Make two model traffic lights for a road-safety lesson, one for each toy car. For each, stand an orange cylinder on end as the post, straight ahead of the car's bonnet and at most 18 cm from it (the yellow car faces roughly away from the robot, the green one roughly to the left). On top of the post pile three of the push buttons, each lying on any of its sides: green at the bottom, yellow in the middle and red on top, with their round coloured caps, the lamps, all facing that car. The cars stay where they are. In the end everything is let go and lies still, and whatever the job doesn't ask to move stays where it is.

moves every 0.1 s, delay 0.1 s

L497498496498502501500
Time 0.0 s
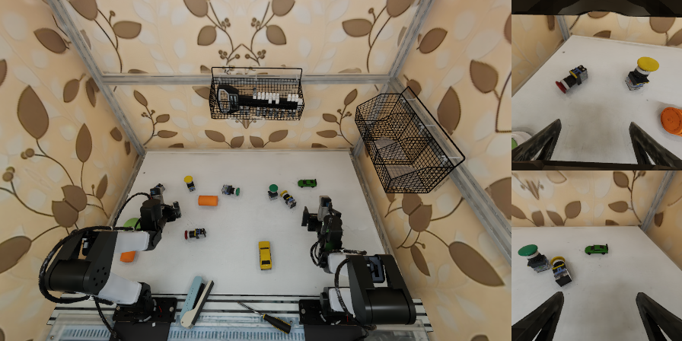C551 R559699365503534594600500497093 L400708375484552584598502518093

L495497492496503501500
L488491480491507502495
L483487471487510503495
L478485455483514501492
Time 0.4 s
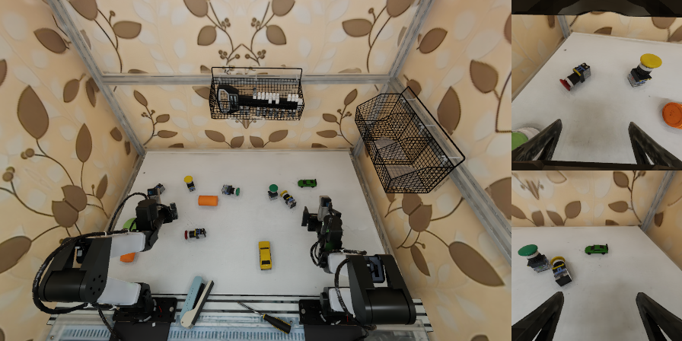C551 R559699365503534594600500497093 L397706372485555582599503516090

L478488442478518499494
L480498430478517494493
L486507423479517489500
L493521421485513484500
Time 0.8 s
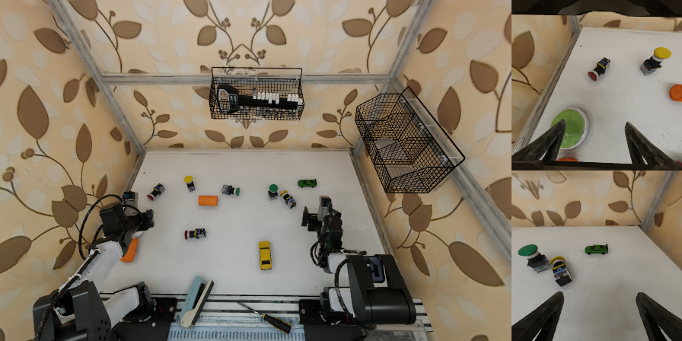C551 R559699365503534594600500497093 L383697357488565575599505512080

L498526425492509481500
L503528436503503482500
L507531443511498483500
L510526457516495487500
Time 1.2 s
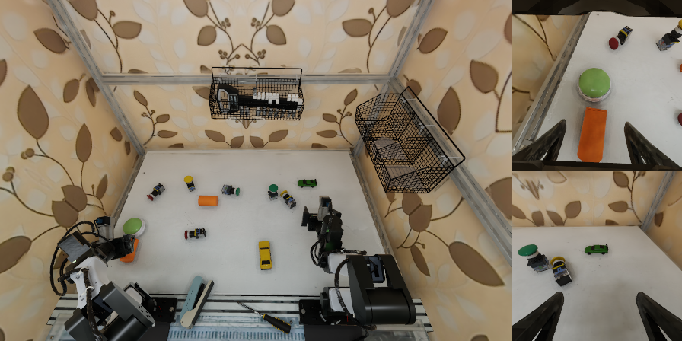C551 R559699365503534594600500497093 L372706329493571570597489521080

L507515469519493492500
L508505484518496497500
L509501492516498499500
L510498500512502500500
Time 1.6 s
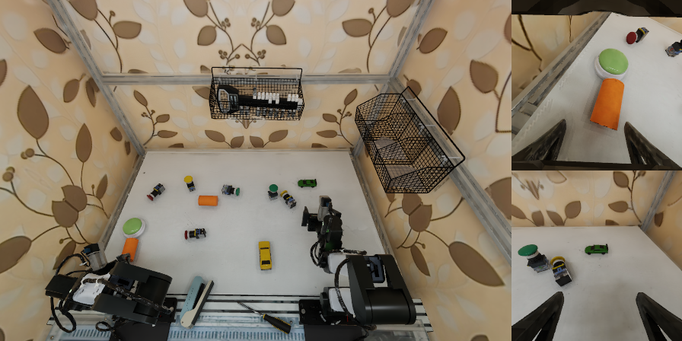C551 R559699365503534594600500497093 L370711319486563576592481533080

L511497505508504500500
L510496506506504499500
L510498505505503498500
L510499504505503498500
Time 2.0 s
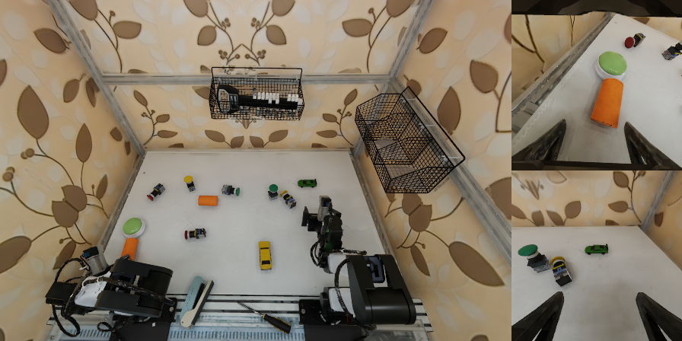C551 R559699365503534594600500497093 L370711318484560579593481533080

L510499505505503498500
L509499504504503498500
L506499502503502498500
L504499501
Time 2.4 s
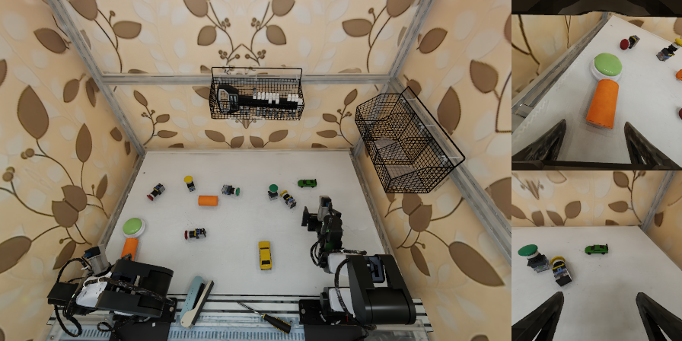C551 R559699365503534594600500497093 L372710320487557581593480530080

L503501500
hold
hold
hold
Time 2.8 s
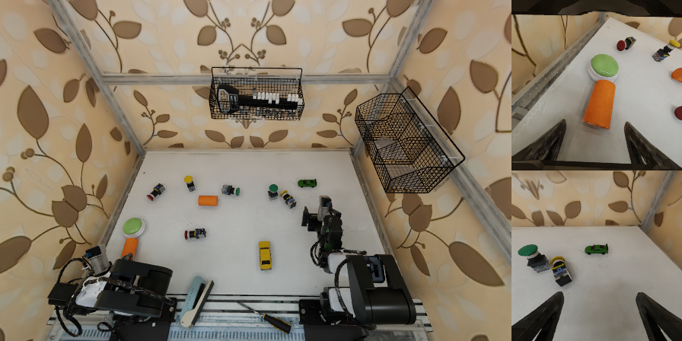C551 R559699365503534594600500497093 L373710320488556582594478528080

hold
hold
L500498499
L500495499
L500495501499504500500
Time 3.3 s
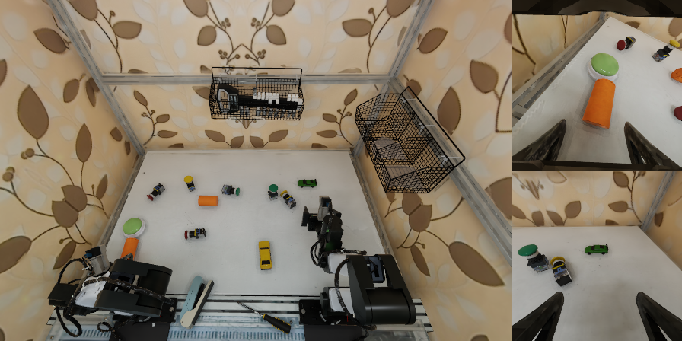C551 R559699365503534594600500497093 L373710320489556582593477528080

L499495505499507501500
L497502512500513502495
L496509518500517503495
L494514521501517505495
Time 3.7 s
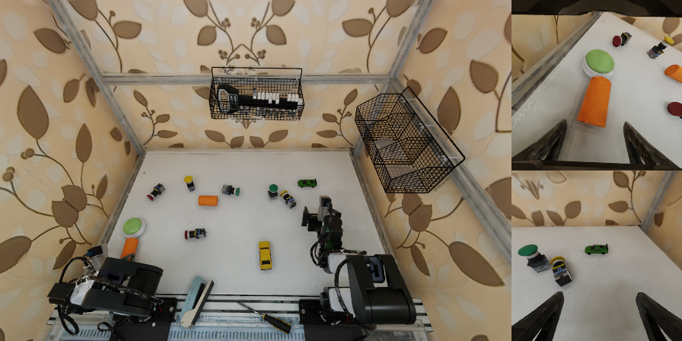C551 R559699365503534594600500497093 L375712321498557582594472522076

L490514522502516508500
L486509519503512511500
L484505516503509511500
L487504509500504509500
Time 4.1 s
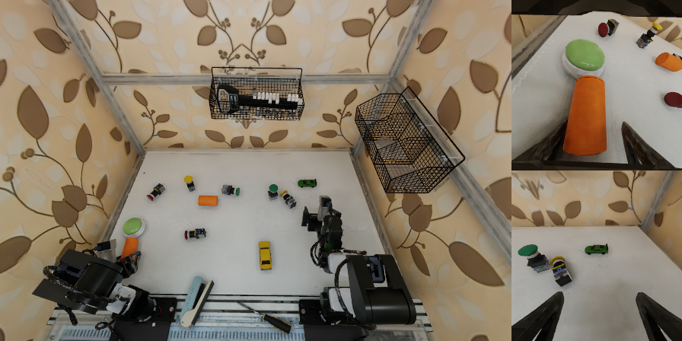C551 R559699365503534594600500497093 L377718327513555582595470505072

L490503504499502506500
L493503501497500504500
L494502500497500503500
L494502500497500503500
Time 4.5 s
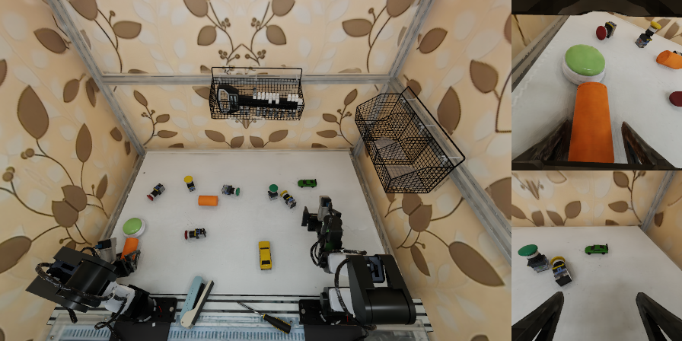C551 R559699365503534594600500497093 L375718328513554583597474502072

L494502500497500503500
L494502500497499503460
L495502499498499502460
L496500500499499501460
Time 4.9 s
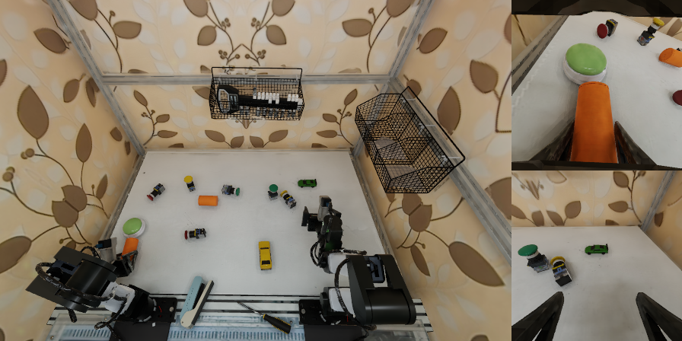C551 R559699365503534594600500497093 L375719328512556582597476502049

L497500500499499501460
L497500500499499501460
L498500500500500501460
L498495500
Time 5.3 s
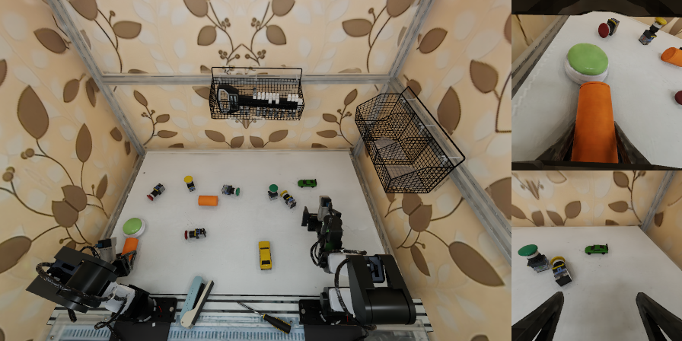C551 R559699365503534594600500497093 L374719329512556582597477502046

L498489500
L506479502499501496490
L516471505499502492490
L537468510496505482490
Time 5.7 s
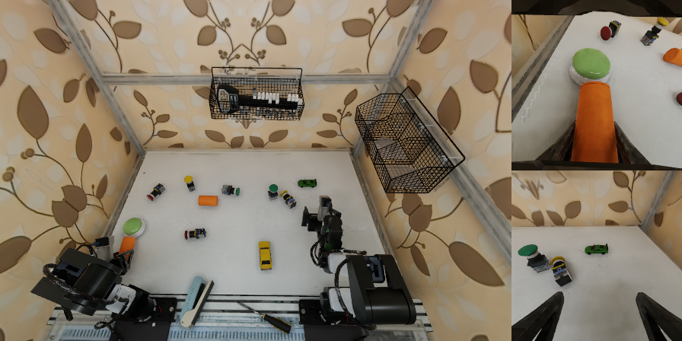C551 R559699365503534594600500497093 L373715329510558581598480503046

L554470513492506473490
L572475515484509464490
L580480514478510460490
L583482513471511461490
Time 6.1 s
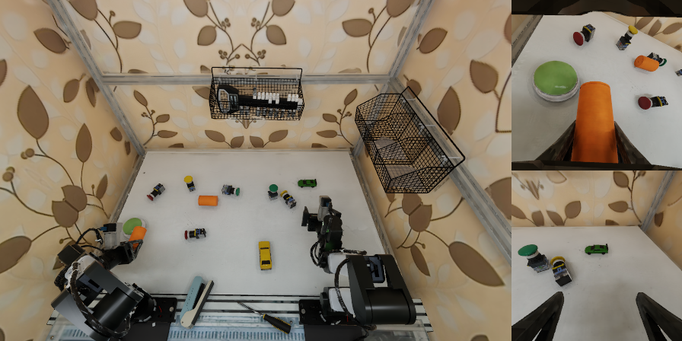C551 R559699365503534594600500497093 L388705335530561573593463492046

L581483511466510465490
L578482511462508471490
L575483512459506476490
L574484513457503483490
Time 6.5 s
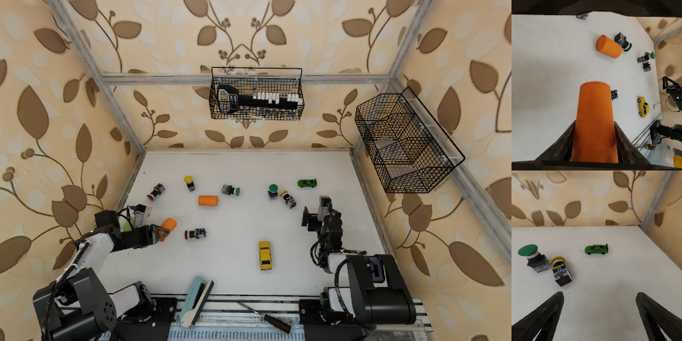C551 R559699365503534594600500497093 L419698341564566538574433492046

L572486514456500488490
L573492515456495494490
L573497515456492498490
L573504514456488503490
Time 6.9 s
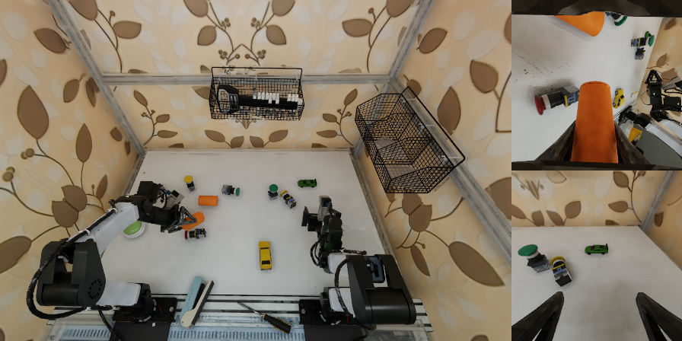C551 R559699365503534594600500497093 L441694347570571509570429511046

L572508515457485507490
L571511516459481510490
L571512516460478513490
L569512514462475515490
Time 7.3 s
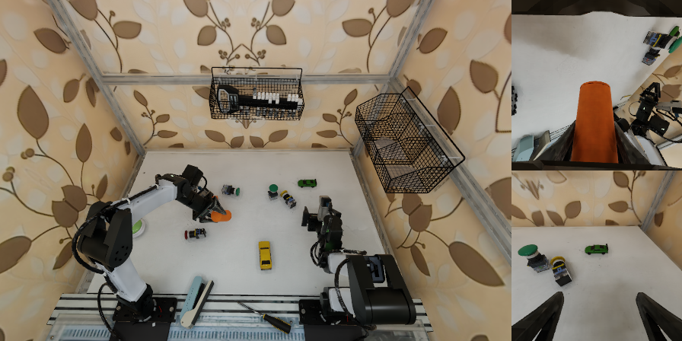C551 R559699365503534594600500497093 L468696353565575487572444541046

L567512513463474517490
L560512509466473518490
L553513507468473518490
L539515501472476517490
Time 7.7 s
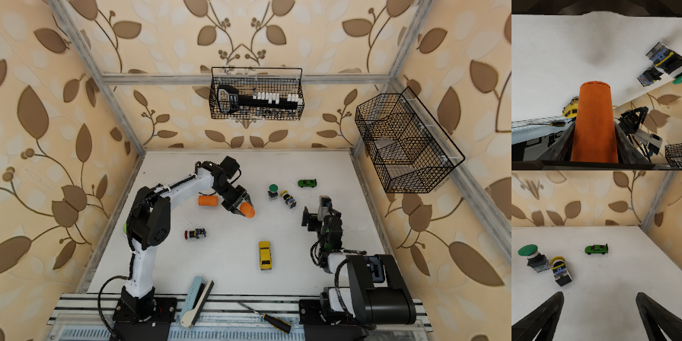C551 R559699365503534594600500497093 L493699361558579479567468567046

L528517497475479516490
L513521493480484513490
L504523492484488510490
L498523491487492507490
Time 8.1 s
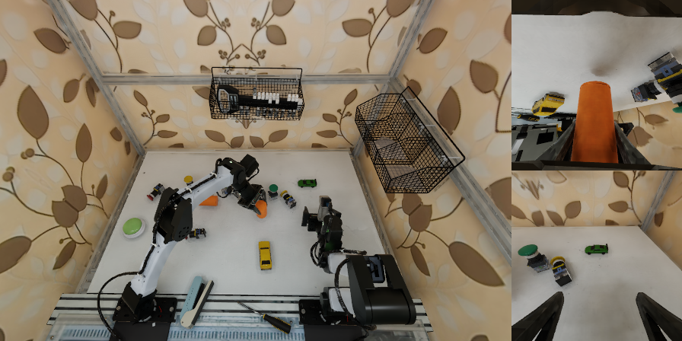C551 R559699365503534594600500497093 L505703364554581476556487582046

L497521492491495505490
L497517493493498503490
L497516492494499502490
L497514492494499502490
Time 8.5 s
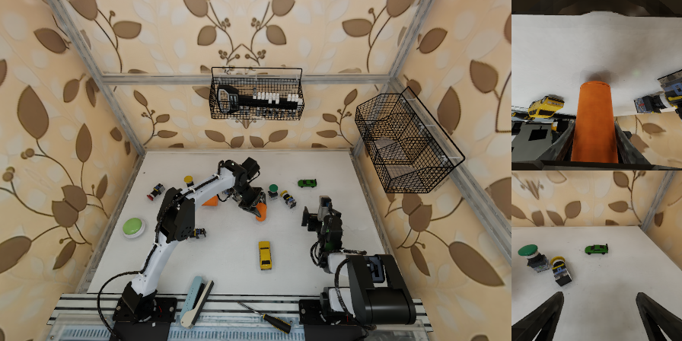C551 R559699365503534594600500497093 L505707363552582475553493585046

L497513491494499502490
L497511492494500502490
L497510492494500502490
L497510491494500502490
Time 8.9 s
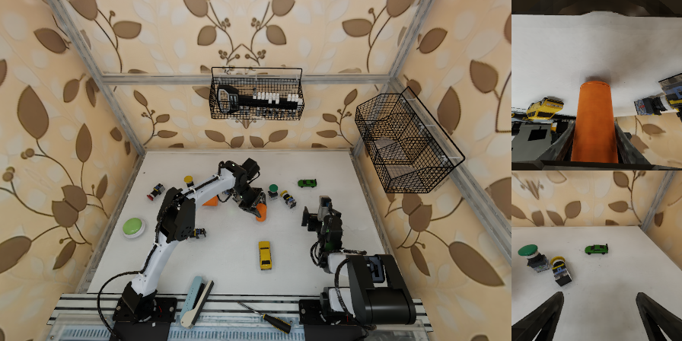C551 R559699365503534594600500497093 L505708363552582475552493585046

L497509492494500502490
L498507493495500501490
L498505493496500501490
L499502494497500500490
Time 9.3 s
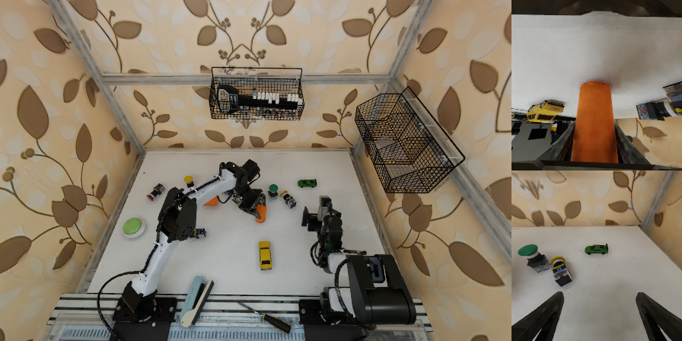C551 R559699365503534594600500497093 L505710363551582473552495585046

L499501495497500500490
L499501496
L499502497
L499502498
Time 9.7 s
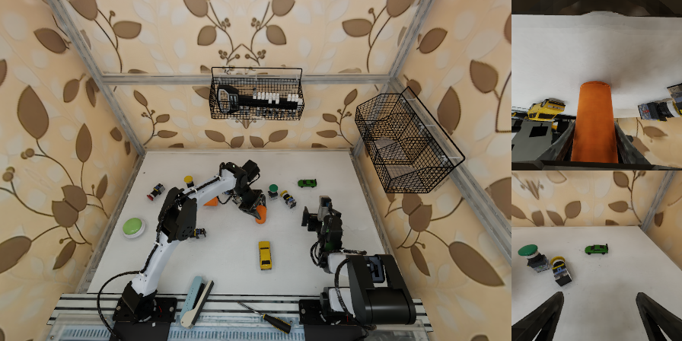C551 R559699365503534594600500497093 L505710362551581472552496585046

L499501498
L499501498
L499501499
L499502499
L499502499
L499501499
L499501499
L499501499
L499501499
L499501499
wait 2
L499501499500500501524
L499501499500500501524
L499501499500500501521
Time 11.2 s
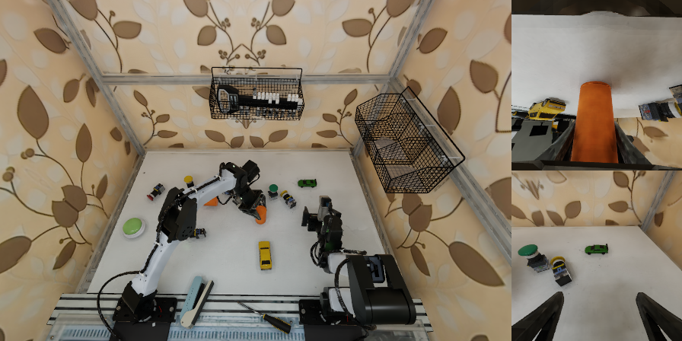C551 R559699365503534594600500497093 L504710361551581470552498585057

L502498504
L503497507503500498500
L503497508503500498500
L502493508503499498500
L501488509503499498500
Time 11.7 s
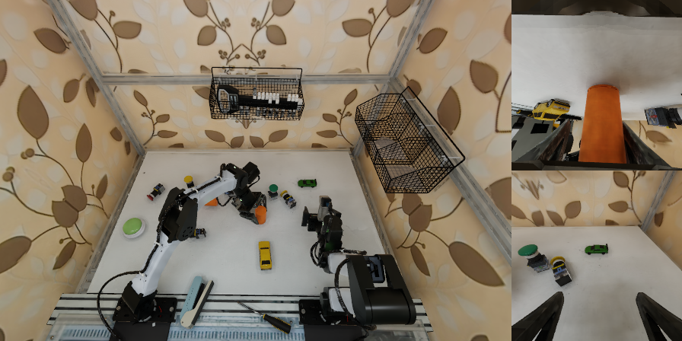C551 R559699365503534594600500497093 L504711360549581469552501585068

R498500503498499497500 L499477509503499498500
R495500505495497494500 L496466509503498498500
R490500511490494487500 L491458508502498499507
R485495518487491481500 L485452507502497499507
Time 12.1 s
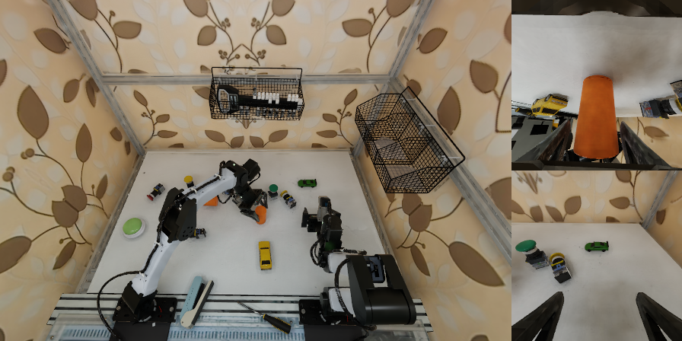C551 R558701365502538592600497499093 L504707361550581470552499585070

R480493521482486473500 L478451504505499499506
R479498518476484468500 L472454499508501499500
R478504514472481463495 L464459491513505498500
R479511510468479461495 L458466486518509497500
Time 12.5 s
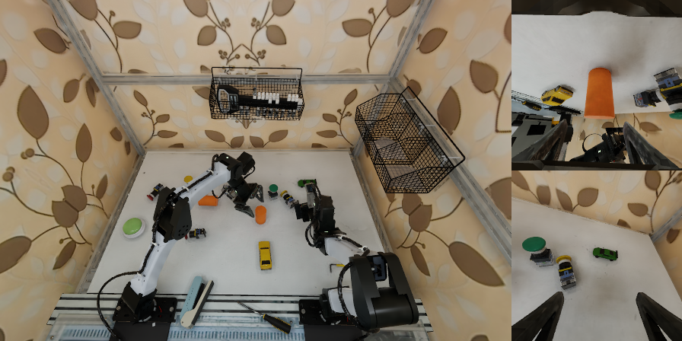C551 R550694375499549587596476515092 L498698362550582472551498586077

R481518506466477459495 L449474483524513496500
R482518504466476459500 L445478486530516495500
R483514503467474459500 L438481485535518496500
R484511502468473460500 L435481486539519497500
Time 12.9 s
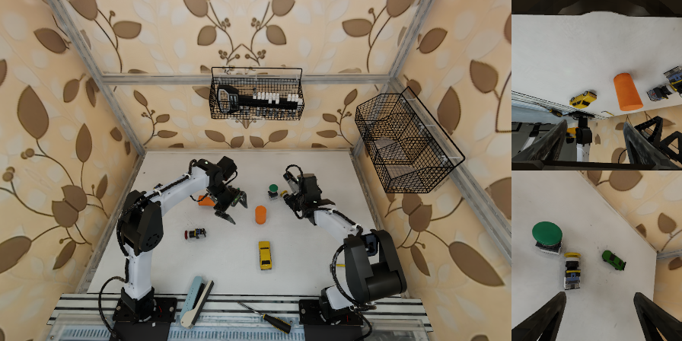C551 R541694382501570571575452546087 L480694352547586479559487580077

R485509501468471461495 L431482484540520500500
R486508499468470461495 L428483485541520502500
R488508498468469462500 L435487487538519505500
R489507496467469463500 L440491488534517507500
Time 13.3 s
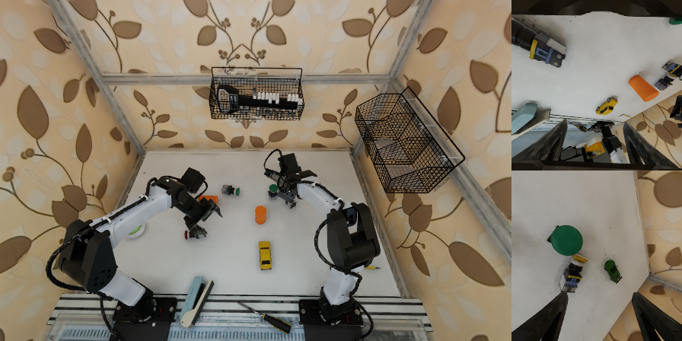C551 R532694390510584553540448575082 L456691342544590499570466563077

R491508494467469464500 L458494494527514508500
R493509492466469465500 L468495498521511507500
R496513489467470467500 L483496503515509505500
R498516487467472469500 L491496506511506503500
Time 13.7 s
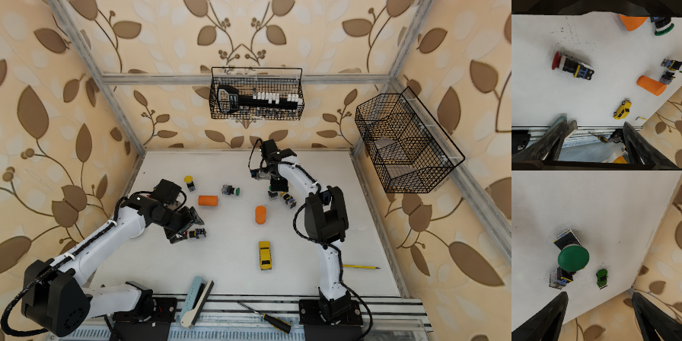C551 R524695397521590537501462592082 L442690337539591514578459547077

R502519483469475472500 L496496507509504501500
R505519480472479475500 L498495507508503500500
R510515476476484479500 L498495507507502500500
R512510476481488483500 L499494507507502500500
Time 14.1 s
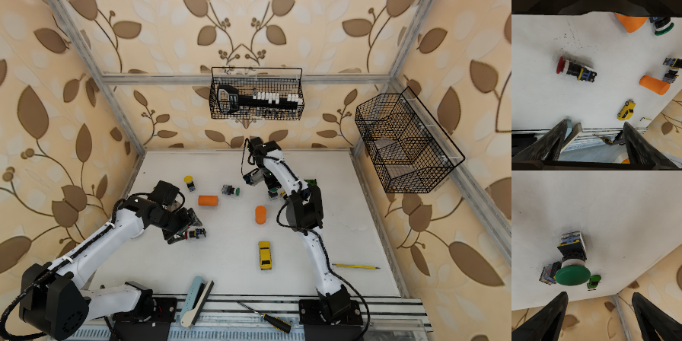C551 R520700400532591525474483595082 L441691337538591515580459543077

R513504478485492487500 L499494506506501500500
R512501481488495490500 L500496504504501500500
R510501484491496492500 L500499503
R509504484491497492500
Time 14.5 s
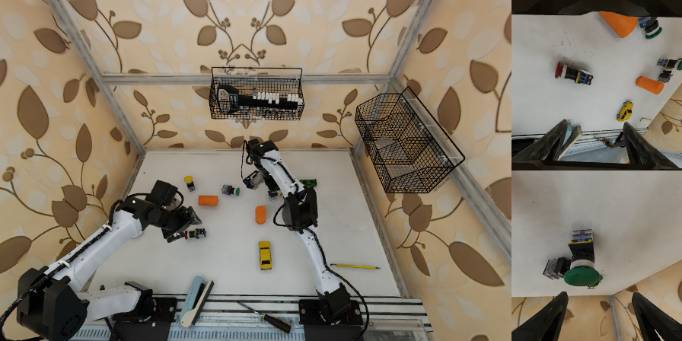C551 R520700398536591521467491594082 L440689339539590520581457539077

R509505484492498492500
R508501486493498493500
R507502488494498494500
R506502490494499495500
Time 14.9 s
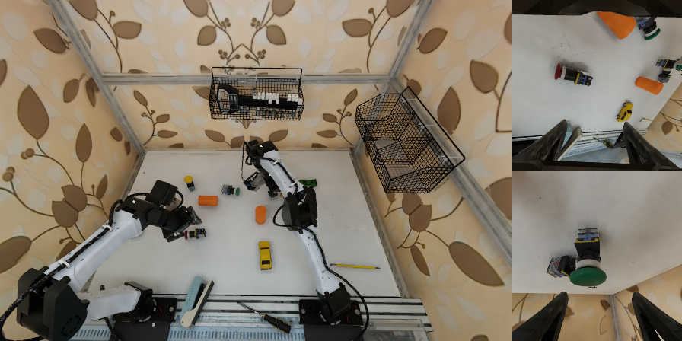C551 R521701396538591518466495594082 L440689339539590520581457539077

R504502493496499497500
R503502496497500498500
R501501497
hold
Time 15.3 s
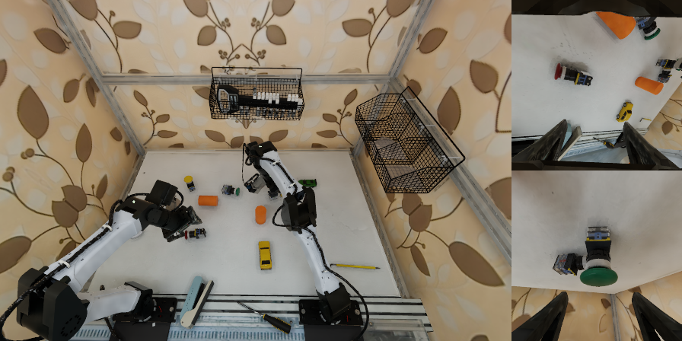C551 R522701395541590515465500594082 L440689339539590520581457539077

hold
hold
hold
hold
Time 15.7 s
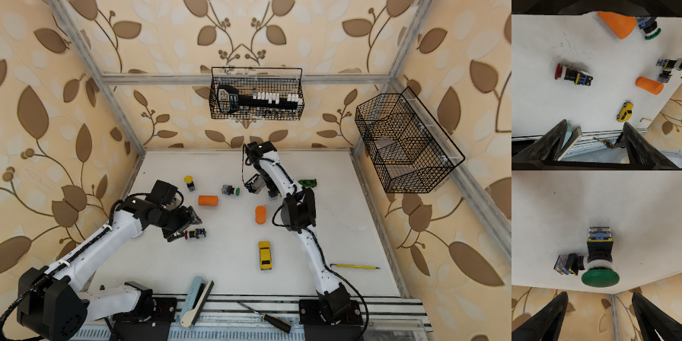C551 R522701394542590515465501594082 L440689339538590520581457539077

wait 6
R500503499
R498506499
R496514498500500500494
R493522498500501500494
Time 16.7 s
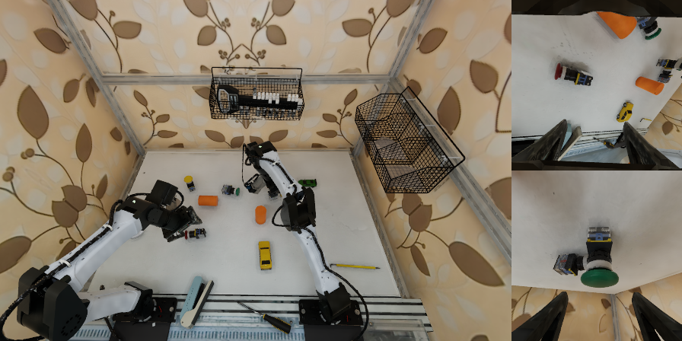C551 R522703394542590513465503594080 L440689339538590520581457539077

R489527501502501502495
R484523508507501504500
R484524509508502504500
R484521510508502505500
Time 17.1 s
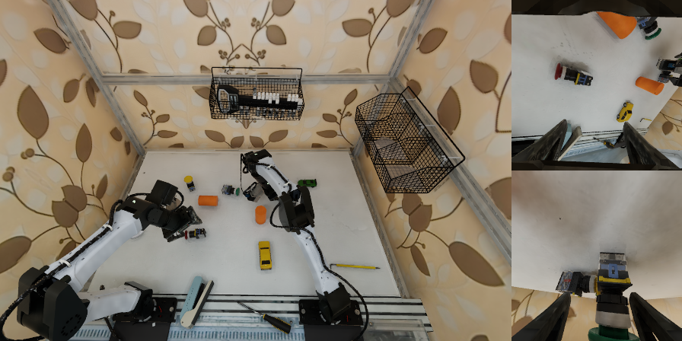C551 R521713390545589508465509593075 L440689339538590520581457539077

R486514511508502505500
R489511510507501504500
R493508508505501504500
R495506507504501503500
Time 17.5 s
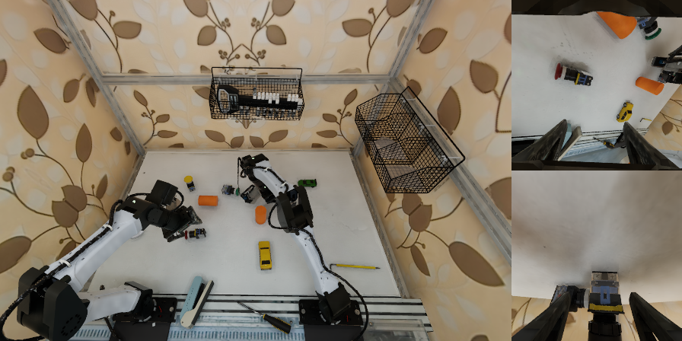C551 R518717391544589511466505594075 L440689339538590520581457540077

R495503507504501503500
R496502506504501503500
R496502506504501503500
R496502506503500503500
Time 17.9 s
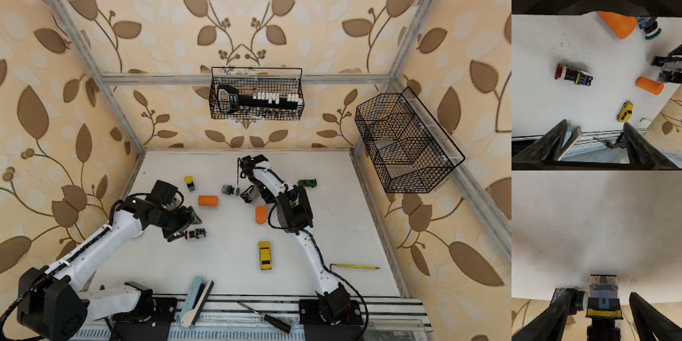C551 R518719392543589512466504594075 L440689339538590520581457540077

R496500505503500502500
R497498504502500502500
R498498502
R499498501
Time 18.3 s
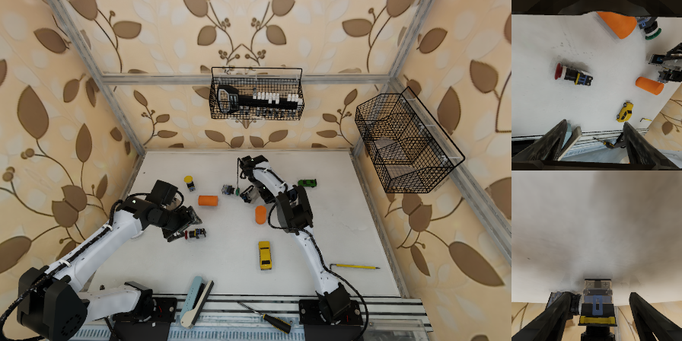C551 R517719393542590514466501594075 L440689339538590520581457540077

R499498500
R500498500
R500498500
R500498500
R500498500
R500498500
R500498500
R500498500
R500498500
R500498500
R500498500
R500498500
R500498500
R500498500
R500498500
R500498500501500500460
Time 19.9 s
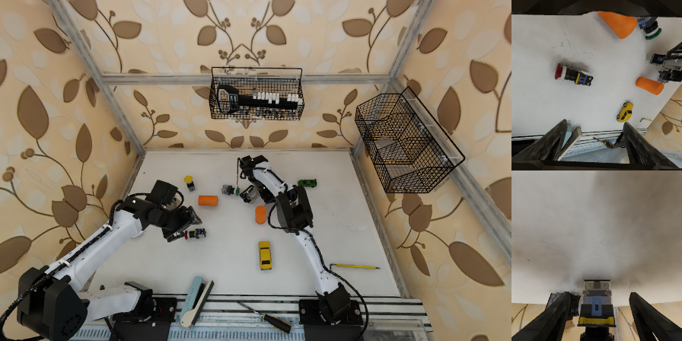C551 R517719393542590514466501594075 L440689339538590520581457540077

R500498501501500500460
R500498500501500500460
R500498500501500500464
R500498500501500500466
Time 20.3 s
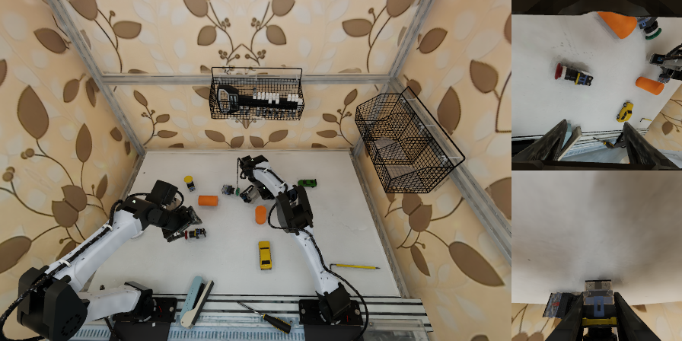C551 R517719393542590514466501594035 L440689339538590520581457540077

R500498501501500500467
R500499501501500500467
R500494501
R500489501
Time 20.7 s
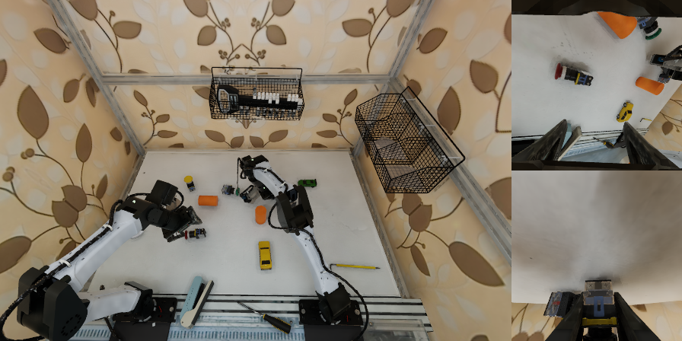C551 R517719393542590514466501594034 L440689339538590520581457540077

R500480500502501500490
R500471500503502501490
R500466497506505502490
R501465495510507503490
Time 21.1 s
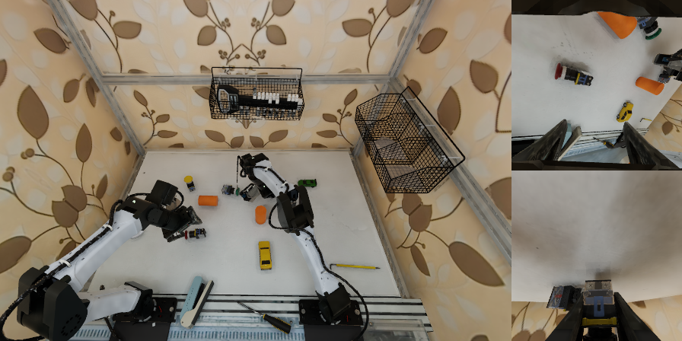C551 R517715393541590515468499595034 L440689339538590520581457540077

R502472489515511505490
R503481487519514507490
R502486489525518510490
R499486494531522514490
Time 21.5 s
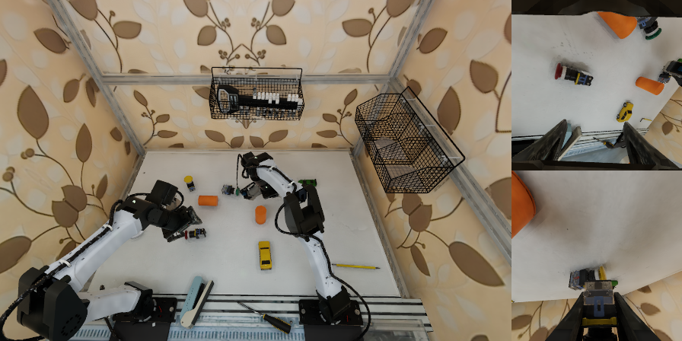C551 R519705386539590521477488597034 L440689339538590520581457540077

R498484496535525518490
R497480497538527521490
R497479498539528525490
R496478498540529527490
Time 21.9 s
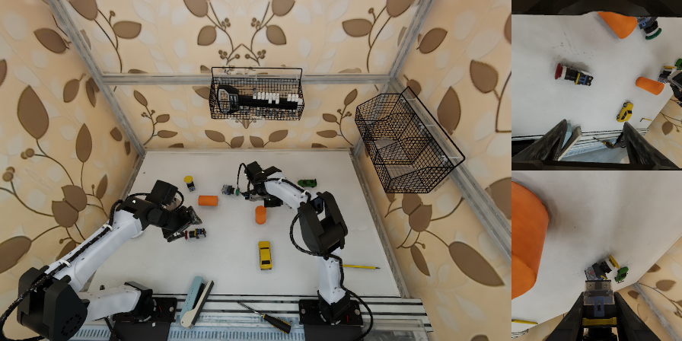C551 R521701377533587537502460592034 L440689339538590520581457540077

R496479499539528530490
R495479499538528532490
R495480500537528535490
R495481500536527536490
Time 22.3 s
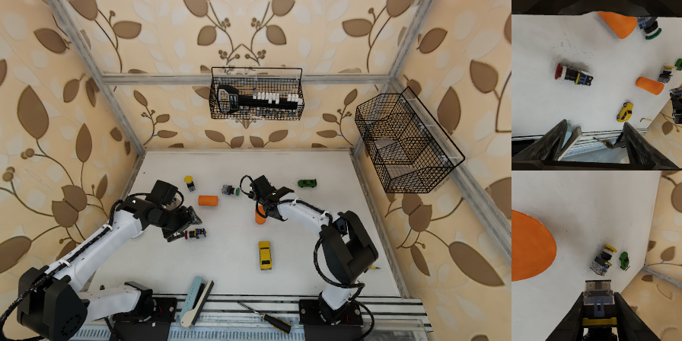C551 R522697369524579556535439571034 L440689339538590520581457540077

R494483499535526539490
R495484498534525541490
R495482497533524543490
R494480498532523545490
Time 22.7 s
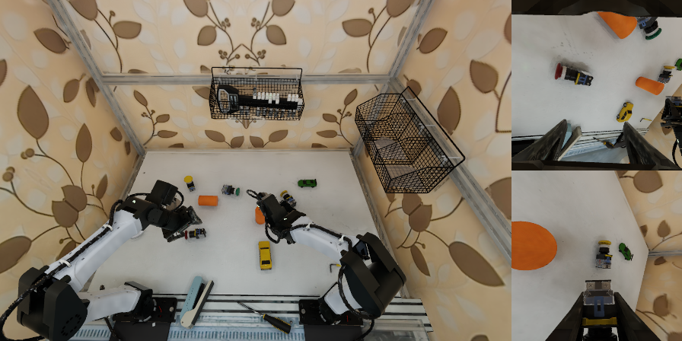C551 R524697361516568572567439543034 L440689339538590520581457540077

R494478497531522547490
R494477496530520549490
R495476497527518547490
R496475499525516545490
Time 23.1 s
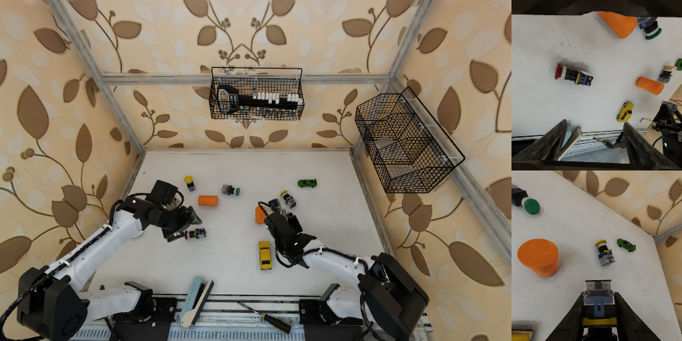C551 R525696354507554584591462517034 L440689339538590520581457540077

R495475503521513537490
R495477504517510531490
R495479508513507522490
R495481509511506515490
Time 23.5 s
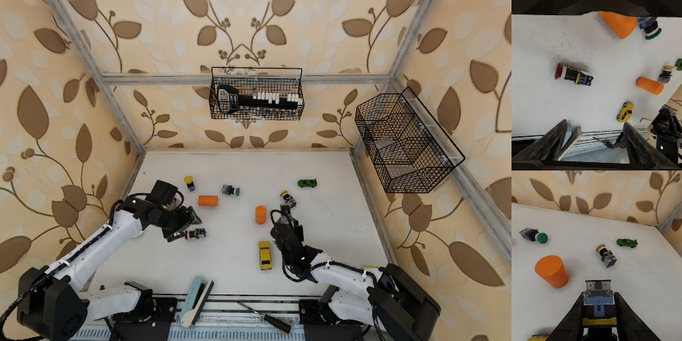C551 R525694352501543590599488504034 L440689339538590520581457540077

R495483509509504510490
R496486508507504508490
R496489508506503506490
R497489507506503506490
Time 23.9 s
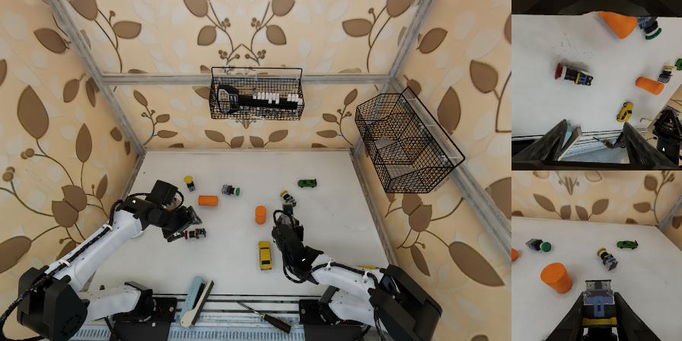C551 R525692352501540592600495501034 L440689339538590520581457540077

R496490507505502505490
R496492506504502504490
R497493504503501503490
R497494503502500502490
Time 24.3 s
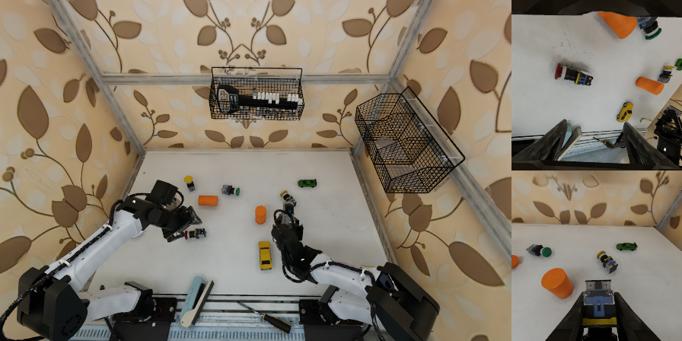C551 R525691353502537593600497499034 L440689339538590520581457540077

R498494502
R498496502
R498497501
R499497501
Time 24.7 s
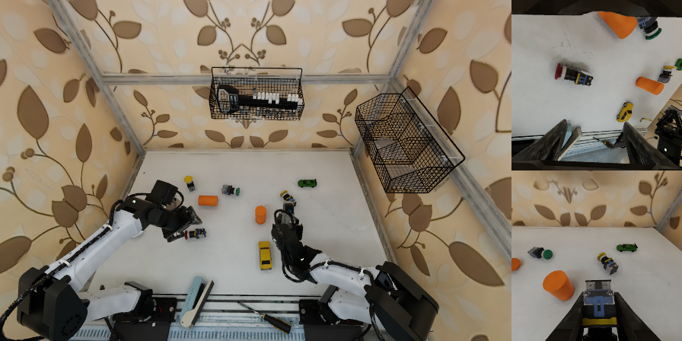C551 R524690354502536593600499499034 L440689339538590520581457540077

R499497501
R499497501
R499498501
hold
hold
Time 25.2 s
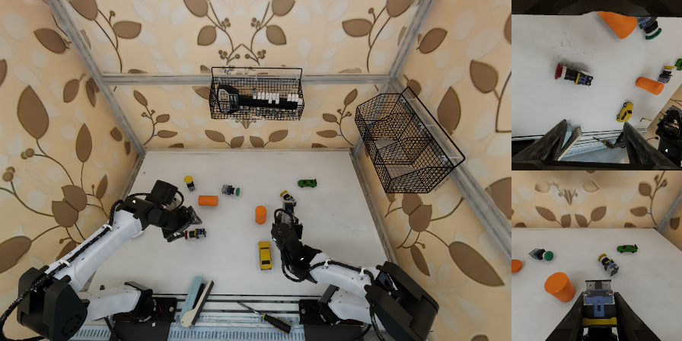C551 R524690354502535594600499499034 L440689339538590520581457540077

hold
R496501502
R492501504
R482501510500498500490
R474503515500497500490
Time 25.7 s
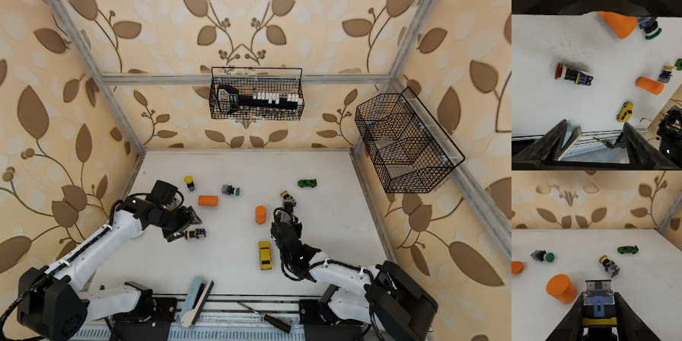C551 R523689355501535594600500499034 L440689339538590520581457540077

R464503520500496500490
R458501523501495501490
R457500523502494502490
R459502521502494502490
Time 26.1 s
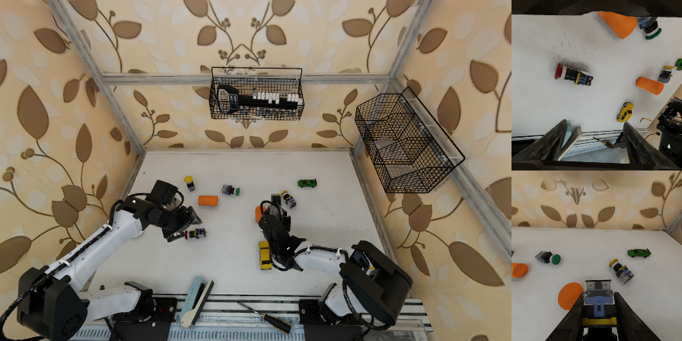C551 R513690362499536593600498501034 L440689339538590520581457540077

R467506516501495501490
R473508511501496501490
R483512506
R490515502
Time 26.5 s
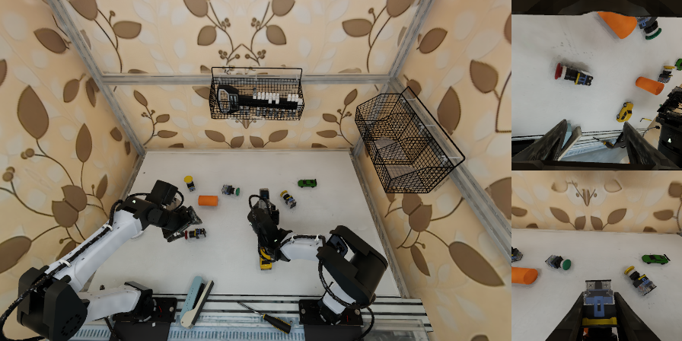C551 R504691368496535594600499505034 L440689339538590520581457540077

R494515500
R496514499
R497513498
R498514497
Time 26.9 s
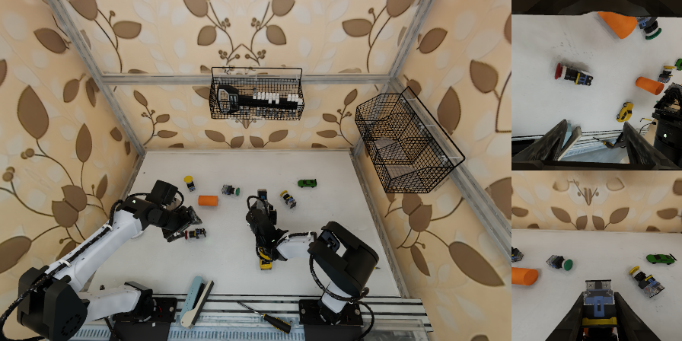C551 R502693369495534594600500505034 L440689339538590520581457540077

R499514496
R500514495
R501513495498499498490
R501513495498499498490
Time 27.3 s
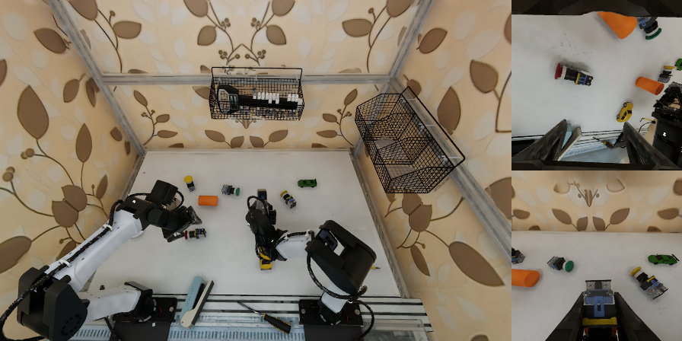C551 R501693369495533594600502505034 L440689339538590520581457540077

R501514494498499498490
R501514495498499498490
R501513495498499498490
R501508497
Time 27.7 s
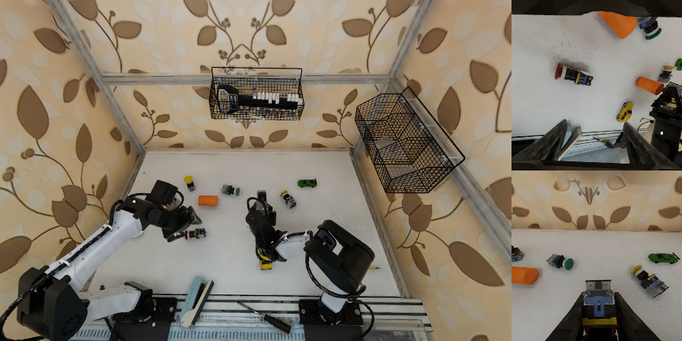C551 R501695369495534594600500505034 L440689339538590520581457540077

R500502498
hold
hold
hold
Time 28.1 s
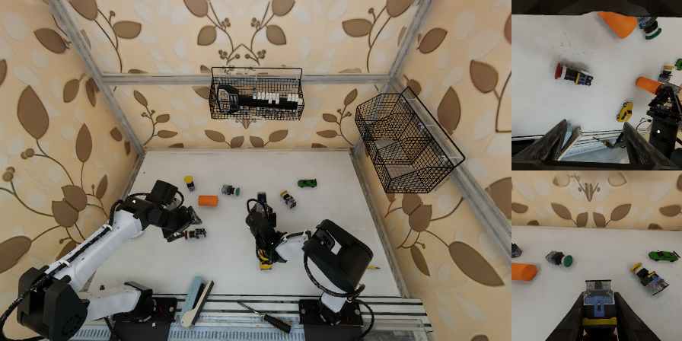C551 R502697368495534594600500506034 L440689339538590520581457540077

hold
R500500500500500500527
R500500500500500500527
R500500500500500500524
hold
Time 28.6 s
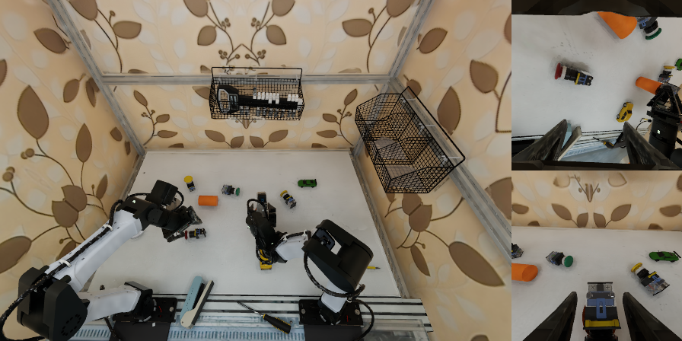C551 R501696368494534594600500506059 L440689339538590520581457540077

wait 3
R501497498
R501493496499499499500
R501484491499498499508
R501475486499497499508
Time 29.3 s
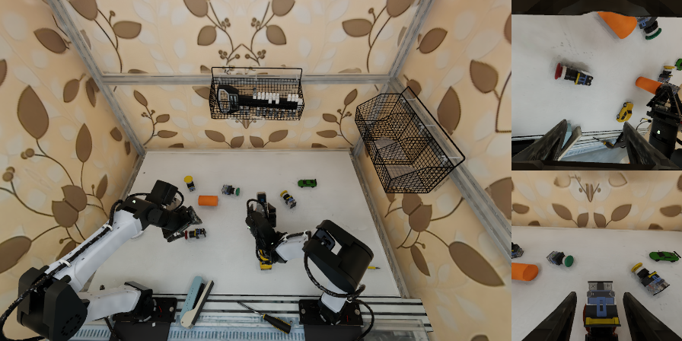C551 R501695367494534594600500507064 L440689339538590520581457540077

R499469483499494498511
R498470483497492495508
R490480491494487488507
R480486498491482483500
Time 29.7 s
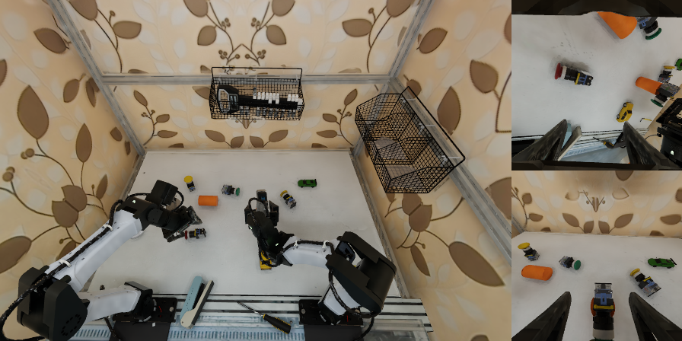C551 R500685363488533594599501513075 L440689339538590520581457540077

R465491510490473478500
R457496517488467475500
R453507522488462473500
R449518520488458472500
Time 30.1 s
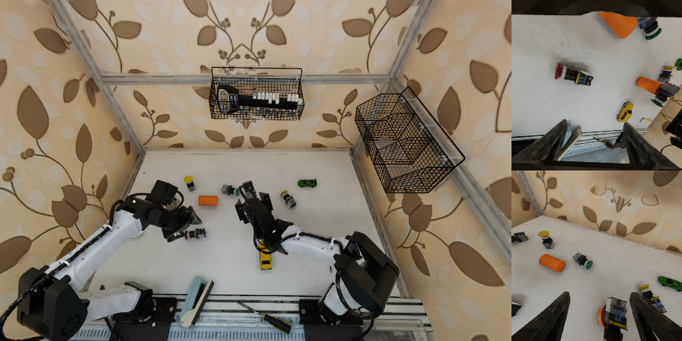C551 R489680367472543586592487536077 L440689339538590520581457540077

R447531517489454474500
R446536516490452478500
R445545517492450483500
R445550516494449487500
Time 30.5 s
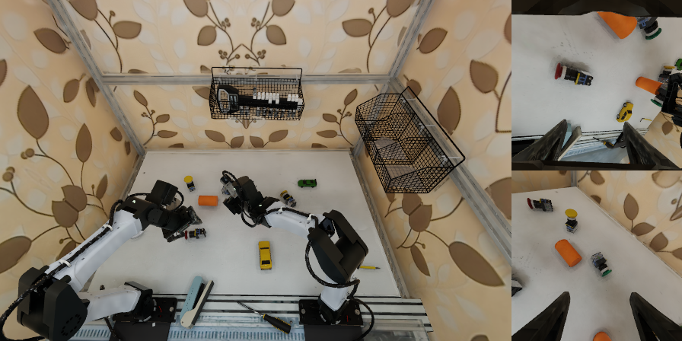C551 R473688377453560565565474571077 L440689339538590520581457540077

R450548512496452493500
R455542508497455497500
R467528503499464500500
R476516501500472502500
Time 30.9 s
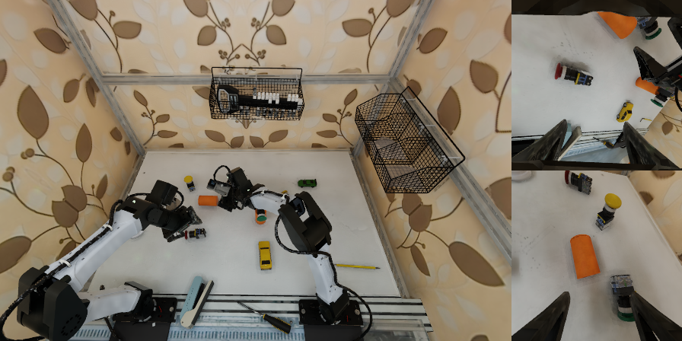C551 R458706384437568538527474593077 L440689339538590520581457540077

R487505496499482502500
R494500496499489502500
R498498497498494501500
R500499498498496501500
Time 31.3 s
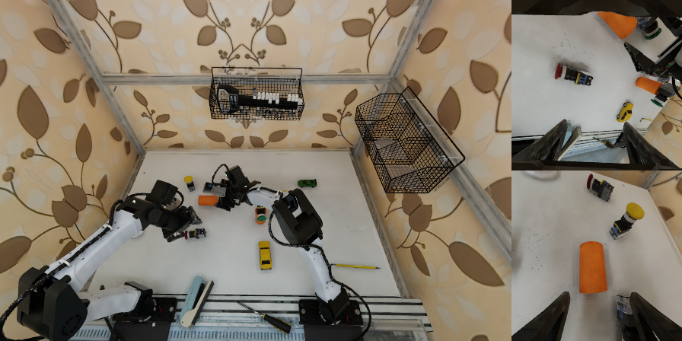C551 R453709384430566527512473596077 L440689339538590520581457540077

R501499499497497500500
R502499500497498500500
hold
R502503500
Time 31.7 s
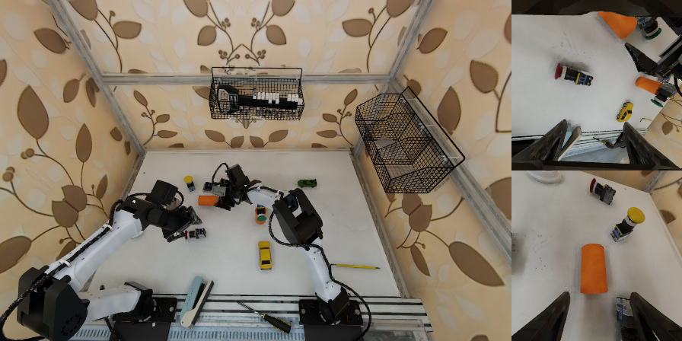C551 R453708384429566525509474596077 L440689339538590520581457540077

R501504499
R500503498
hold
R499498500
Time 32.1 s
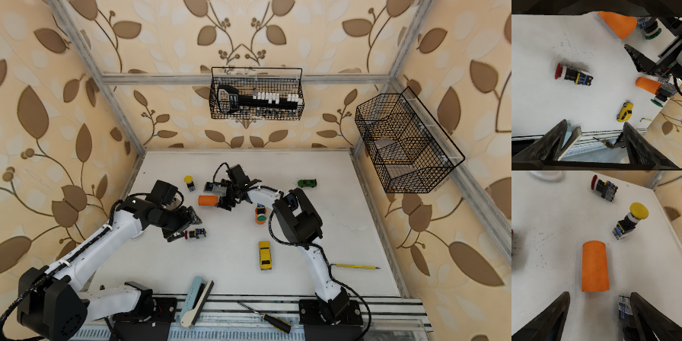C551 R454709383429567523509476597077 L440689339538590520581457540077

R499498501
R499498501
R499498501
hold
R500498501
R500498501
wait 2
R497501501
R495503502
R488510503501498500500
R483518503
R479524501500497500496
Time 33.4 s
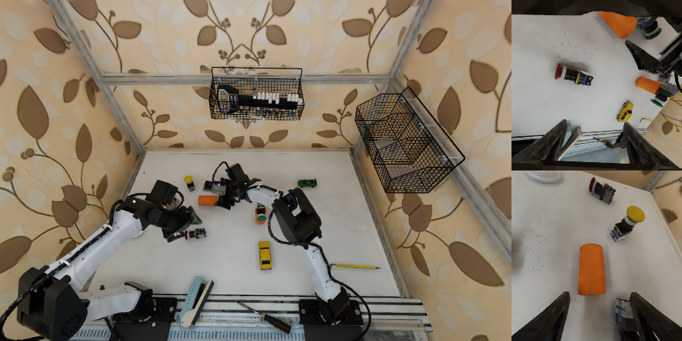C551 R452709385429566524509475596077 L440689339538590520581457540077

R477525498500496499500
R479518498500496500500
R483511499501497501500
R490506498
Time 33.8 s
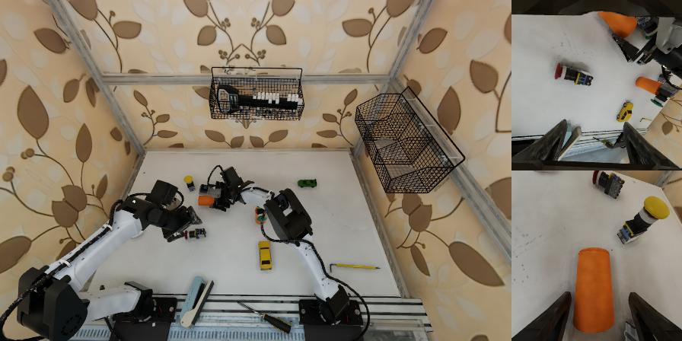C551 R446716386429567521506476597074 L440689339538590520581457540077

R494504497
R495502497
R495502497
R495502497
R496502497
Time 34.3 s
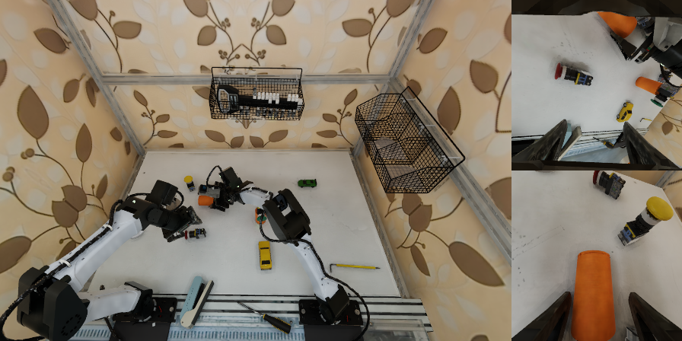C551 R445717386429567521506476597074 L440689339538590520581457540077

R497502498500499500460
R498501499501499500460
R499500501501500500460
R500500501500500500460
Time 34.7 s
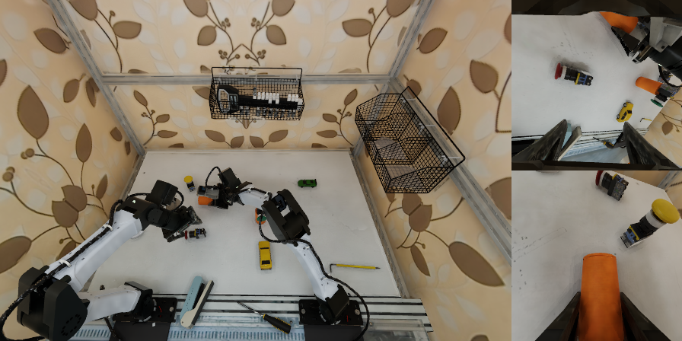C551 R444717385428567520504476597045 L440689339538590520581457540077

R500500501500500500460
R500500500500500500460
R501494500
R501489500
R507477503502501497490
R513465505505501494490
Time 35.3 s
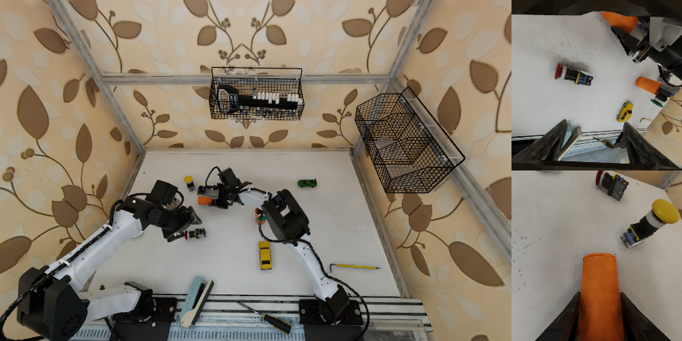C551 R444717385428567520504476597045 L440689339538590520581457540077

R529452512510502487490
R544439518515504480490
R562428526521503472490
R577427530524503465490
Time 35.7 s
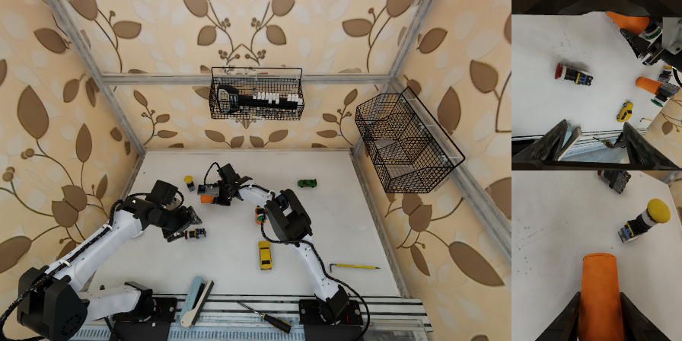C551 R449711387437574524499469595045 L440689339538590520581457540077

R589439529522501458490
R597453524519500452490
R599474519514498447490
R601487515510497444490
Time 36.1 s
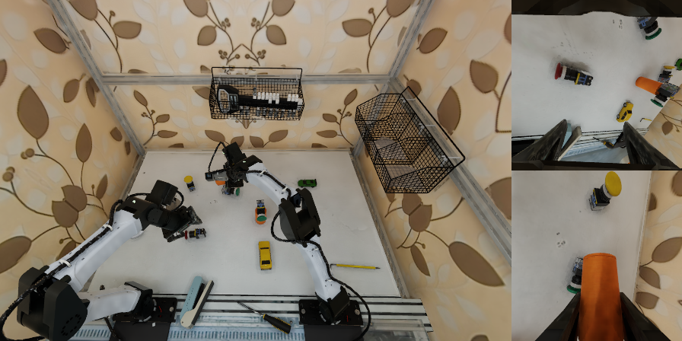C551 R472691399468584545482448584045 L440689339538590520581457540077

R601504515506495443490
R600522515502495441490
R599537515497494440490
R597538516494494440490
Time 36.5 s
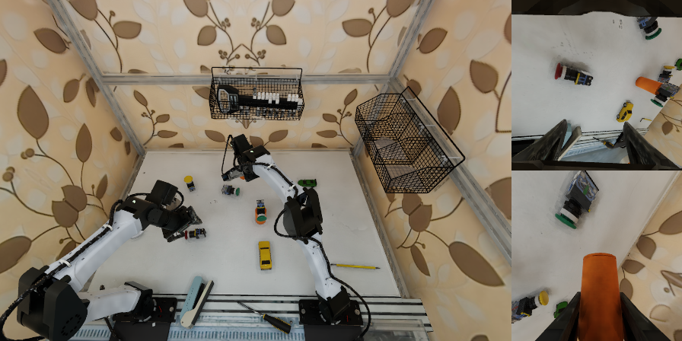C551 R493691405501586550457455578045 L440689339538590520581457540077

R586530514493494446490
R576519512493494451490
R559512507494496462490
R546510503495497470490
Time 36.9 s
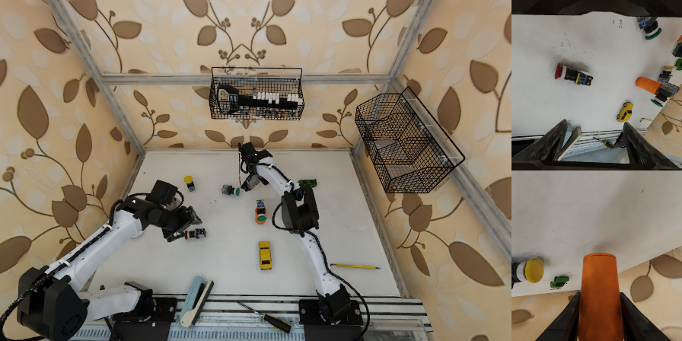C551 R515705411536581546438484577045 L440689339538590520581457540077

R532508499497499479490
R524509496498500485490
R520509494498501488490
R519508494497501489490
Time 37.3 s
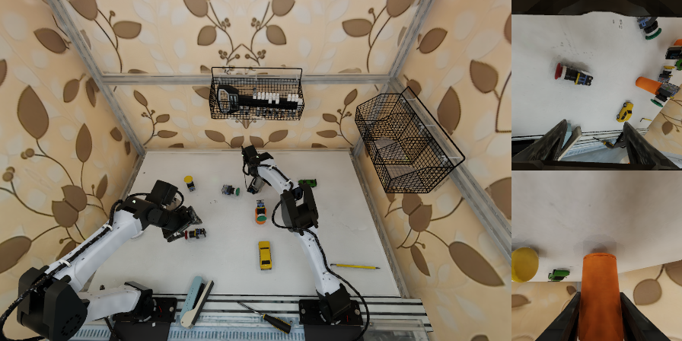C551 R520710412545577546434494575045 L440689339538590520581457540077

R518502495498502490490
R518501495498502491490
R518501494498502491490
R518501493497502491490
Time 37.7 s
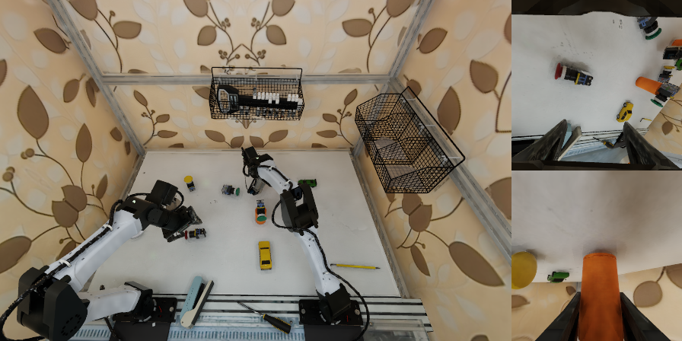C551 R520710413545576547434493574045 L440689339538590520581457540077

R518501492497502490490
R519501492497502490490
R517502492497502491490
R513500493497501493490
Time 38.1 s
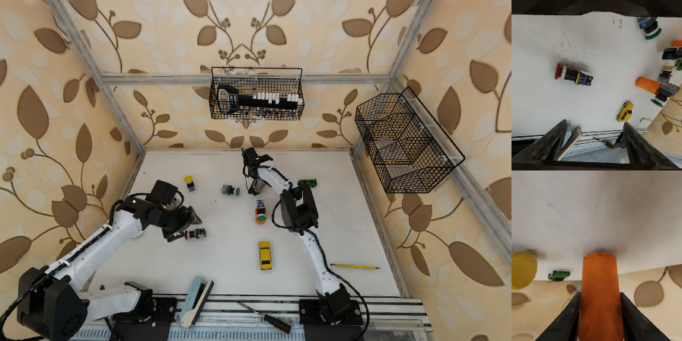C551 R521710412548575546434496575045 L440689339538590520581457540077

R508497496498501496490
R505497498
R502497499
R500497501
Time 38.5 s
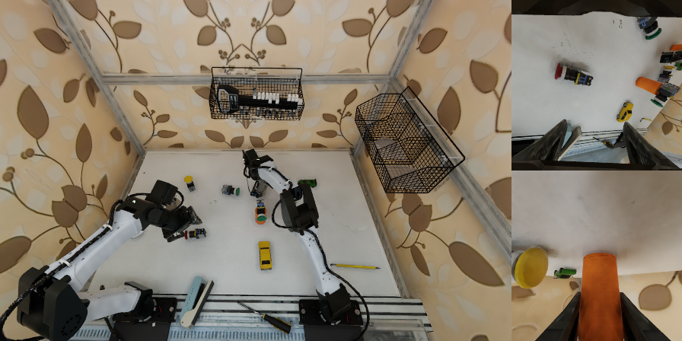C551 R524711410552573544434502575045 L440689339538590520581457540077

R499497501
R498497502
R498497502
R498497502
R498498502
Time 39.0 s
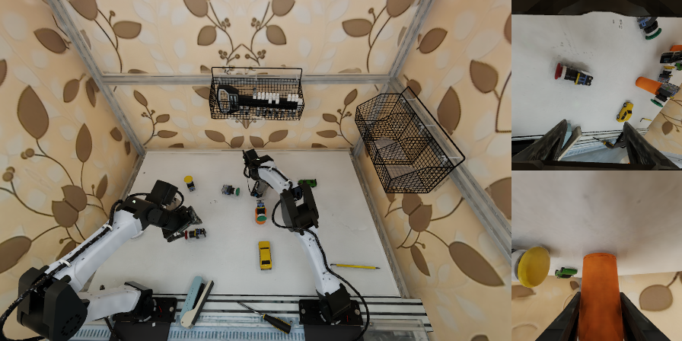C551 R524710410552573544434502575045 L440689339538590520581457540077

R498499501
hold
hold
R499499501501500501524
R499500501501500501524
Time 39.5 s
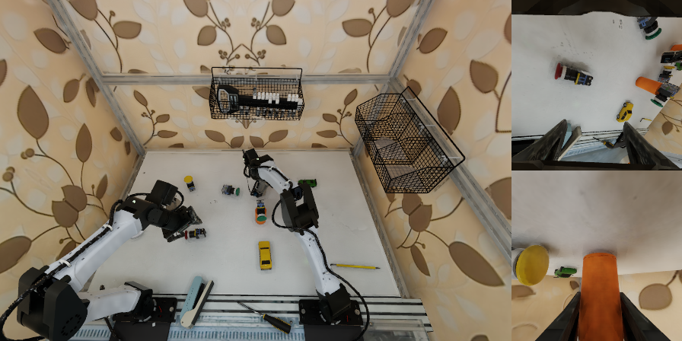C551 R524710411552573544434502575046 L440689339538590520581457540077

R499500500501500501522
hold
hold
hold
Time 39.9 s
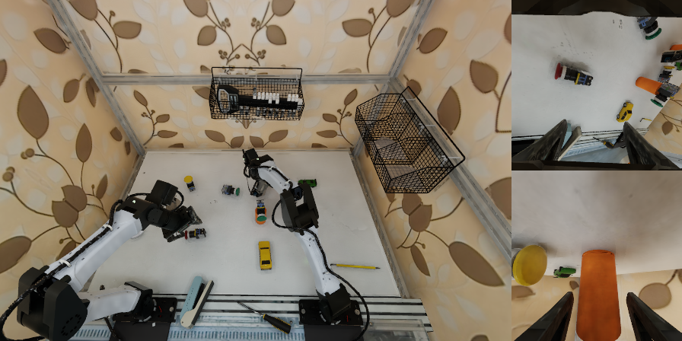C551 R524710411552573545434501575068 L440689339538590520581457540077

hold
R499495498
R498489498
R495478496500499500500
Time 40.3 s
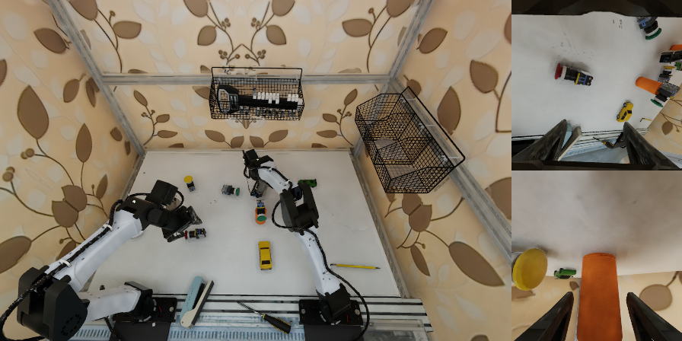C551 R524711411552573544434501575068 L440689339538590520581457540077

R493467494500498500500
R489456492501498502508
R485450489501497504508
R480456486502500511506
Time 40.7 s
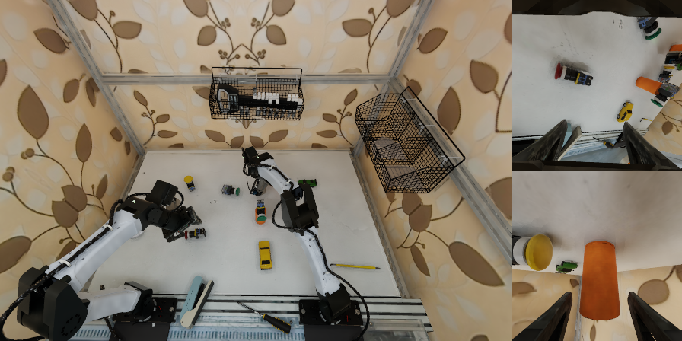C551 R523705410552573544434501575073 L440689339538590520581457540077

R477466485503502517500
R472484485503508528500
R468498486503511536500
R463510487501514543500
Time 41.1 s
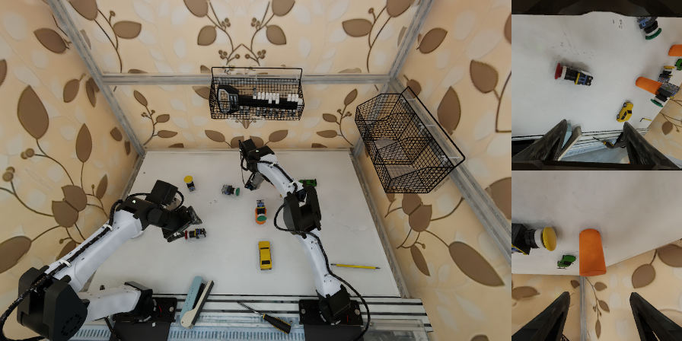C551 R518695407541578547438487577077 L440689339538590520581457540077

R458515490501516547500
R454513494501519550500
R452509496500520552500
R451506498498520553500
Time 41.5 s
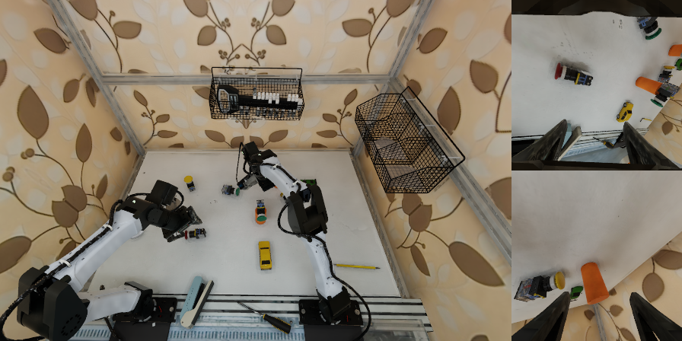C551 R508702402515590541461467586077 L440689339538590520581457540077

R450503499497520554500
R448501500494519554500
R446500499492518554500
R443497500490516554500
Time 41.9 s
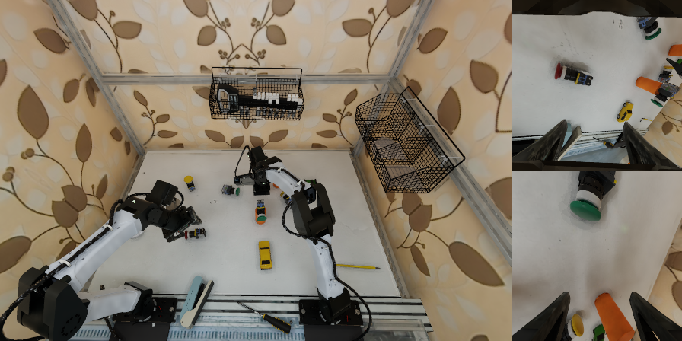C551 R498708399483592536497463593077 L440689339538590520581457540077

R443495499487514554500
R446490499486511550500
R450487500486508547500
R459488500489504538500
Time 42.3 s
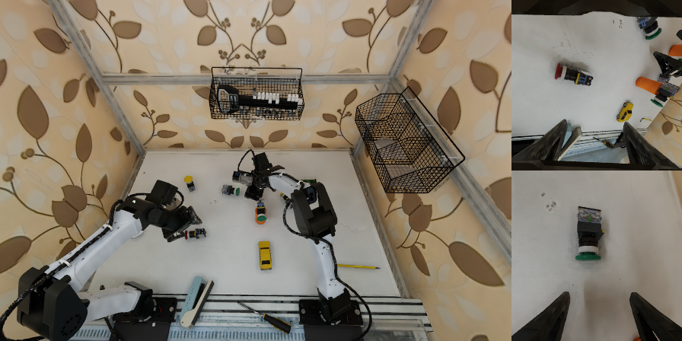C551 R485712397448580530529483594077 L440689339538590520581457540077

R467492499490502530500
R476495499493500520500
R483498500496498514500
R488503499497498509500
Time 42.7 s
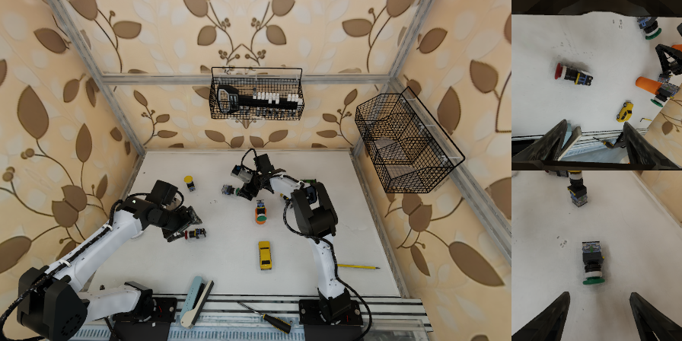C551 R480708397435570529535495593077 L440689339538590520581457540077

R490506499497497507500
R492507499497497506500
R492507499498497505500
R494505499499498504500
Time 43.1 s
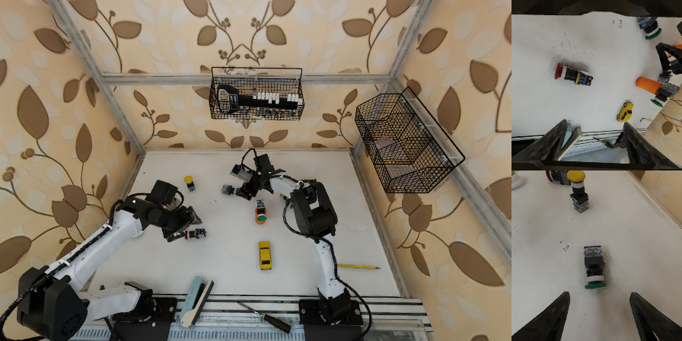C551 R478709397432568527535498594077 L440689339538590520581457540077

R495501500500499503500
R497497501
hold
hold
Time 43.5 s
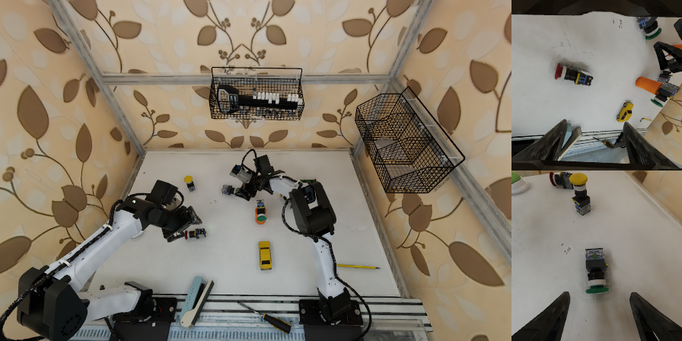C551 R477709397429566526534499594077 L440689339538590520581457540077

hold
R501502500
R501502500
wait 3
R498503500
R495504501500499499500
R488508504500498499500
R482508508501497500500
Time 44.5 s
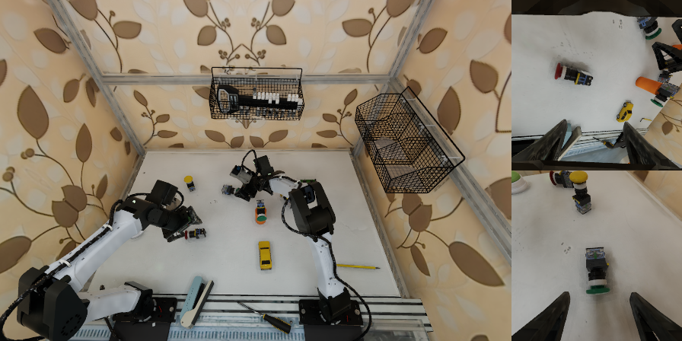C551 R477711397429566525534500594077 L440689339538590520581457540077

R473508509502495500500
R466508507502494500500
R466507505501494500496
R470508503500494500500
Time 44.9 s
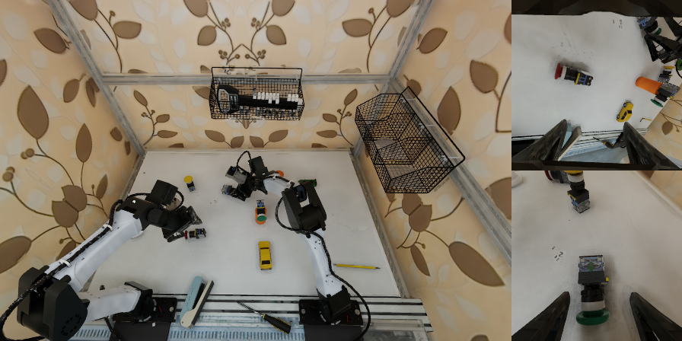C551 R470716401428566523531500595076 L440689339538590520581457540077

R479505501500495500500
R485502501500496500500
R490497498500497500500
R492494498
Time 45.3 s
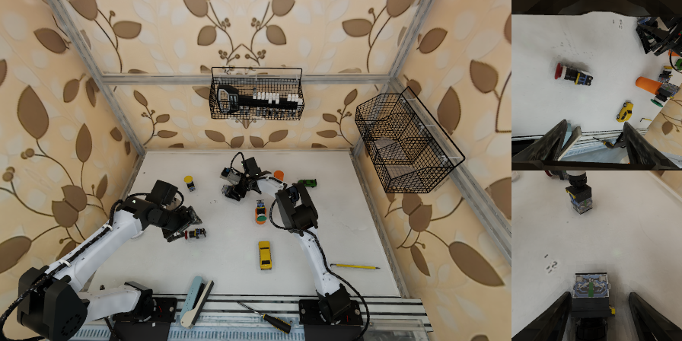C551 R464720402428566521528500596074 L440689339538590520581457540077

R493493496
R494493497
R494492497
R494492497
R494493497501498500460
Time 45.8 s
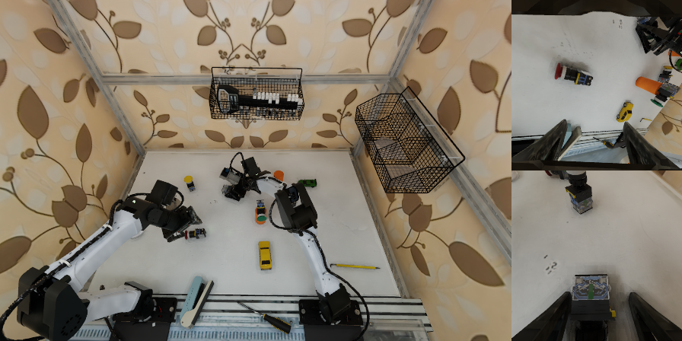C551 R464720402428566520527500596074 L440689339538590520581457540077

R496495498501498500460
R498497499500499500460
R501498501500500500462
R501498502501500500463
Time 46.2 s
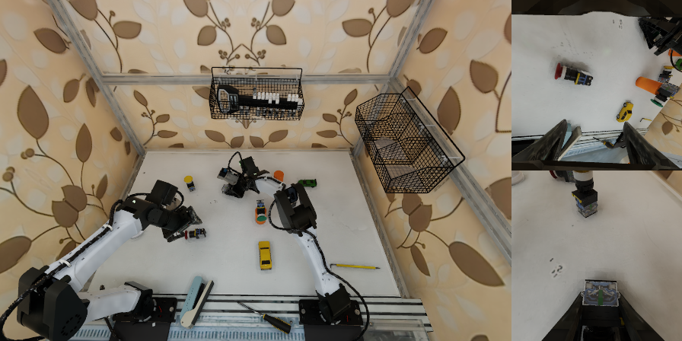C551 R462719401427566519525500597038 L440689339538590520581457540077

R501498503501500500463
R501492503
R501487503
R507479501
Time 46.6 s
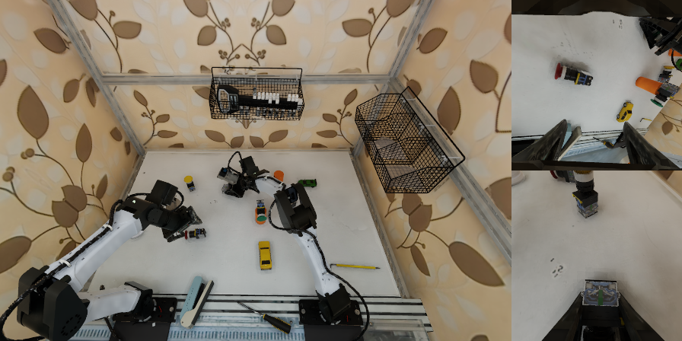C551 R462718401427566519525500597038 L440689339538590520581457540077

R514471500500499499490
R531462497501497499490
R545449496502495499490
R563443495503494500490
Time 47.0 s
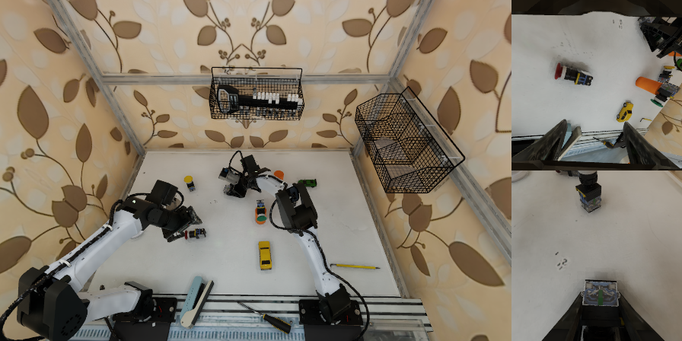C551 R466717400429569515523502597038 L440689339538590520581457540077

R574449489503493500490
R579463481500492500490
R578474475498491500490
R575477472498492502490
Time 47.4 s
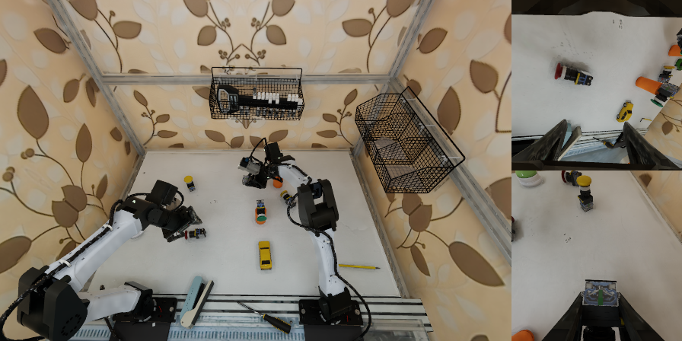C551 R490702401429568516520498598038 L440689339538590520581457540077

R574475470498492504490
R565473470499494506490
R557472472500495507490
R539477472499495506490
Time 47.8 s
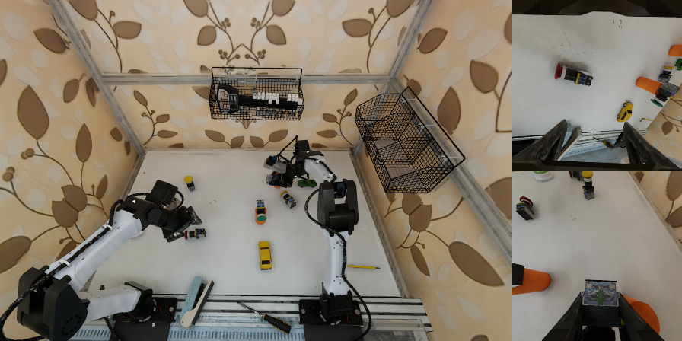C551 R515697398427567514518499598038 L440689339538590520581457540077

R525481474498495506490
R508486477498495505490
R501488481498497504490
R498489485498498503490
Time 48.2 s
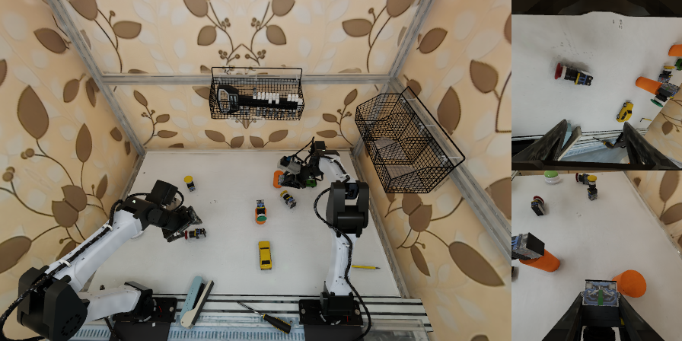C551 R525694394425564513515498599038 L440689339538590520581457540077

R498489486497499503490
R498490487497499503490
R499490487497500503490
R499491489498500502490
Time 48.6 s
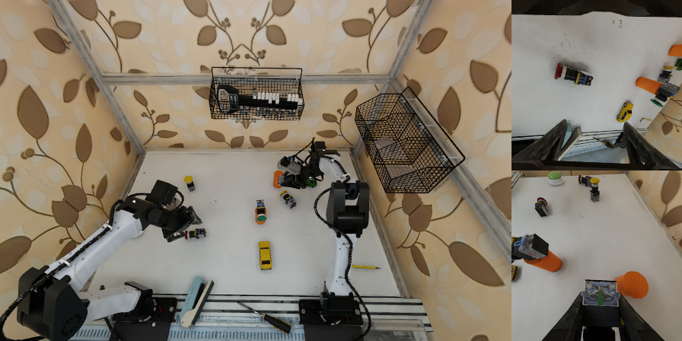C551 R524693393424563512514499599038 L440689339538590520581457540077

R500494493
R500498497
R500502499
R500503500
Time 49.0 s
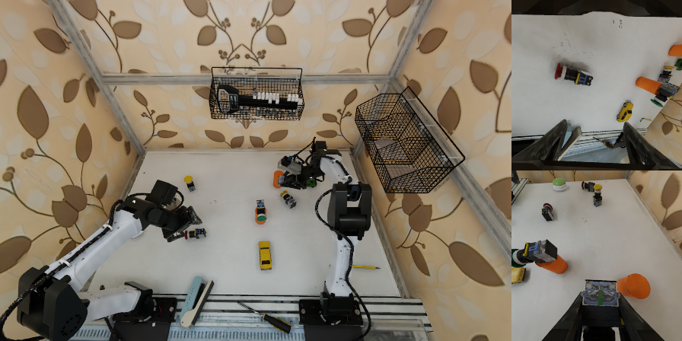C551 R524690391423562511514499599038 L440689339538590520581457540077

R500503500
R500503500
R500503500
R501502501
R501501502
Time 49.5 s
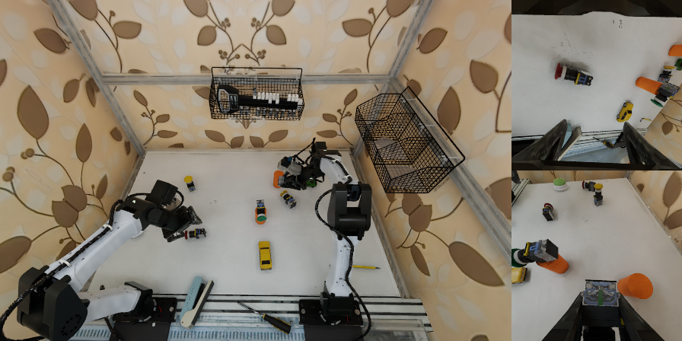C551 R524691390423562511514500599038 L440689339538590520581457540077

R500501502
hold
hold
R501501502
R501501502
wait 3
R499501506
R498501511501499500490
R497501522
R495504530501498500490
R493507534500497500490
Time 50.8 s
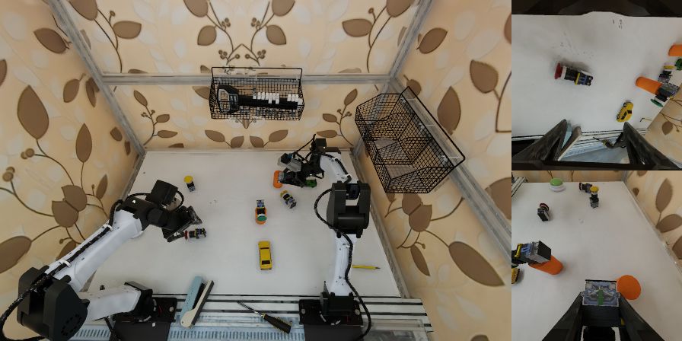C551 R524689396423562514514496599038 L440689339538590520581457540077

R490508534499496500490
R489509526498496500490
R489510518497496500490
R491513506495497500490
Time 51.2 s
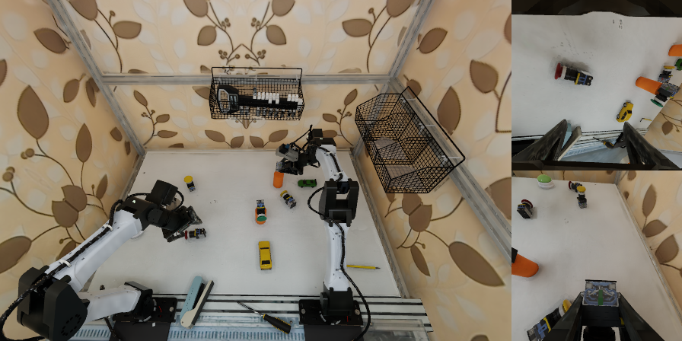C551 R523690410422561516512491599038 L440689339538590520581457540077

R493515501494497500490
R495519494493498500490
R495520494493498500490
R495521492493498500490
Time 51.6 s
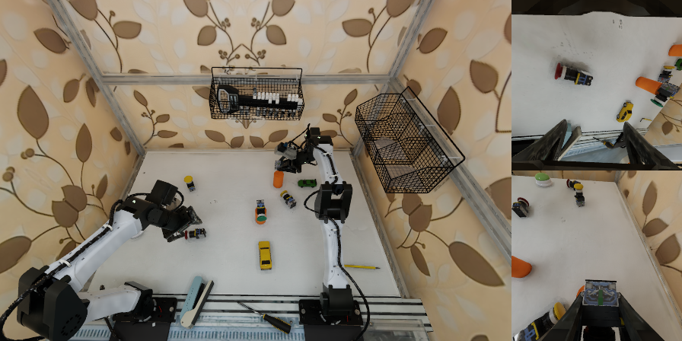C551 R522692413422561514511492599038 L440689339538590520581457540077

R495519494494498500490
R495517495495498500490
R495515496496498500490
R495511496497498500490
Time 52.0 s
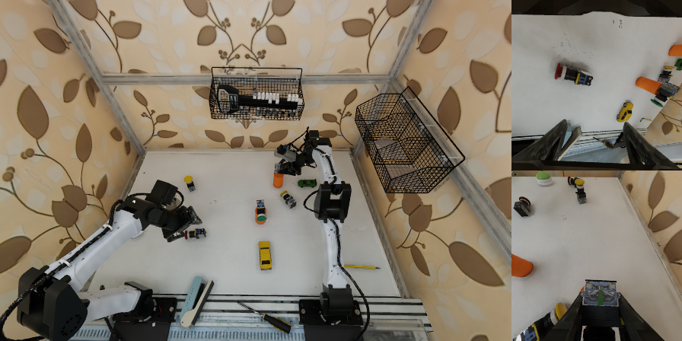C551 R522696412422562511511496599038 L440689339538590520581457540077

R495508496
R495507496
R495507496
R495507496
R495507496
R496507496
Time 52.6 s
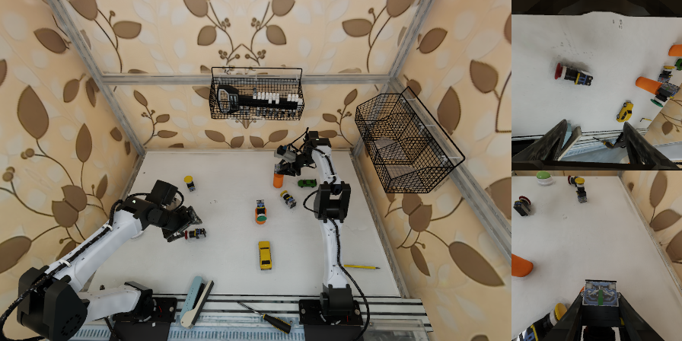C551 R522697412422562510511497599038 L440689339538590520581457540077

R497505497
R499503499
hold
hold
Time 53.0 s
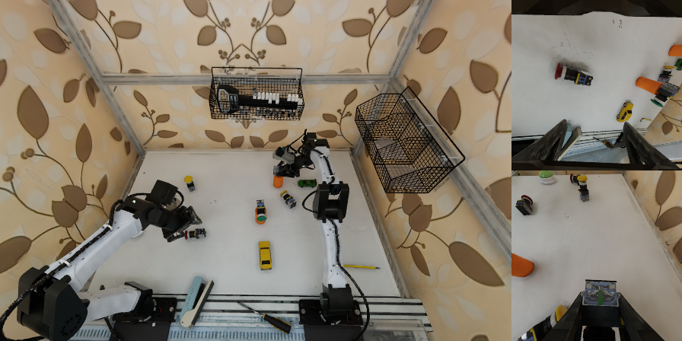C551 R521699411422562508509499600038 L440689339538590520581457540077

R501498500
R501498500
R501498501
R500498501
R501498501
hold
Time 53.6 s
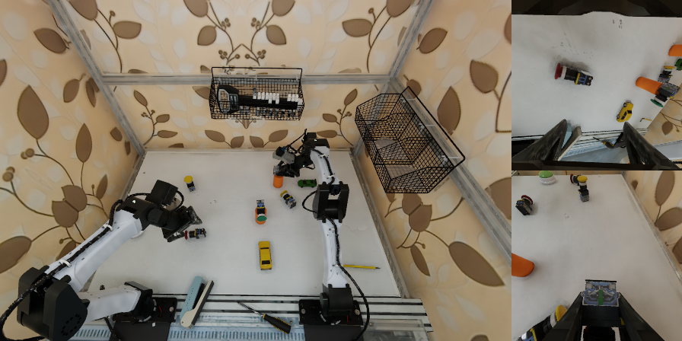C551 R521698411422562508509498600038 L440689339538590520581457540077

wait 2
R500501500500500500524
R500501500500500500524
R500501500500500500522
hold
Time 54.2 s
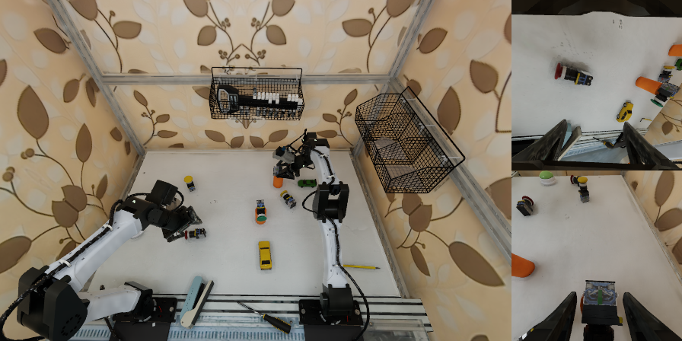C551 R520698411422562508509499600060 L440689339538590520581457540077

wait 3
R502497500
R504494500501501499500
R508484500503502500507
R511475499503503500507
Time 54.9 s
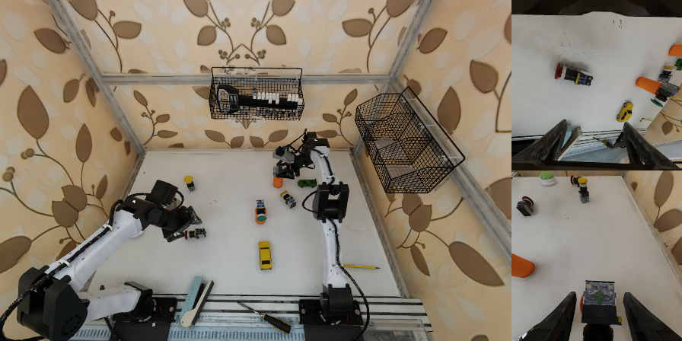C551 R520698411422562508509499600062 L440689339538590520581457540077

R515459499506504499510
R519442501510505499507
R520442498508507497508
R521452494504508496500
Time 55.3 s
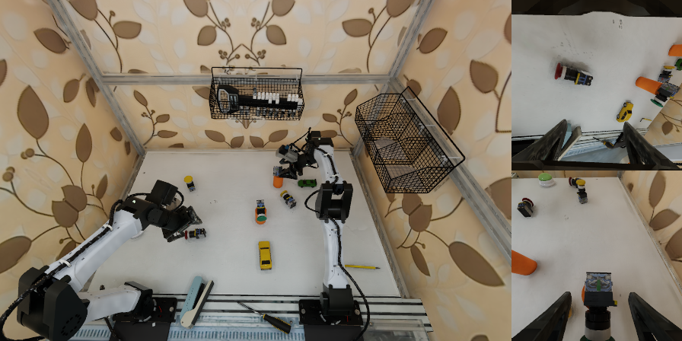C551 R524693411422562512512496599074 L440689339538590520581457540077

R522476489498513493500
R525494487494517490500
R532507485491524486500
R538507490493530484500
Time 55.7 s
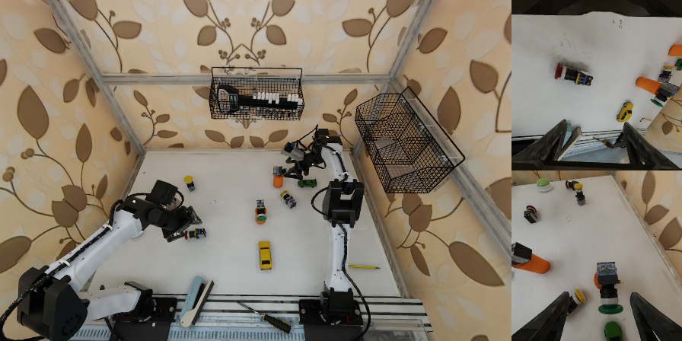C551 R529689405426566515522503597077 L440689339538590520581457540077

R537510487493535482500
R535512486494538481500
R523515481495540481500
R514517479497540481500
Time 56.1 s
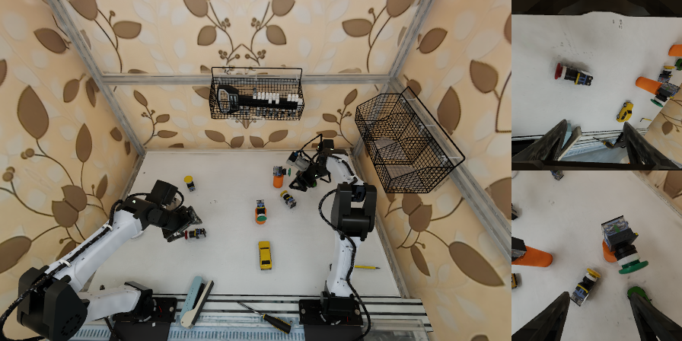C551 R538697394442579522551513585077 L440689339538590520581457540077

R502516478500537483500
R498512481504535484500
R502505492507530488500
R506498501510526490500
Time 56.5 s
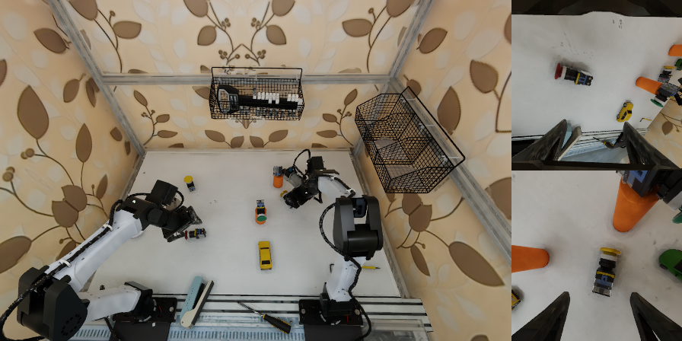C551 R535707379463589526574511566077 L440689339538590520581457540077

R509491512511519493500
R510488515510513495500
R508486516509509496500
R507486514509506497500
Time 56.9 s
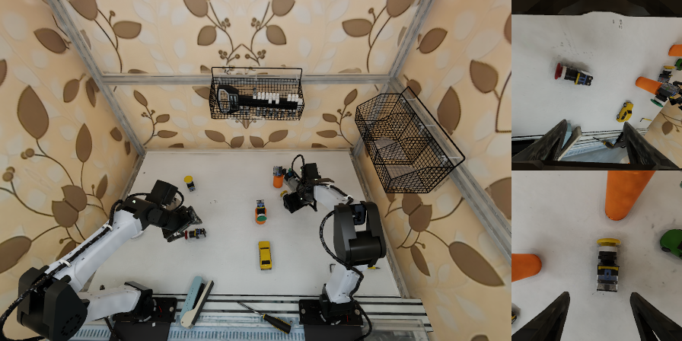C551 R536709378473590533584506554077 L440689339538590520581457540077

R506486512508505497500
R505486511508504497500
R504488509506503498500
R502493505504501498500
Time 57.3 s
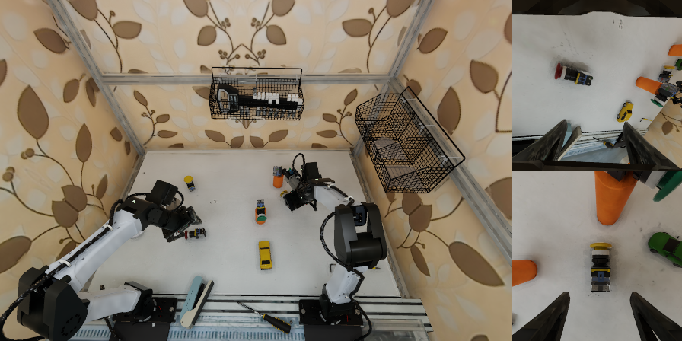C551 R537707380475589538586502551077 L440689339538590520581457540077

R501498502
hold
hold
hold
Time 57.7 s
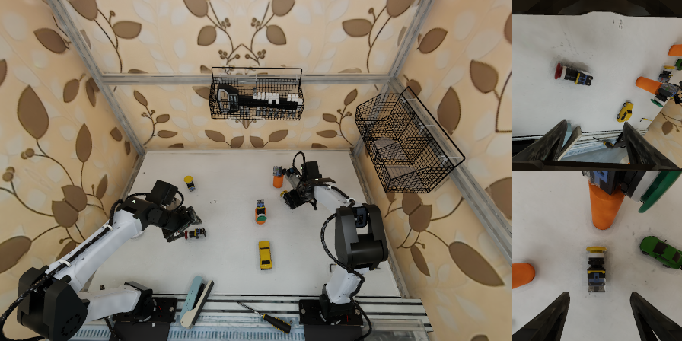C551 R537706381477589540586499550077 L440689339538590520581457540077

R499504500
R498508501
R497517503
R495525506
R495533507499500500495
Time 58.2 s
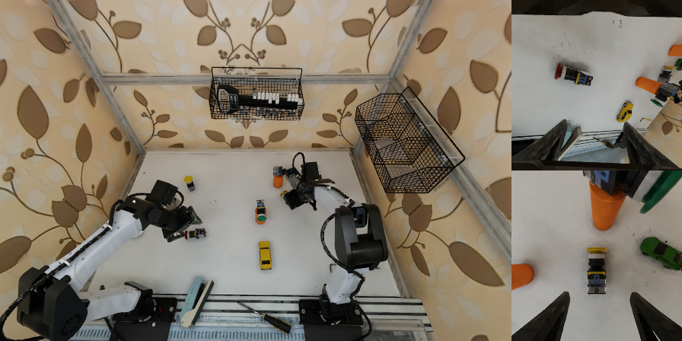C551 R537706382477588542586499551077 L440689339538590520581457540077

R495539507498501500495
R497534506
R497526506
R498516506
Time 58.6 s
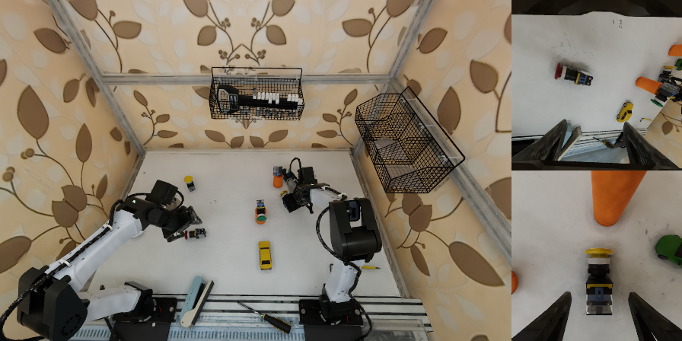C551 R536715383477588541586499551073 L440689339538590520581457540077

R499512504
R500511501
R500512499
R500512498
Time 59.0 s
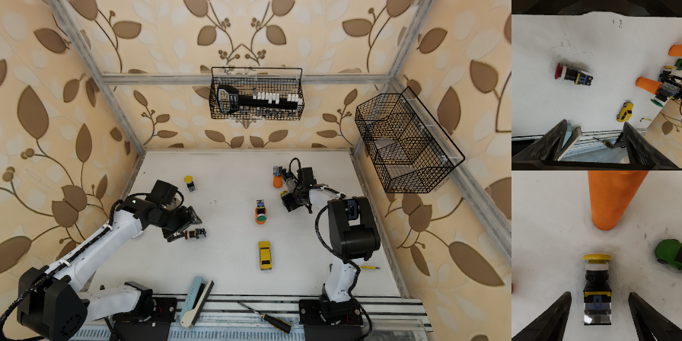C551 R535716384477587543586498550073 L440689339538590520581457540077

R500512498497500500500
R501511498497500500460
R500507498498500500460
R500502500499500500460
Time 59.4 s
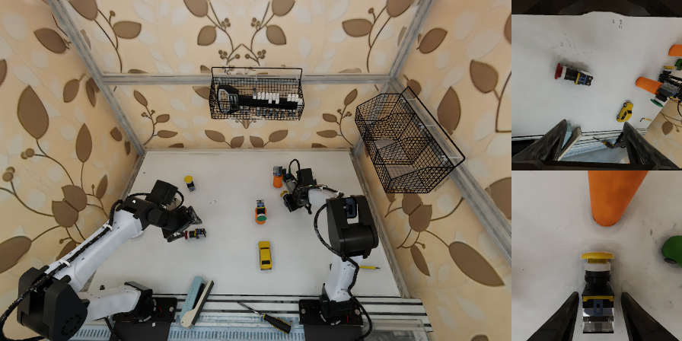C551 R535718384477588541586499550045 L440689339538590520581457540077

R500500500500500501466
R500500500500500500469
R500500500500500500469
R500500500500500500469
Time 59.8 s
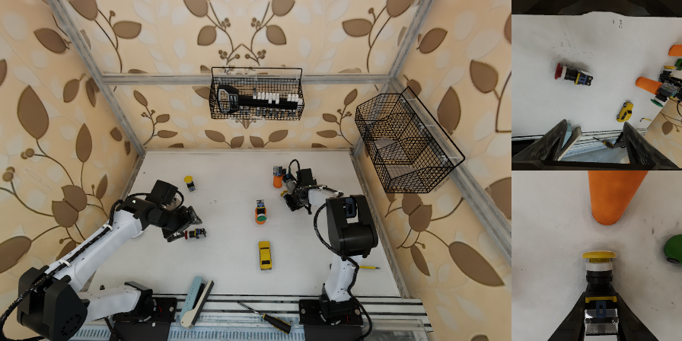C551 R535719384477589541586499550032 L440689339538590520581457540077

R500494500
R500489500
R501481500498503501490
R502472500497507501490
R503468499493516502490
R505465500491523502490
R507470498489532502490
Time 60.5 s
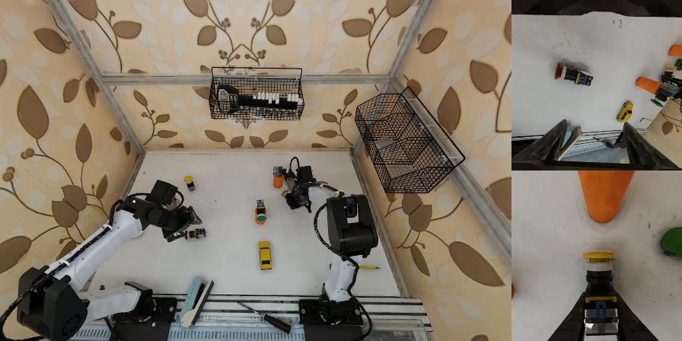C551 R536716383479591537590503543032 L440689339538590520581457540077

R509477496487539502490
R512486492485545501490
R513492491484548500490
R514498490485550498490
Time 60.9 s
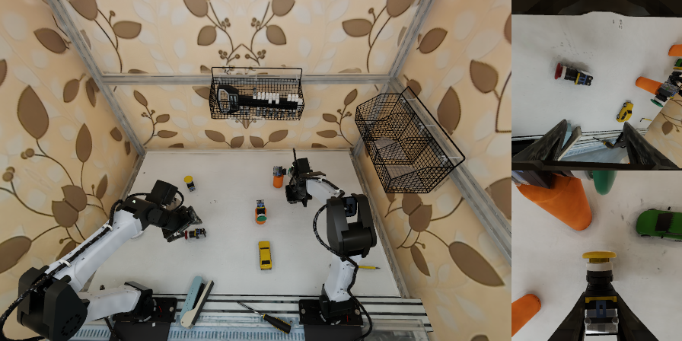C551 R537710384489594532599509508032 L440689339538590520581457540077

R515501488486551496490
R516500487488551494490
R517497489491552492490
R518495490494552490490
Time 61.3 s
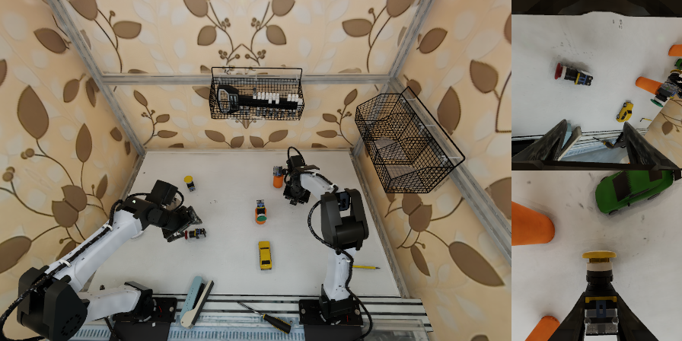C551 R539712383503598521592506460032 L440689339538590520581457540077

R518495488495552489490
R519495487498552487490
R520495486500551485490
R521495486502550483490
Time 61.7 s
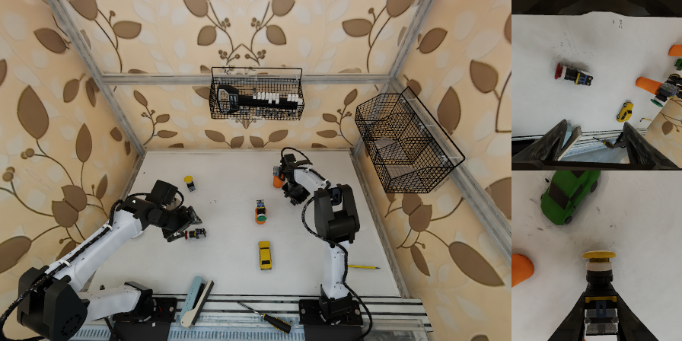C551 R542712382518597512562498421032 L440689339538590520581457540077

R521494486504549481490
R521495487506544481490
R520496487506538481490
R518500488504528484490
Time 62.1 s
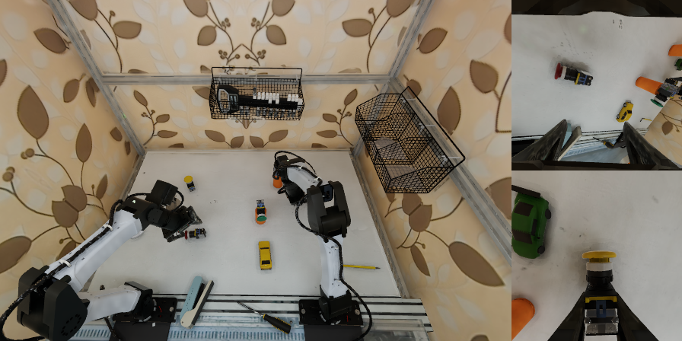C551 R545714381534594505521498402032 L440689339538590520581457540077

R516503490503520486490
R514504492501512489490
R512505493500506491490
R511503493498502492490
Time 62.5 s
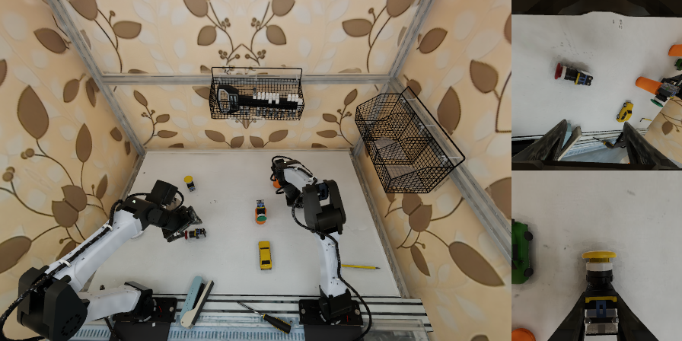C551 R547717380541591502500502400032 L440689339538590520581457540077

R510503493498501493490
R510502492497500493490
R509502491496499493490
R509501491495499494490
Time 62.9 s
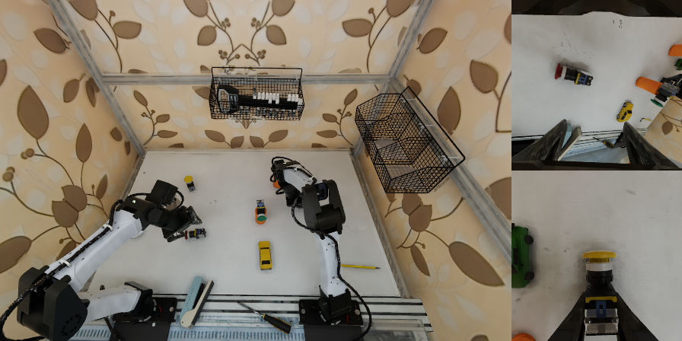C551 R547718381543590503498504400032 L440689339538590520581457540077

R508501490495499494490
R508501490495499494490
R508501491495499494490
R508501491495499495490
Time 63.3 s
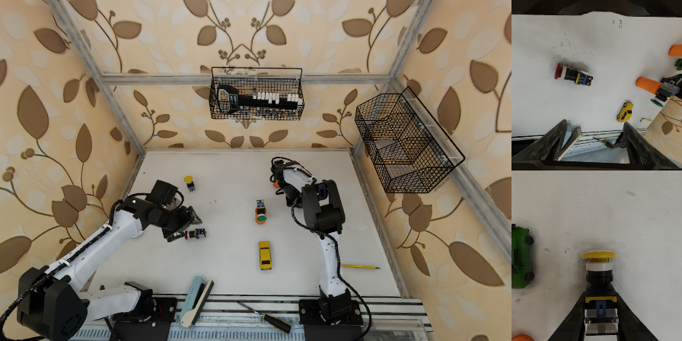C551 R547718381544590503498504400032 L440689339538590520581457540077

R507500491496500496490
R505500492496500498490
R503499494
R502499497
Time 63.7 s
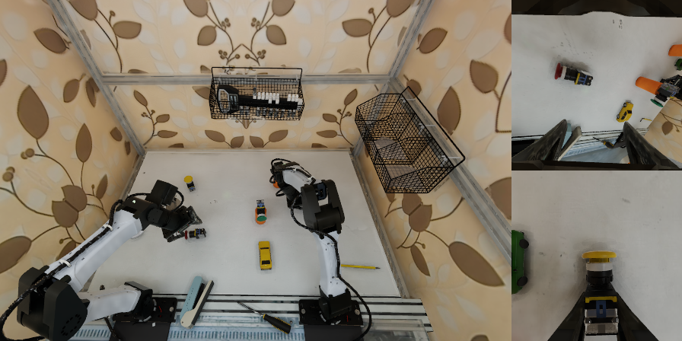C551 R549719379547588500499501400032 L440689339538590520581457540077

hold
hold
hold
R499499502
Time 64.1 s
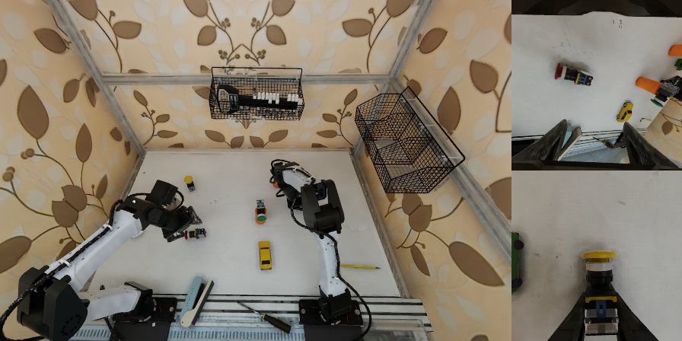C551 R549719378547588499499499400032 L440689339538590520581457540077

R499499502
R499499502
R499499502
R498499502
R499499502
R499499502
R499499502
R499499502
R499499502
R499499501
R499499501501500500529
R499499501501500500529
R499499501501500500525
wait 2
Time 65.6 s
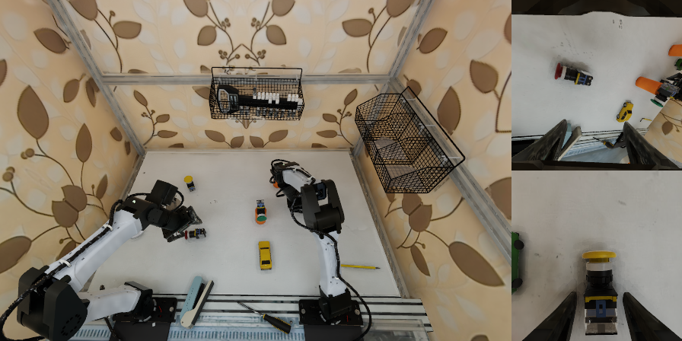C551 R549719378547588499499499400059 L440689339538590520581457540077

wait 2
R499495501
R498491501
R496481501501499500509
R494471500500498500509
R493463498497496501512
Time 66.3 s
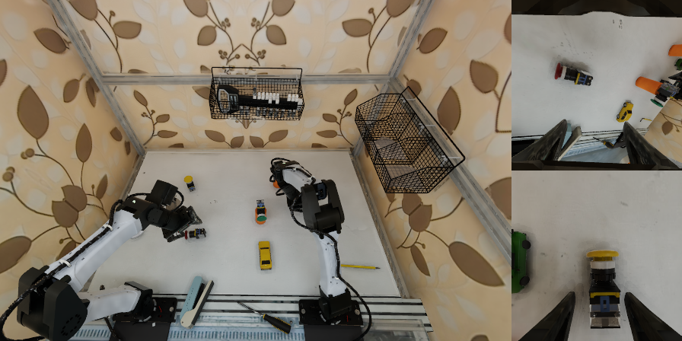C551 R549717379547588500499501400066 L440689339538590520581457540077

R492457496495493502507
R493463494489487505507
R496470491484481508500
R498481491478473512500
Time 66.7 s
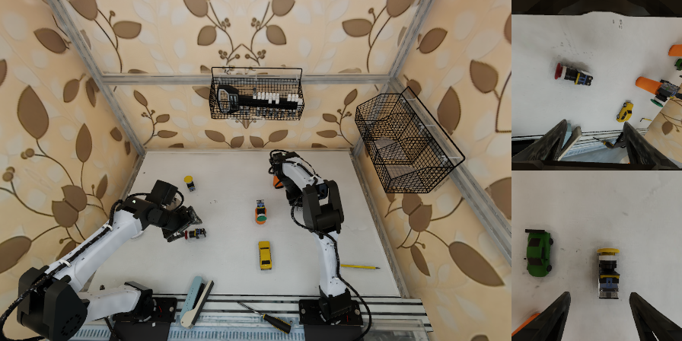C551 R546707382545589501506498400077 L440689339538590520581457540077

R501491492474468516500
R503498493473464519500
R502506494472461521500
R499511492474458523500
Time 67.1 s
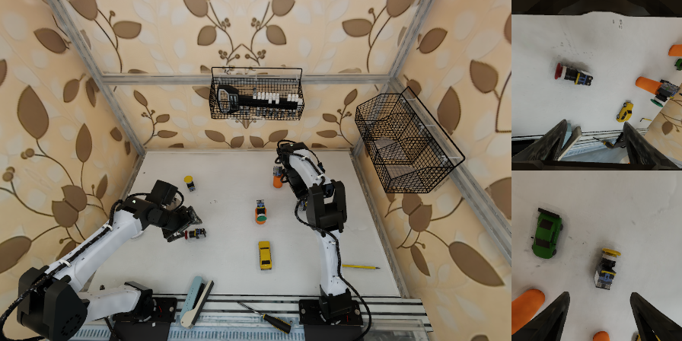C551 R547702383532595495534484407078 L440689339538590520581457540077

R496511493477456525500
R496508493481455527500
R495506496485455529500
R494506497489455530500
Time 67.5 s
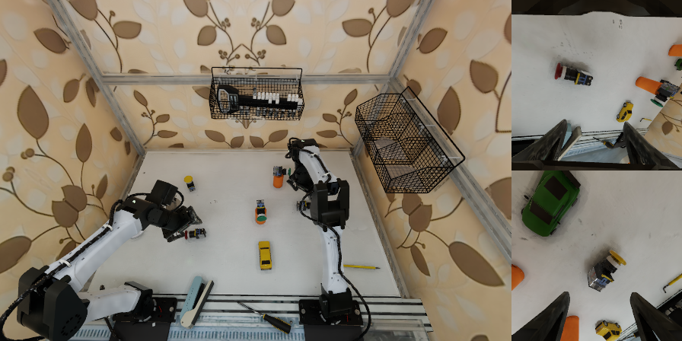C551 R549704384514598485570480431078 L440689339538590520581457540077

R494506498492455531500
R493507498496455532500
R493506500499455533500
R492505500503456533500
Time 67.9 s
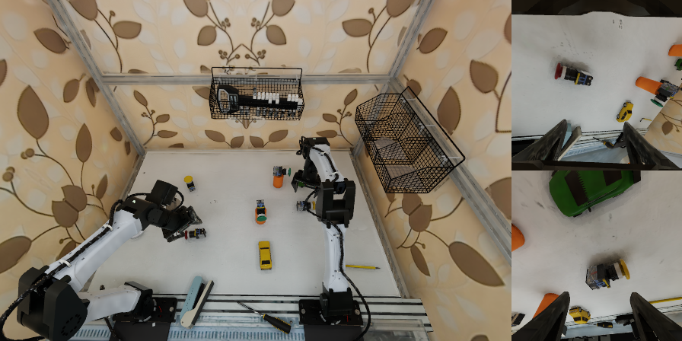C551 R550705385494598481594500466078 L440689339538590520581457540077

R491505502506456534500
R491504501510457534500
R491503502512458534500
R491503503516459534500
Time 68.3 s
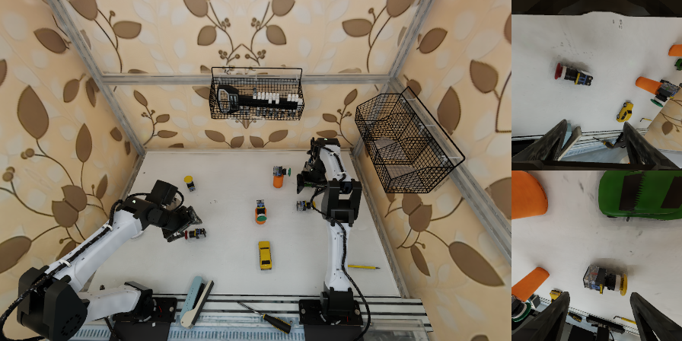C551 R552706386471594481595531510078 L440689339538590520581457540077

R490503503518460534500
R489502504522461533500
R489501505525463533500
R490501505529464532500
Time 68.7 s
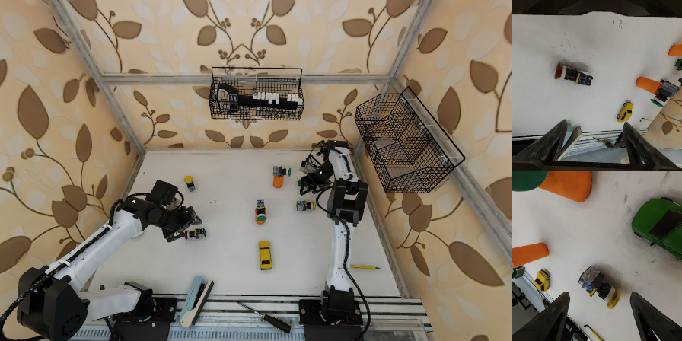C551 R553707387455588483576547544078 L440689339538590520581457540077

R490502506531466532500
R491504502533468530500
R491502501535471529500
R491502492536474527500
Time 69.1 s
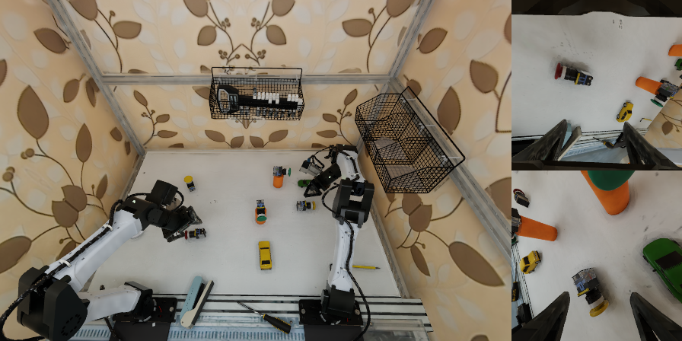C551 R553708388438578489545546576078 L440689339538590520581457540077

R492494489540477525500
R492486484542481522500
R493479485544484519500
R493478490538488515500
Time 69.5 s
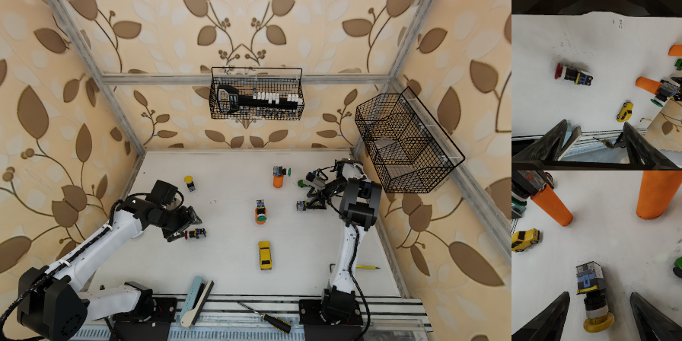C551 R553713379425566493518530594078 L440689339538590520581457540077

R493482495532492512500
R493486501522495510500
R493487502514497508500
R494486505509499507500
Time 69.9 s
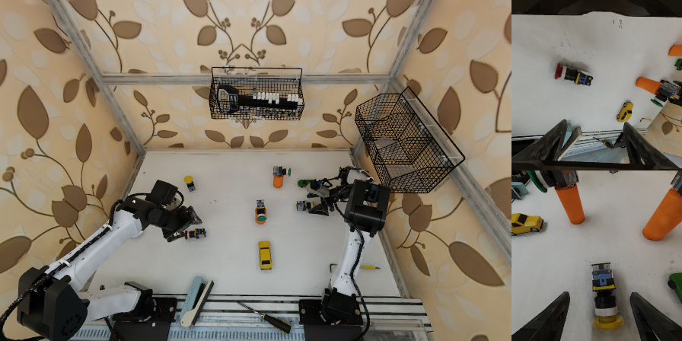C551 R553712376421561502507507600078 L440689339538590520581457540077

R494486503506500506500
R494487502504501506500
R494487502504502506500
R495488501503502505500
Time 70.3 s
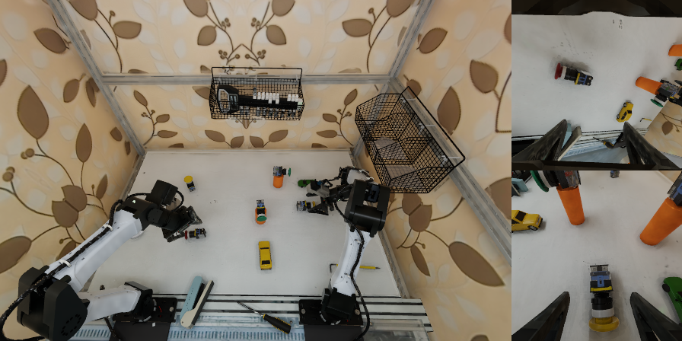C551 R552711377420559503506502600078 L440689339538590520581457540077

R496491500502501504500
R498494500
hold
hold
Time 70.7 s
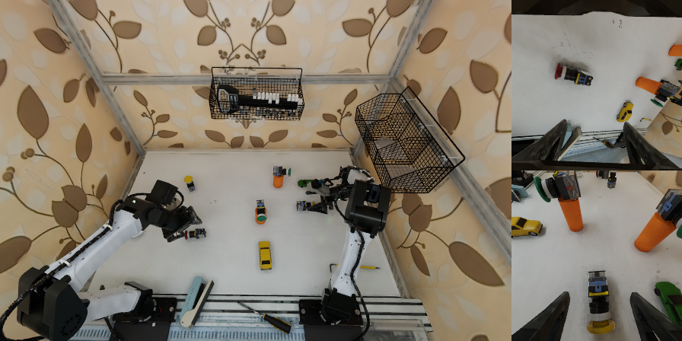C551 R551708378418556506507499600078 L440689339538590520581457540077

R500501498
R500501498
R500501498
R500501498
R500501498
R500501498
hold
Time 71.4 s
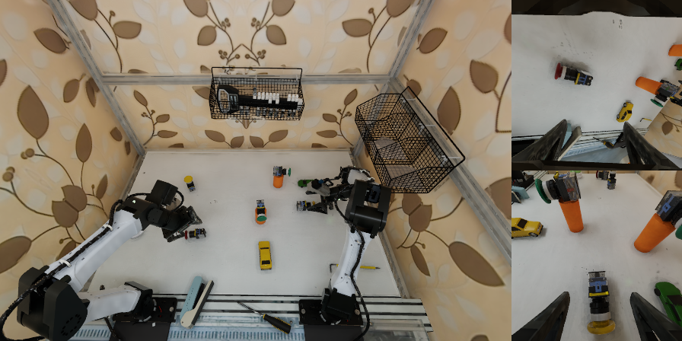C551 R551708377417556506507499600078 L440689339538590520581457540077

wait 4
R499504500
R497507500
R493513501500498499500
R491519504501496499500
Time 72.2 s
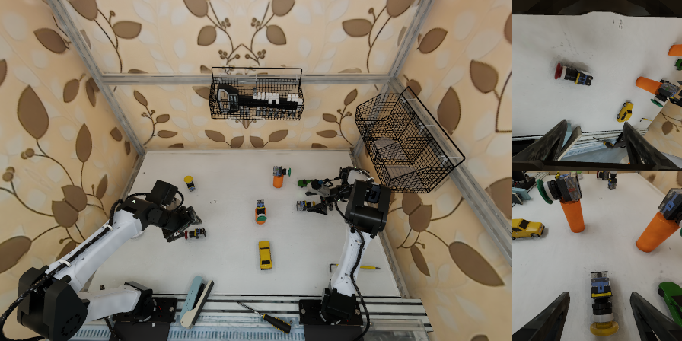C551 R551709376417555505507501600078 L440689339538590520581457540077

R488524506501495499495
R485531506500495499495
R487530506501495499500
R491526506501496499500
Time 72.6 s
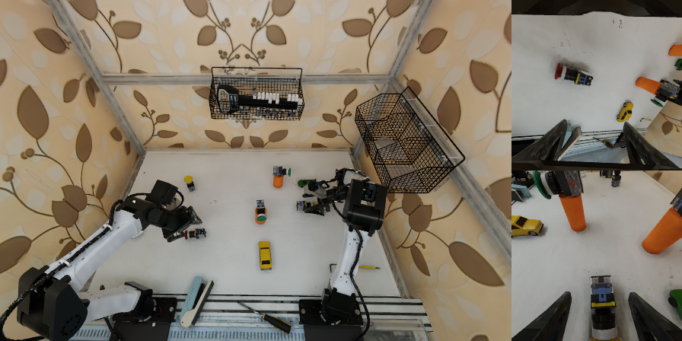C551 R548713376417555502504501600074 L440689339538590520581457540077

R495519505501498499500
R497515505
R498513505
R497512504
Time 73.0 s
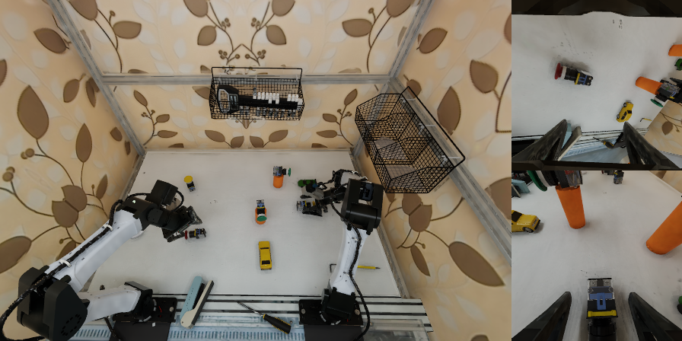C551 R547715377417555502502501600073 L440689339538590520581457540077

R497512504
R497512503
R498510503500499499460
R499506503501499499460
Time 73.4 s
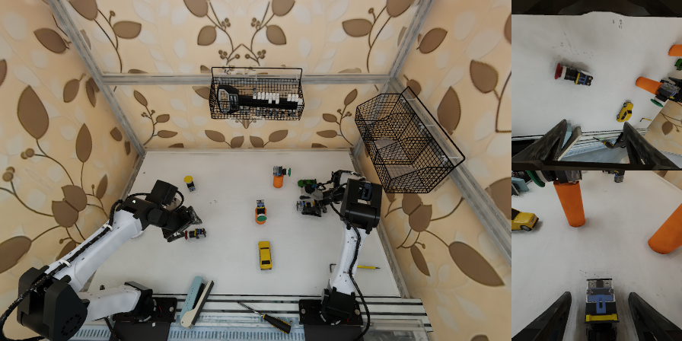C551 R546717377417555501502501600064 L440689339538590520581457540077

R501502503501499499460
R501500502501500499465
R501500501501500499466
R500500499500500499466
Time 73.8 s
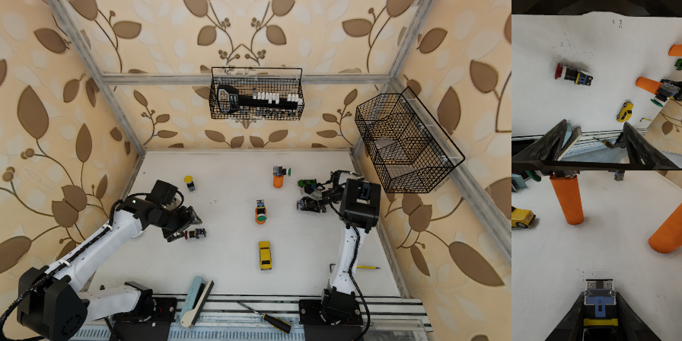C551 R546718378417556501501500600035 L440689339538590520581457540077

hold
R501495499
R501491499
R500479503500501499490
R499466506500502498490
R496450516500507497490
R494436524500511497490
R490426534500517498490
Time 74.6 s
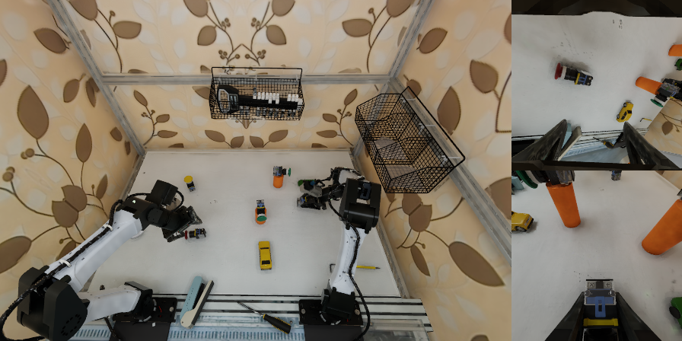C551 R546713381419558503504500600035 L440689339538590520581457540077

R489425542500521498490
R489432542499523501490
R491438541500522502490
R494450532501519503490
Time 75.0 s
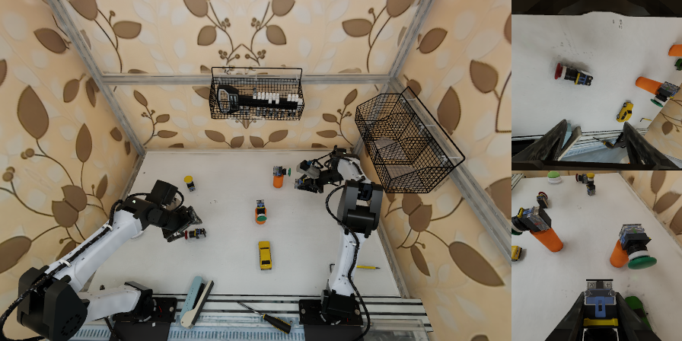C551 R542695393422561516521500598035 L440689339538590520581457540077

R497457526502515503490
R499466517503510503490
R500470512505506502490
R501474508506503501490
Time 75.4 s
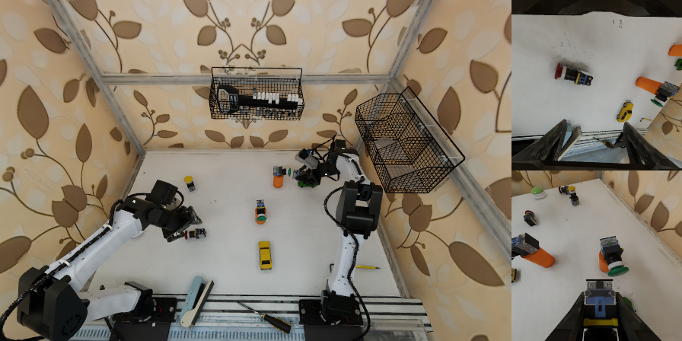C551 R541690399424560524534506594035 L440689339538590520581457540077

R500474507507502500490
R500474506508501500490
R500474506508501500490
R500476505508500500490
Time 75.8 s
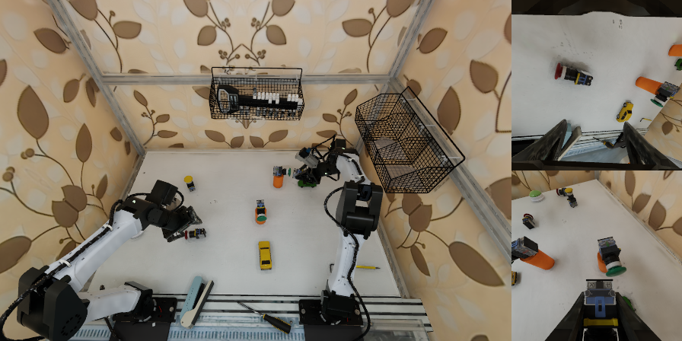C551 R541688399424560525536506593035 L440689339538590520581457540077

R500482504506500500490
R500492502503500501490
hold
R499504500
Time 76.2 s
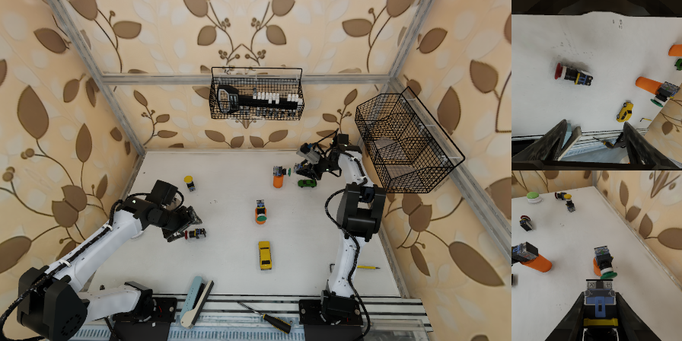C551 R541682401425559530537499593035 L440689339538590520581457540077

R499504499
R499504499
R499504499
R499504499
R499504499
R499504499
R500504499
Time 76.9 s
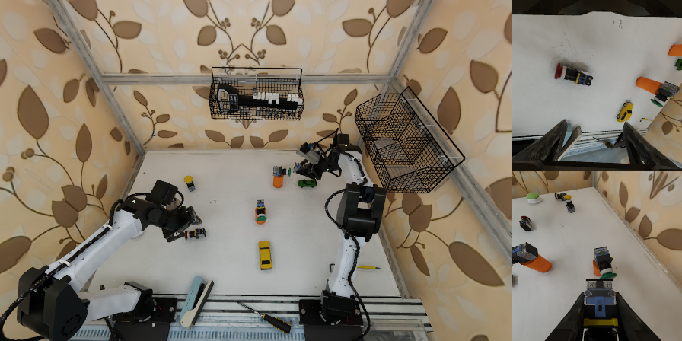C551 R541682401425558530537499593035 L440689339538590520581457540077

R500504499
R500505499
R500504499
R500504499
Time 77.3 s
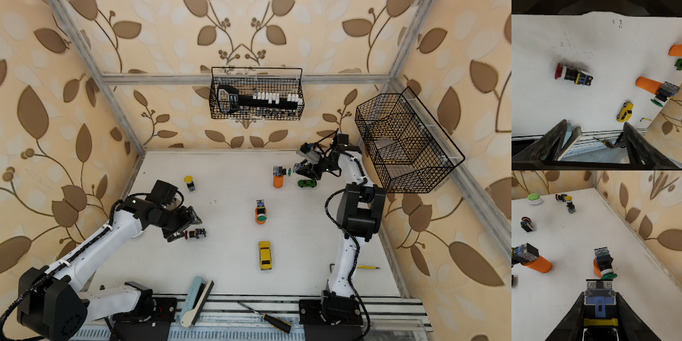C551 R541682401424558530536500593035 L440689339538590520581457540077

R500503500
R500502500
R500502501
hold
R496502503500498499490
R492502505
R481500510501494499490
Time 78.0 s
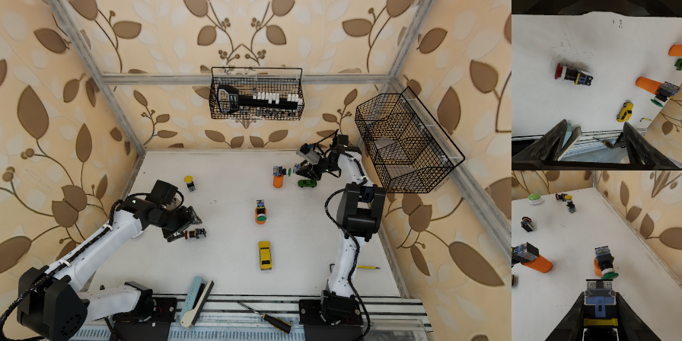C551 R540683401424558529536501593035 L440689339538590520581457540077

R471496514502492499490
R462493519503489499490
R456495518502488499490
R459498515501489499490
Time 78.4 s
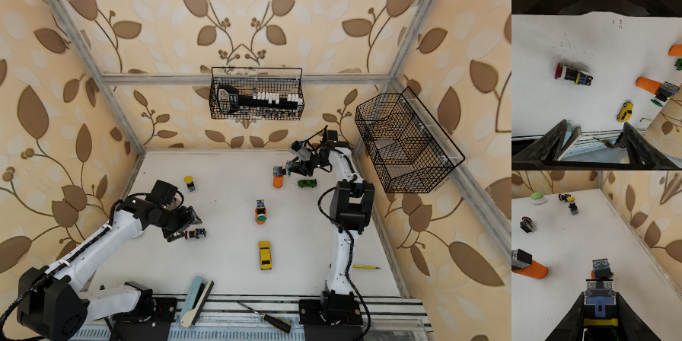C551 R531684407422558524528498596035 L440689339538590520581457540077

R462500509499490500490
R473503503499492500490
R482504500499494500490
R491507497498496499490
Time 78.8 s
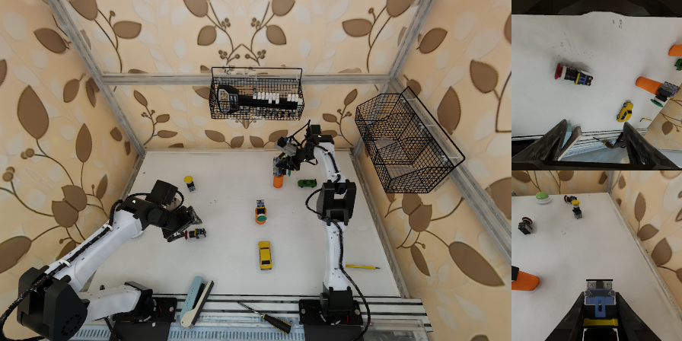C551 R519685412420557517519497598035 L440689339538590520581457540077

R496507498
R498508497
R498508497
R498506498
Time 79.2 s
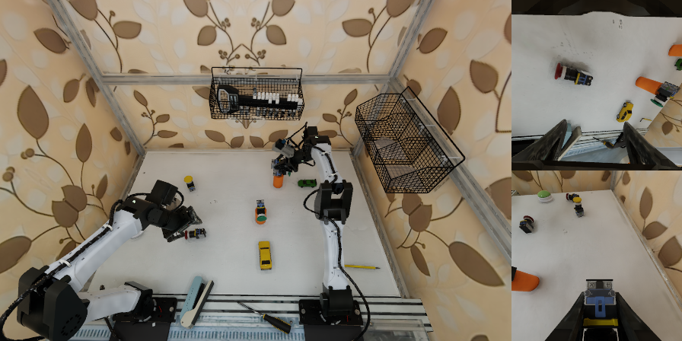C551 R518689412420558514517500599035 L440689339538590520581457540077

R498499500504499500490
R500499499503499498490
R500499499502499497490
R501500499502500497490
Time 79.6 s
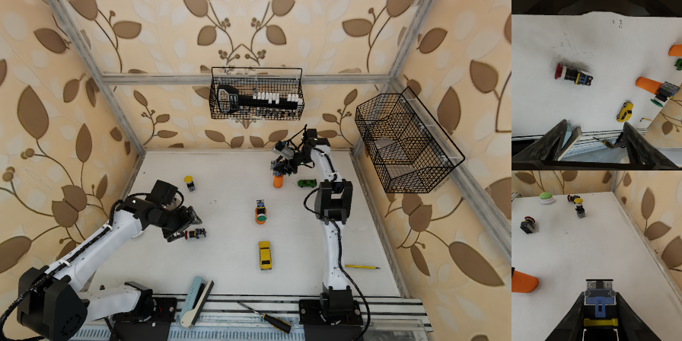C551 R517690412418556514516500599035 L440689339538590520581457540077

R501499499502500497490
R501500499502500497526
R501500499501500497526
R501499499501500497524
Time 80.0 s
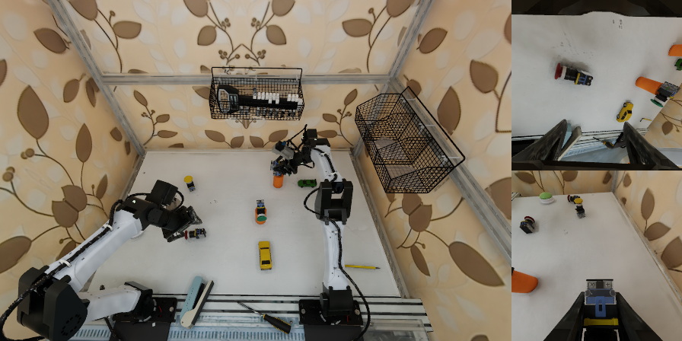C551 R517691412418556514516499599047 L440689339538590520581457540077

R501496500
R501495500
R501494500
R501494499
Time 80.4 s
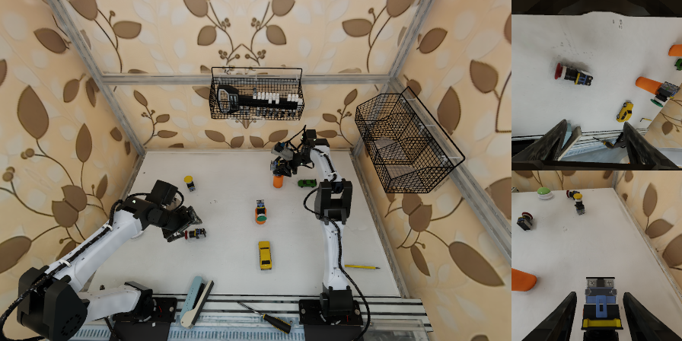C551 R517692412420558514516499599060 L440689339538590520581457540077

R502489499 L494500505502501500500
R504485499 L488501510504501500500
R509474499503502500508 L473502523509504501500
R513466500504503500508 L464504532514507502500
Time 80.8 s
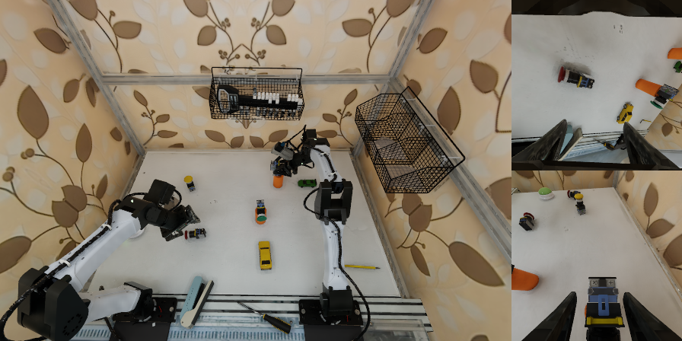C551 R517690411420558513516499599062 L438689341538590522581456540077

R518461497503504500511 L451506542519512505500
R523456495503505501508 L444508548523517508500
R526458489503506501507 L439509553526523512500
R527462482502506500500 L440509556528527515500
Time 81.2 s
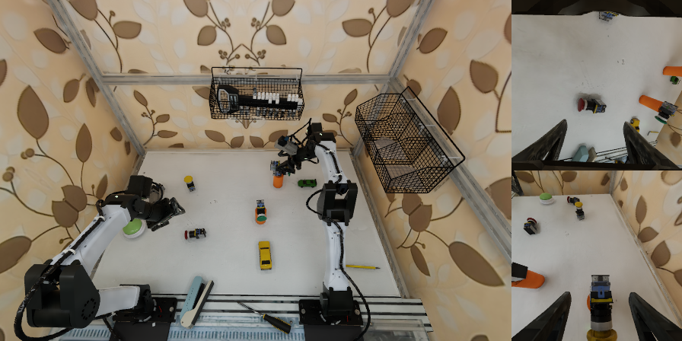C551 R522678410420558519519495598076 L417693355534587535585456529077

R529470469501507500500 L441510558530530518500
R531477462500508501500 L441509562532532520500
R532485458500509501500 L439511564533534522500
R532485463503509500500 L439513565533535524500
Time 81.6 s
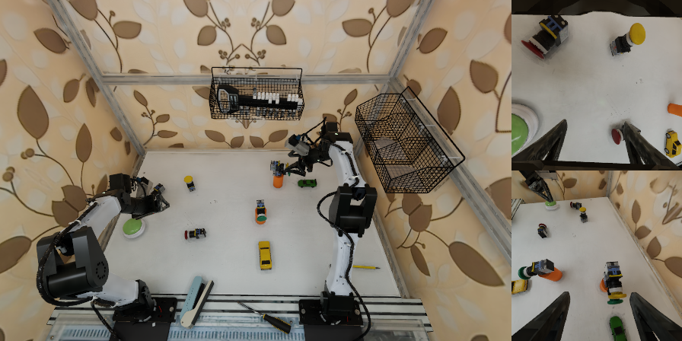C551 R530670397422558522525497597077 L399700368530585544594465504077

R525490473504507500500 L444512560531533524500
R519494482504506500500 L449509554529531524500
R512500494503504500500 L463502543524526520500
R507504501 L473498534520521516500
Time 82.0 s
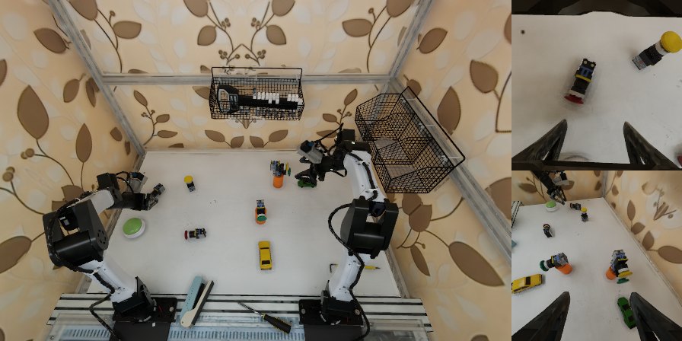C551 R537664386424558529533495594077 L380709383527580554595486472077

R504504506 L486494523514515510500
R504505506 L494492516510510506500
R504505505 L498492511508506503500
R504505504 L499493509506504501500
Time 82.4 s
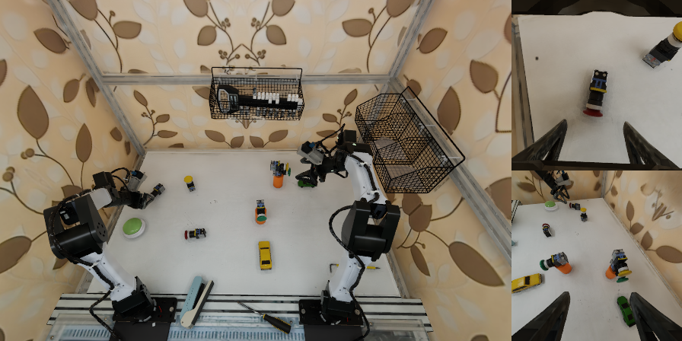C551 R537664386424558530533493594077 L375710388527577558591499460077

R503505504 L499494508505503500500
R502505503 L499494507505503500500
R501504502 L499495507504502500500
R500504501 L499497505
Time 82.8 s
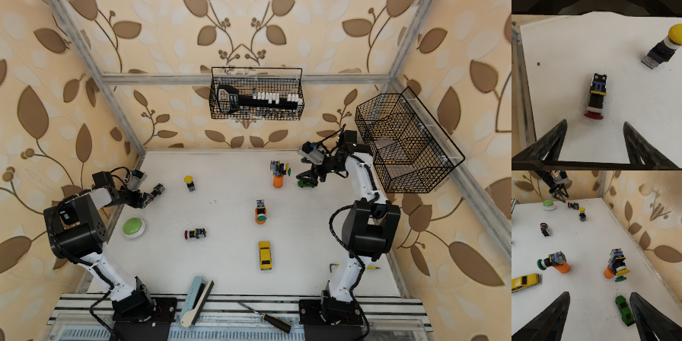C551 R538665387424557532533492594077 L375709389528575560590501457077

R500503501 L499498503
R500502501
R500502500
R500502500
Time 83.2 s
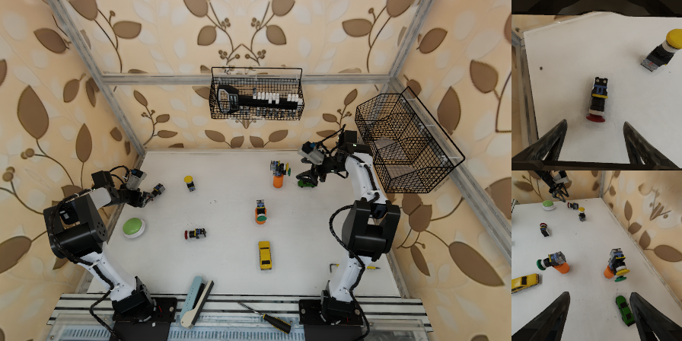C551 R538665387424557532534493594077 L375708390528574561590502456077

R500502500
R500502500
R500502500
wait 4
L501503502
L503505505500501500500
L507510511500503500500
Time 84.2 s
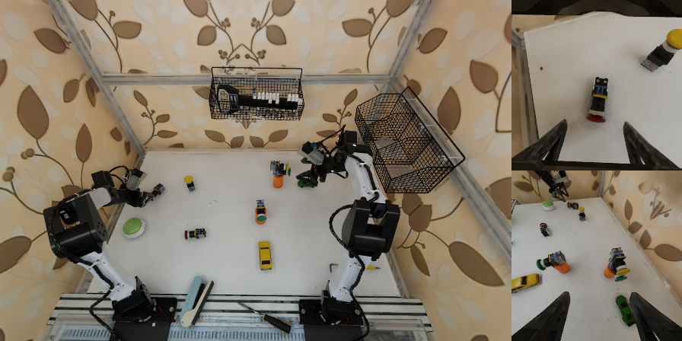C551 R538665387424557531534493594077 L375708391528574561590501456077

L510512517500505500500
L514516523500508500500
L519518527501510501500
L520518525501510501495
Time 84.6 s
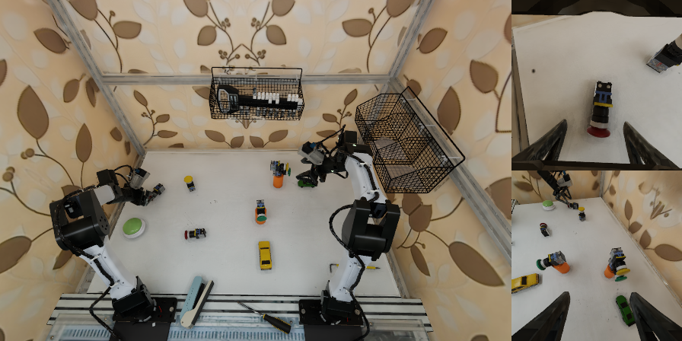C551 R538665387424557531534493594077 L376713396531575559588500453077

L519516522501509500495
L514510516502507500500
L511506513502506500500
L508502507502504500500
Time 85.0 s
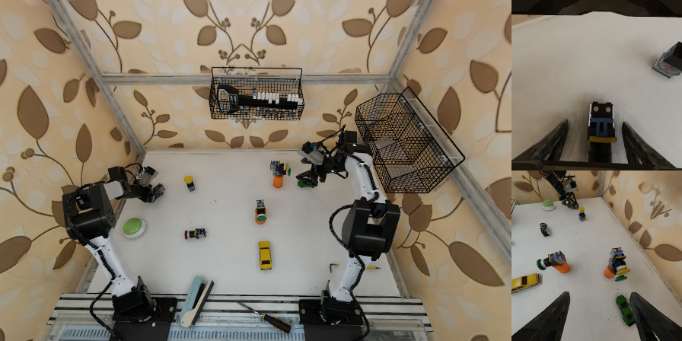C551 R538665387424557531534494594077 L381719403535575556584501446073

L507500504501503500500
L507500501
L507500501
L507500501
L507500501
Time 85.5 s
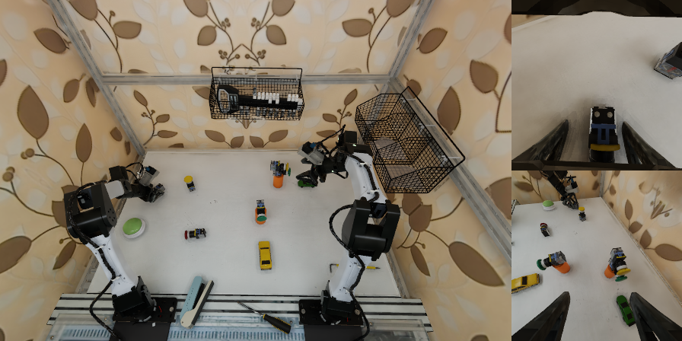C551 R538666387424557531534494594077 L381719403536574557584501445073

L506500501500502500460
L503500500500501500460
L501500500500501500460
L500501499500500500466
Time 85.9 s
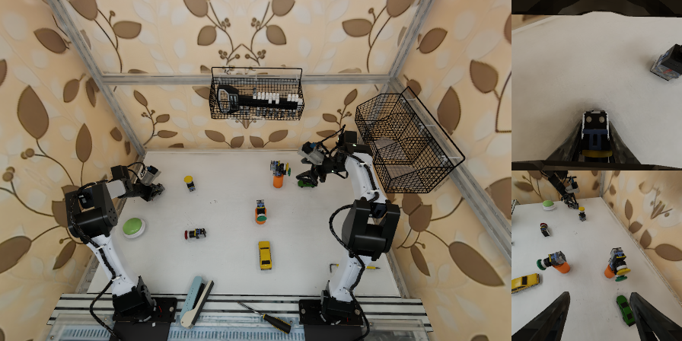C551 R538666387424557531534494594077 L382719404537574556583502444031

L500501499500500500472
L500500499500500500472
L499500499500500500472
L500495499
L500490500
L505481495499499500490
L509472490498497500490
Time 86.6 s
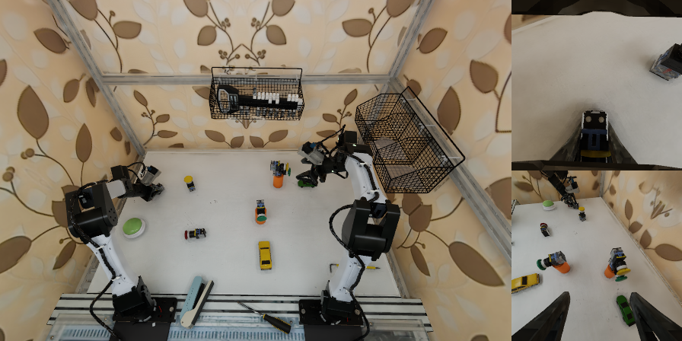C551 R538666387424557531534494594077 L383719404537574556583501444029

L522467478496495501490
L533464468495492502490
L546474463494488504490
L552486463492485505490
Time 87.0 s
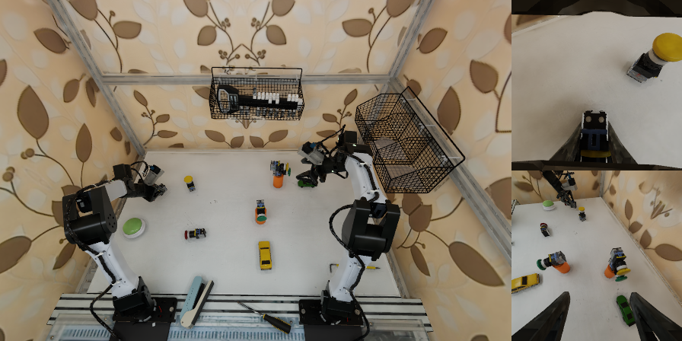C551 R538666387424557531534494594077 L391712397536576554583499444029

L557495475493482505490
L557496489495480506490
L558493503500477506490
L558490510504474506490
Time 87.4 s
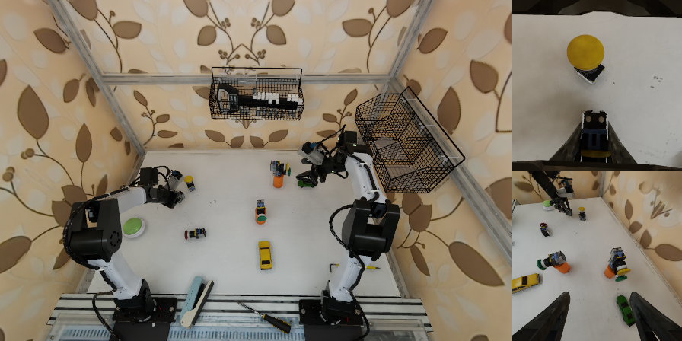C551 R538666387424557531534494594077 L416712387530583547586497450029

L555488518507471504490
L551487525510469502490
L544489541513467499490
L539491554514467498490
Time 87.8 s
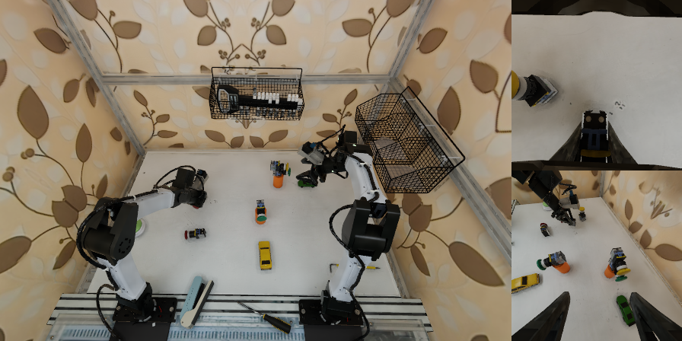C551 R538666387424557531534494594077 L441712388520583552593501463029

L527495557514469497490
L519497554513471497490
L506500541512477497490
L499503530510481499490
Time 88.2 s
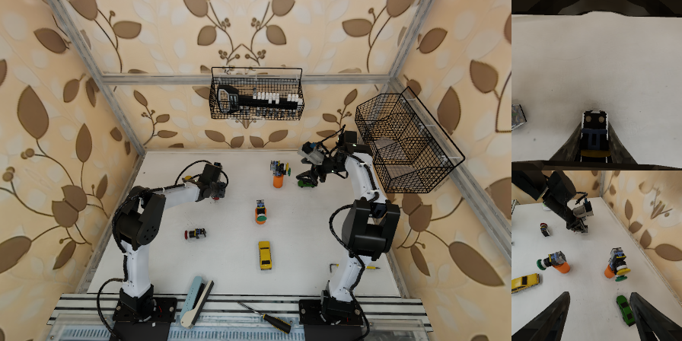C551 R538666387424557531534494594077 L455715402510579561598501483029

L493504518508486500490
L493502515507489500490
L494498512507492500490
L494500510506493501490
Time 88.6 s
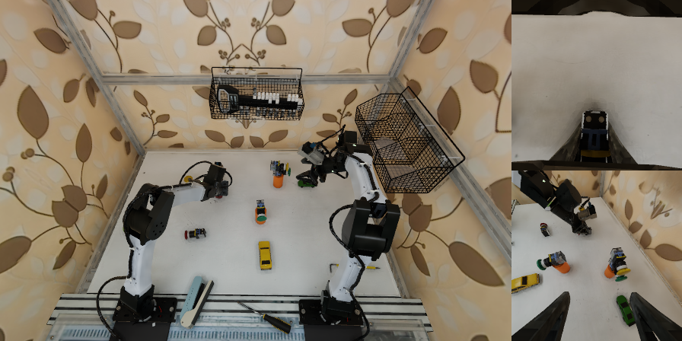C551 R538666387424557531534494594077 L455719406506577564600500492029

L493500508505494501490
L492499506504494502490
L492500505503494502490
L492499505503494502490
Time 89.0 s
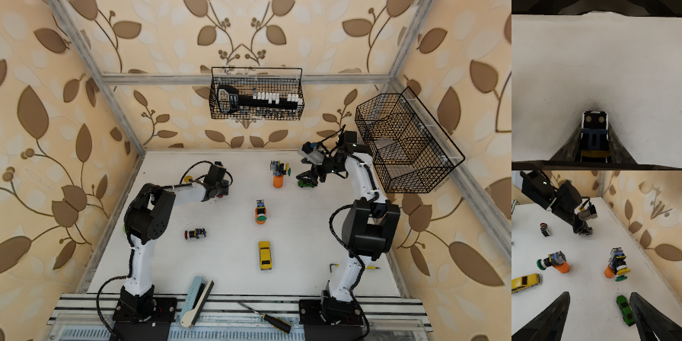C551 R538666387424557531534494594077 L456719407506575565600499492028

L492499505503494502490
L492499504503495502490
L494499503502497502490
L496499501
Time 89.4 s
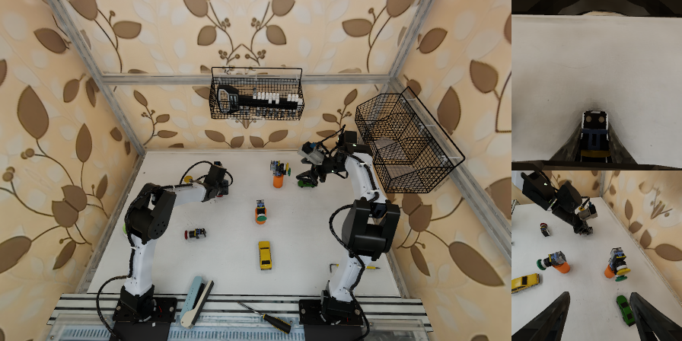C551 R538666387424557531534494594077 L455719408503574567600500496028

L498499500
hold
hold
hold
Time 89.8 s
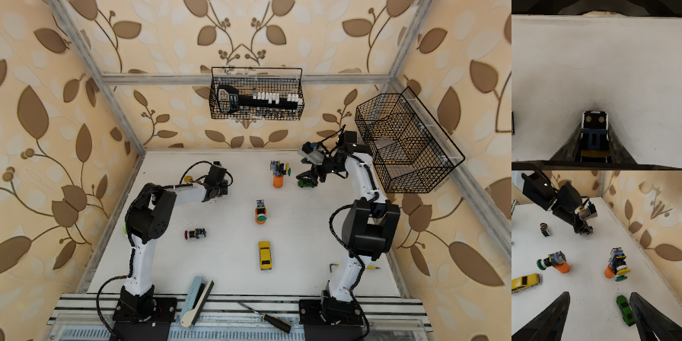C551 R538666387424557531534494594077 L454719409501574568600501497028

hold
L500500500500500499532
L500500500500500499532
L501500499500500499526
L501501498
hold
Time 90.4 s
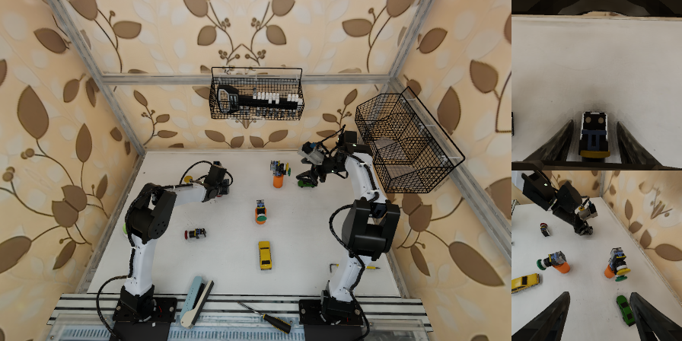C551 R538666387424557531534494594077 L454719409501573568600501497059

hold
L501495498
L501491497
R493503501498500498500 L501482494500501500509
R485506501495501495500 L500472491500502500509
R469515502492505488500 L497459487499504501511
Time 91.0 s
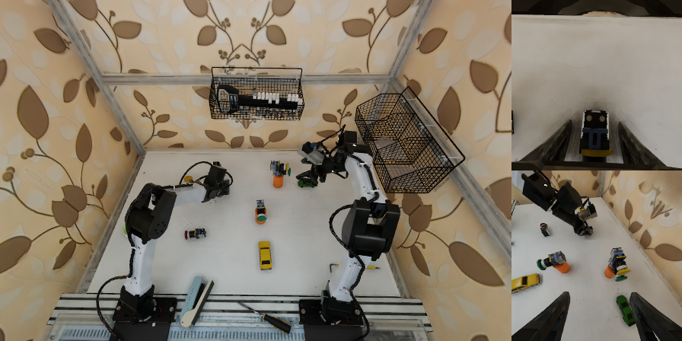C551 R538666387424558531534494594077 L453719408501574567600501498065

R453522504489508482500 L495449486498506501507
R439528507490516477500 L485449485494514504507
R436532509492524474500 L476455483490520506500
R437533513499532476500 L460461483486530508500
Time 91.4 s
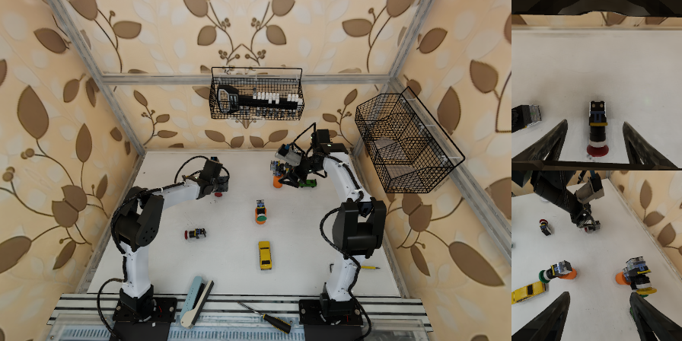C551 R519672385434572524535501594077 L452707404504575566600502491076

R440528519506538480500 L451461482485537507500
R443528525514544487500 L448463477488544504500
R442525531520547494500 L451465472490549500500
R441530534524550502500 L454472468496551495500
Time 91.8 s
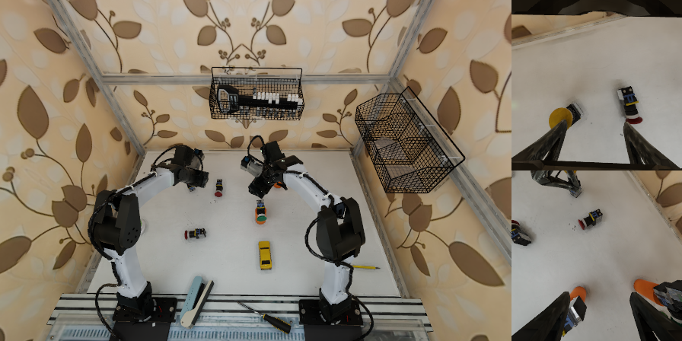C551 R494685382458584535555493583077 L431697402516584553594505465077

R440532535526551509500 L458476469502552490500
R441530534529551517500 L465480469509547487500
R440522533532551524500 L472479473514542485500
R447511530533548528500 L487480480516534487500
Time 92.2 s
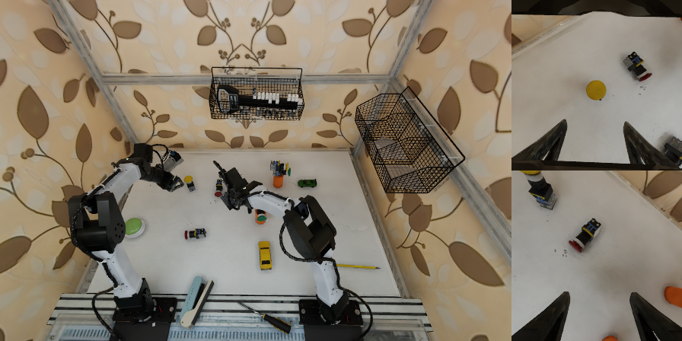C551 R471704384476577559581482556077 L410694396539582541575499433077

R453502526532544530500 L497483484514527488500
R466484526529536529500 L507487489510520491500
R476472525526529527500 L512490491506514492500
R489466521521522520500 L513493493502509493500
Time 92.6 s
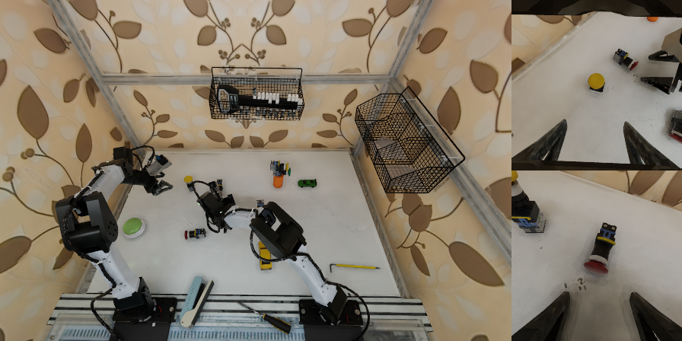C551 R456717386487561578596488525077 L405690394553574542559504419077

R495467518517516515500 L511495494500506494500
R499472513513511510500 L509496494499505495500
R499477509511509507500 L509496495499505495500
R498480508509507506500 L507496496499503495500
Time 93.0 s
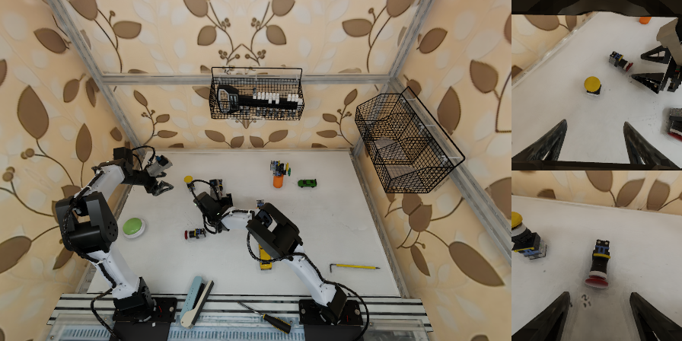C551 R455714390490553584599496514077 L406690393556572540555504417077

R498481507509507505500 L505497498500502497500
R498483506508505505500 L503498500
R499487504506504503500
R500493503503503501500
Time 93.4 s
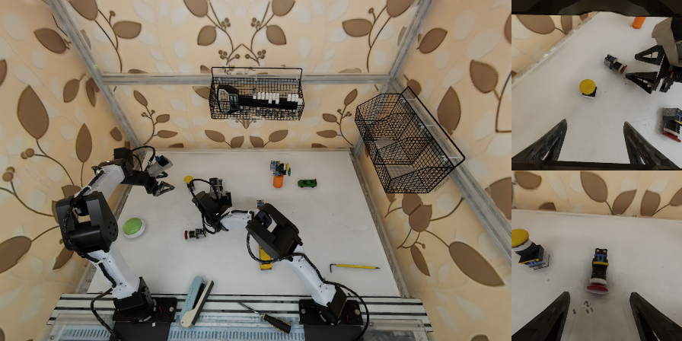C551 R454710391492547588600499510077 L408689392559571539553501415077

R501497502
hold
R501503499
R501504499
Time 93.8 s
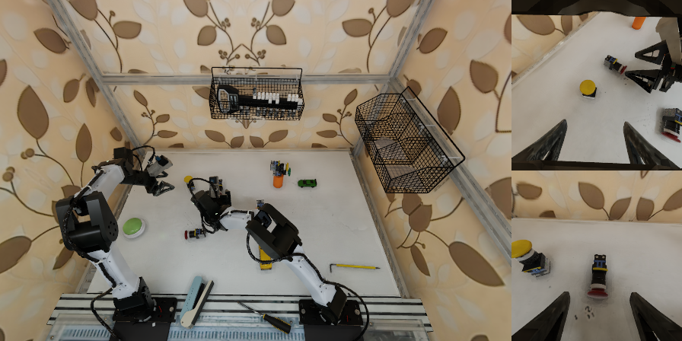C551 R454708392494544589600500507077 L408689392560570539553501415077

R501504499
R501504499
R501504499
R500503499
R500503499
R500503499
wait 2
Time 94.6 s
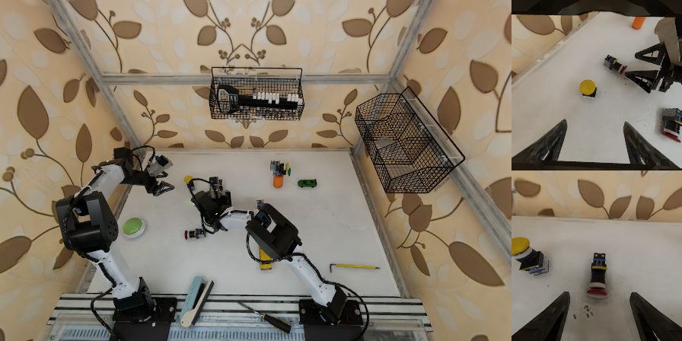C551 R454709392494545589600499507077 L408689392560570539553501415077

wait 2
R499501503
R499502507
R498506515500501501500
R499509523500503501500
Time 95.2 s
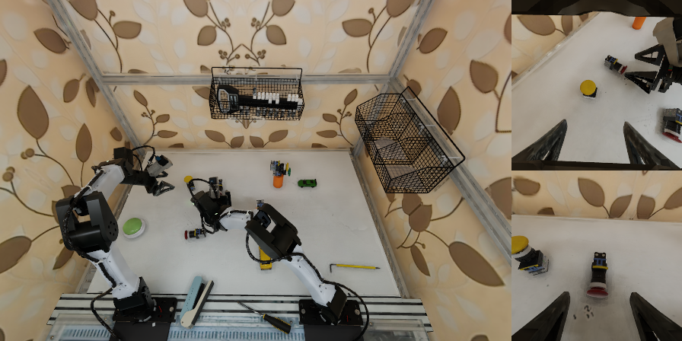C551 R454709392494545589600499507077 L408689392559570539553502415077

R500513531500504500500
R503517537500505500500
R505517535499505499496
R505515531499504499500
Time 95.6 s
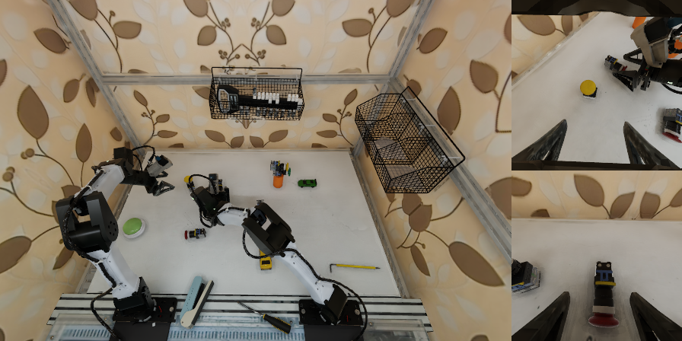C551 R452714402497544590600501503077 L408689392559570539553502415077

R504510521499503499500
R503506515
R502503508
R502501505
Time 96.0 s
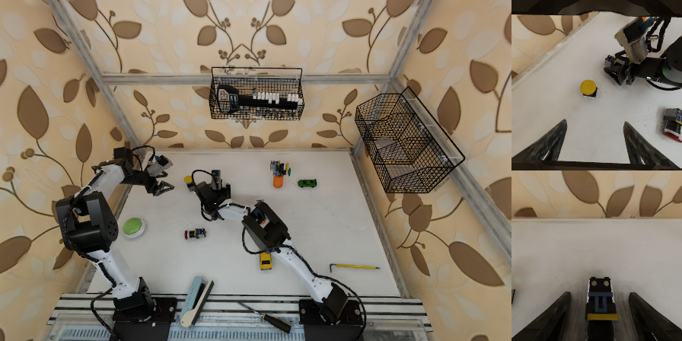C551 R453718409501545589600500499074 L408689392559571539553502415077

R502500503
R502499503
R501499503
R502499503
R501499502500500500460
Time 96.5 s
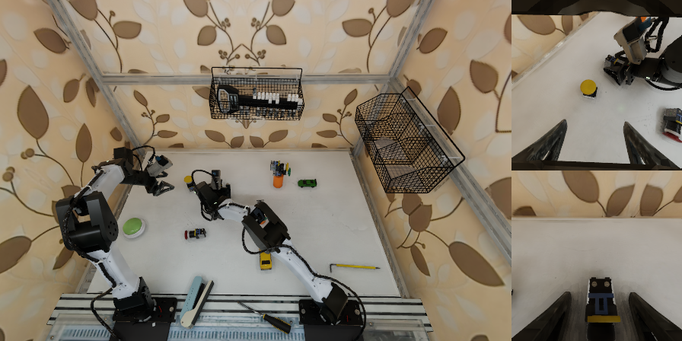C551 R453718409501545589600500499074 L408689392559571539553502415077

R500500501500500500460
R500499502500500500460
R500500501500500500465
R501500501500500500469
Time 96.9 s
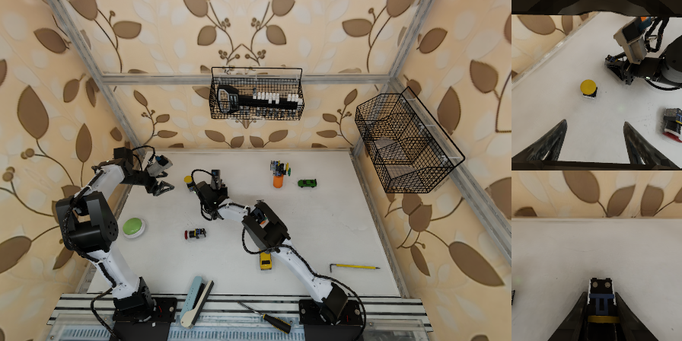C551 R453718409501545589600500499032 L408689392559571539553502415077

R501500501500500500470
R501500501500500500470
R501495501
R501490501
R504479499498497498490
R507469498497495497490
R517460493492488492490
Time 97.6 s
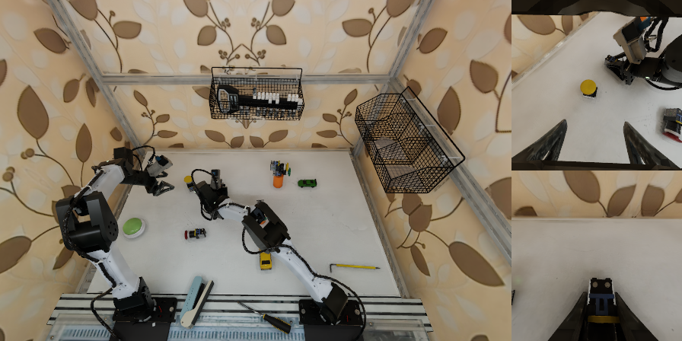C551 R453718409500546589600499500031 L408689392559571539553502415077

R526450488489482489490
R534445481486474488490
R537444477485467488490
R541451470483461489490
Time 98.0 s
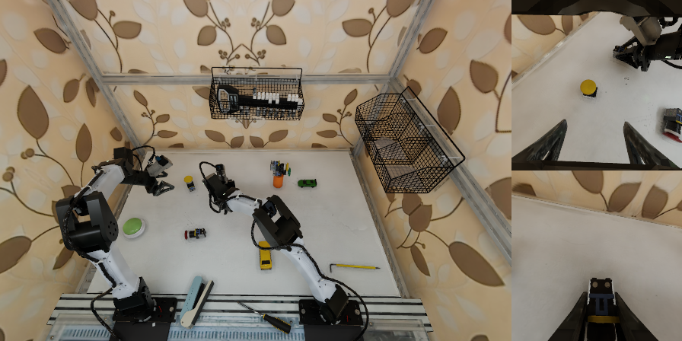C551 R464710406493560580598488517031 L408689392559571539553502415077

R541460465482457489490
R544466460482454493490
R545469456482452496490
R549468457485452503490
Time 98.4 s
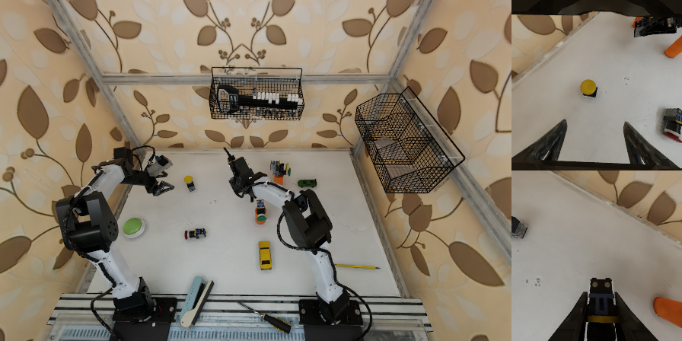C551 R481699399474575561584487552031 L408689392559571539553502415077

R551465460487452508490
R553463465492455516490
R552461469496457522490
R549455475505461529490
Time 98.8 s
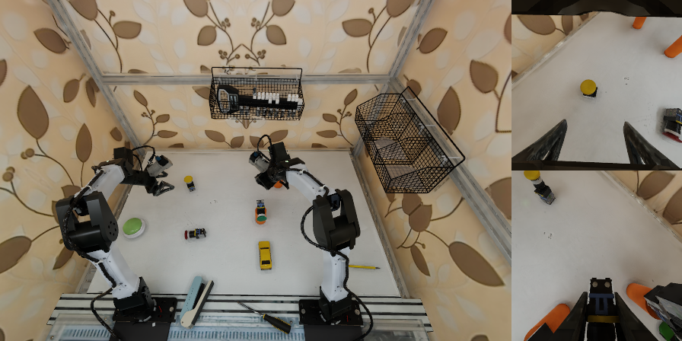C551 R504692395451579536561501580031 L408689392559571539553502415077

R547446479512465535490
R538446481517471536490
R531448482520475536490
R518459483517481530490
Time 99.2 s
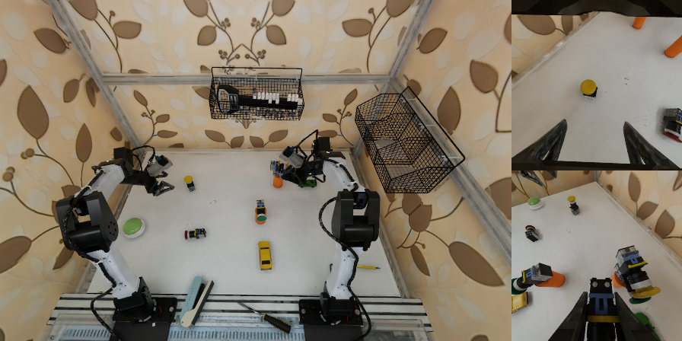C551 R529679394422556529538504593031 L408689392559571539553502415077

R506469484513484525490
R495478485507488518490
R491483487504491513490
R490486488501494510490
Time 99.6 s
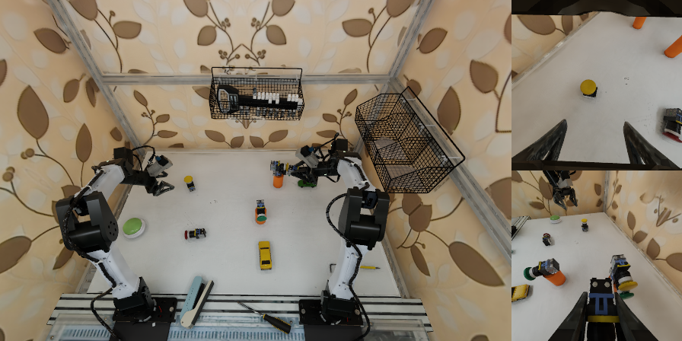C551 R533675393413541527529498596031 L408689392559571539553502415077

R492488489499496509490
R492490490498497508490
R493491490498497507490
R494493491497497506490
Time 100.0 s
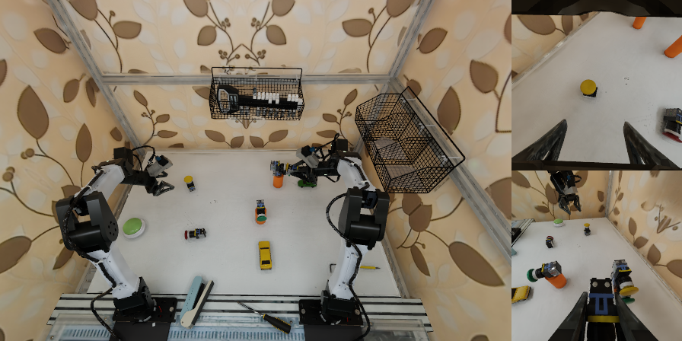C551 R532673392411537525526497596031 L408689392559571539553502415077

R495495492498498504490
R497497494498499502490
R498499497
R498500497
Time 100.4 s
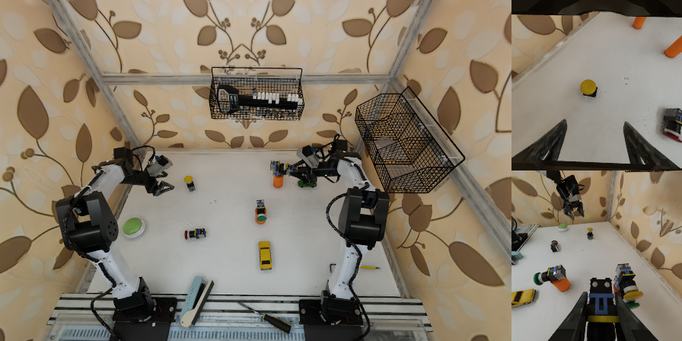C551 R531672391409534523525500597031 L408689392559571539553502415077

R499500498
hold
R499497500
R499497500
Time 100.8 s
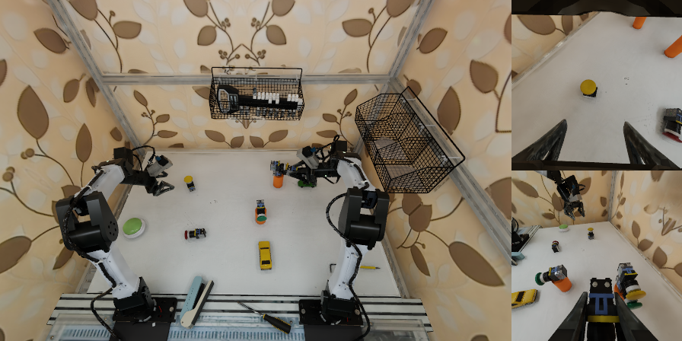C551 R531672390409534523524501597031 L408689392559571539553502415077

R500497500
R500497500
R501498500
hold
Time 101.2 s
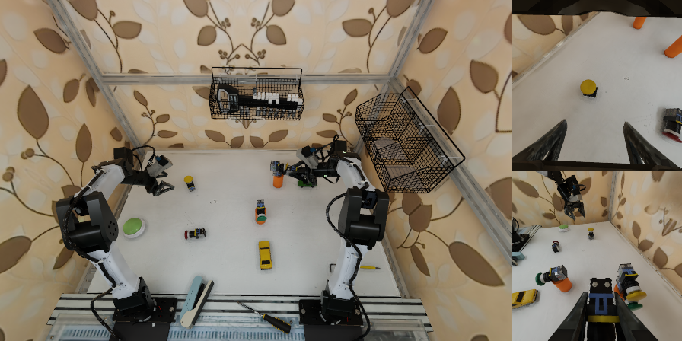C551 R531672390409534523524501597031 L408689392559571539553502415077

hold
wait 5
R498501505501499500490
R494501509
R487501520502496500490
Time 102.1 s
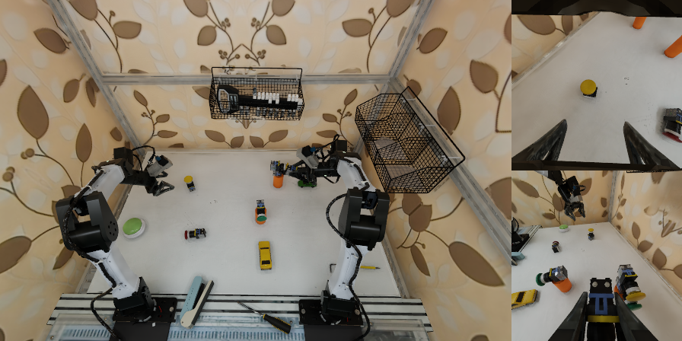C551 R531671390409534523524500597031 L408689392559571539553502415077

R480501531503494500490
R473506541503492500490
R469513541501491500490
R470516537499492500490
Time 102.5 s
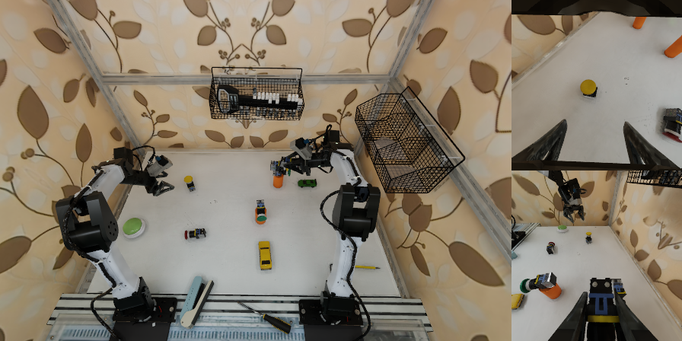C551 R524668400407533519518493598031 L408689392559571539553502415077

R473516532499493500490
R480518521497495500490
R486520514496496500490
R492525506493498500490
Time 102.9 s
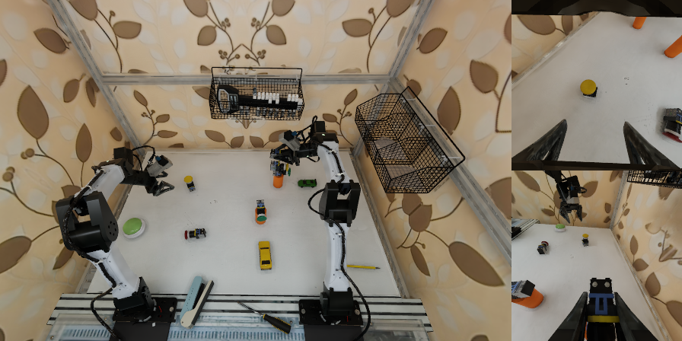C551 R516669411406532514510489599031 L408689392559571539553502415077

R496527503492499500490
R498528501492499500490
R498528502492499500490
R498528502493499500490
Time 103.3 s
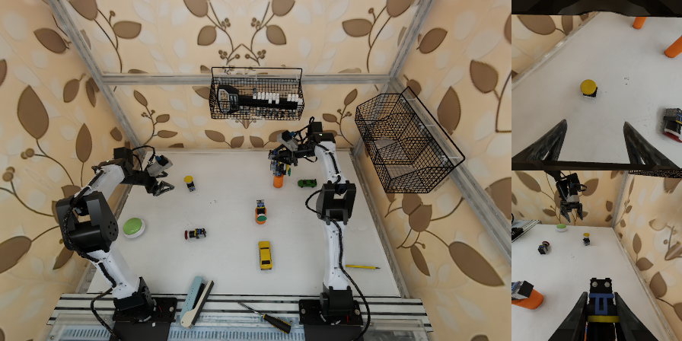C551 R514672411406533511509492599031 L408689392559571539553502415077

R499524502495499500490
R499517501497499500490
R499516501
R499516502
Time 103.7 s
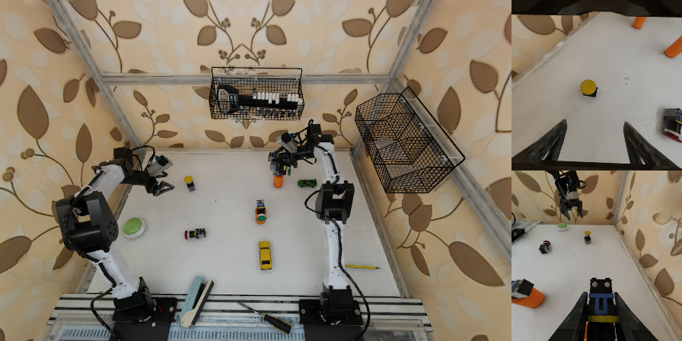C551 R514675411406533510509495599031 L408689392559571539553502415077

R499516502
R499515502
R499515502497500500490
R499513502
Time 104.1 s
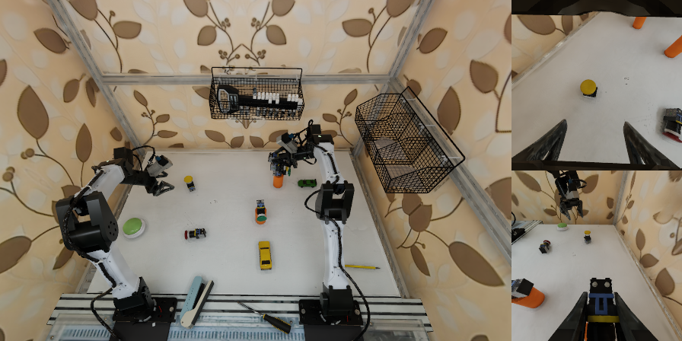C551 R514676411406533510509496600031 L408689392559571539553502415077

R499508501
R499505501
R499504501
R499504501
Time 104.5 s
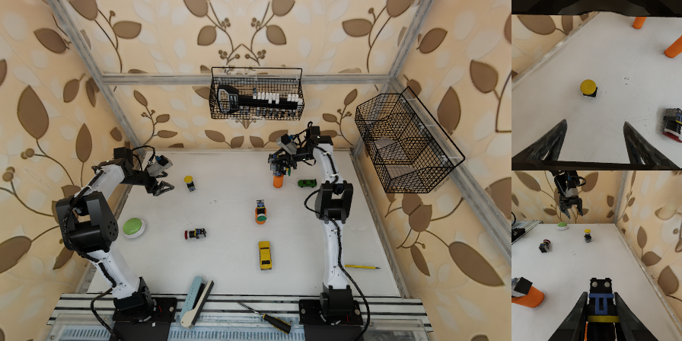C551 R514678412406534509509497600031 L408689392559571539553502415077

R499503500
hold
hold
hold
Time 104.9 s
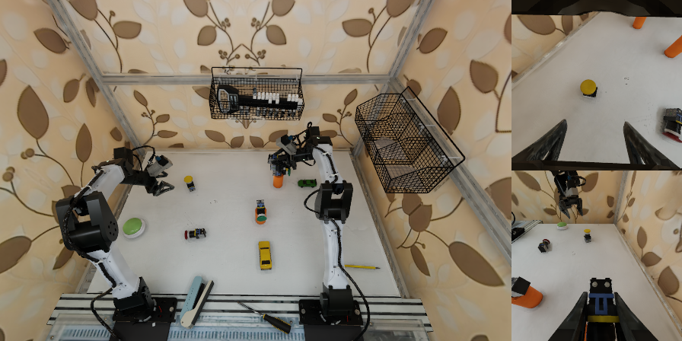C551 R514679412406533509509497600031 L408689392559571539553502415077

hold
R501501499499500499530
R500501499499500499530
R501501499499500499525
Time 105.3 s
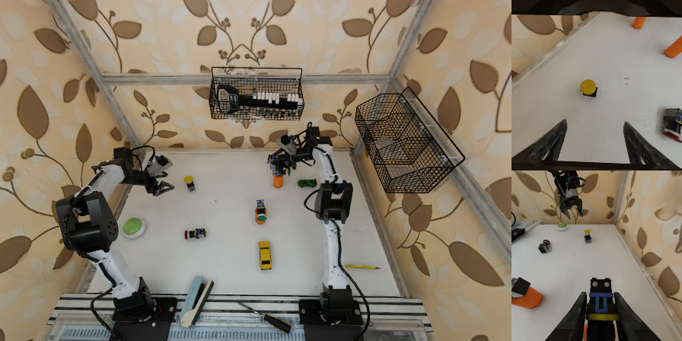C551 R514679412406533509509497600047 L408689392559571539553502415077

hold
hold
R501499501
R501499502
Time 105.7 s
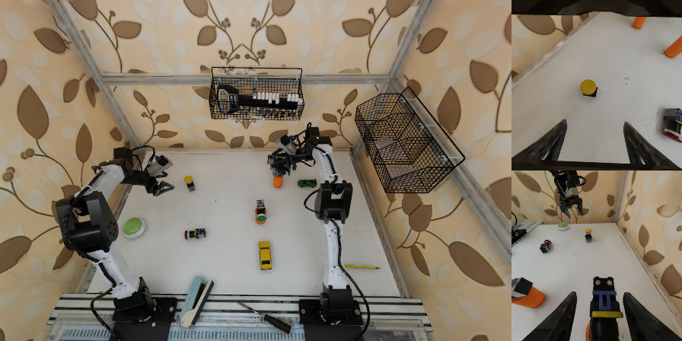C551 R514679411406533508509499600060 L408689392559571539553502415077

R504495501 L499505502
R507493501501501500500 L498510505
R516487499501504500509 L497524511500501500500
R525483498500506500509 L496536517
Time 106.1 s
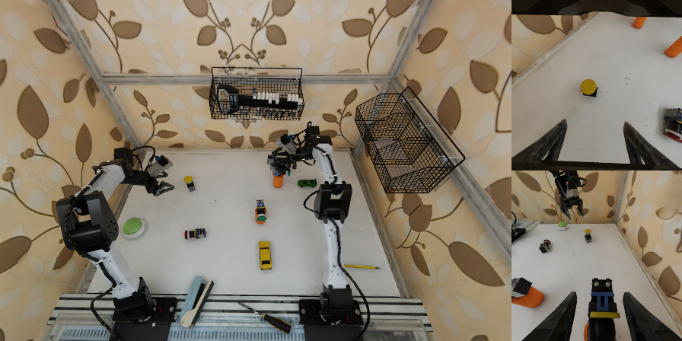C551 R514679412406534508508499600063 L407691393559571538553501415077

R533473496501507500512 L495542521501502500500
R538456497505508500507 L495542523502503500500
R534455488505508500507 L496530520504503501500
R527460481505506500500 L497517519506503501500
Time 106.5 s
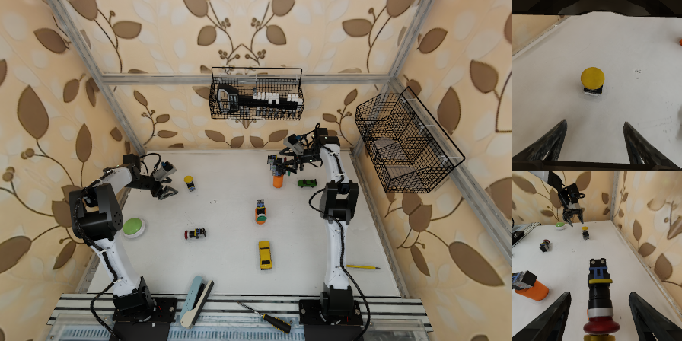C551 R523678411407534514515502599075 L406706397560572534553496415077

R521472470505505500500 L498502515507502501500
R518482467507505500500 L498495513507502501500
R518494459507506500500 L499494509506502501500
R520498458509506499500 L499495507504502500500
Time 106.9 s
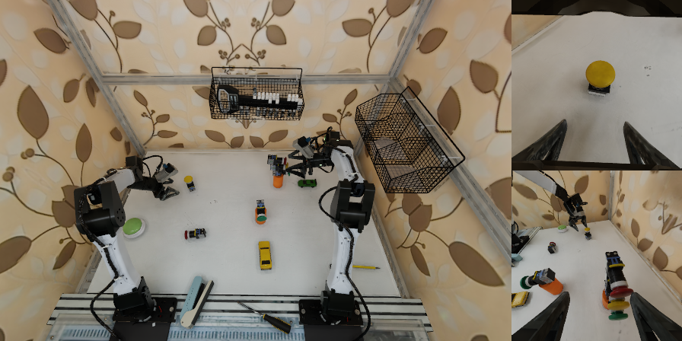C551 R529674400408535517521507598078 L406709399560572535552498415077

R524506457510508499500 L500496506504502500500
R525514456511509499500 L500496506503501500500
R522520457510509499500 L501497504
R519522461510508498500 L501498502
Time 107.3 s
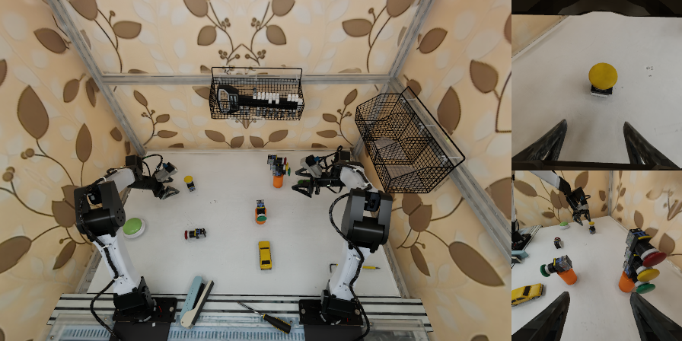C551 R535681383410535524529508595078 L406709400560571537552501414077

R515514474511507498500 L501498501
R512509481510505498500
R508499493510503498500
R505494498508502498500
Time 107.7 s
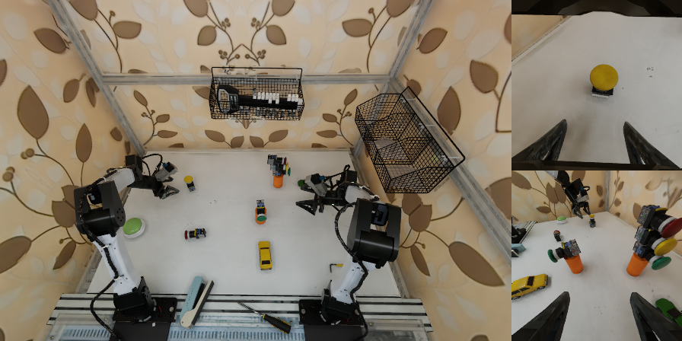C551 R539689372412535531535505594078 L406708401560571537552501414077

R503492500507501499500
R502492498505501499500
R502493497504501499500
R502494497504501500500
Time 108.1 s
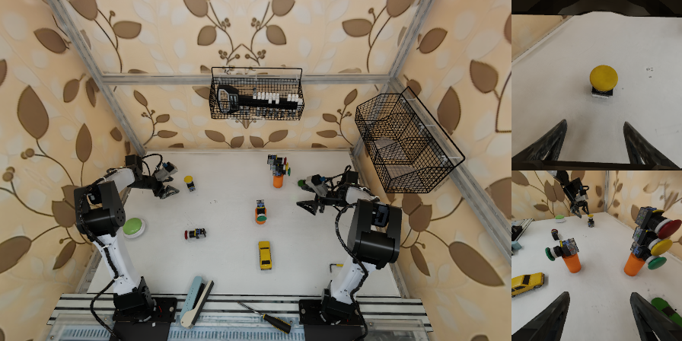C551 R540689373412534533535502593078 L406708401560571537551501414077

R502494498503501500500
R501496499
R500498500
hold
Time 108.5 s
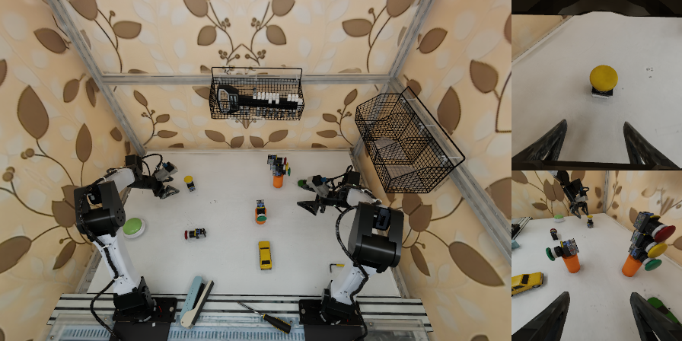C551 R540687372413534535536498593078 L406708401560571537551501414077

hold
hold
L503502501500501500500
L505504503500502500500
L512509506500504500500
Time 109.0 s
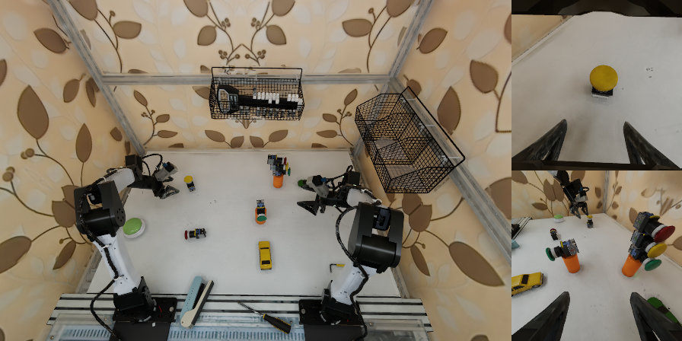C551 R540687372413534535536498593078 L406708401560571537551501414077

L518514508500506500500
L527519510500508500500
L531521512500510500500
L529519512501509500495
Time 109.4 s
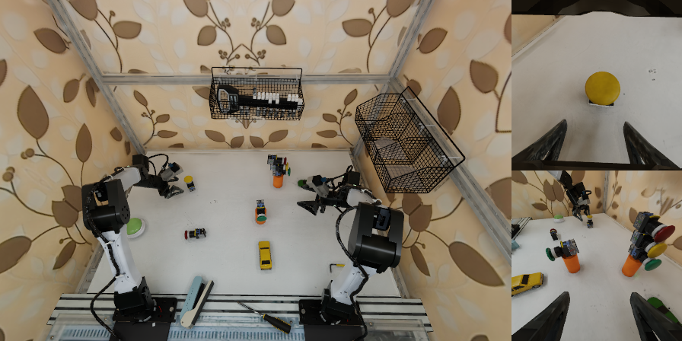C551 R540687372413534535536498593078 L411712404562571533547501411077

L525517511501508500495
L518512506501506500500
L512509505501505500500
L507505503501503500500
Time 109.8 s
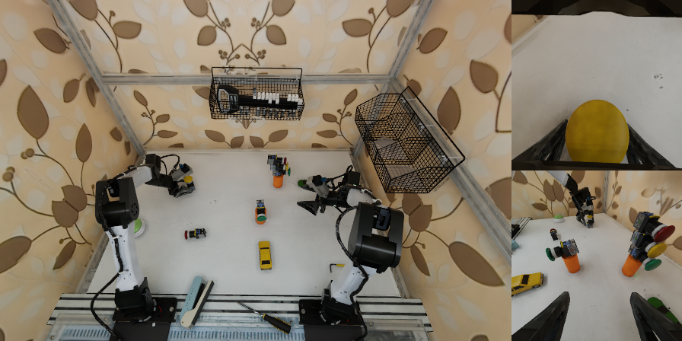C551 R540687372413534535536498593078 L419718407565571528539501408073

L503503501
L502502499
L502502499
L502502499
L502502499
L502502499
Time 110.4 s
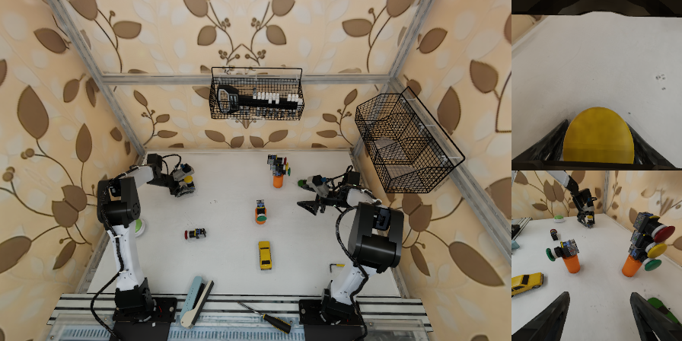C551 R540687372413534535536498593078 L420718408565570528538502408073

L502502499
L501502499
hold
hold
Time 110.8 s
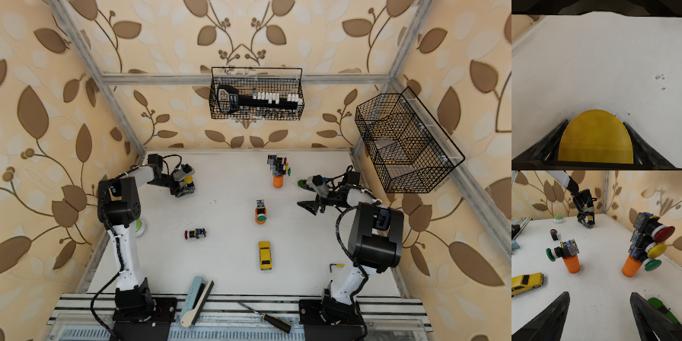C551 R540687372412534535536498593078 L421719408566570528537502407073

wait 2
L500500500499500500460
L500500500499500500460
L500500500500500500460
L500500499499500500460
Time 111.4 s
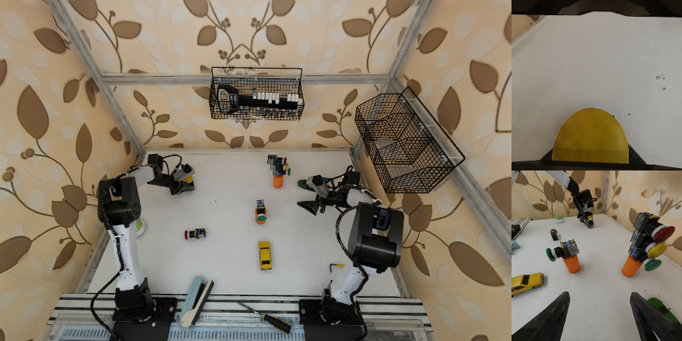C551 R540687372412534535536498593078 L421719408566570528537502407040

L500500499499500500461
L500500499499500500461
L500494499
L499489500
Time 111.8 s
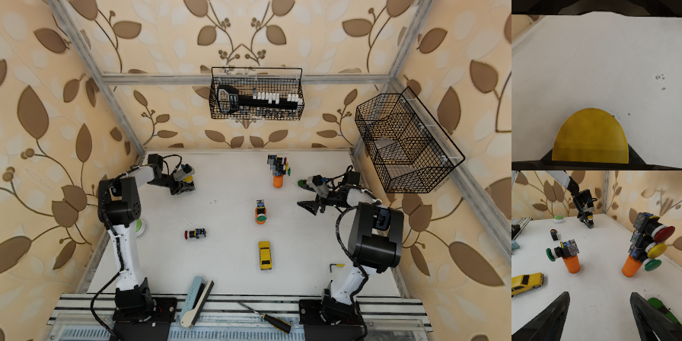C551 R540687372412534535536498593078 L421719408566570527537501407040

L505479498501502504490
L510469497503504507490
L523462491505510514490
L531452487509514521490
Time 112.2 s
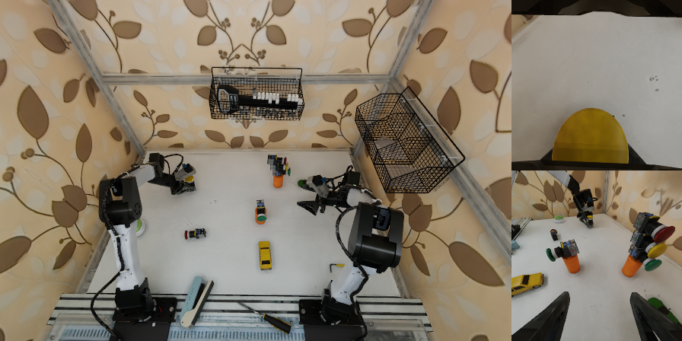C551 R540687372412534535536498593078 L423717406565572523534499406040

L540448483513520528490
L543452479515524533490
L542460476516527536490
L537467475517527538490
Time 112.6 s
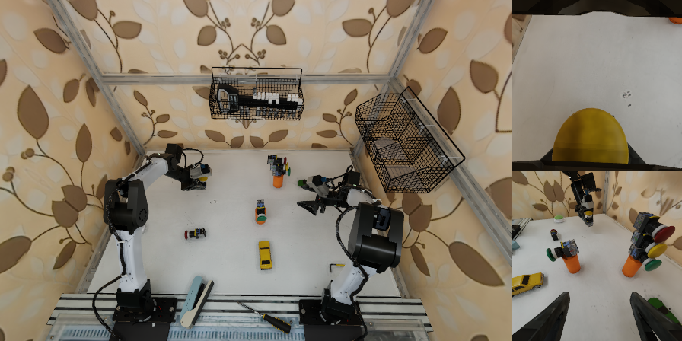C551 R540687372412534535536498593078 L440706400552584517509514401040

L532469475518527538490
L529467478519527537490
L529463482522528536490
L529460483523528535490
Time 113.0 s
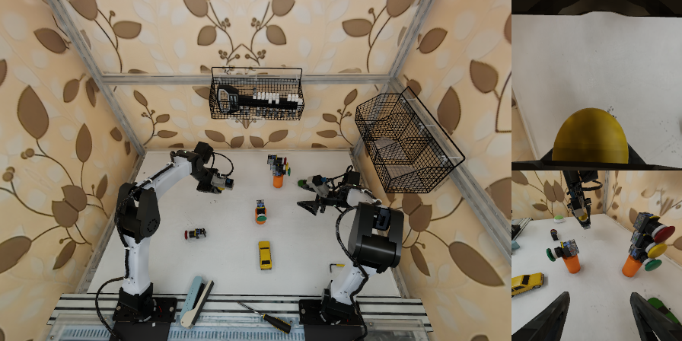C551 R540687372412534535536498593078 L459701390528595515469524408040

L529459483524528534490
L529457484525528534490
L530456486527527533490
L531457486528526533490
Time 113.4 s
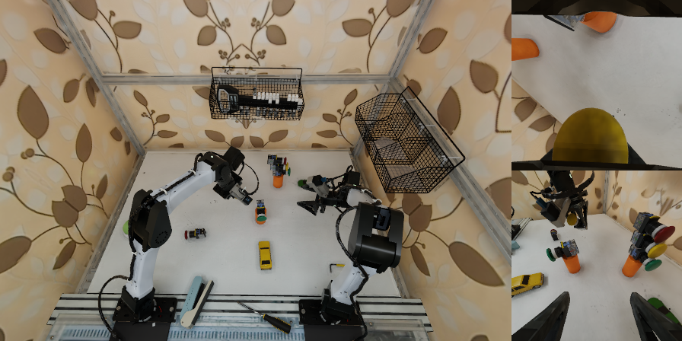C551 R540687372412534535536498593078 L476693381508596528432526432040

L532465487529525534490
L533473488529524534490
L530484491528520533490
L526489493528517530490
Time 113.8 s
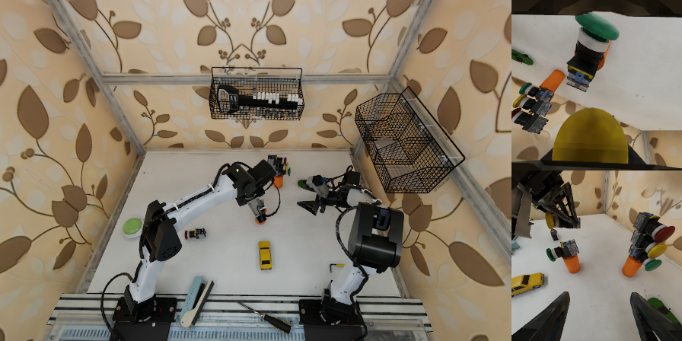C551 R540687372412534535536498593078 L493684371497587550408517465040

L516489500524511524490
L509486506522506517490
L501485511517501510490
L495484515514498506490
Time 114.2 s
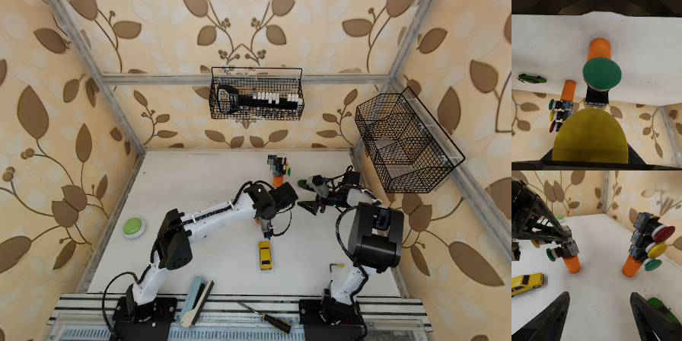C551 R540687372412534535536498593078 L503686365491577564401501484040

L493484514512497503490
L494485512510497502490
L494487511509497502490
L493488510509496502490
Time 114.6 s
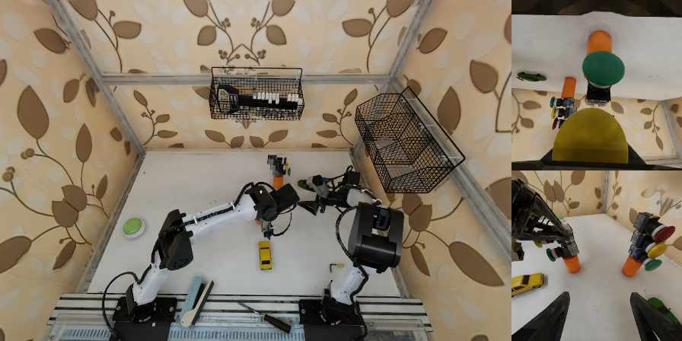C551 R540687372412534535536498593078 L503685366489574567401499485040

L494488509508497502490
L495490507506497501490
L496493505504498501490
L497495503
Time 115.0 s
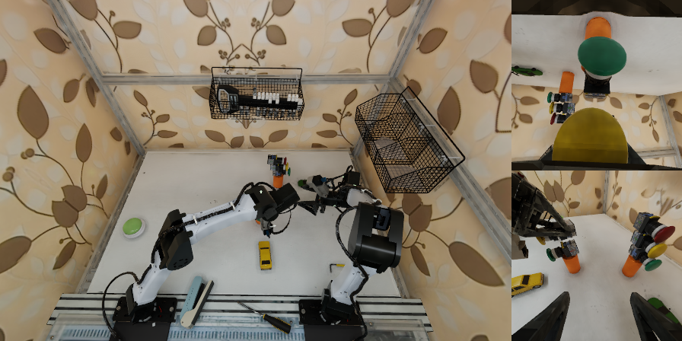C551 R540687372412534535536498593078 L502683368487570571401498484040

L498496502
L499497501
hold
hold
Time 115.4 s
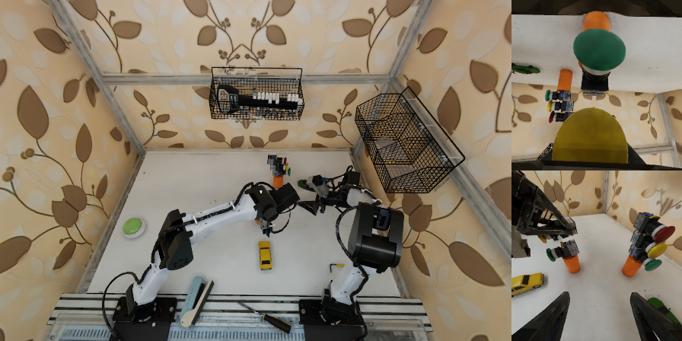C551 R540687372412534535536498593078 L501682369486568572402498483040

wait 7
L501502501501500499490
L501504503503501500490
L501508504504501500490
L500512505505501501490
L500510505506501501490
L500508505506501500490
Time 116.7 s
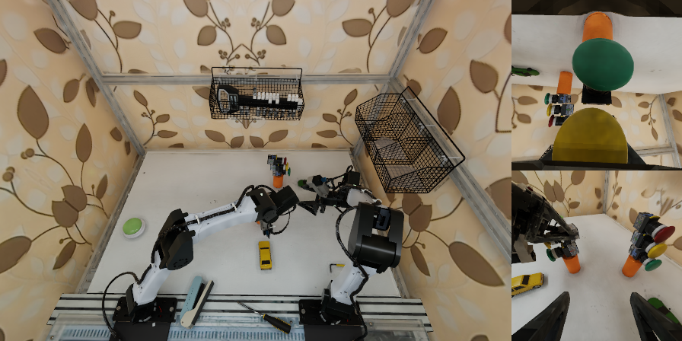C551 R540687372412534535536498593078 L502686370486567573401498483040

L500506504505501500490
L499506502503501500490
L499508501
L499510499
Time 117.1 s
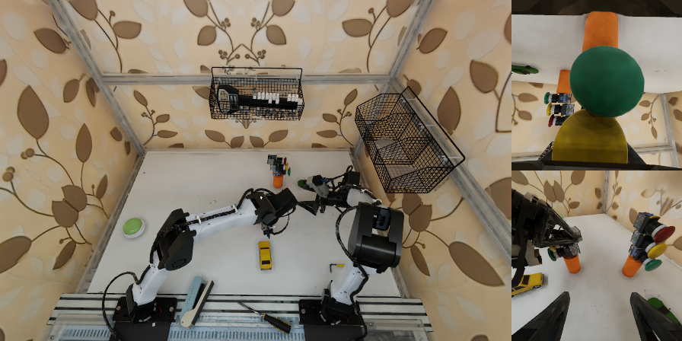C551 R540687372412534535536498593078 L502687371487563576401500483040

L498510498
L497510498
L497511497498501502490
L497511497498501503490
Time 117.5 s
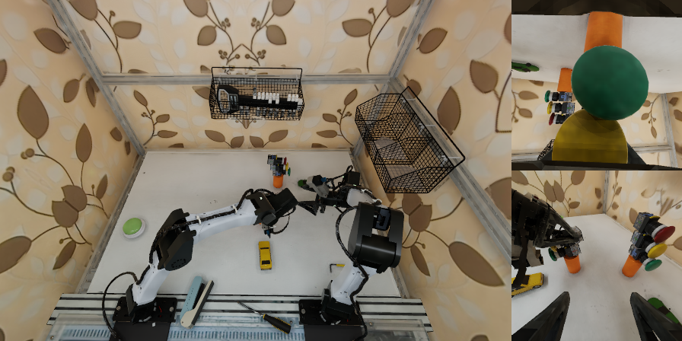C551 R540687372412534535536498593078 L503687372487562577402502483040

L497511497498501503490
L497511497498501503490
L497510497498501503490
L498510497497501503490
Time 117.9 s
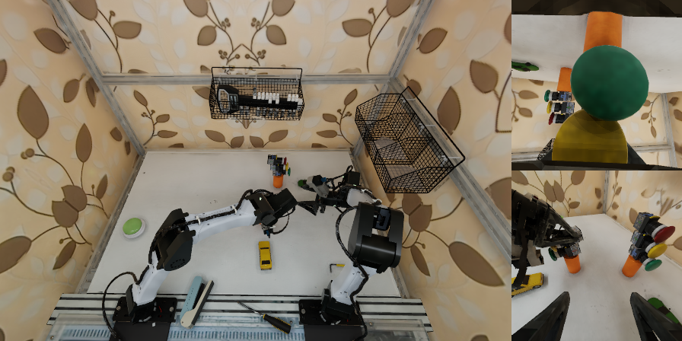C551 R540687372412534535536498593078 L502687372488562578401502483040

L499510497497501503490
L499510497497501503490
L499510497497501503524
L499510497497501502524
L499509497497501502521
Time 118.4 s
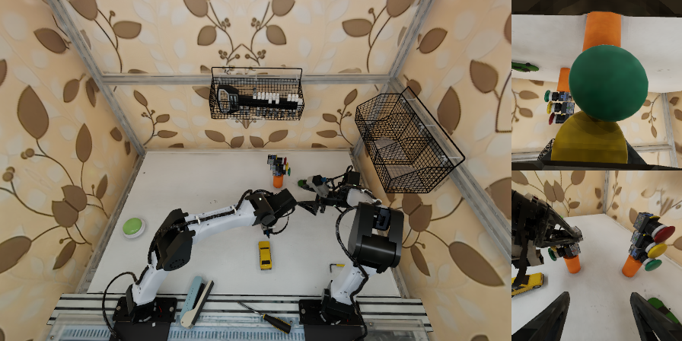C551 R540687372412534535536498593078 L502688371487563577401500484051

L501503500
L503496502
L503494503503499498500
L503489501503500498500
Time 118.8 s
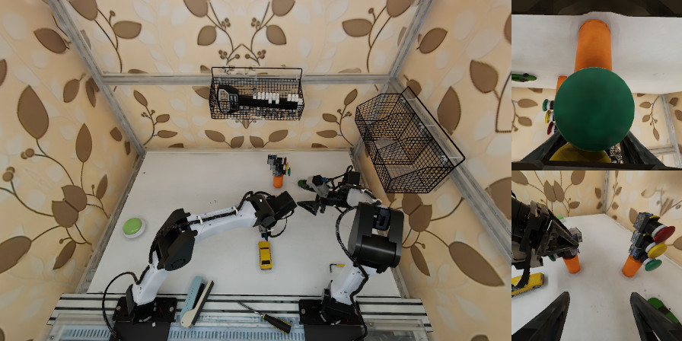C551 R540687372412534535536498593078 L501691370486565575401497484062

L504485500503500498500
L505475496502501498507
L505464492502502498507
L500456487501502496509
L496452482499502496506
L481457479492499490506
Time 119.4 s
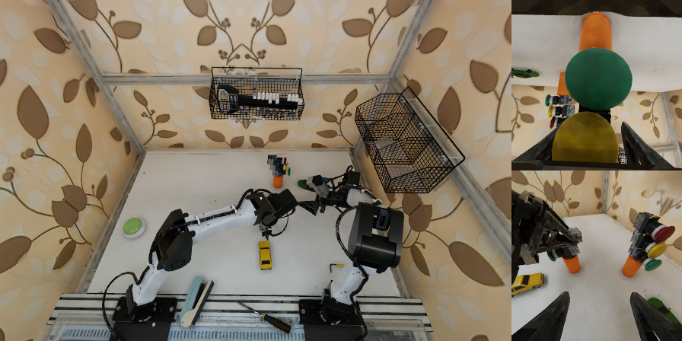C551 R540687372412534535536498593078 L501687369486565575401496486073

L470460480487496484500
L452476479479489478500
L439494480472483475500
L435509479468478472500
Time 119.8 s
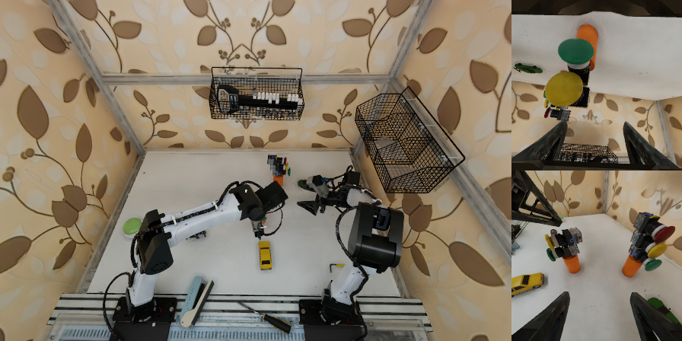C551 R540687372412534535536498593078 L491679364492576564402506481077

L439515475467475470500
L448516472468473468500
L454514472470471467500
L459514474473469466500
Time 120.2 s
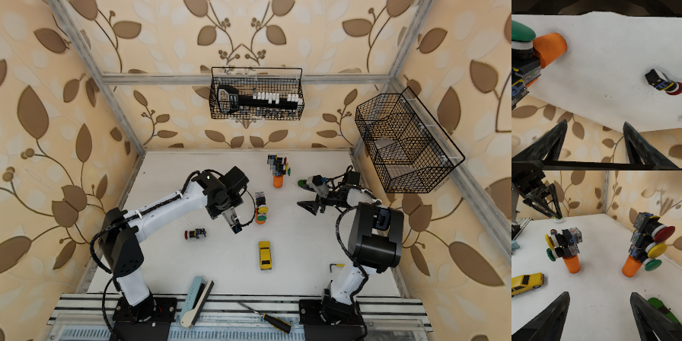C551 R540687372412534535536498593078 L467686360498594534415516450077

L462516477475468466500
L467517480478466465500
L471517483480466465500
L473516486483465465500
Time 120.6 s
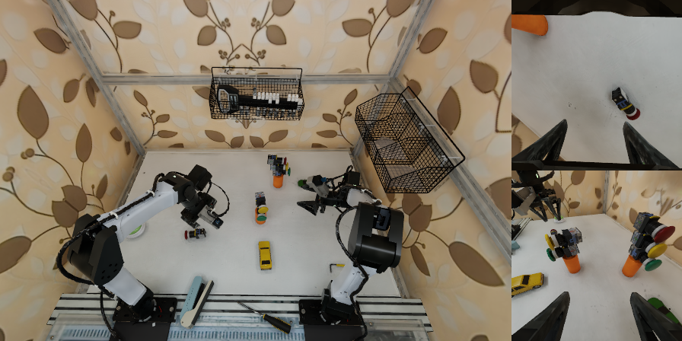C551 R540687372412534535536498593078 L447695353515598510445517418077

L475514489486464465500
L476512491489464465500
L477511494491463465500
L482507497495467467500
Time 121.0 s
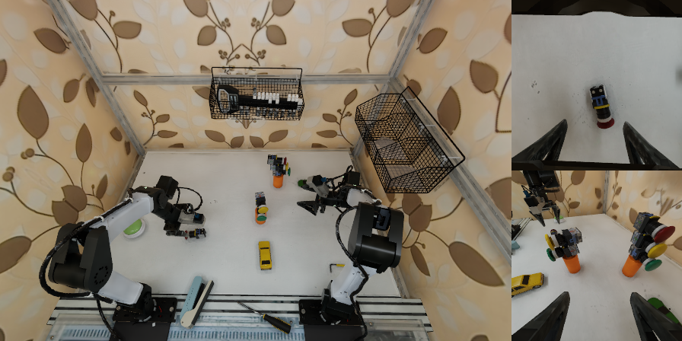C551 R540687372412534535536498593078 L432705348539592504488509401077

L486503499497470469500
L494497502501478475500
L499493505503484479500
L505489506504491485500
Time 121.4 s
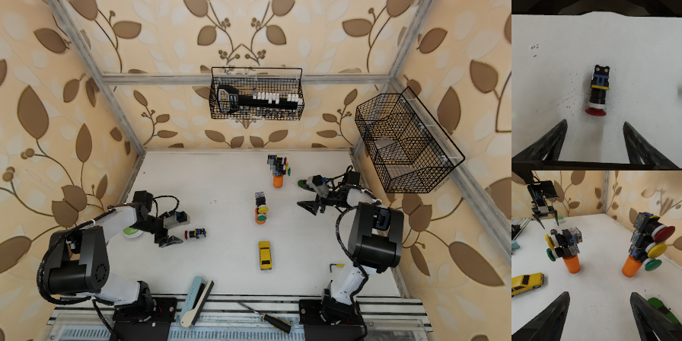C551 R540687372412534535536498593078 L423711345556582513522500403077

L508487506504496489500
L508487504504498492500
L508489502503499494500
L507489501503499494500
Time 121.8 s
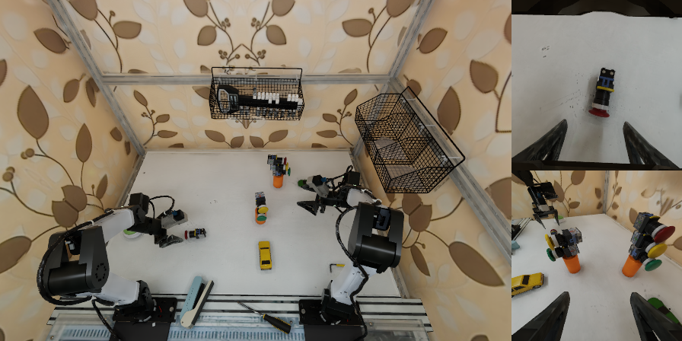C551 R540687372412534535536498593078 L423711346560578518527501404077

L507490501502500495500
L506492500502500495500
L504495500501500497500
L502498500
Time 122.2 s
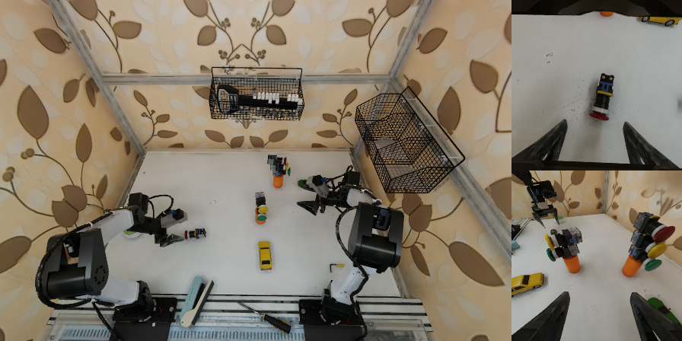C551 R540687372412534535536498593078 L424709347563575519528501404077

hold
hold
hold
hold
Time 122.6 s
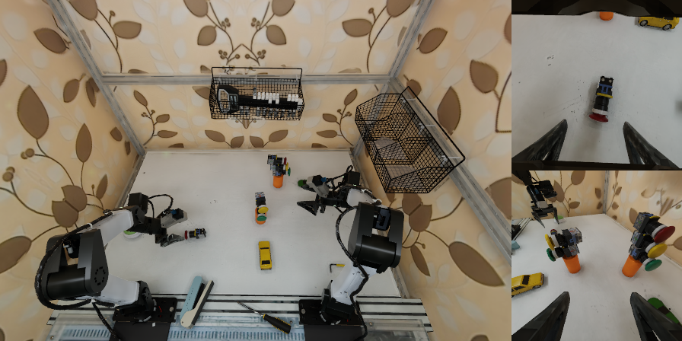C551 R540687372412534535536498593078 L425708347564574520528501404077

L502502500499501500500
L505504501499503500500
L512509501499506500500
L518514502499509500500
L526518503500513500500
L530521505501514501500
L529520506502513501495
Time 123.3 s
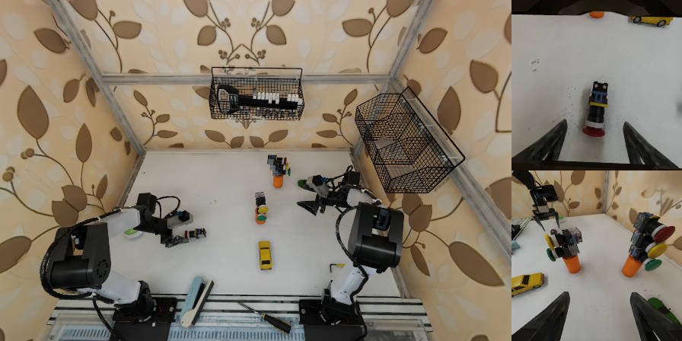C551 R540687372412534535536498593078 L431713346566574512519499402077

L526517508503512500495
L518512509503508500500
L513509510503506500500
L508504509503504500500
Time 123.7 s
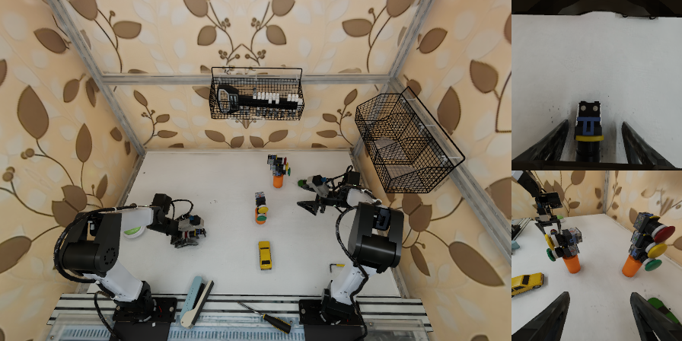C551 R540687372412534535536498593078 L439719345567574503507498400073

L505501508503503500500
L503500506
L502500505
L502500505
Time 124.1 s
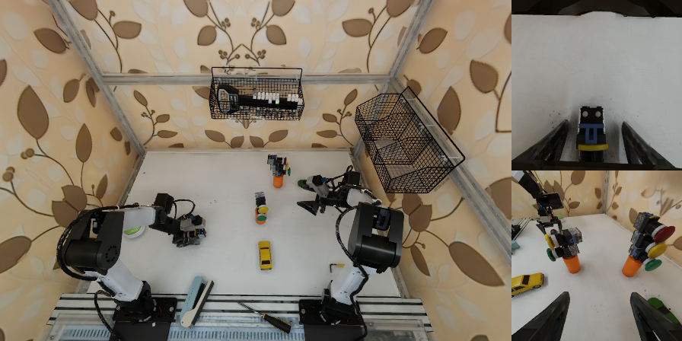C551 R540687372412534535536498593078 L440719346567574504505500400073

L502500505
L502500504501502501460
L502501501500501501460
L500501500500501501460
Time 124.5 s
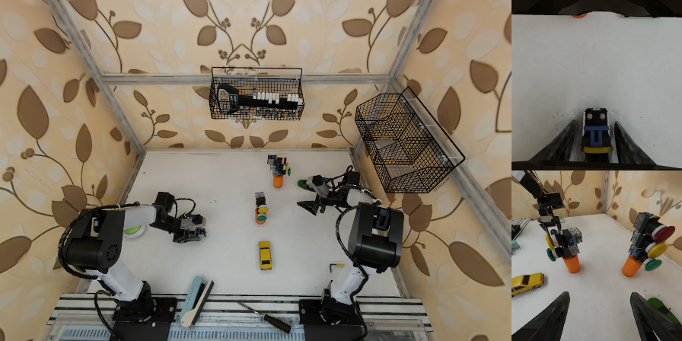C551 R540687372412534535536498593078 L440719348567574504504501400043

L499501499499500501467
L499501500500500500472
L498501500500499501472
L499501500500499500472
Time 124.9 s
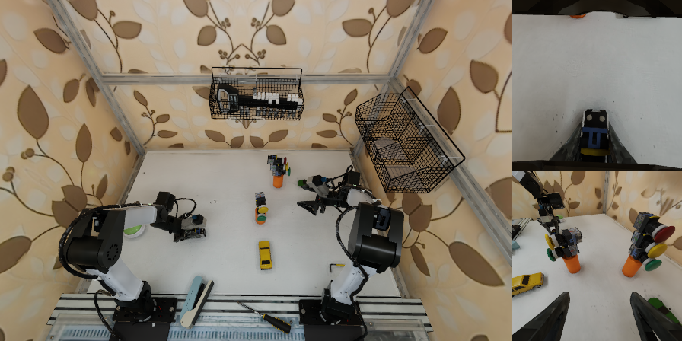C551 R540687372412534535536498593078 L441719348567574503503501400029

L499496500
L499491500
L502480501497498503490
L505469503496497505490
L512460506492491512490
L517459504487486518490
L523463502484476525490
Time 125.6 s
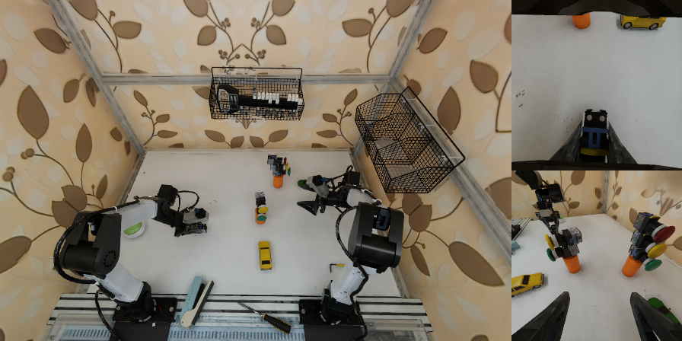C551 R540687372412534535536498593078 L444710350563577502505498400029

L523468502483468530490
L521471503488459530490
L518471507494453529490
L515474510501447525490
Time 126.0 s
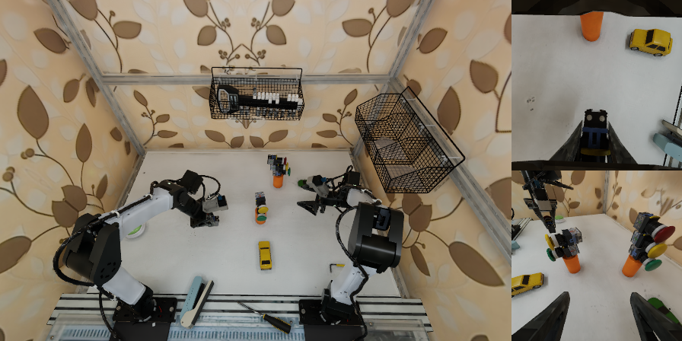C551 R540687372412534535536498593078 L457698351542590503526491404029

L514474514506445522490
L513475516512443515490
L513473520517443510490
L512471520522443504490
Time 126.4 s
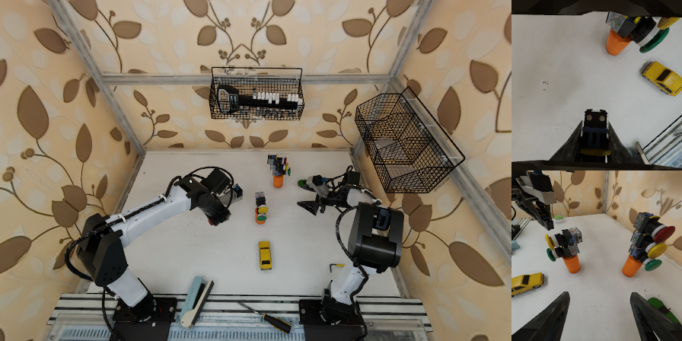C551 R540687372412534535536498593078 L468690351520596520564503423029

L514469523525445499490
L514467523528447493490
L514466524530448489490
L511467523530453486490
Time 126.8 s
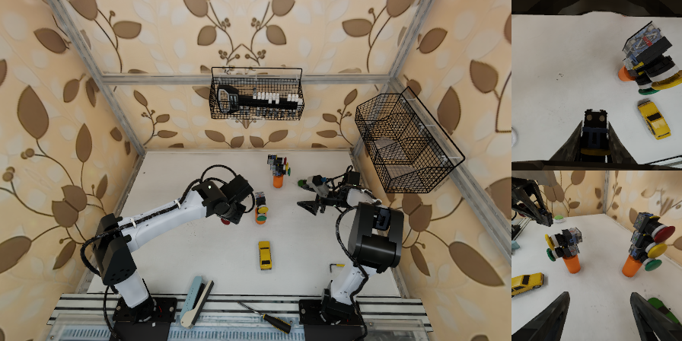C551 R540687372412534535536498593078 L477683353506590543591513460029

L510467522529458485490
L504471519525466486490
L502473518522473488490
L498478515517481492490
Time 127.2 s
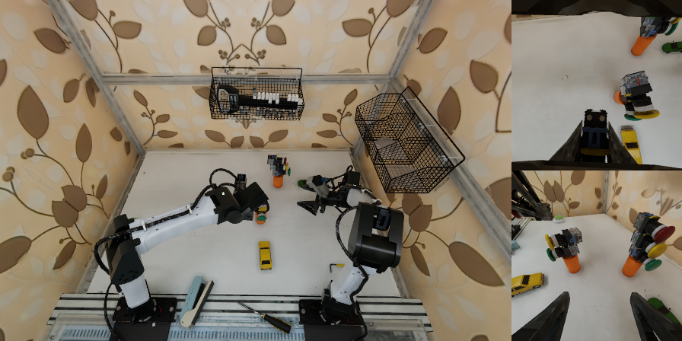C551 R540687372412534535536498593078 L483678355498580560600507494029

L497481514514487495490
L497484513511491497490
L497486511510493498490
L498486510509494499490
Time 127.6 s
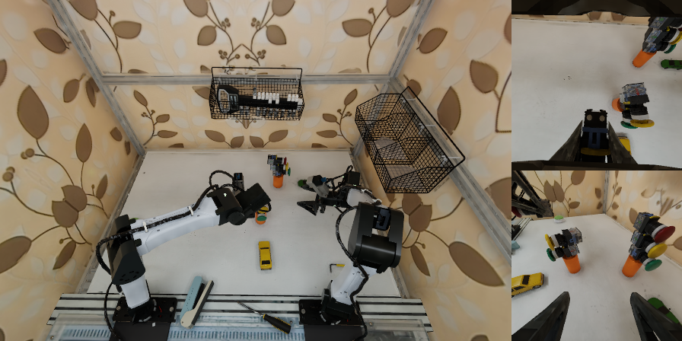C551 R540687372412534535536498593078 L483677356496577564600502503029

L497486510509495499490
L498488509508496499490
L497491506506497500490
L498494504504498500490
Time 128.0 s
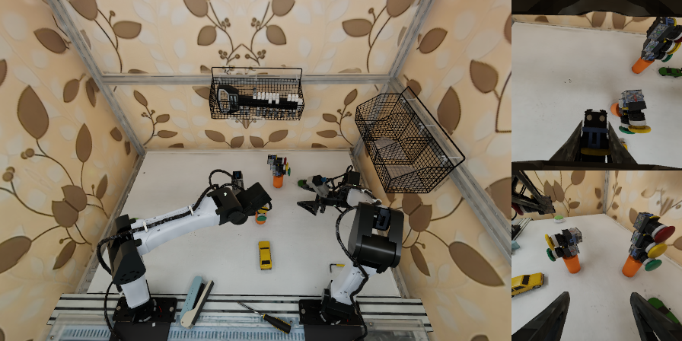C551 R540687372412534535536498593078 L483675358495573568600501507029

L498496502
L499497501
hold
hold
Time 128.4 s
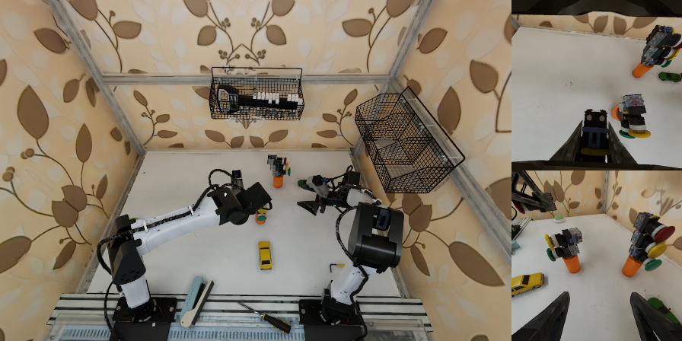C551 R540687372412534535536498593078 L482674359493571570600501509029

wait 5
L504499501
L507499504
L517500510
L524506515499499502490
L531513520498498504490
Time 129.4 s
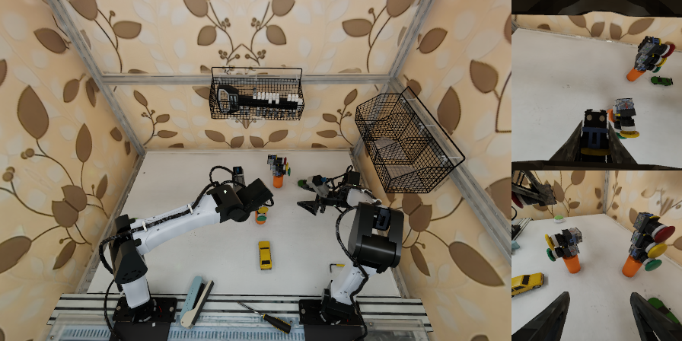C551 R540687372412534535536498593078 L486670361496570571600497509029

L532517521498498506490
L527517519498497506490
L522517516498497506490
L512518510498498506490
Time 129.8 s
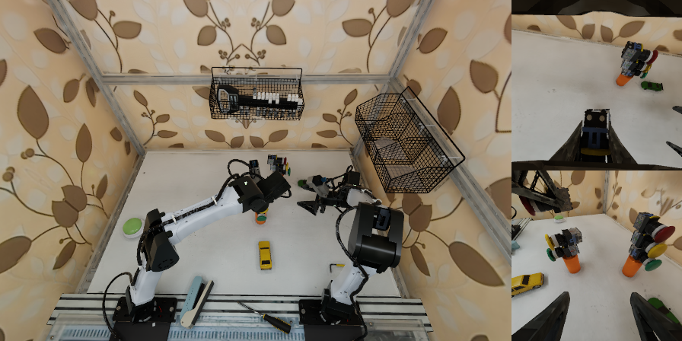C551 R540687372412534535536498593078 L499671369496570572599496510029

L506521506498498506490
L499524501498499506490
L498524501498499505490
L498524500498499504490
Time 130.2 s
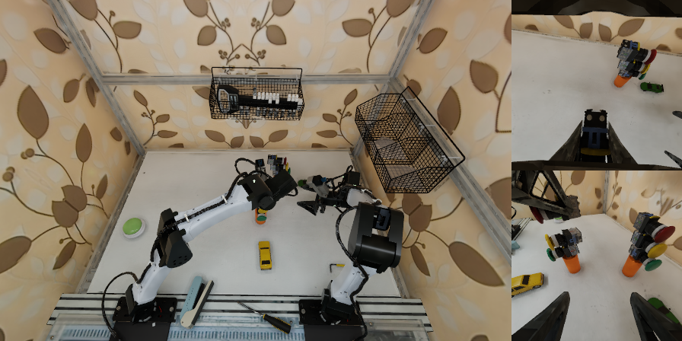C551 R540687372412534535536498593078 L502674371494570571599498511029

L498524500499499503490
L499522501499499503490
L499518501
L500511501
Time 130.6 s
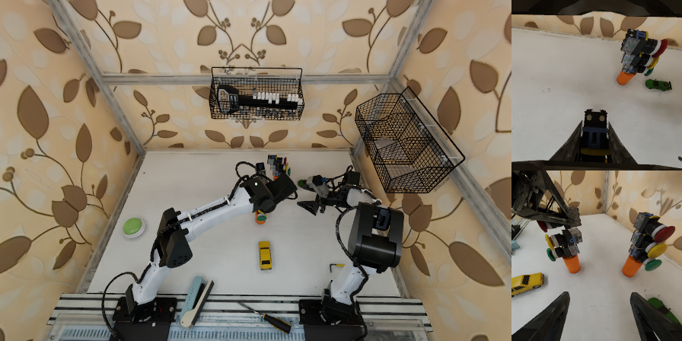C551 R540687372412534535536498593078 L501678371492571570599500511029

L499511501
L498511500
L498512500
L498512500
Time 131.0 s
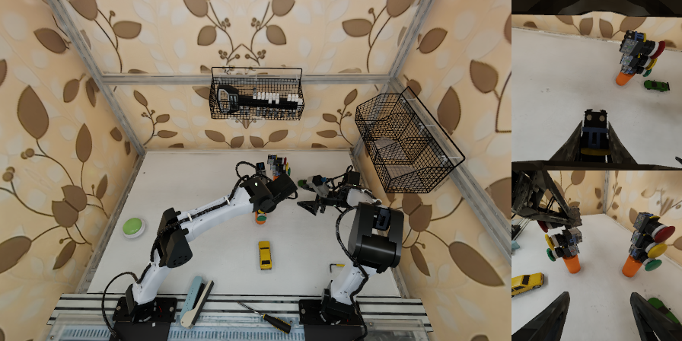C551 R540687372412534535536498593078 L502678371493570571599499511029

L498511500
L499509500
L499507500
L500506500
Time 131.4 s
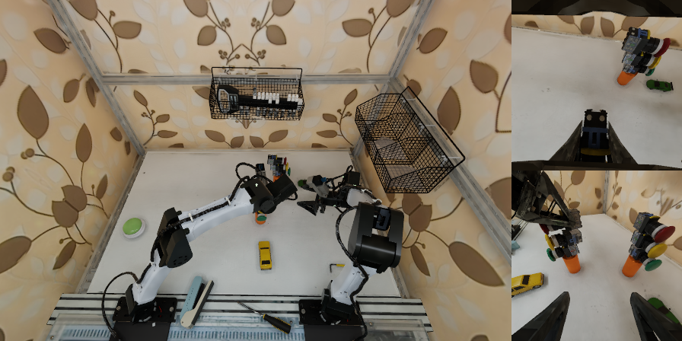C551 R540687372412534535536498593078 L501680371491570571599501512029

L500504500
hold
hold
hold
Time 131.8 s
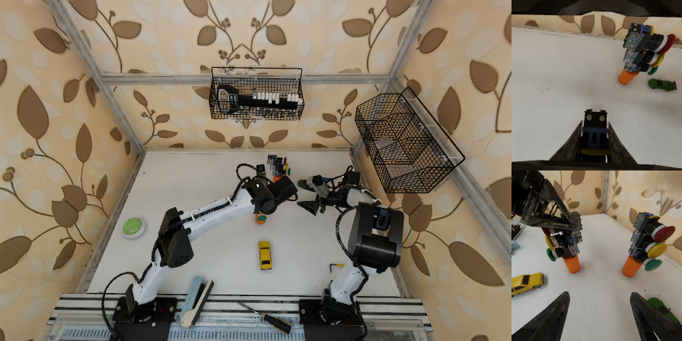C551 R540687372412534535536498593078 L501681371491570570599502512029

hold
L500500500500500500532
L500500500500500500532
L500500500500500500527
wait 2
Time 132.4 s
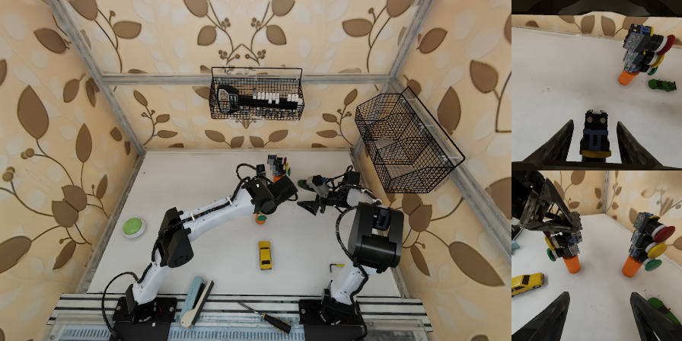C551 R540687372412534535536498593078 L501681371490570571599502512059

hold
L500496498
L500493497
L501483493499501500507
L502473491500502500507
L501463487500503500510
L498460484499504501507
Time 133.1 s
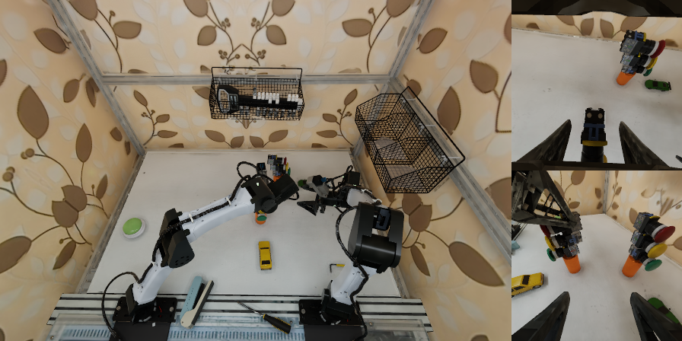C551 R540687372412534535536498593078 L502676370492570571599500511067

L487461485496507503507
L477465487493509505500
L459469490488515507500
L446462491485519505500
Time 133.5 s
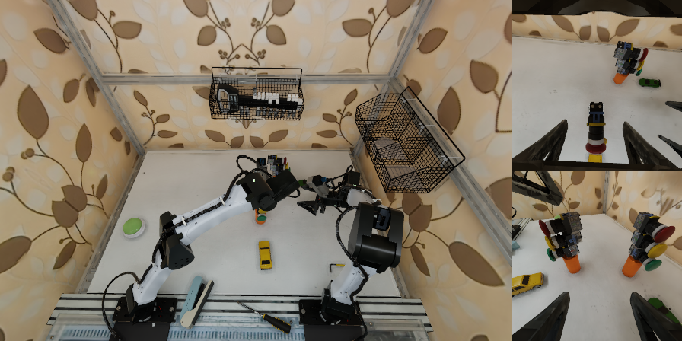C551 R540687372412534535536498593078 L501668367494571570600504505076

L438458494485522502500
L443459493486524500500
L462473490489523499500
L479484488491521499500
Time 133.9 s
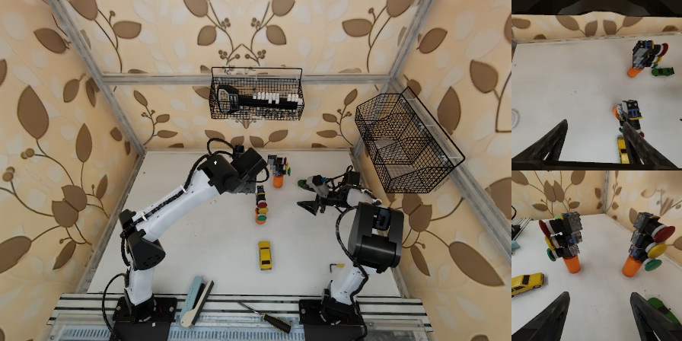C551 R540687372412534535536498593078 L478656368500580560599508490076

L493493489493516499500
L502494491496511497500
L504492492498508496500
L503490493499506496500
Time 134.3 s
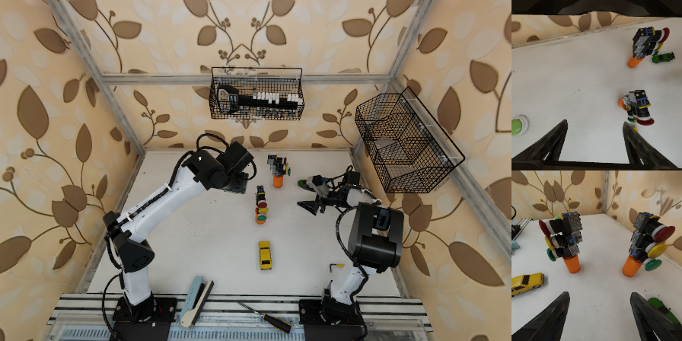C551 R540687372412534535536498593078 L476657366503583555597509480076

L502487495500504495500
L502486495500504495500
L501487496501503495500
L500489498501502496500
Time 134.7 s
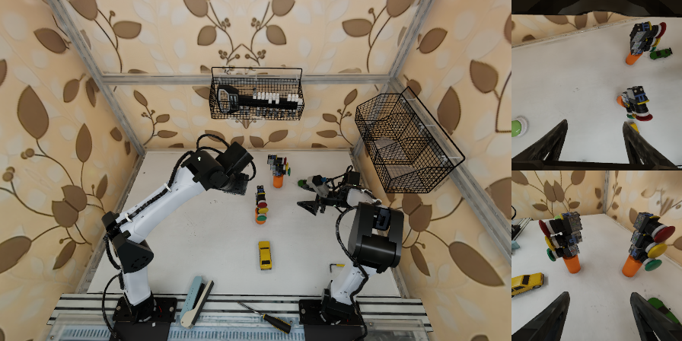C551 R540687372412534535536498593078 L477656365506584554597508476076

L500493500
hold
L502502502
L502502502
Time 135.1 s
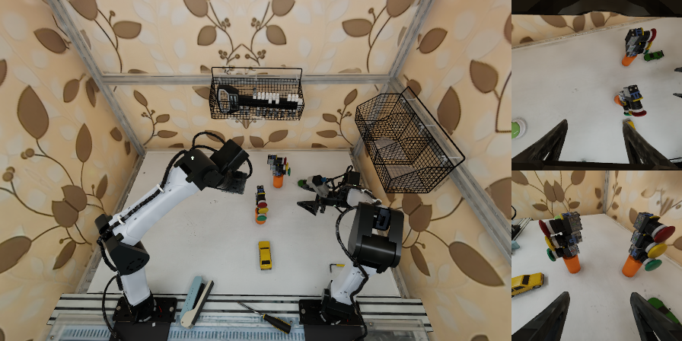C551 R540687372412534535536498593078 L476653364510584554597505475076

L501502502
L501502502
L501502502
L501502502
L501502501
L501502501
L501503501
L500503501
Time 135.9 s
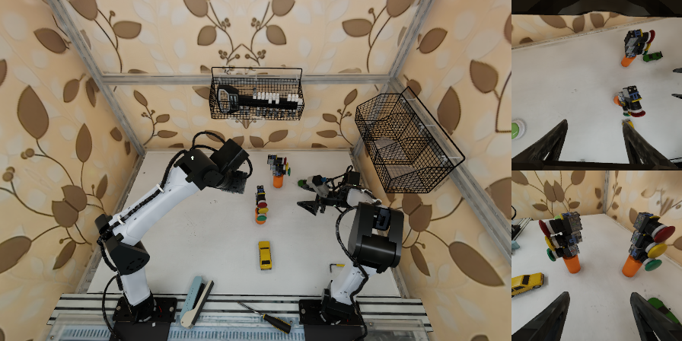C551 R540687372412534535536498593078 L477653365510583554597505475076

L500502501
hold
hold
hold
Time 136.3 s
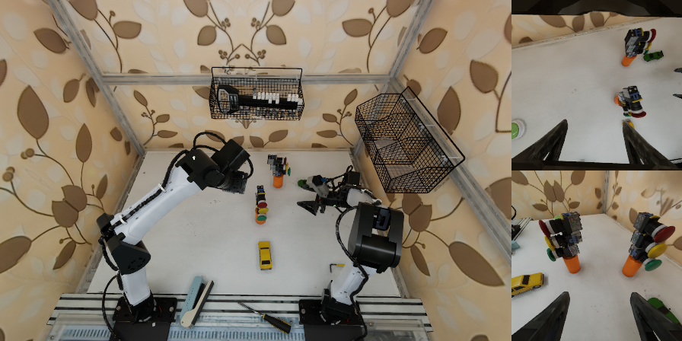C551 R540687372412534535536498593078 L477654365510584554597505475076

hold
hold
hold
hold
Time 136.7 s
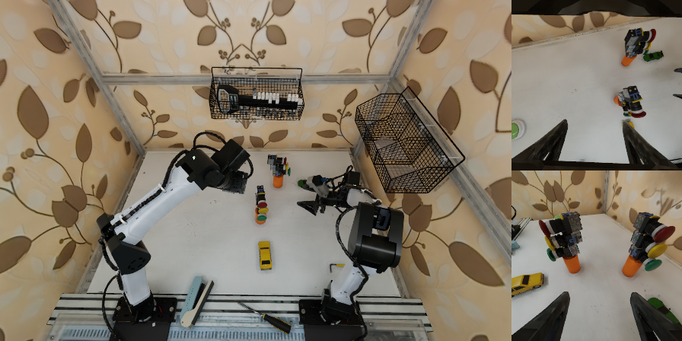C551 R540687372412534535536498593078 L477654365510584554597505475076

hold
hold
hold
hold
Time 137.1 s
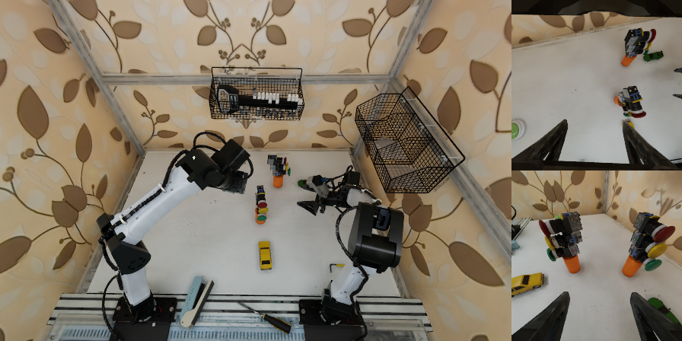C551 R540687372412534535536498593078 L477654365510584554597505475076

hold
hold
hold
hold
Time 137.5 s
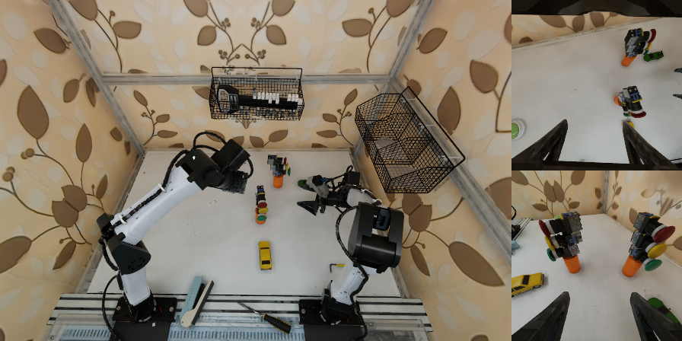C551 R540687372412534535536498593078 L477654365510584554597505475076

done
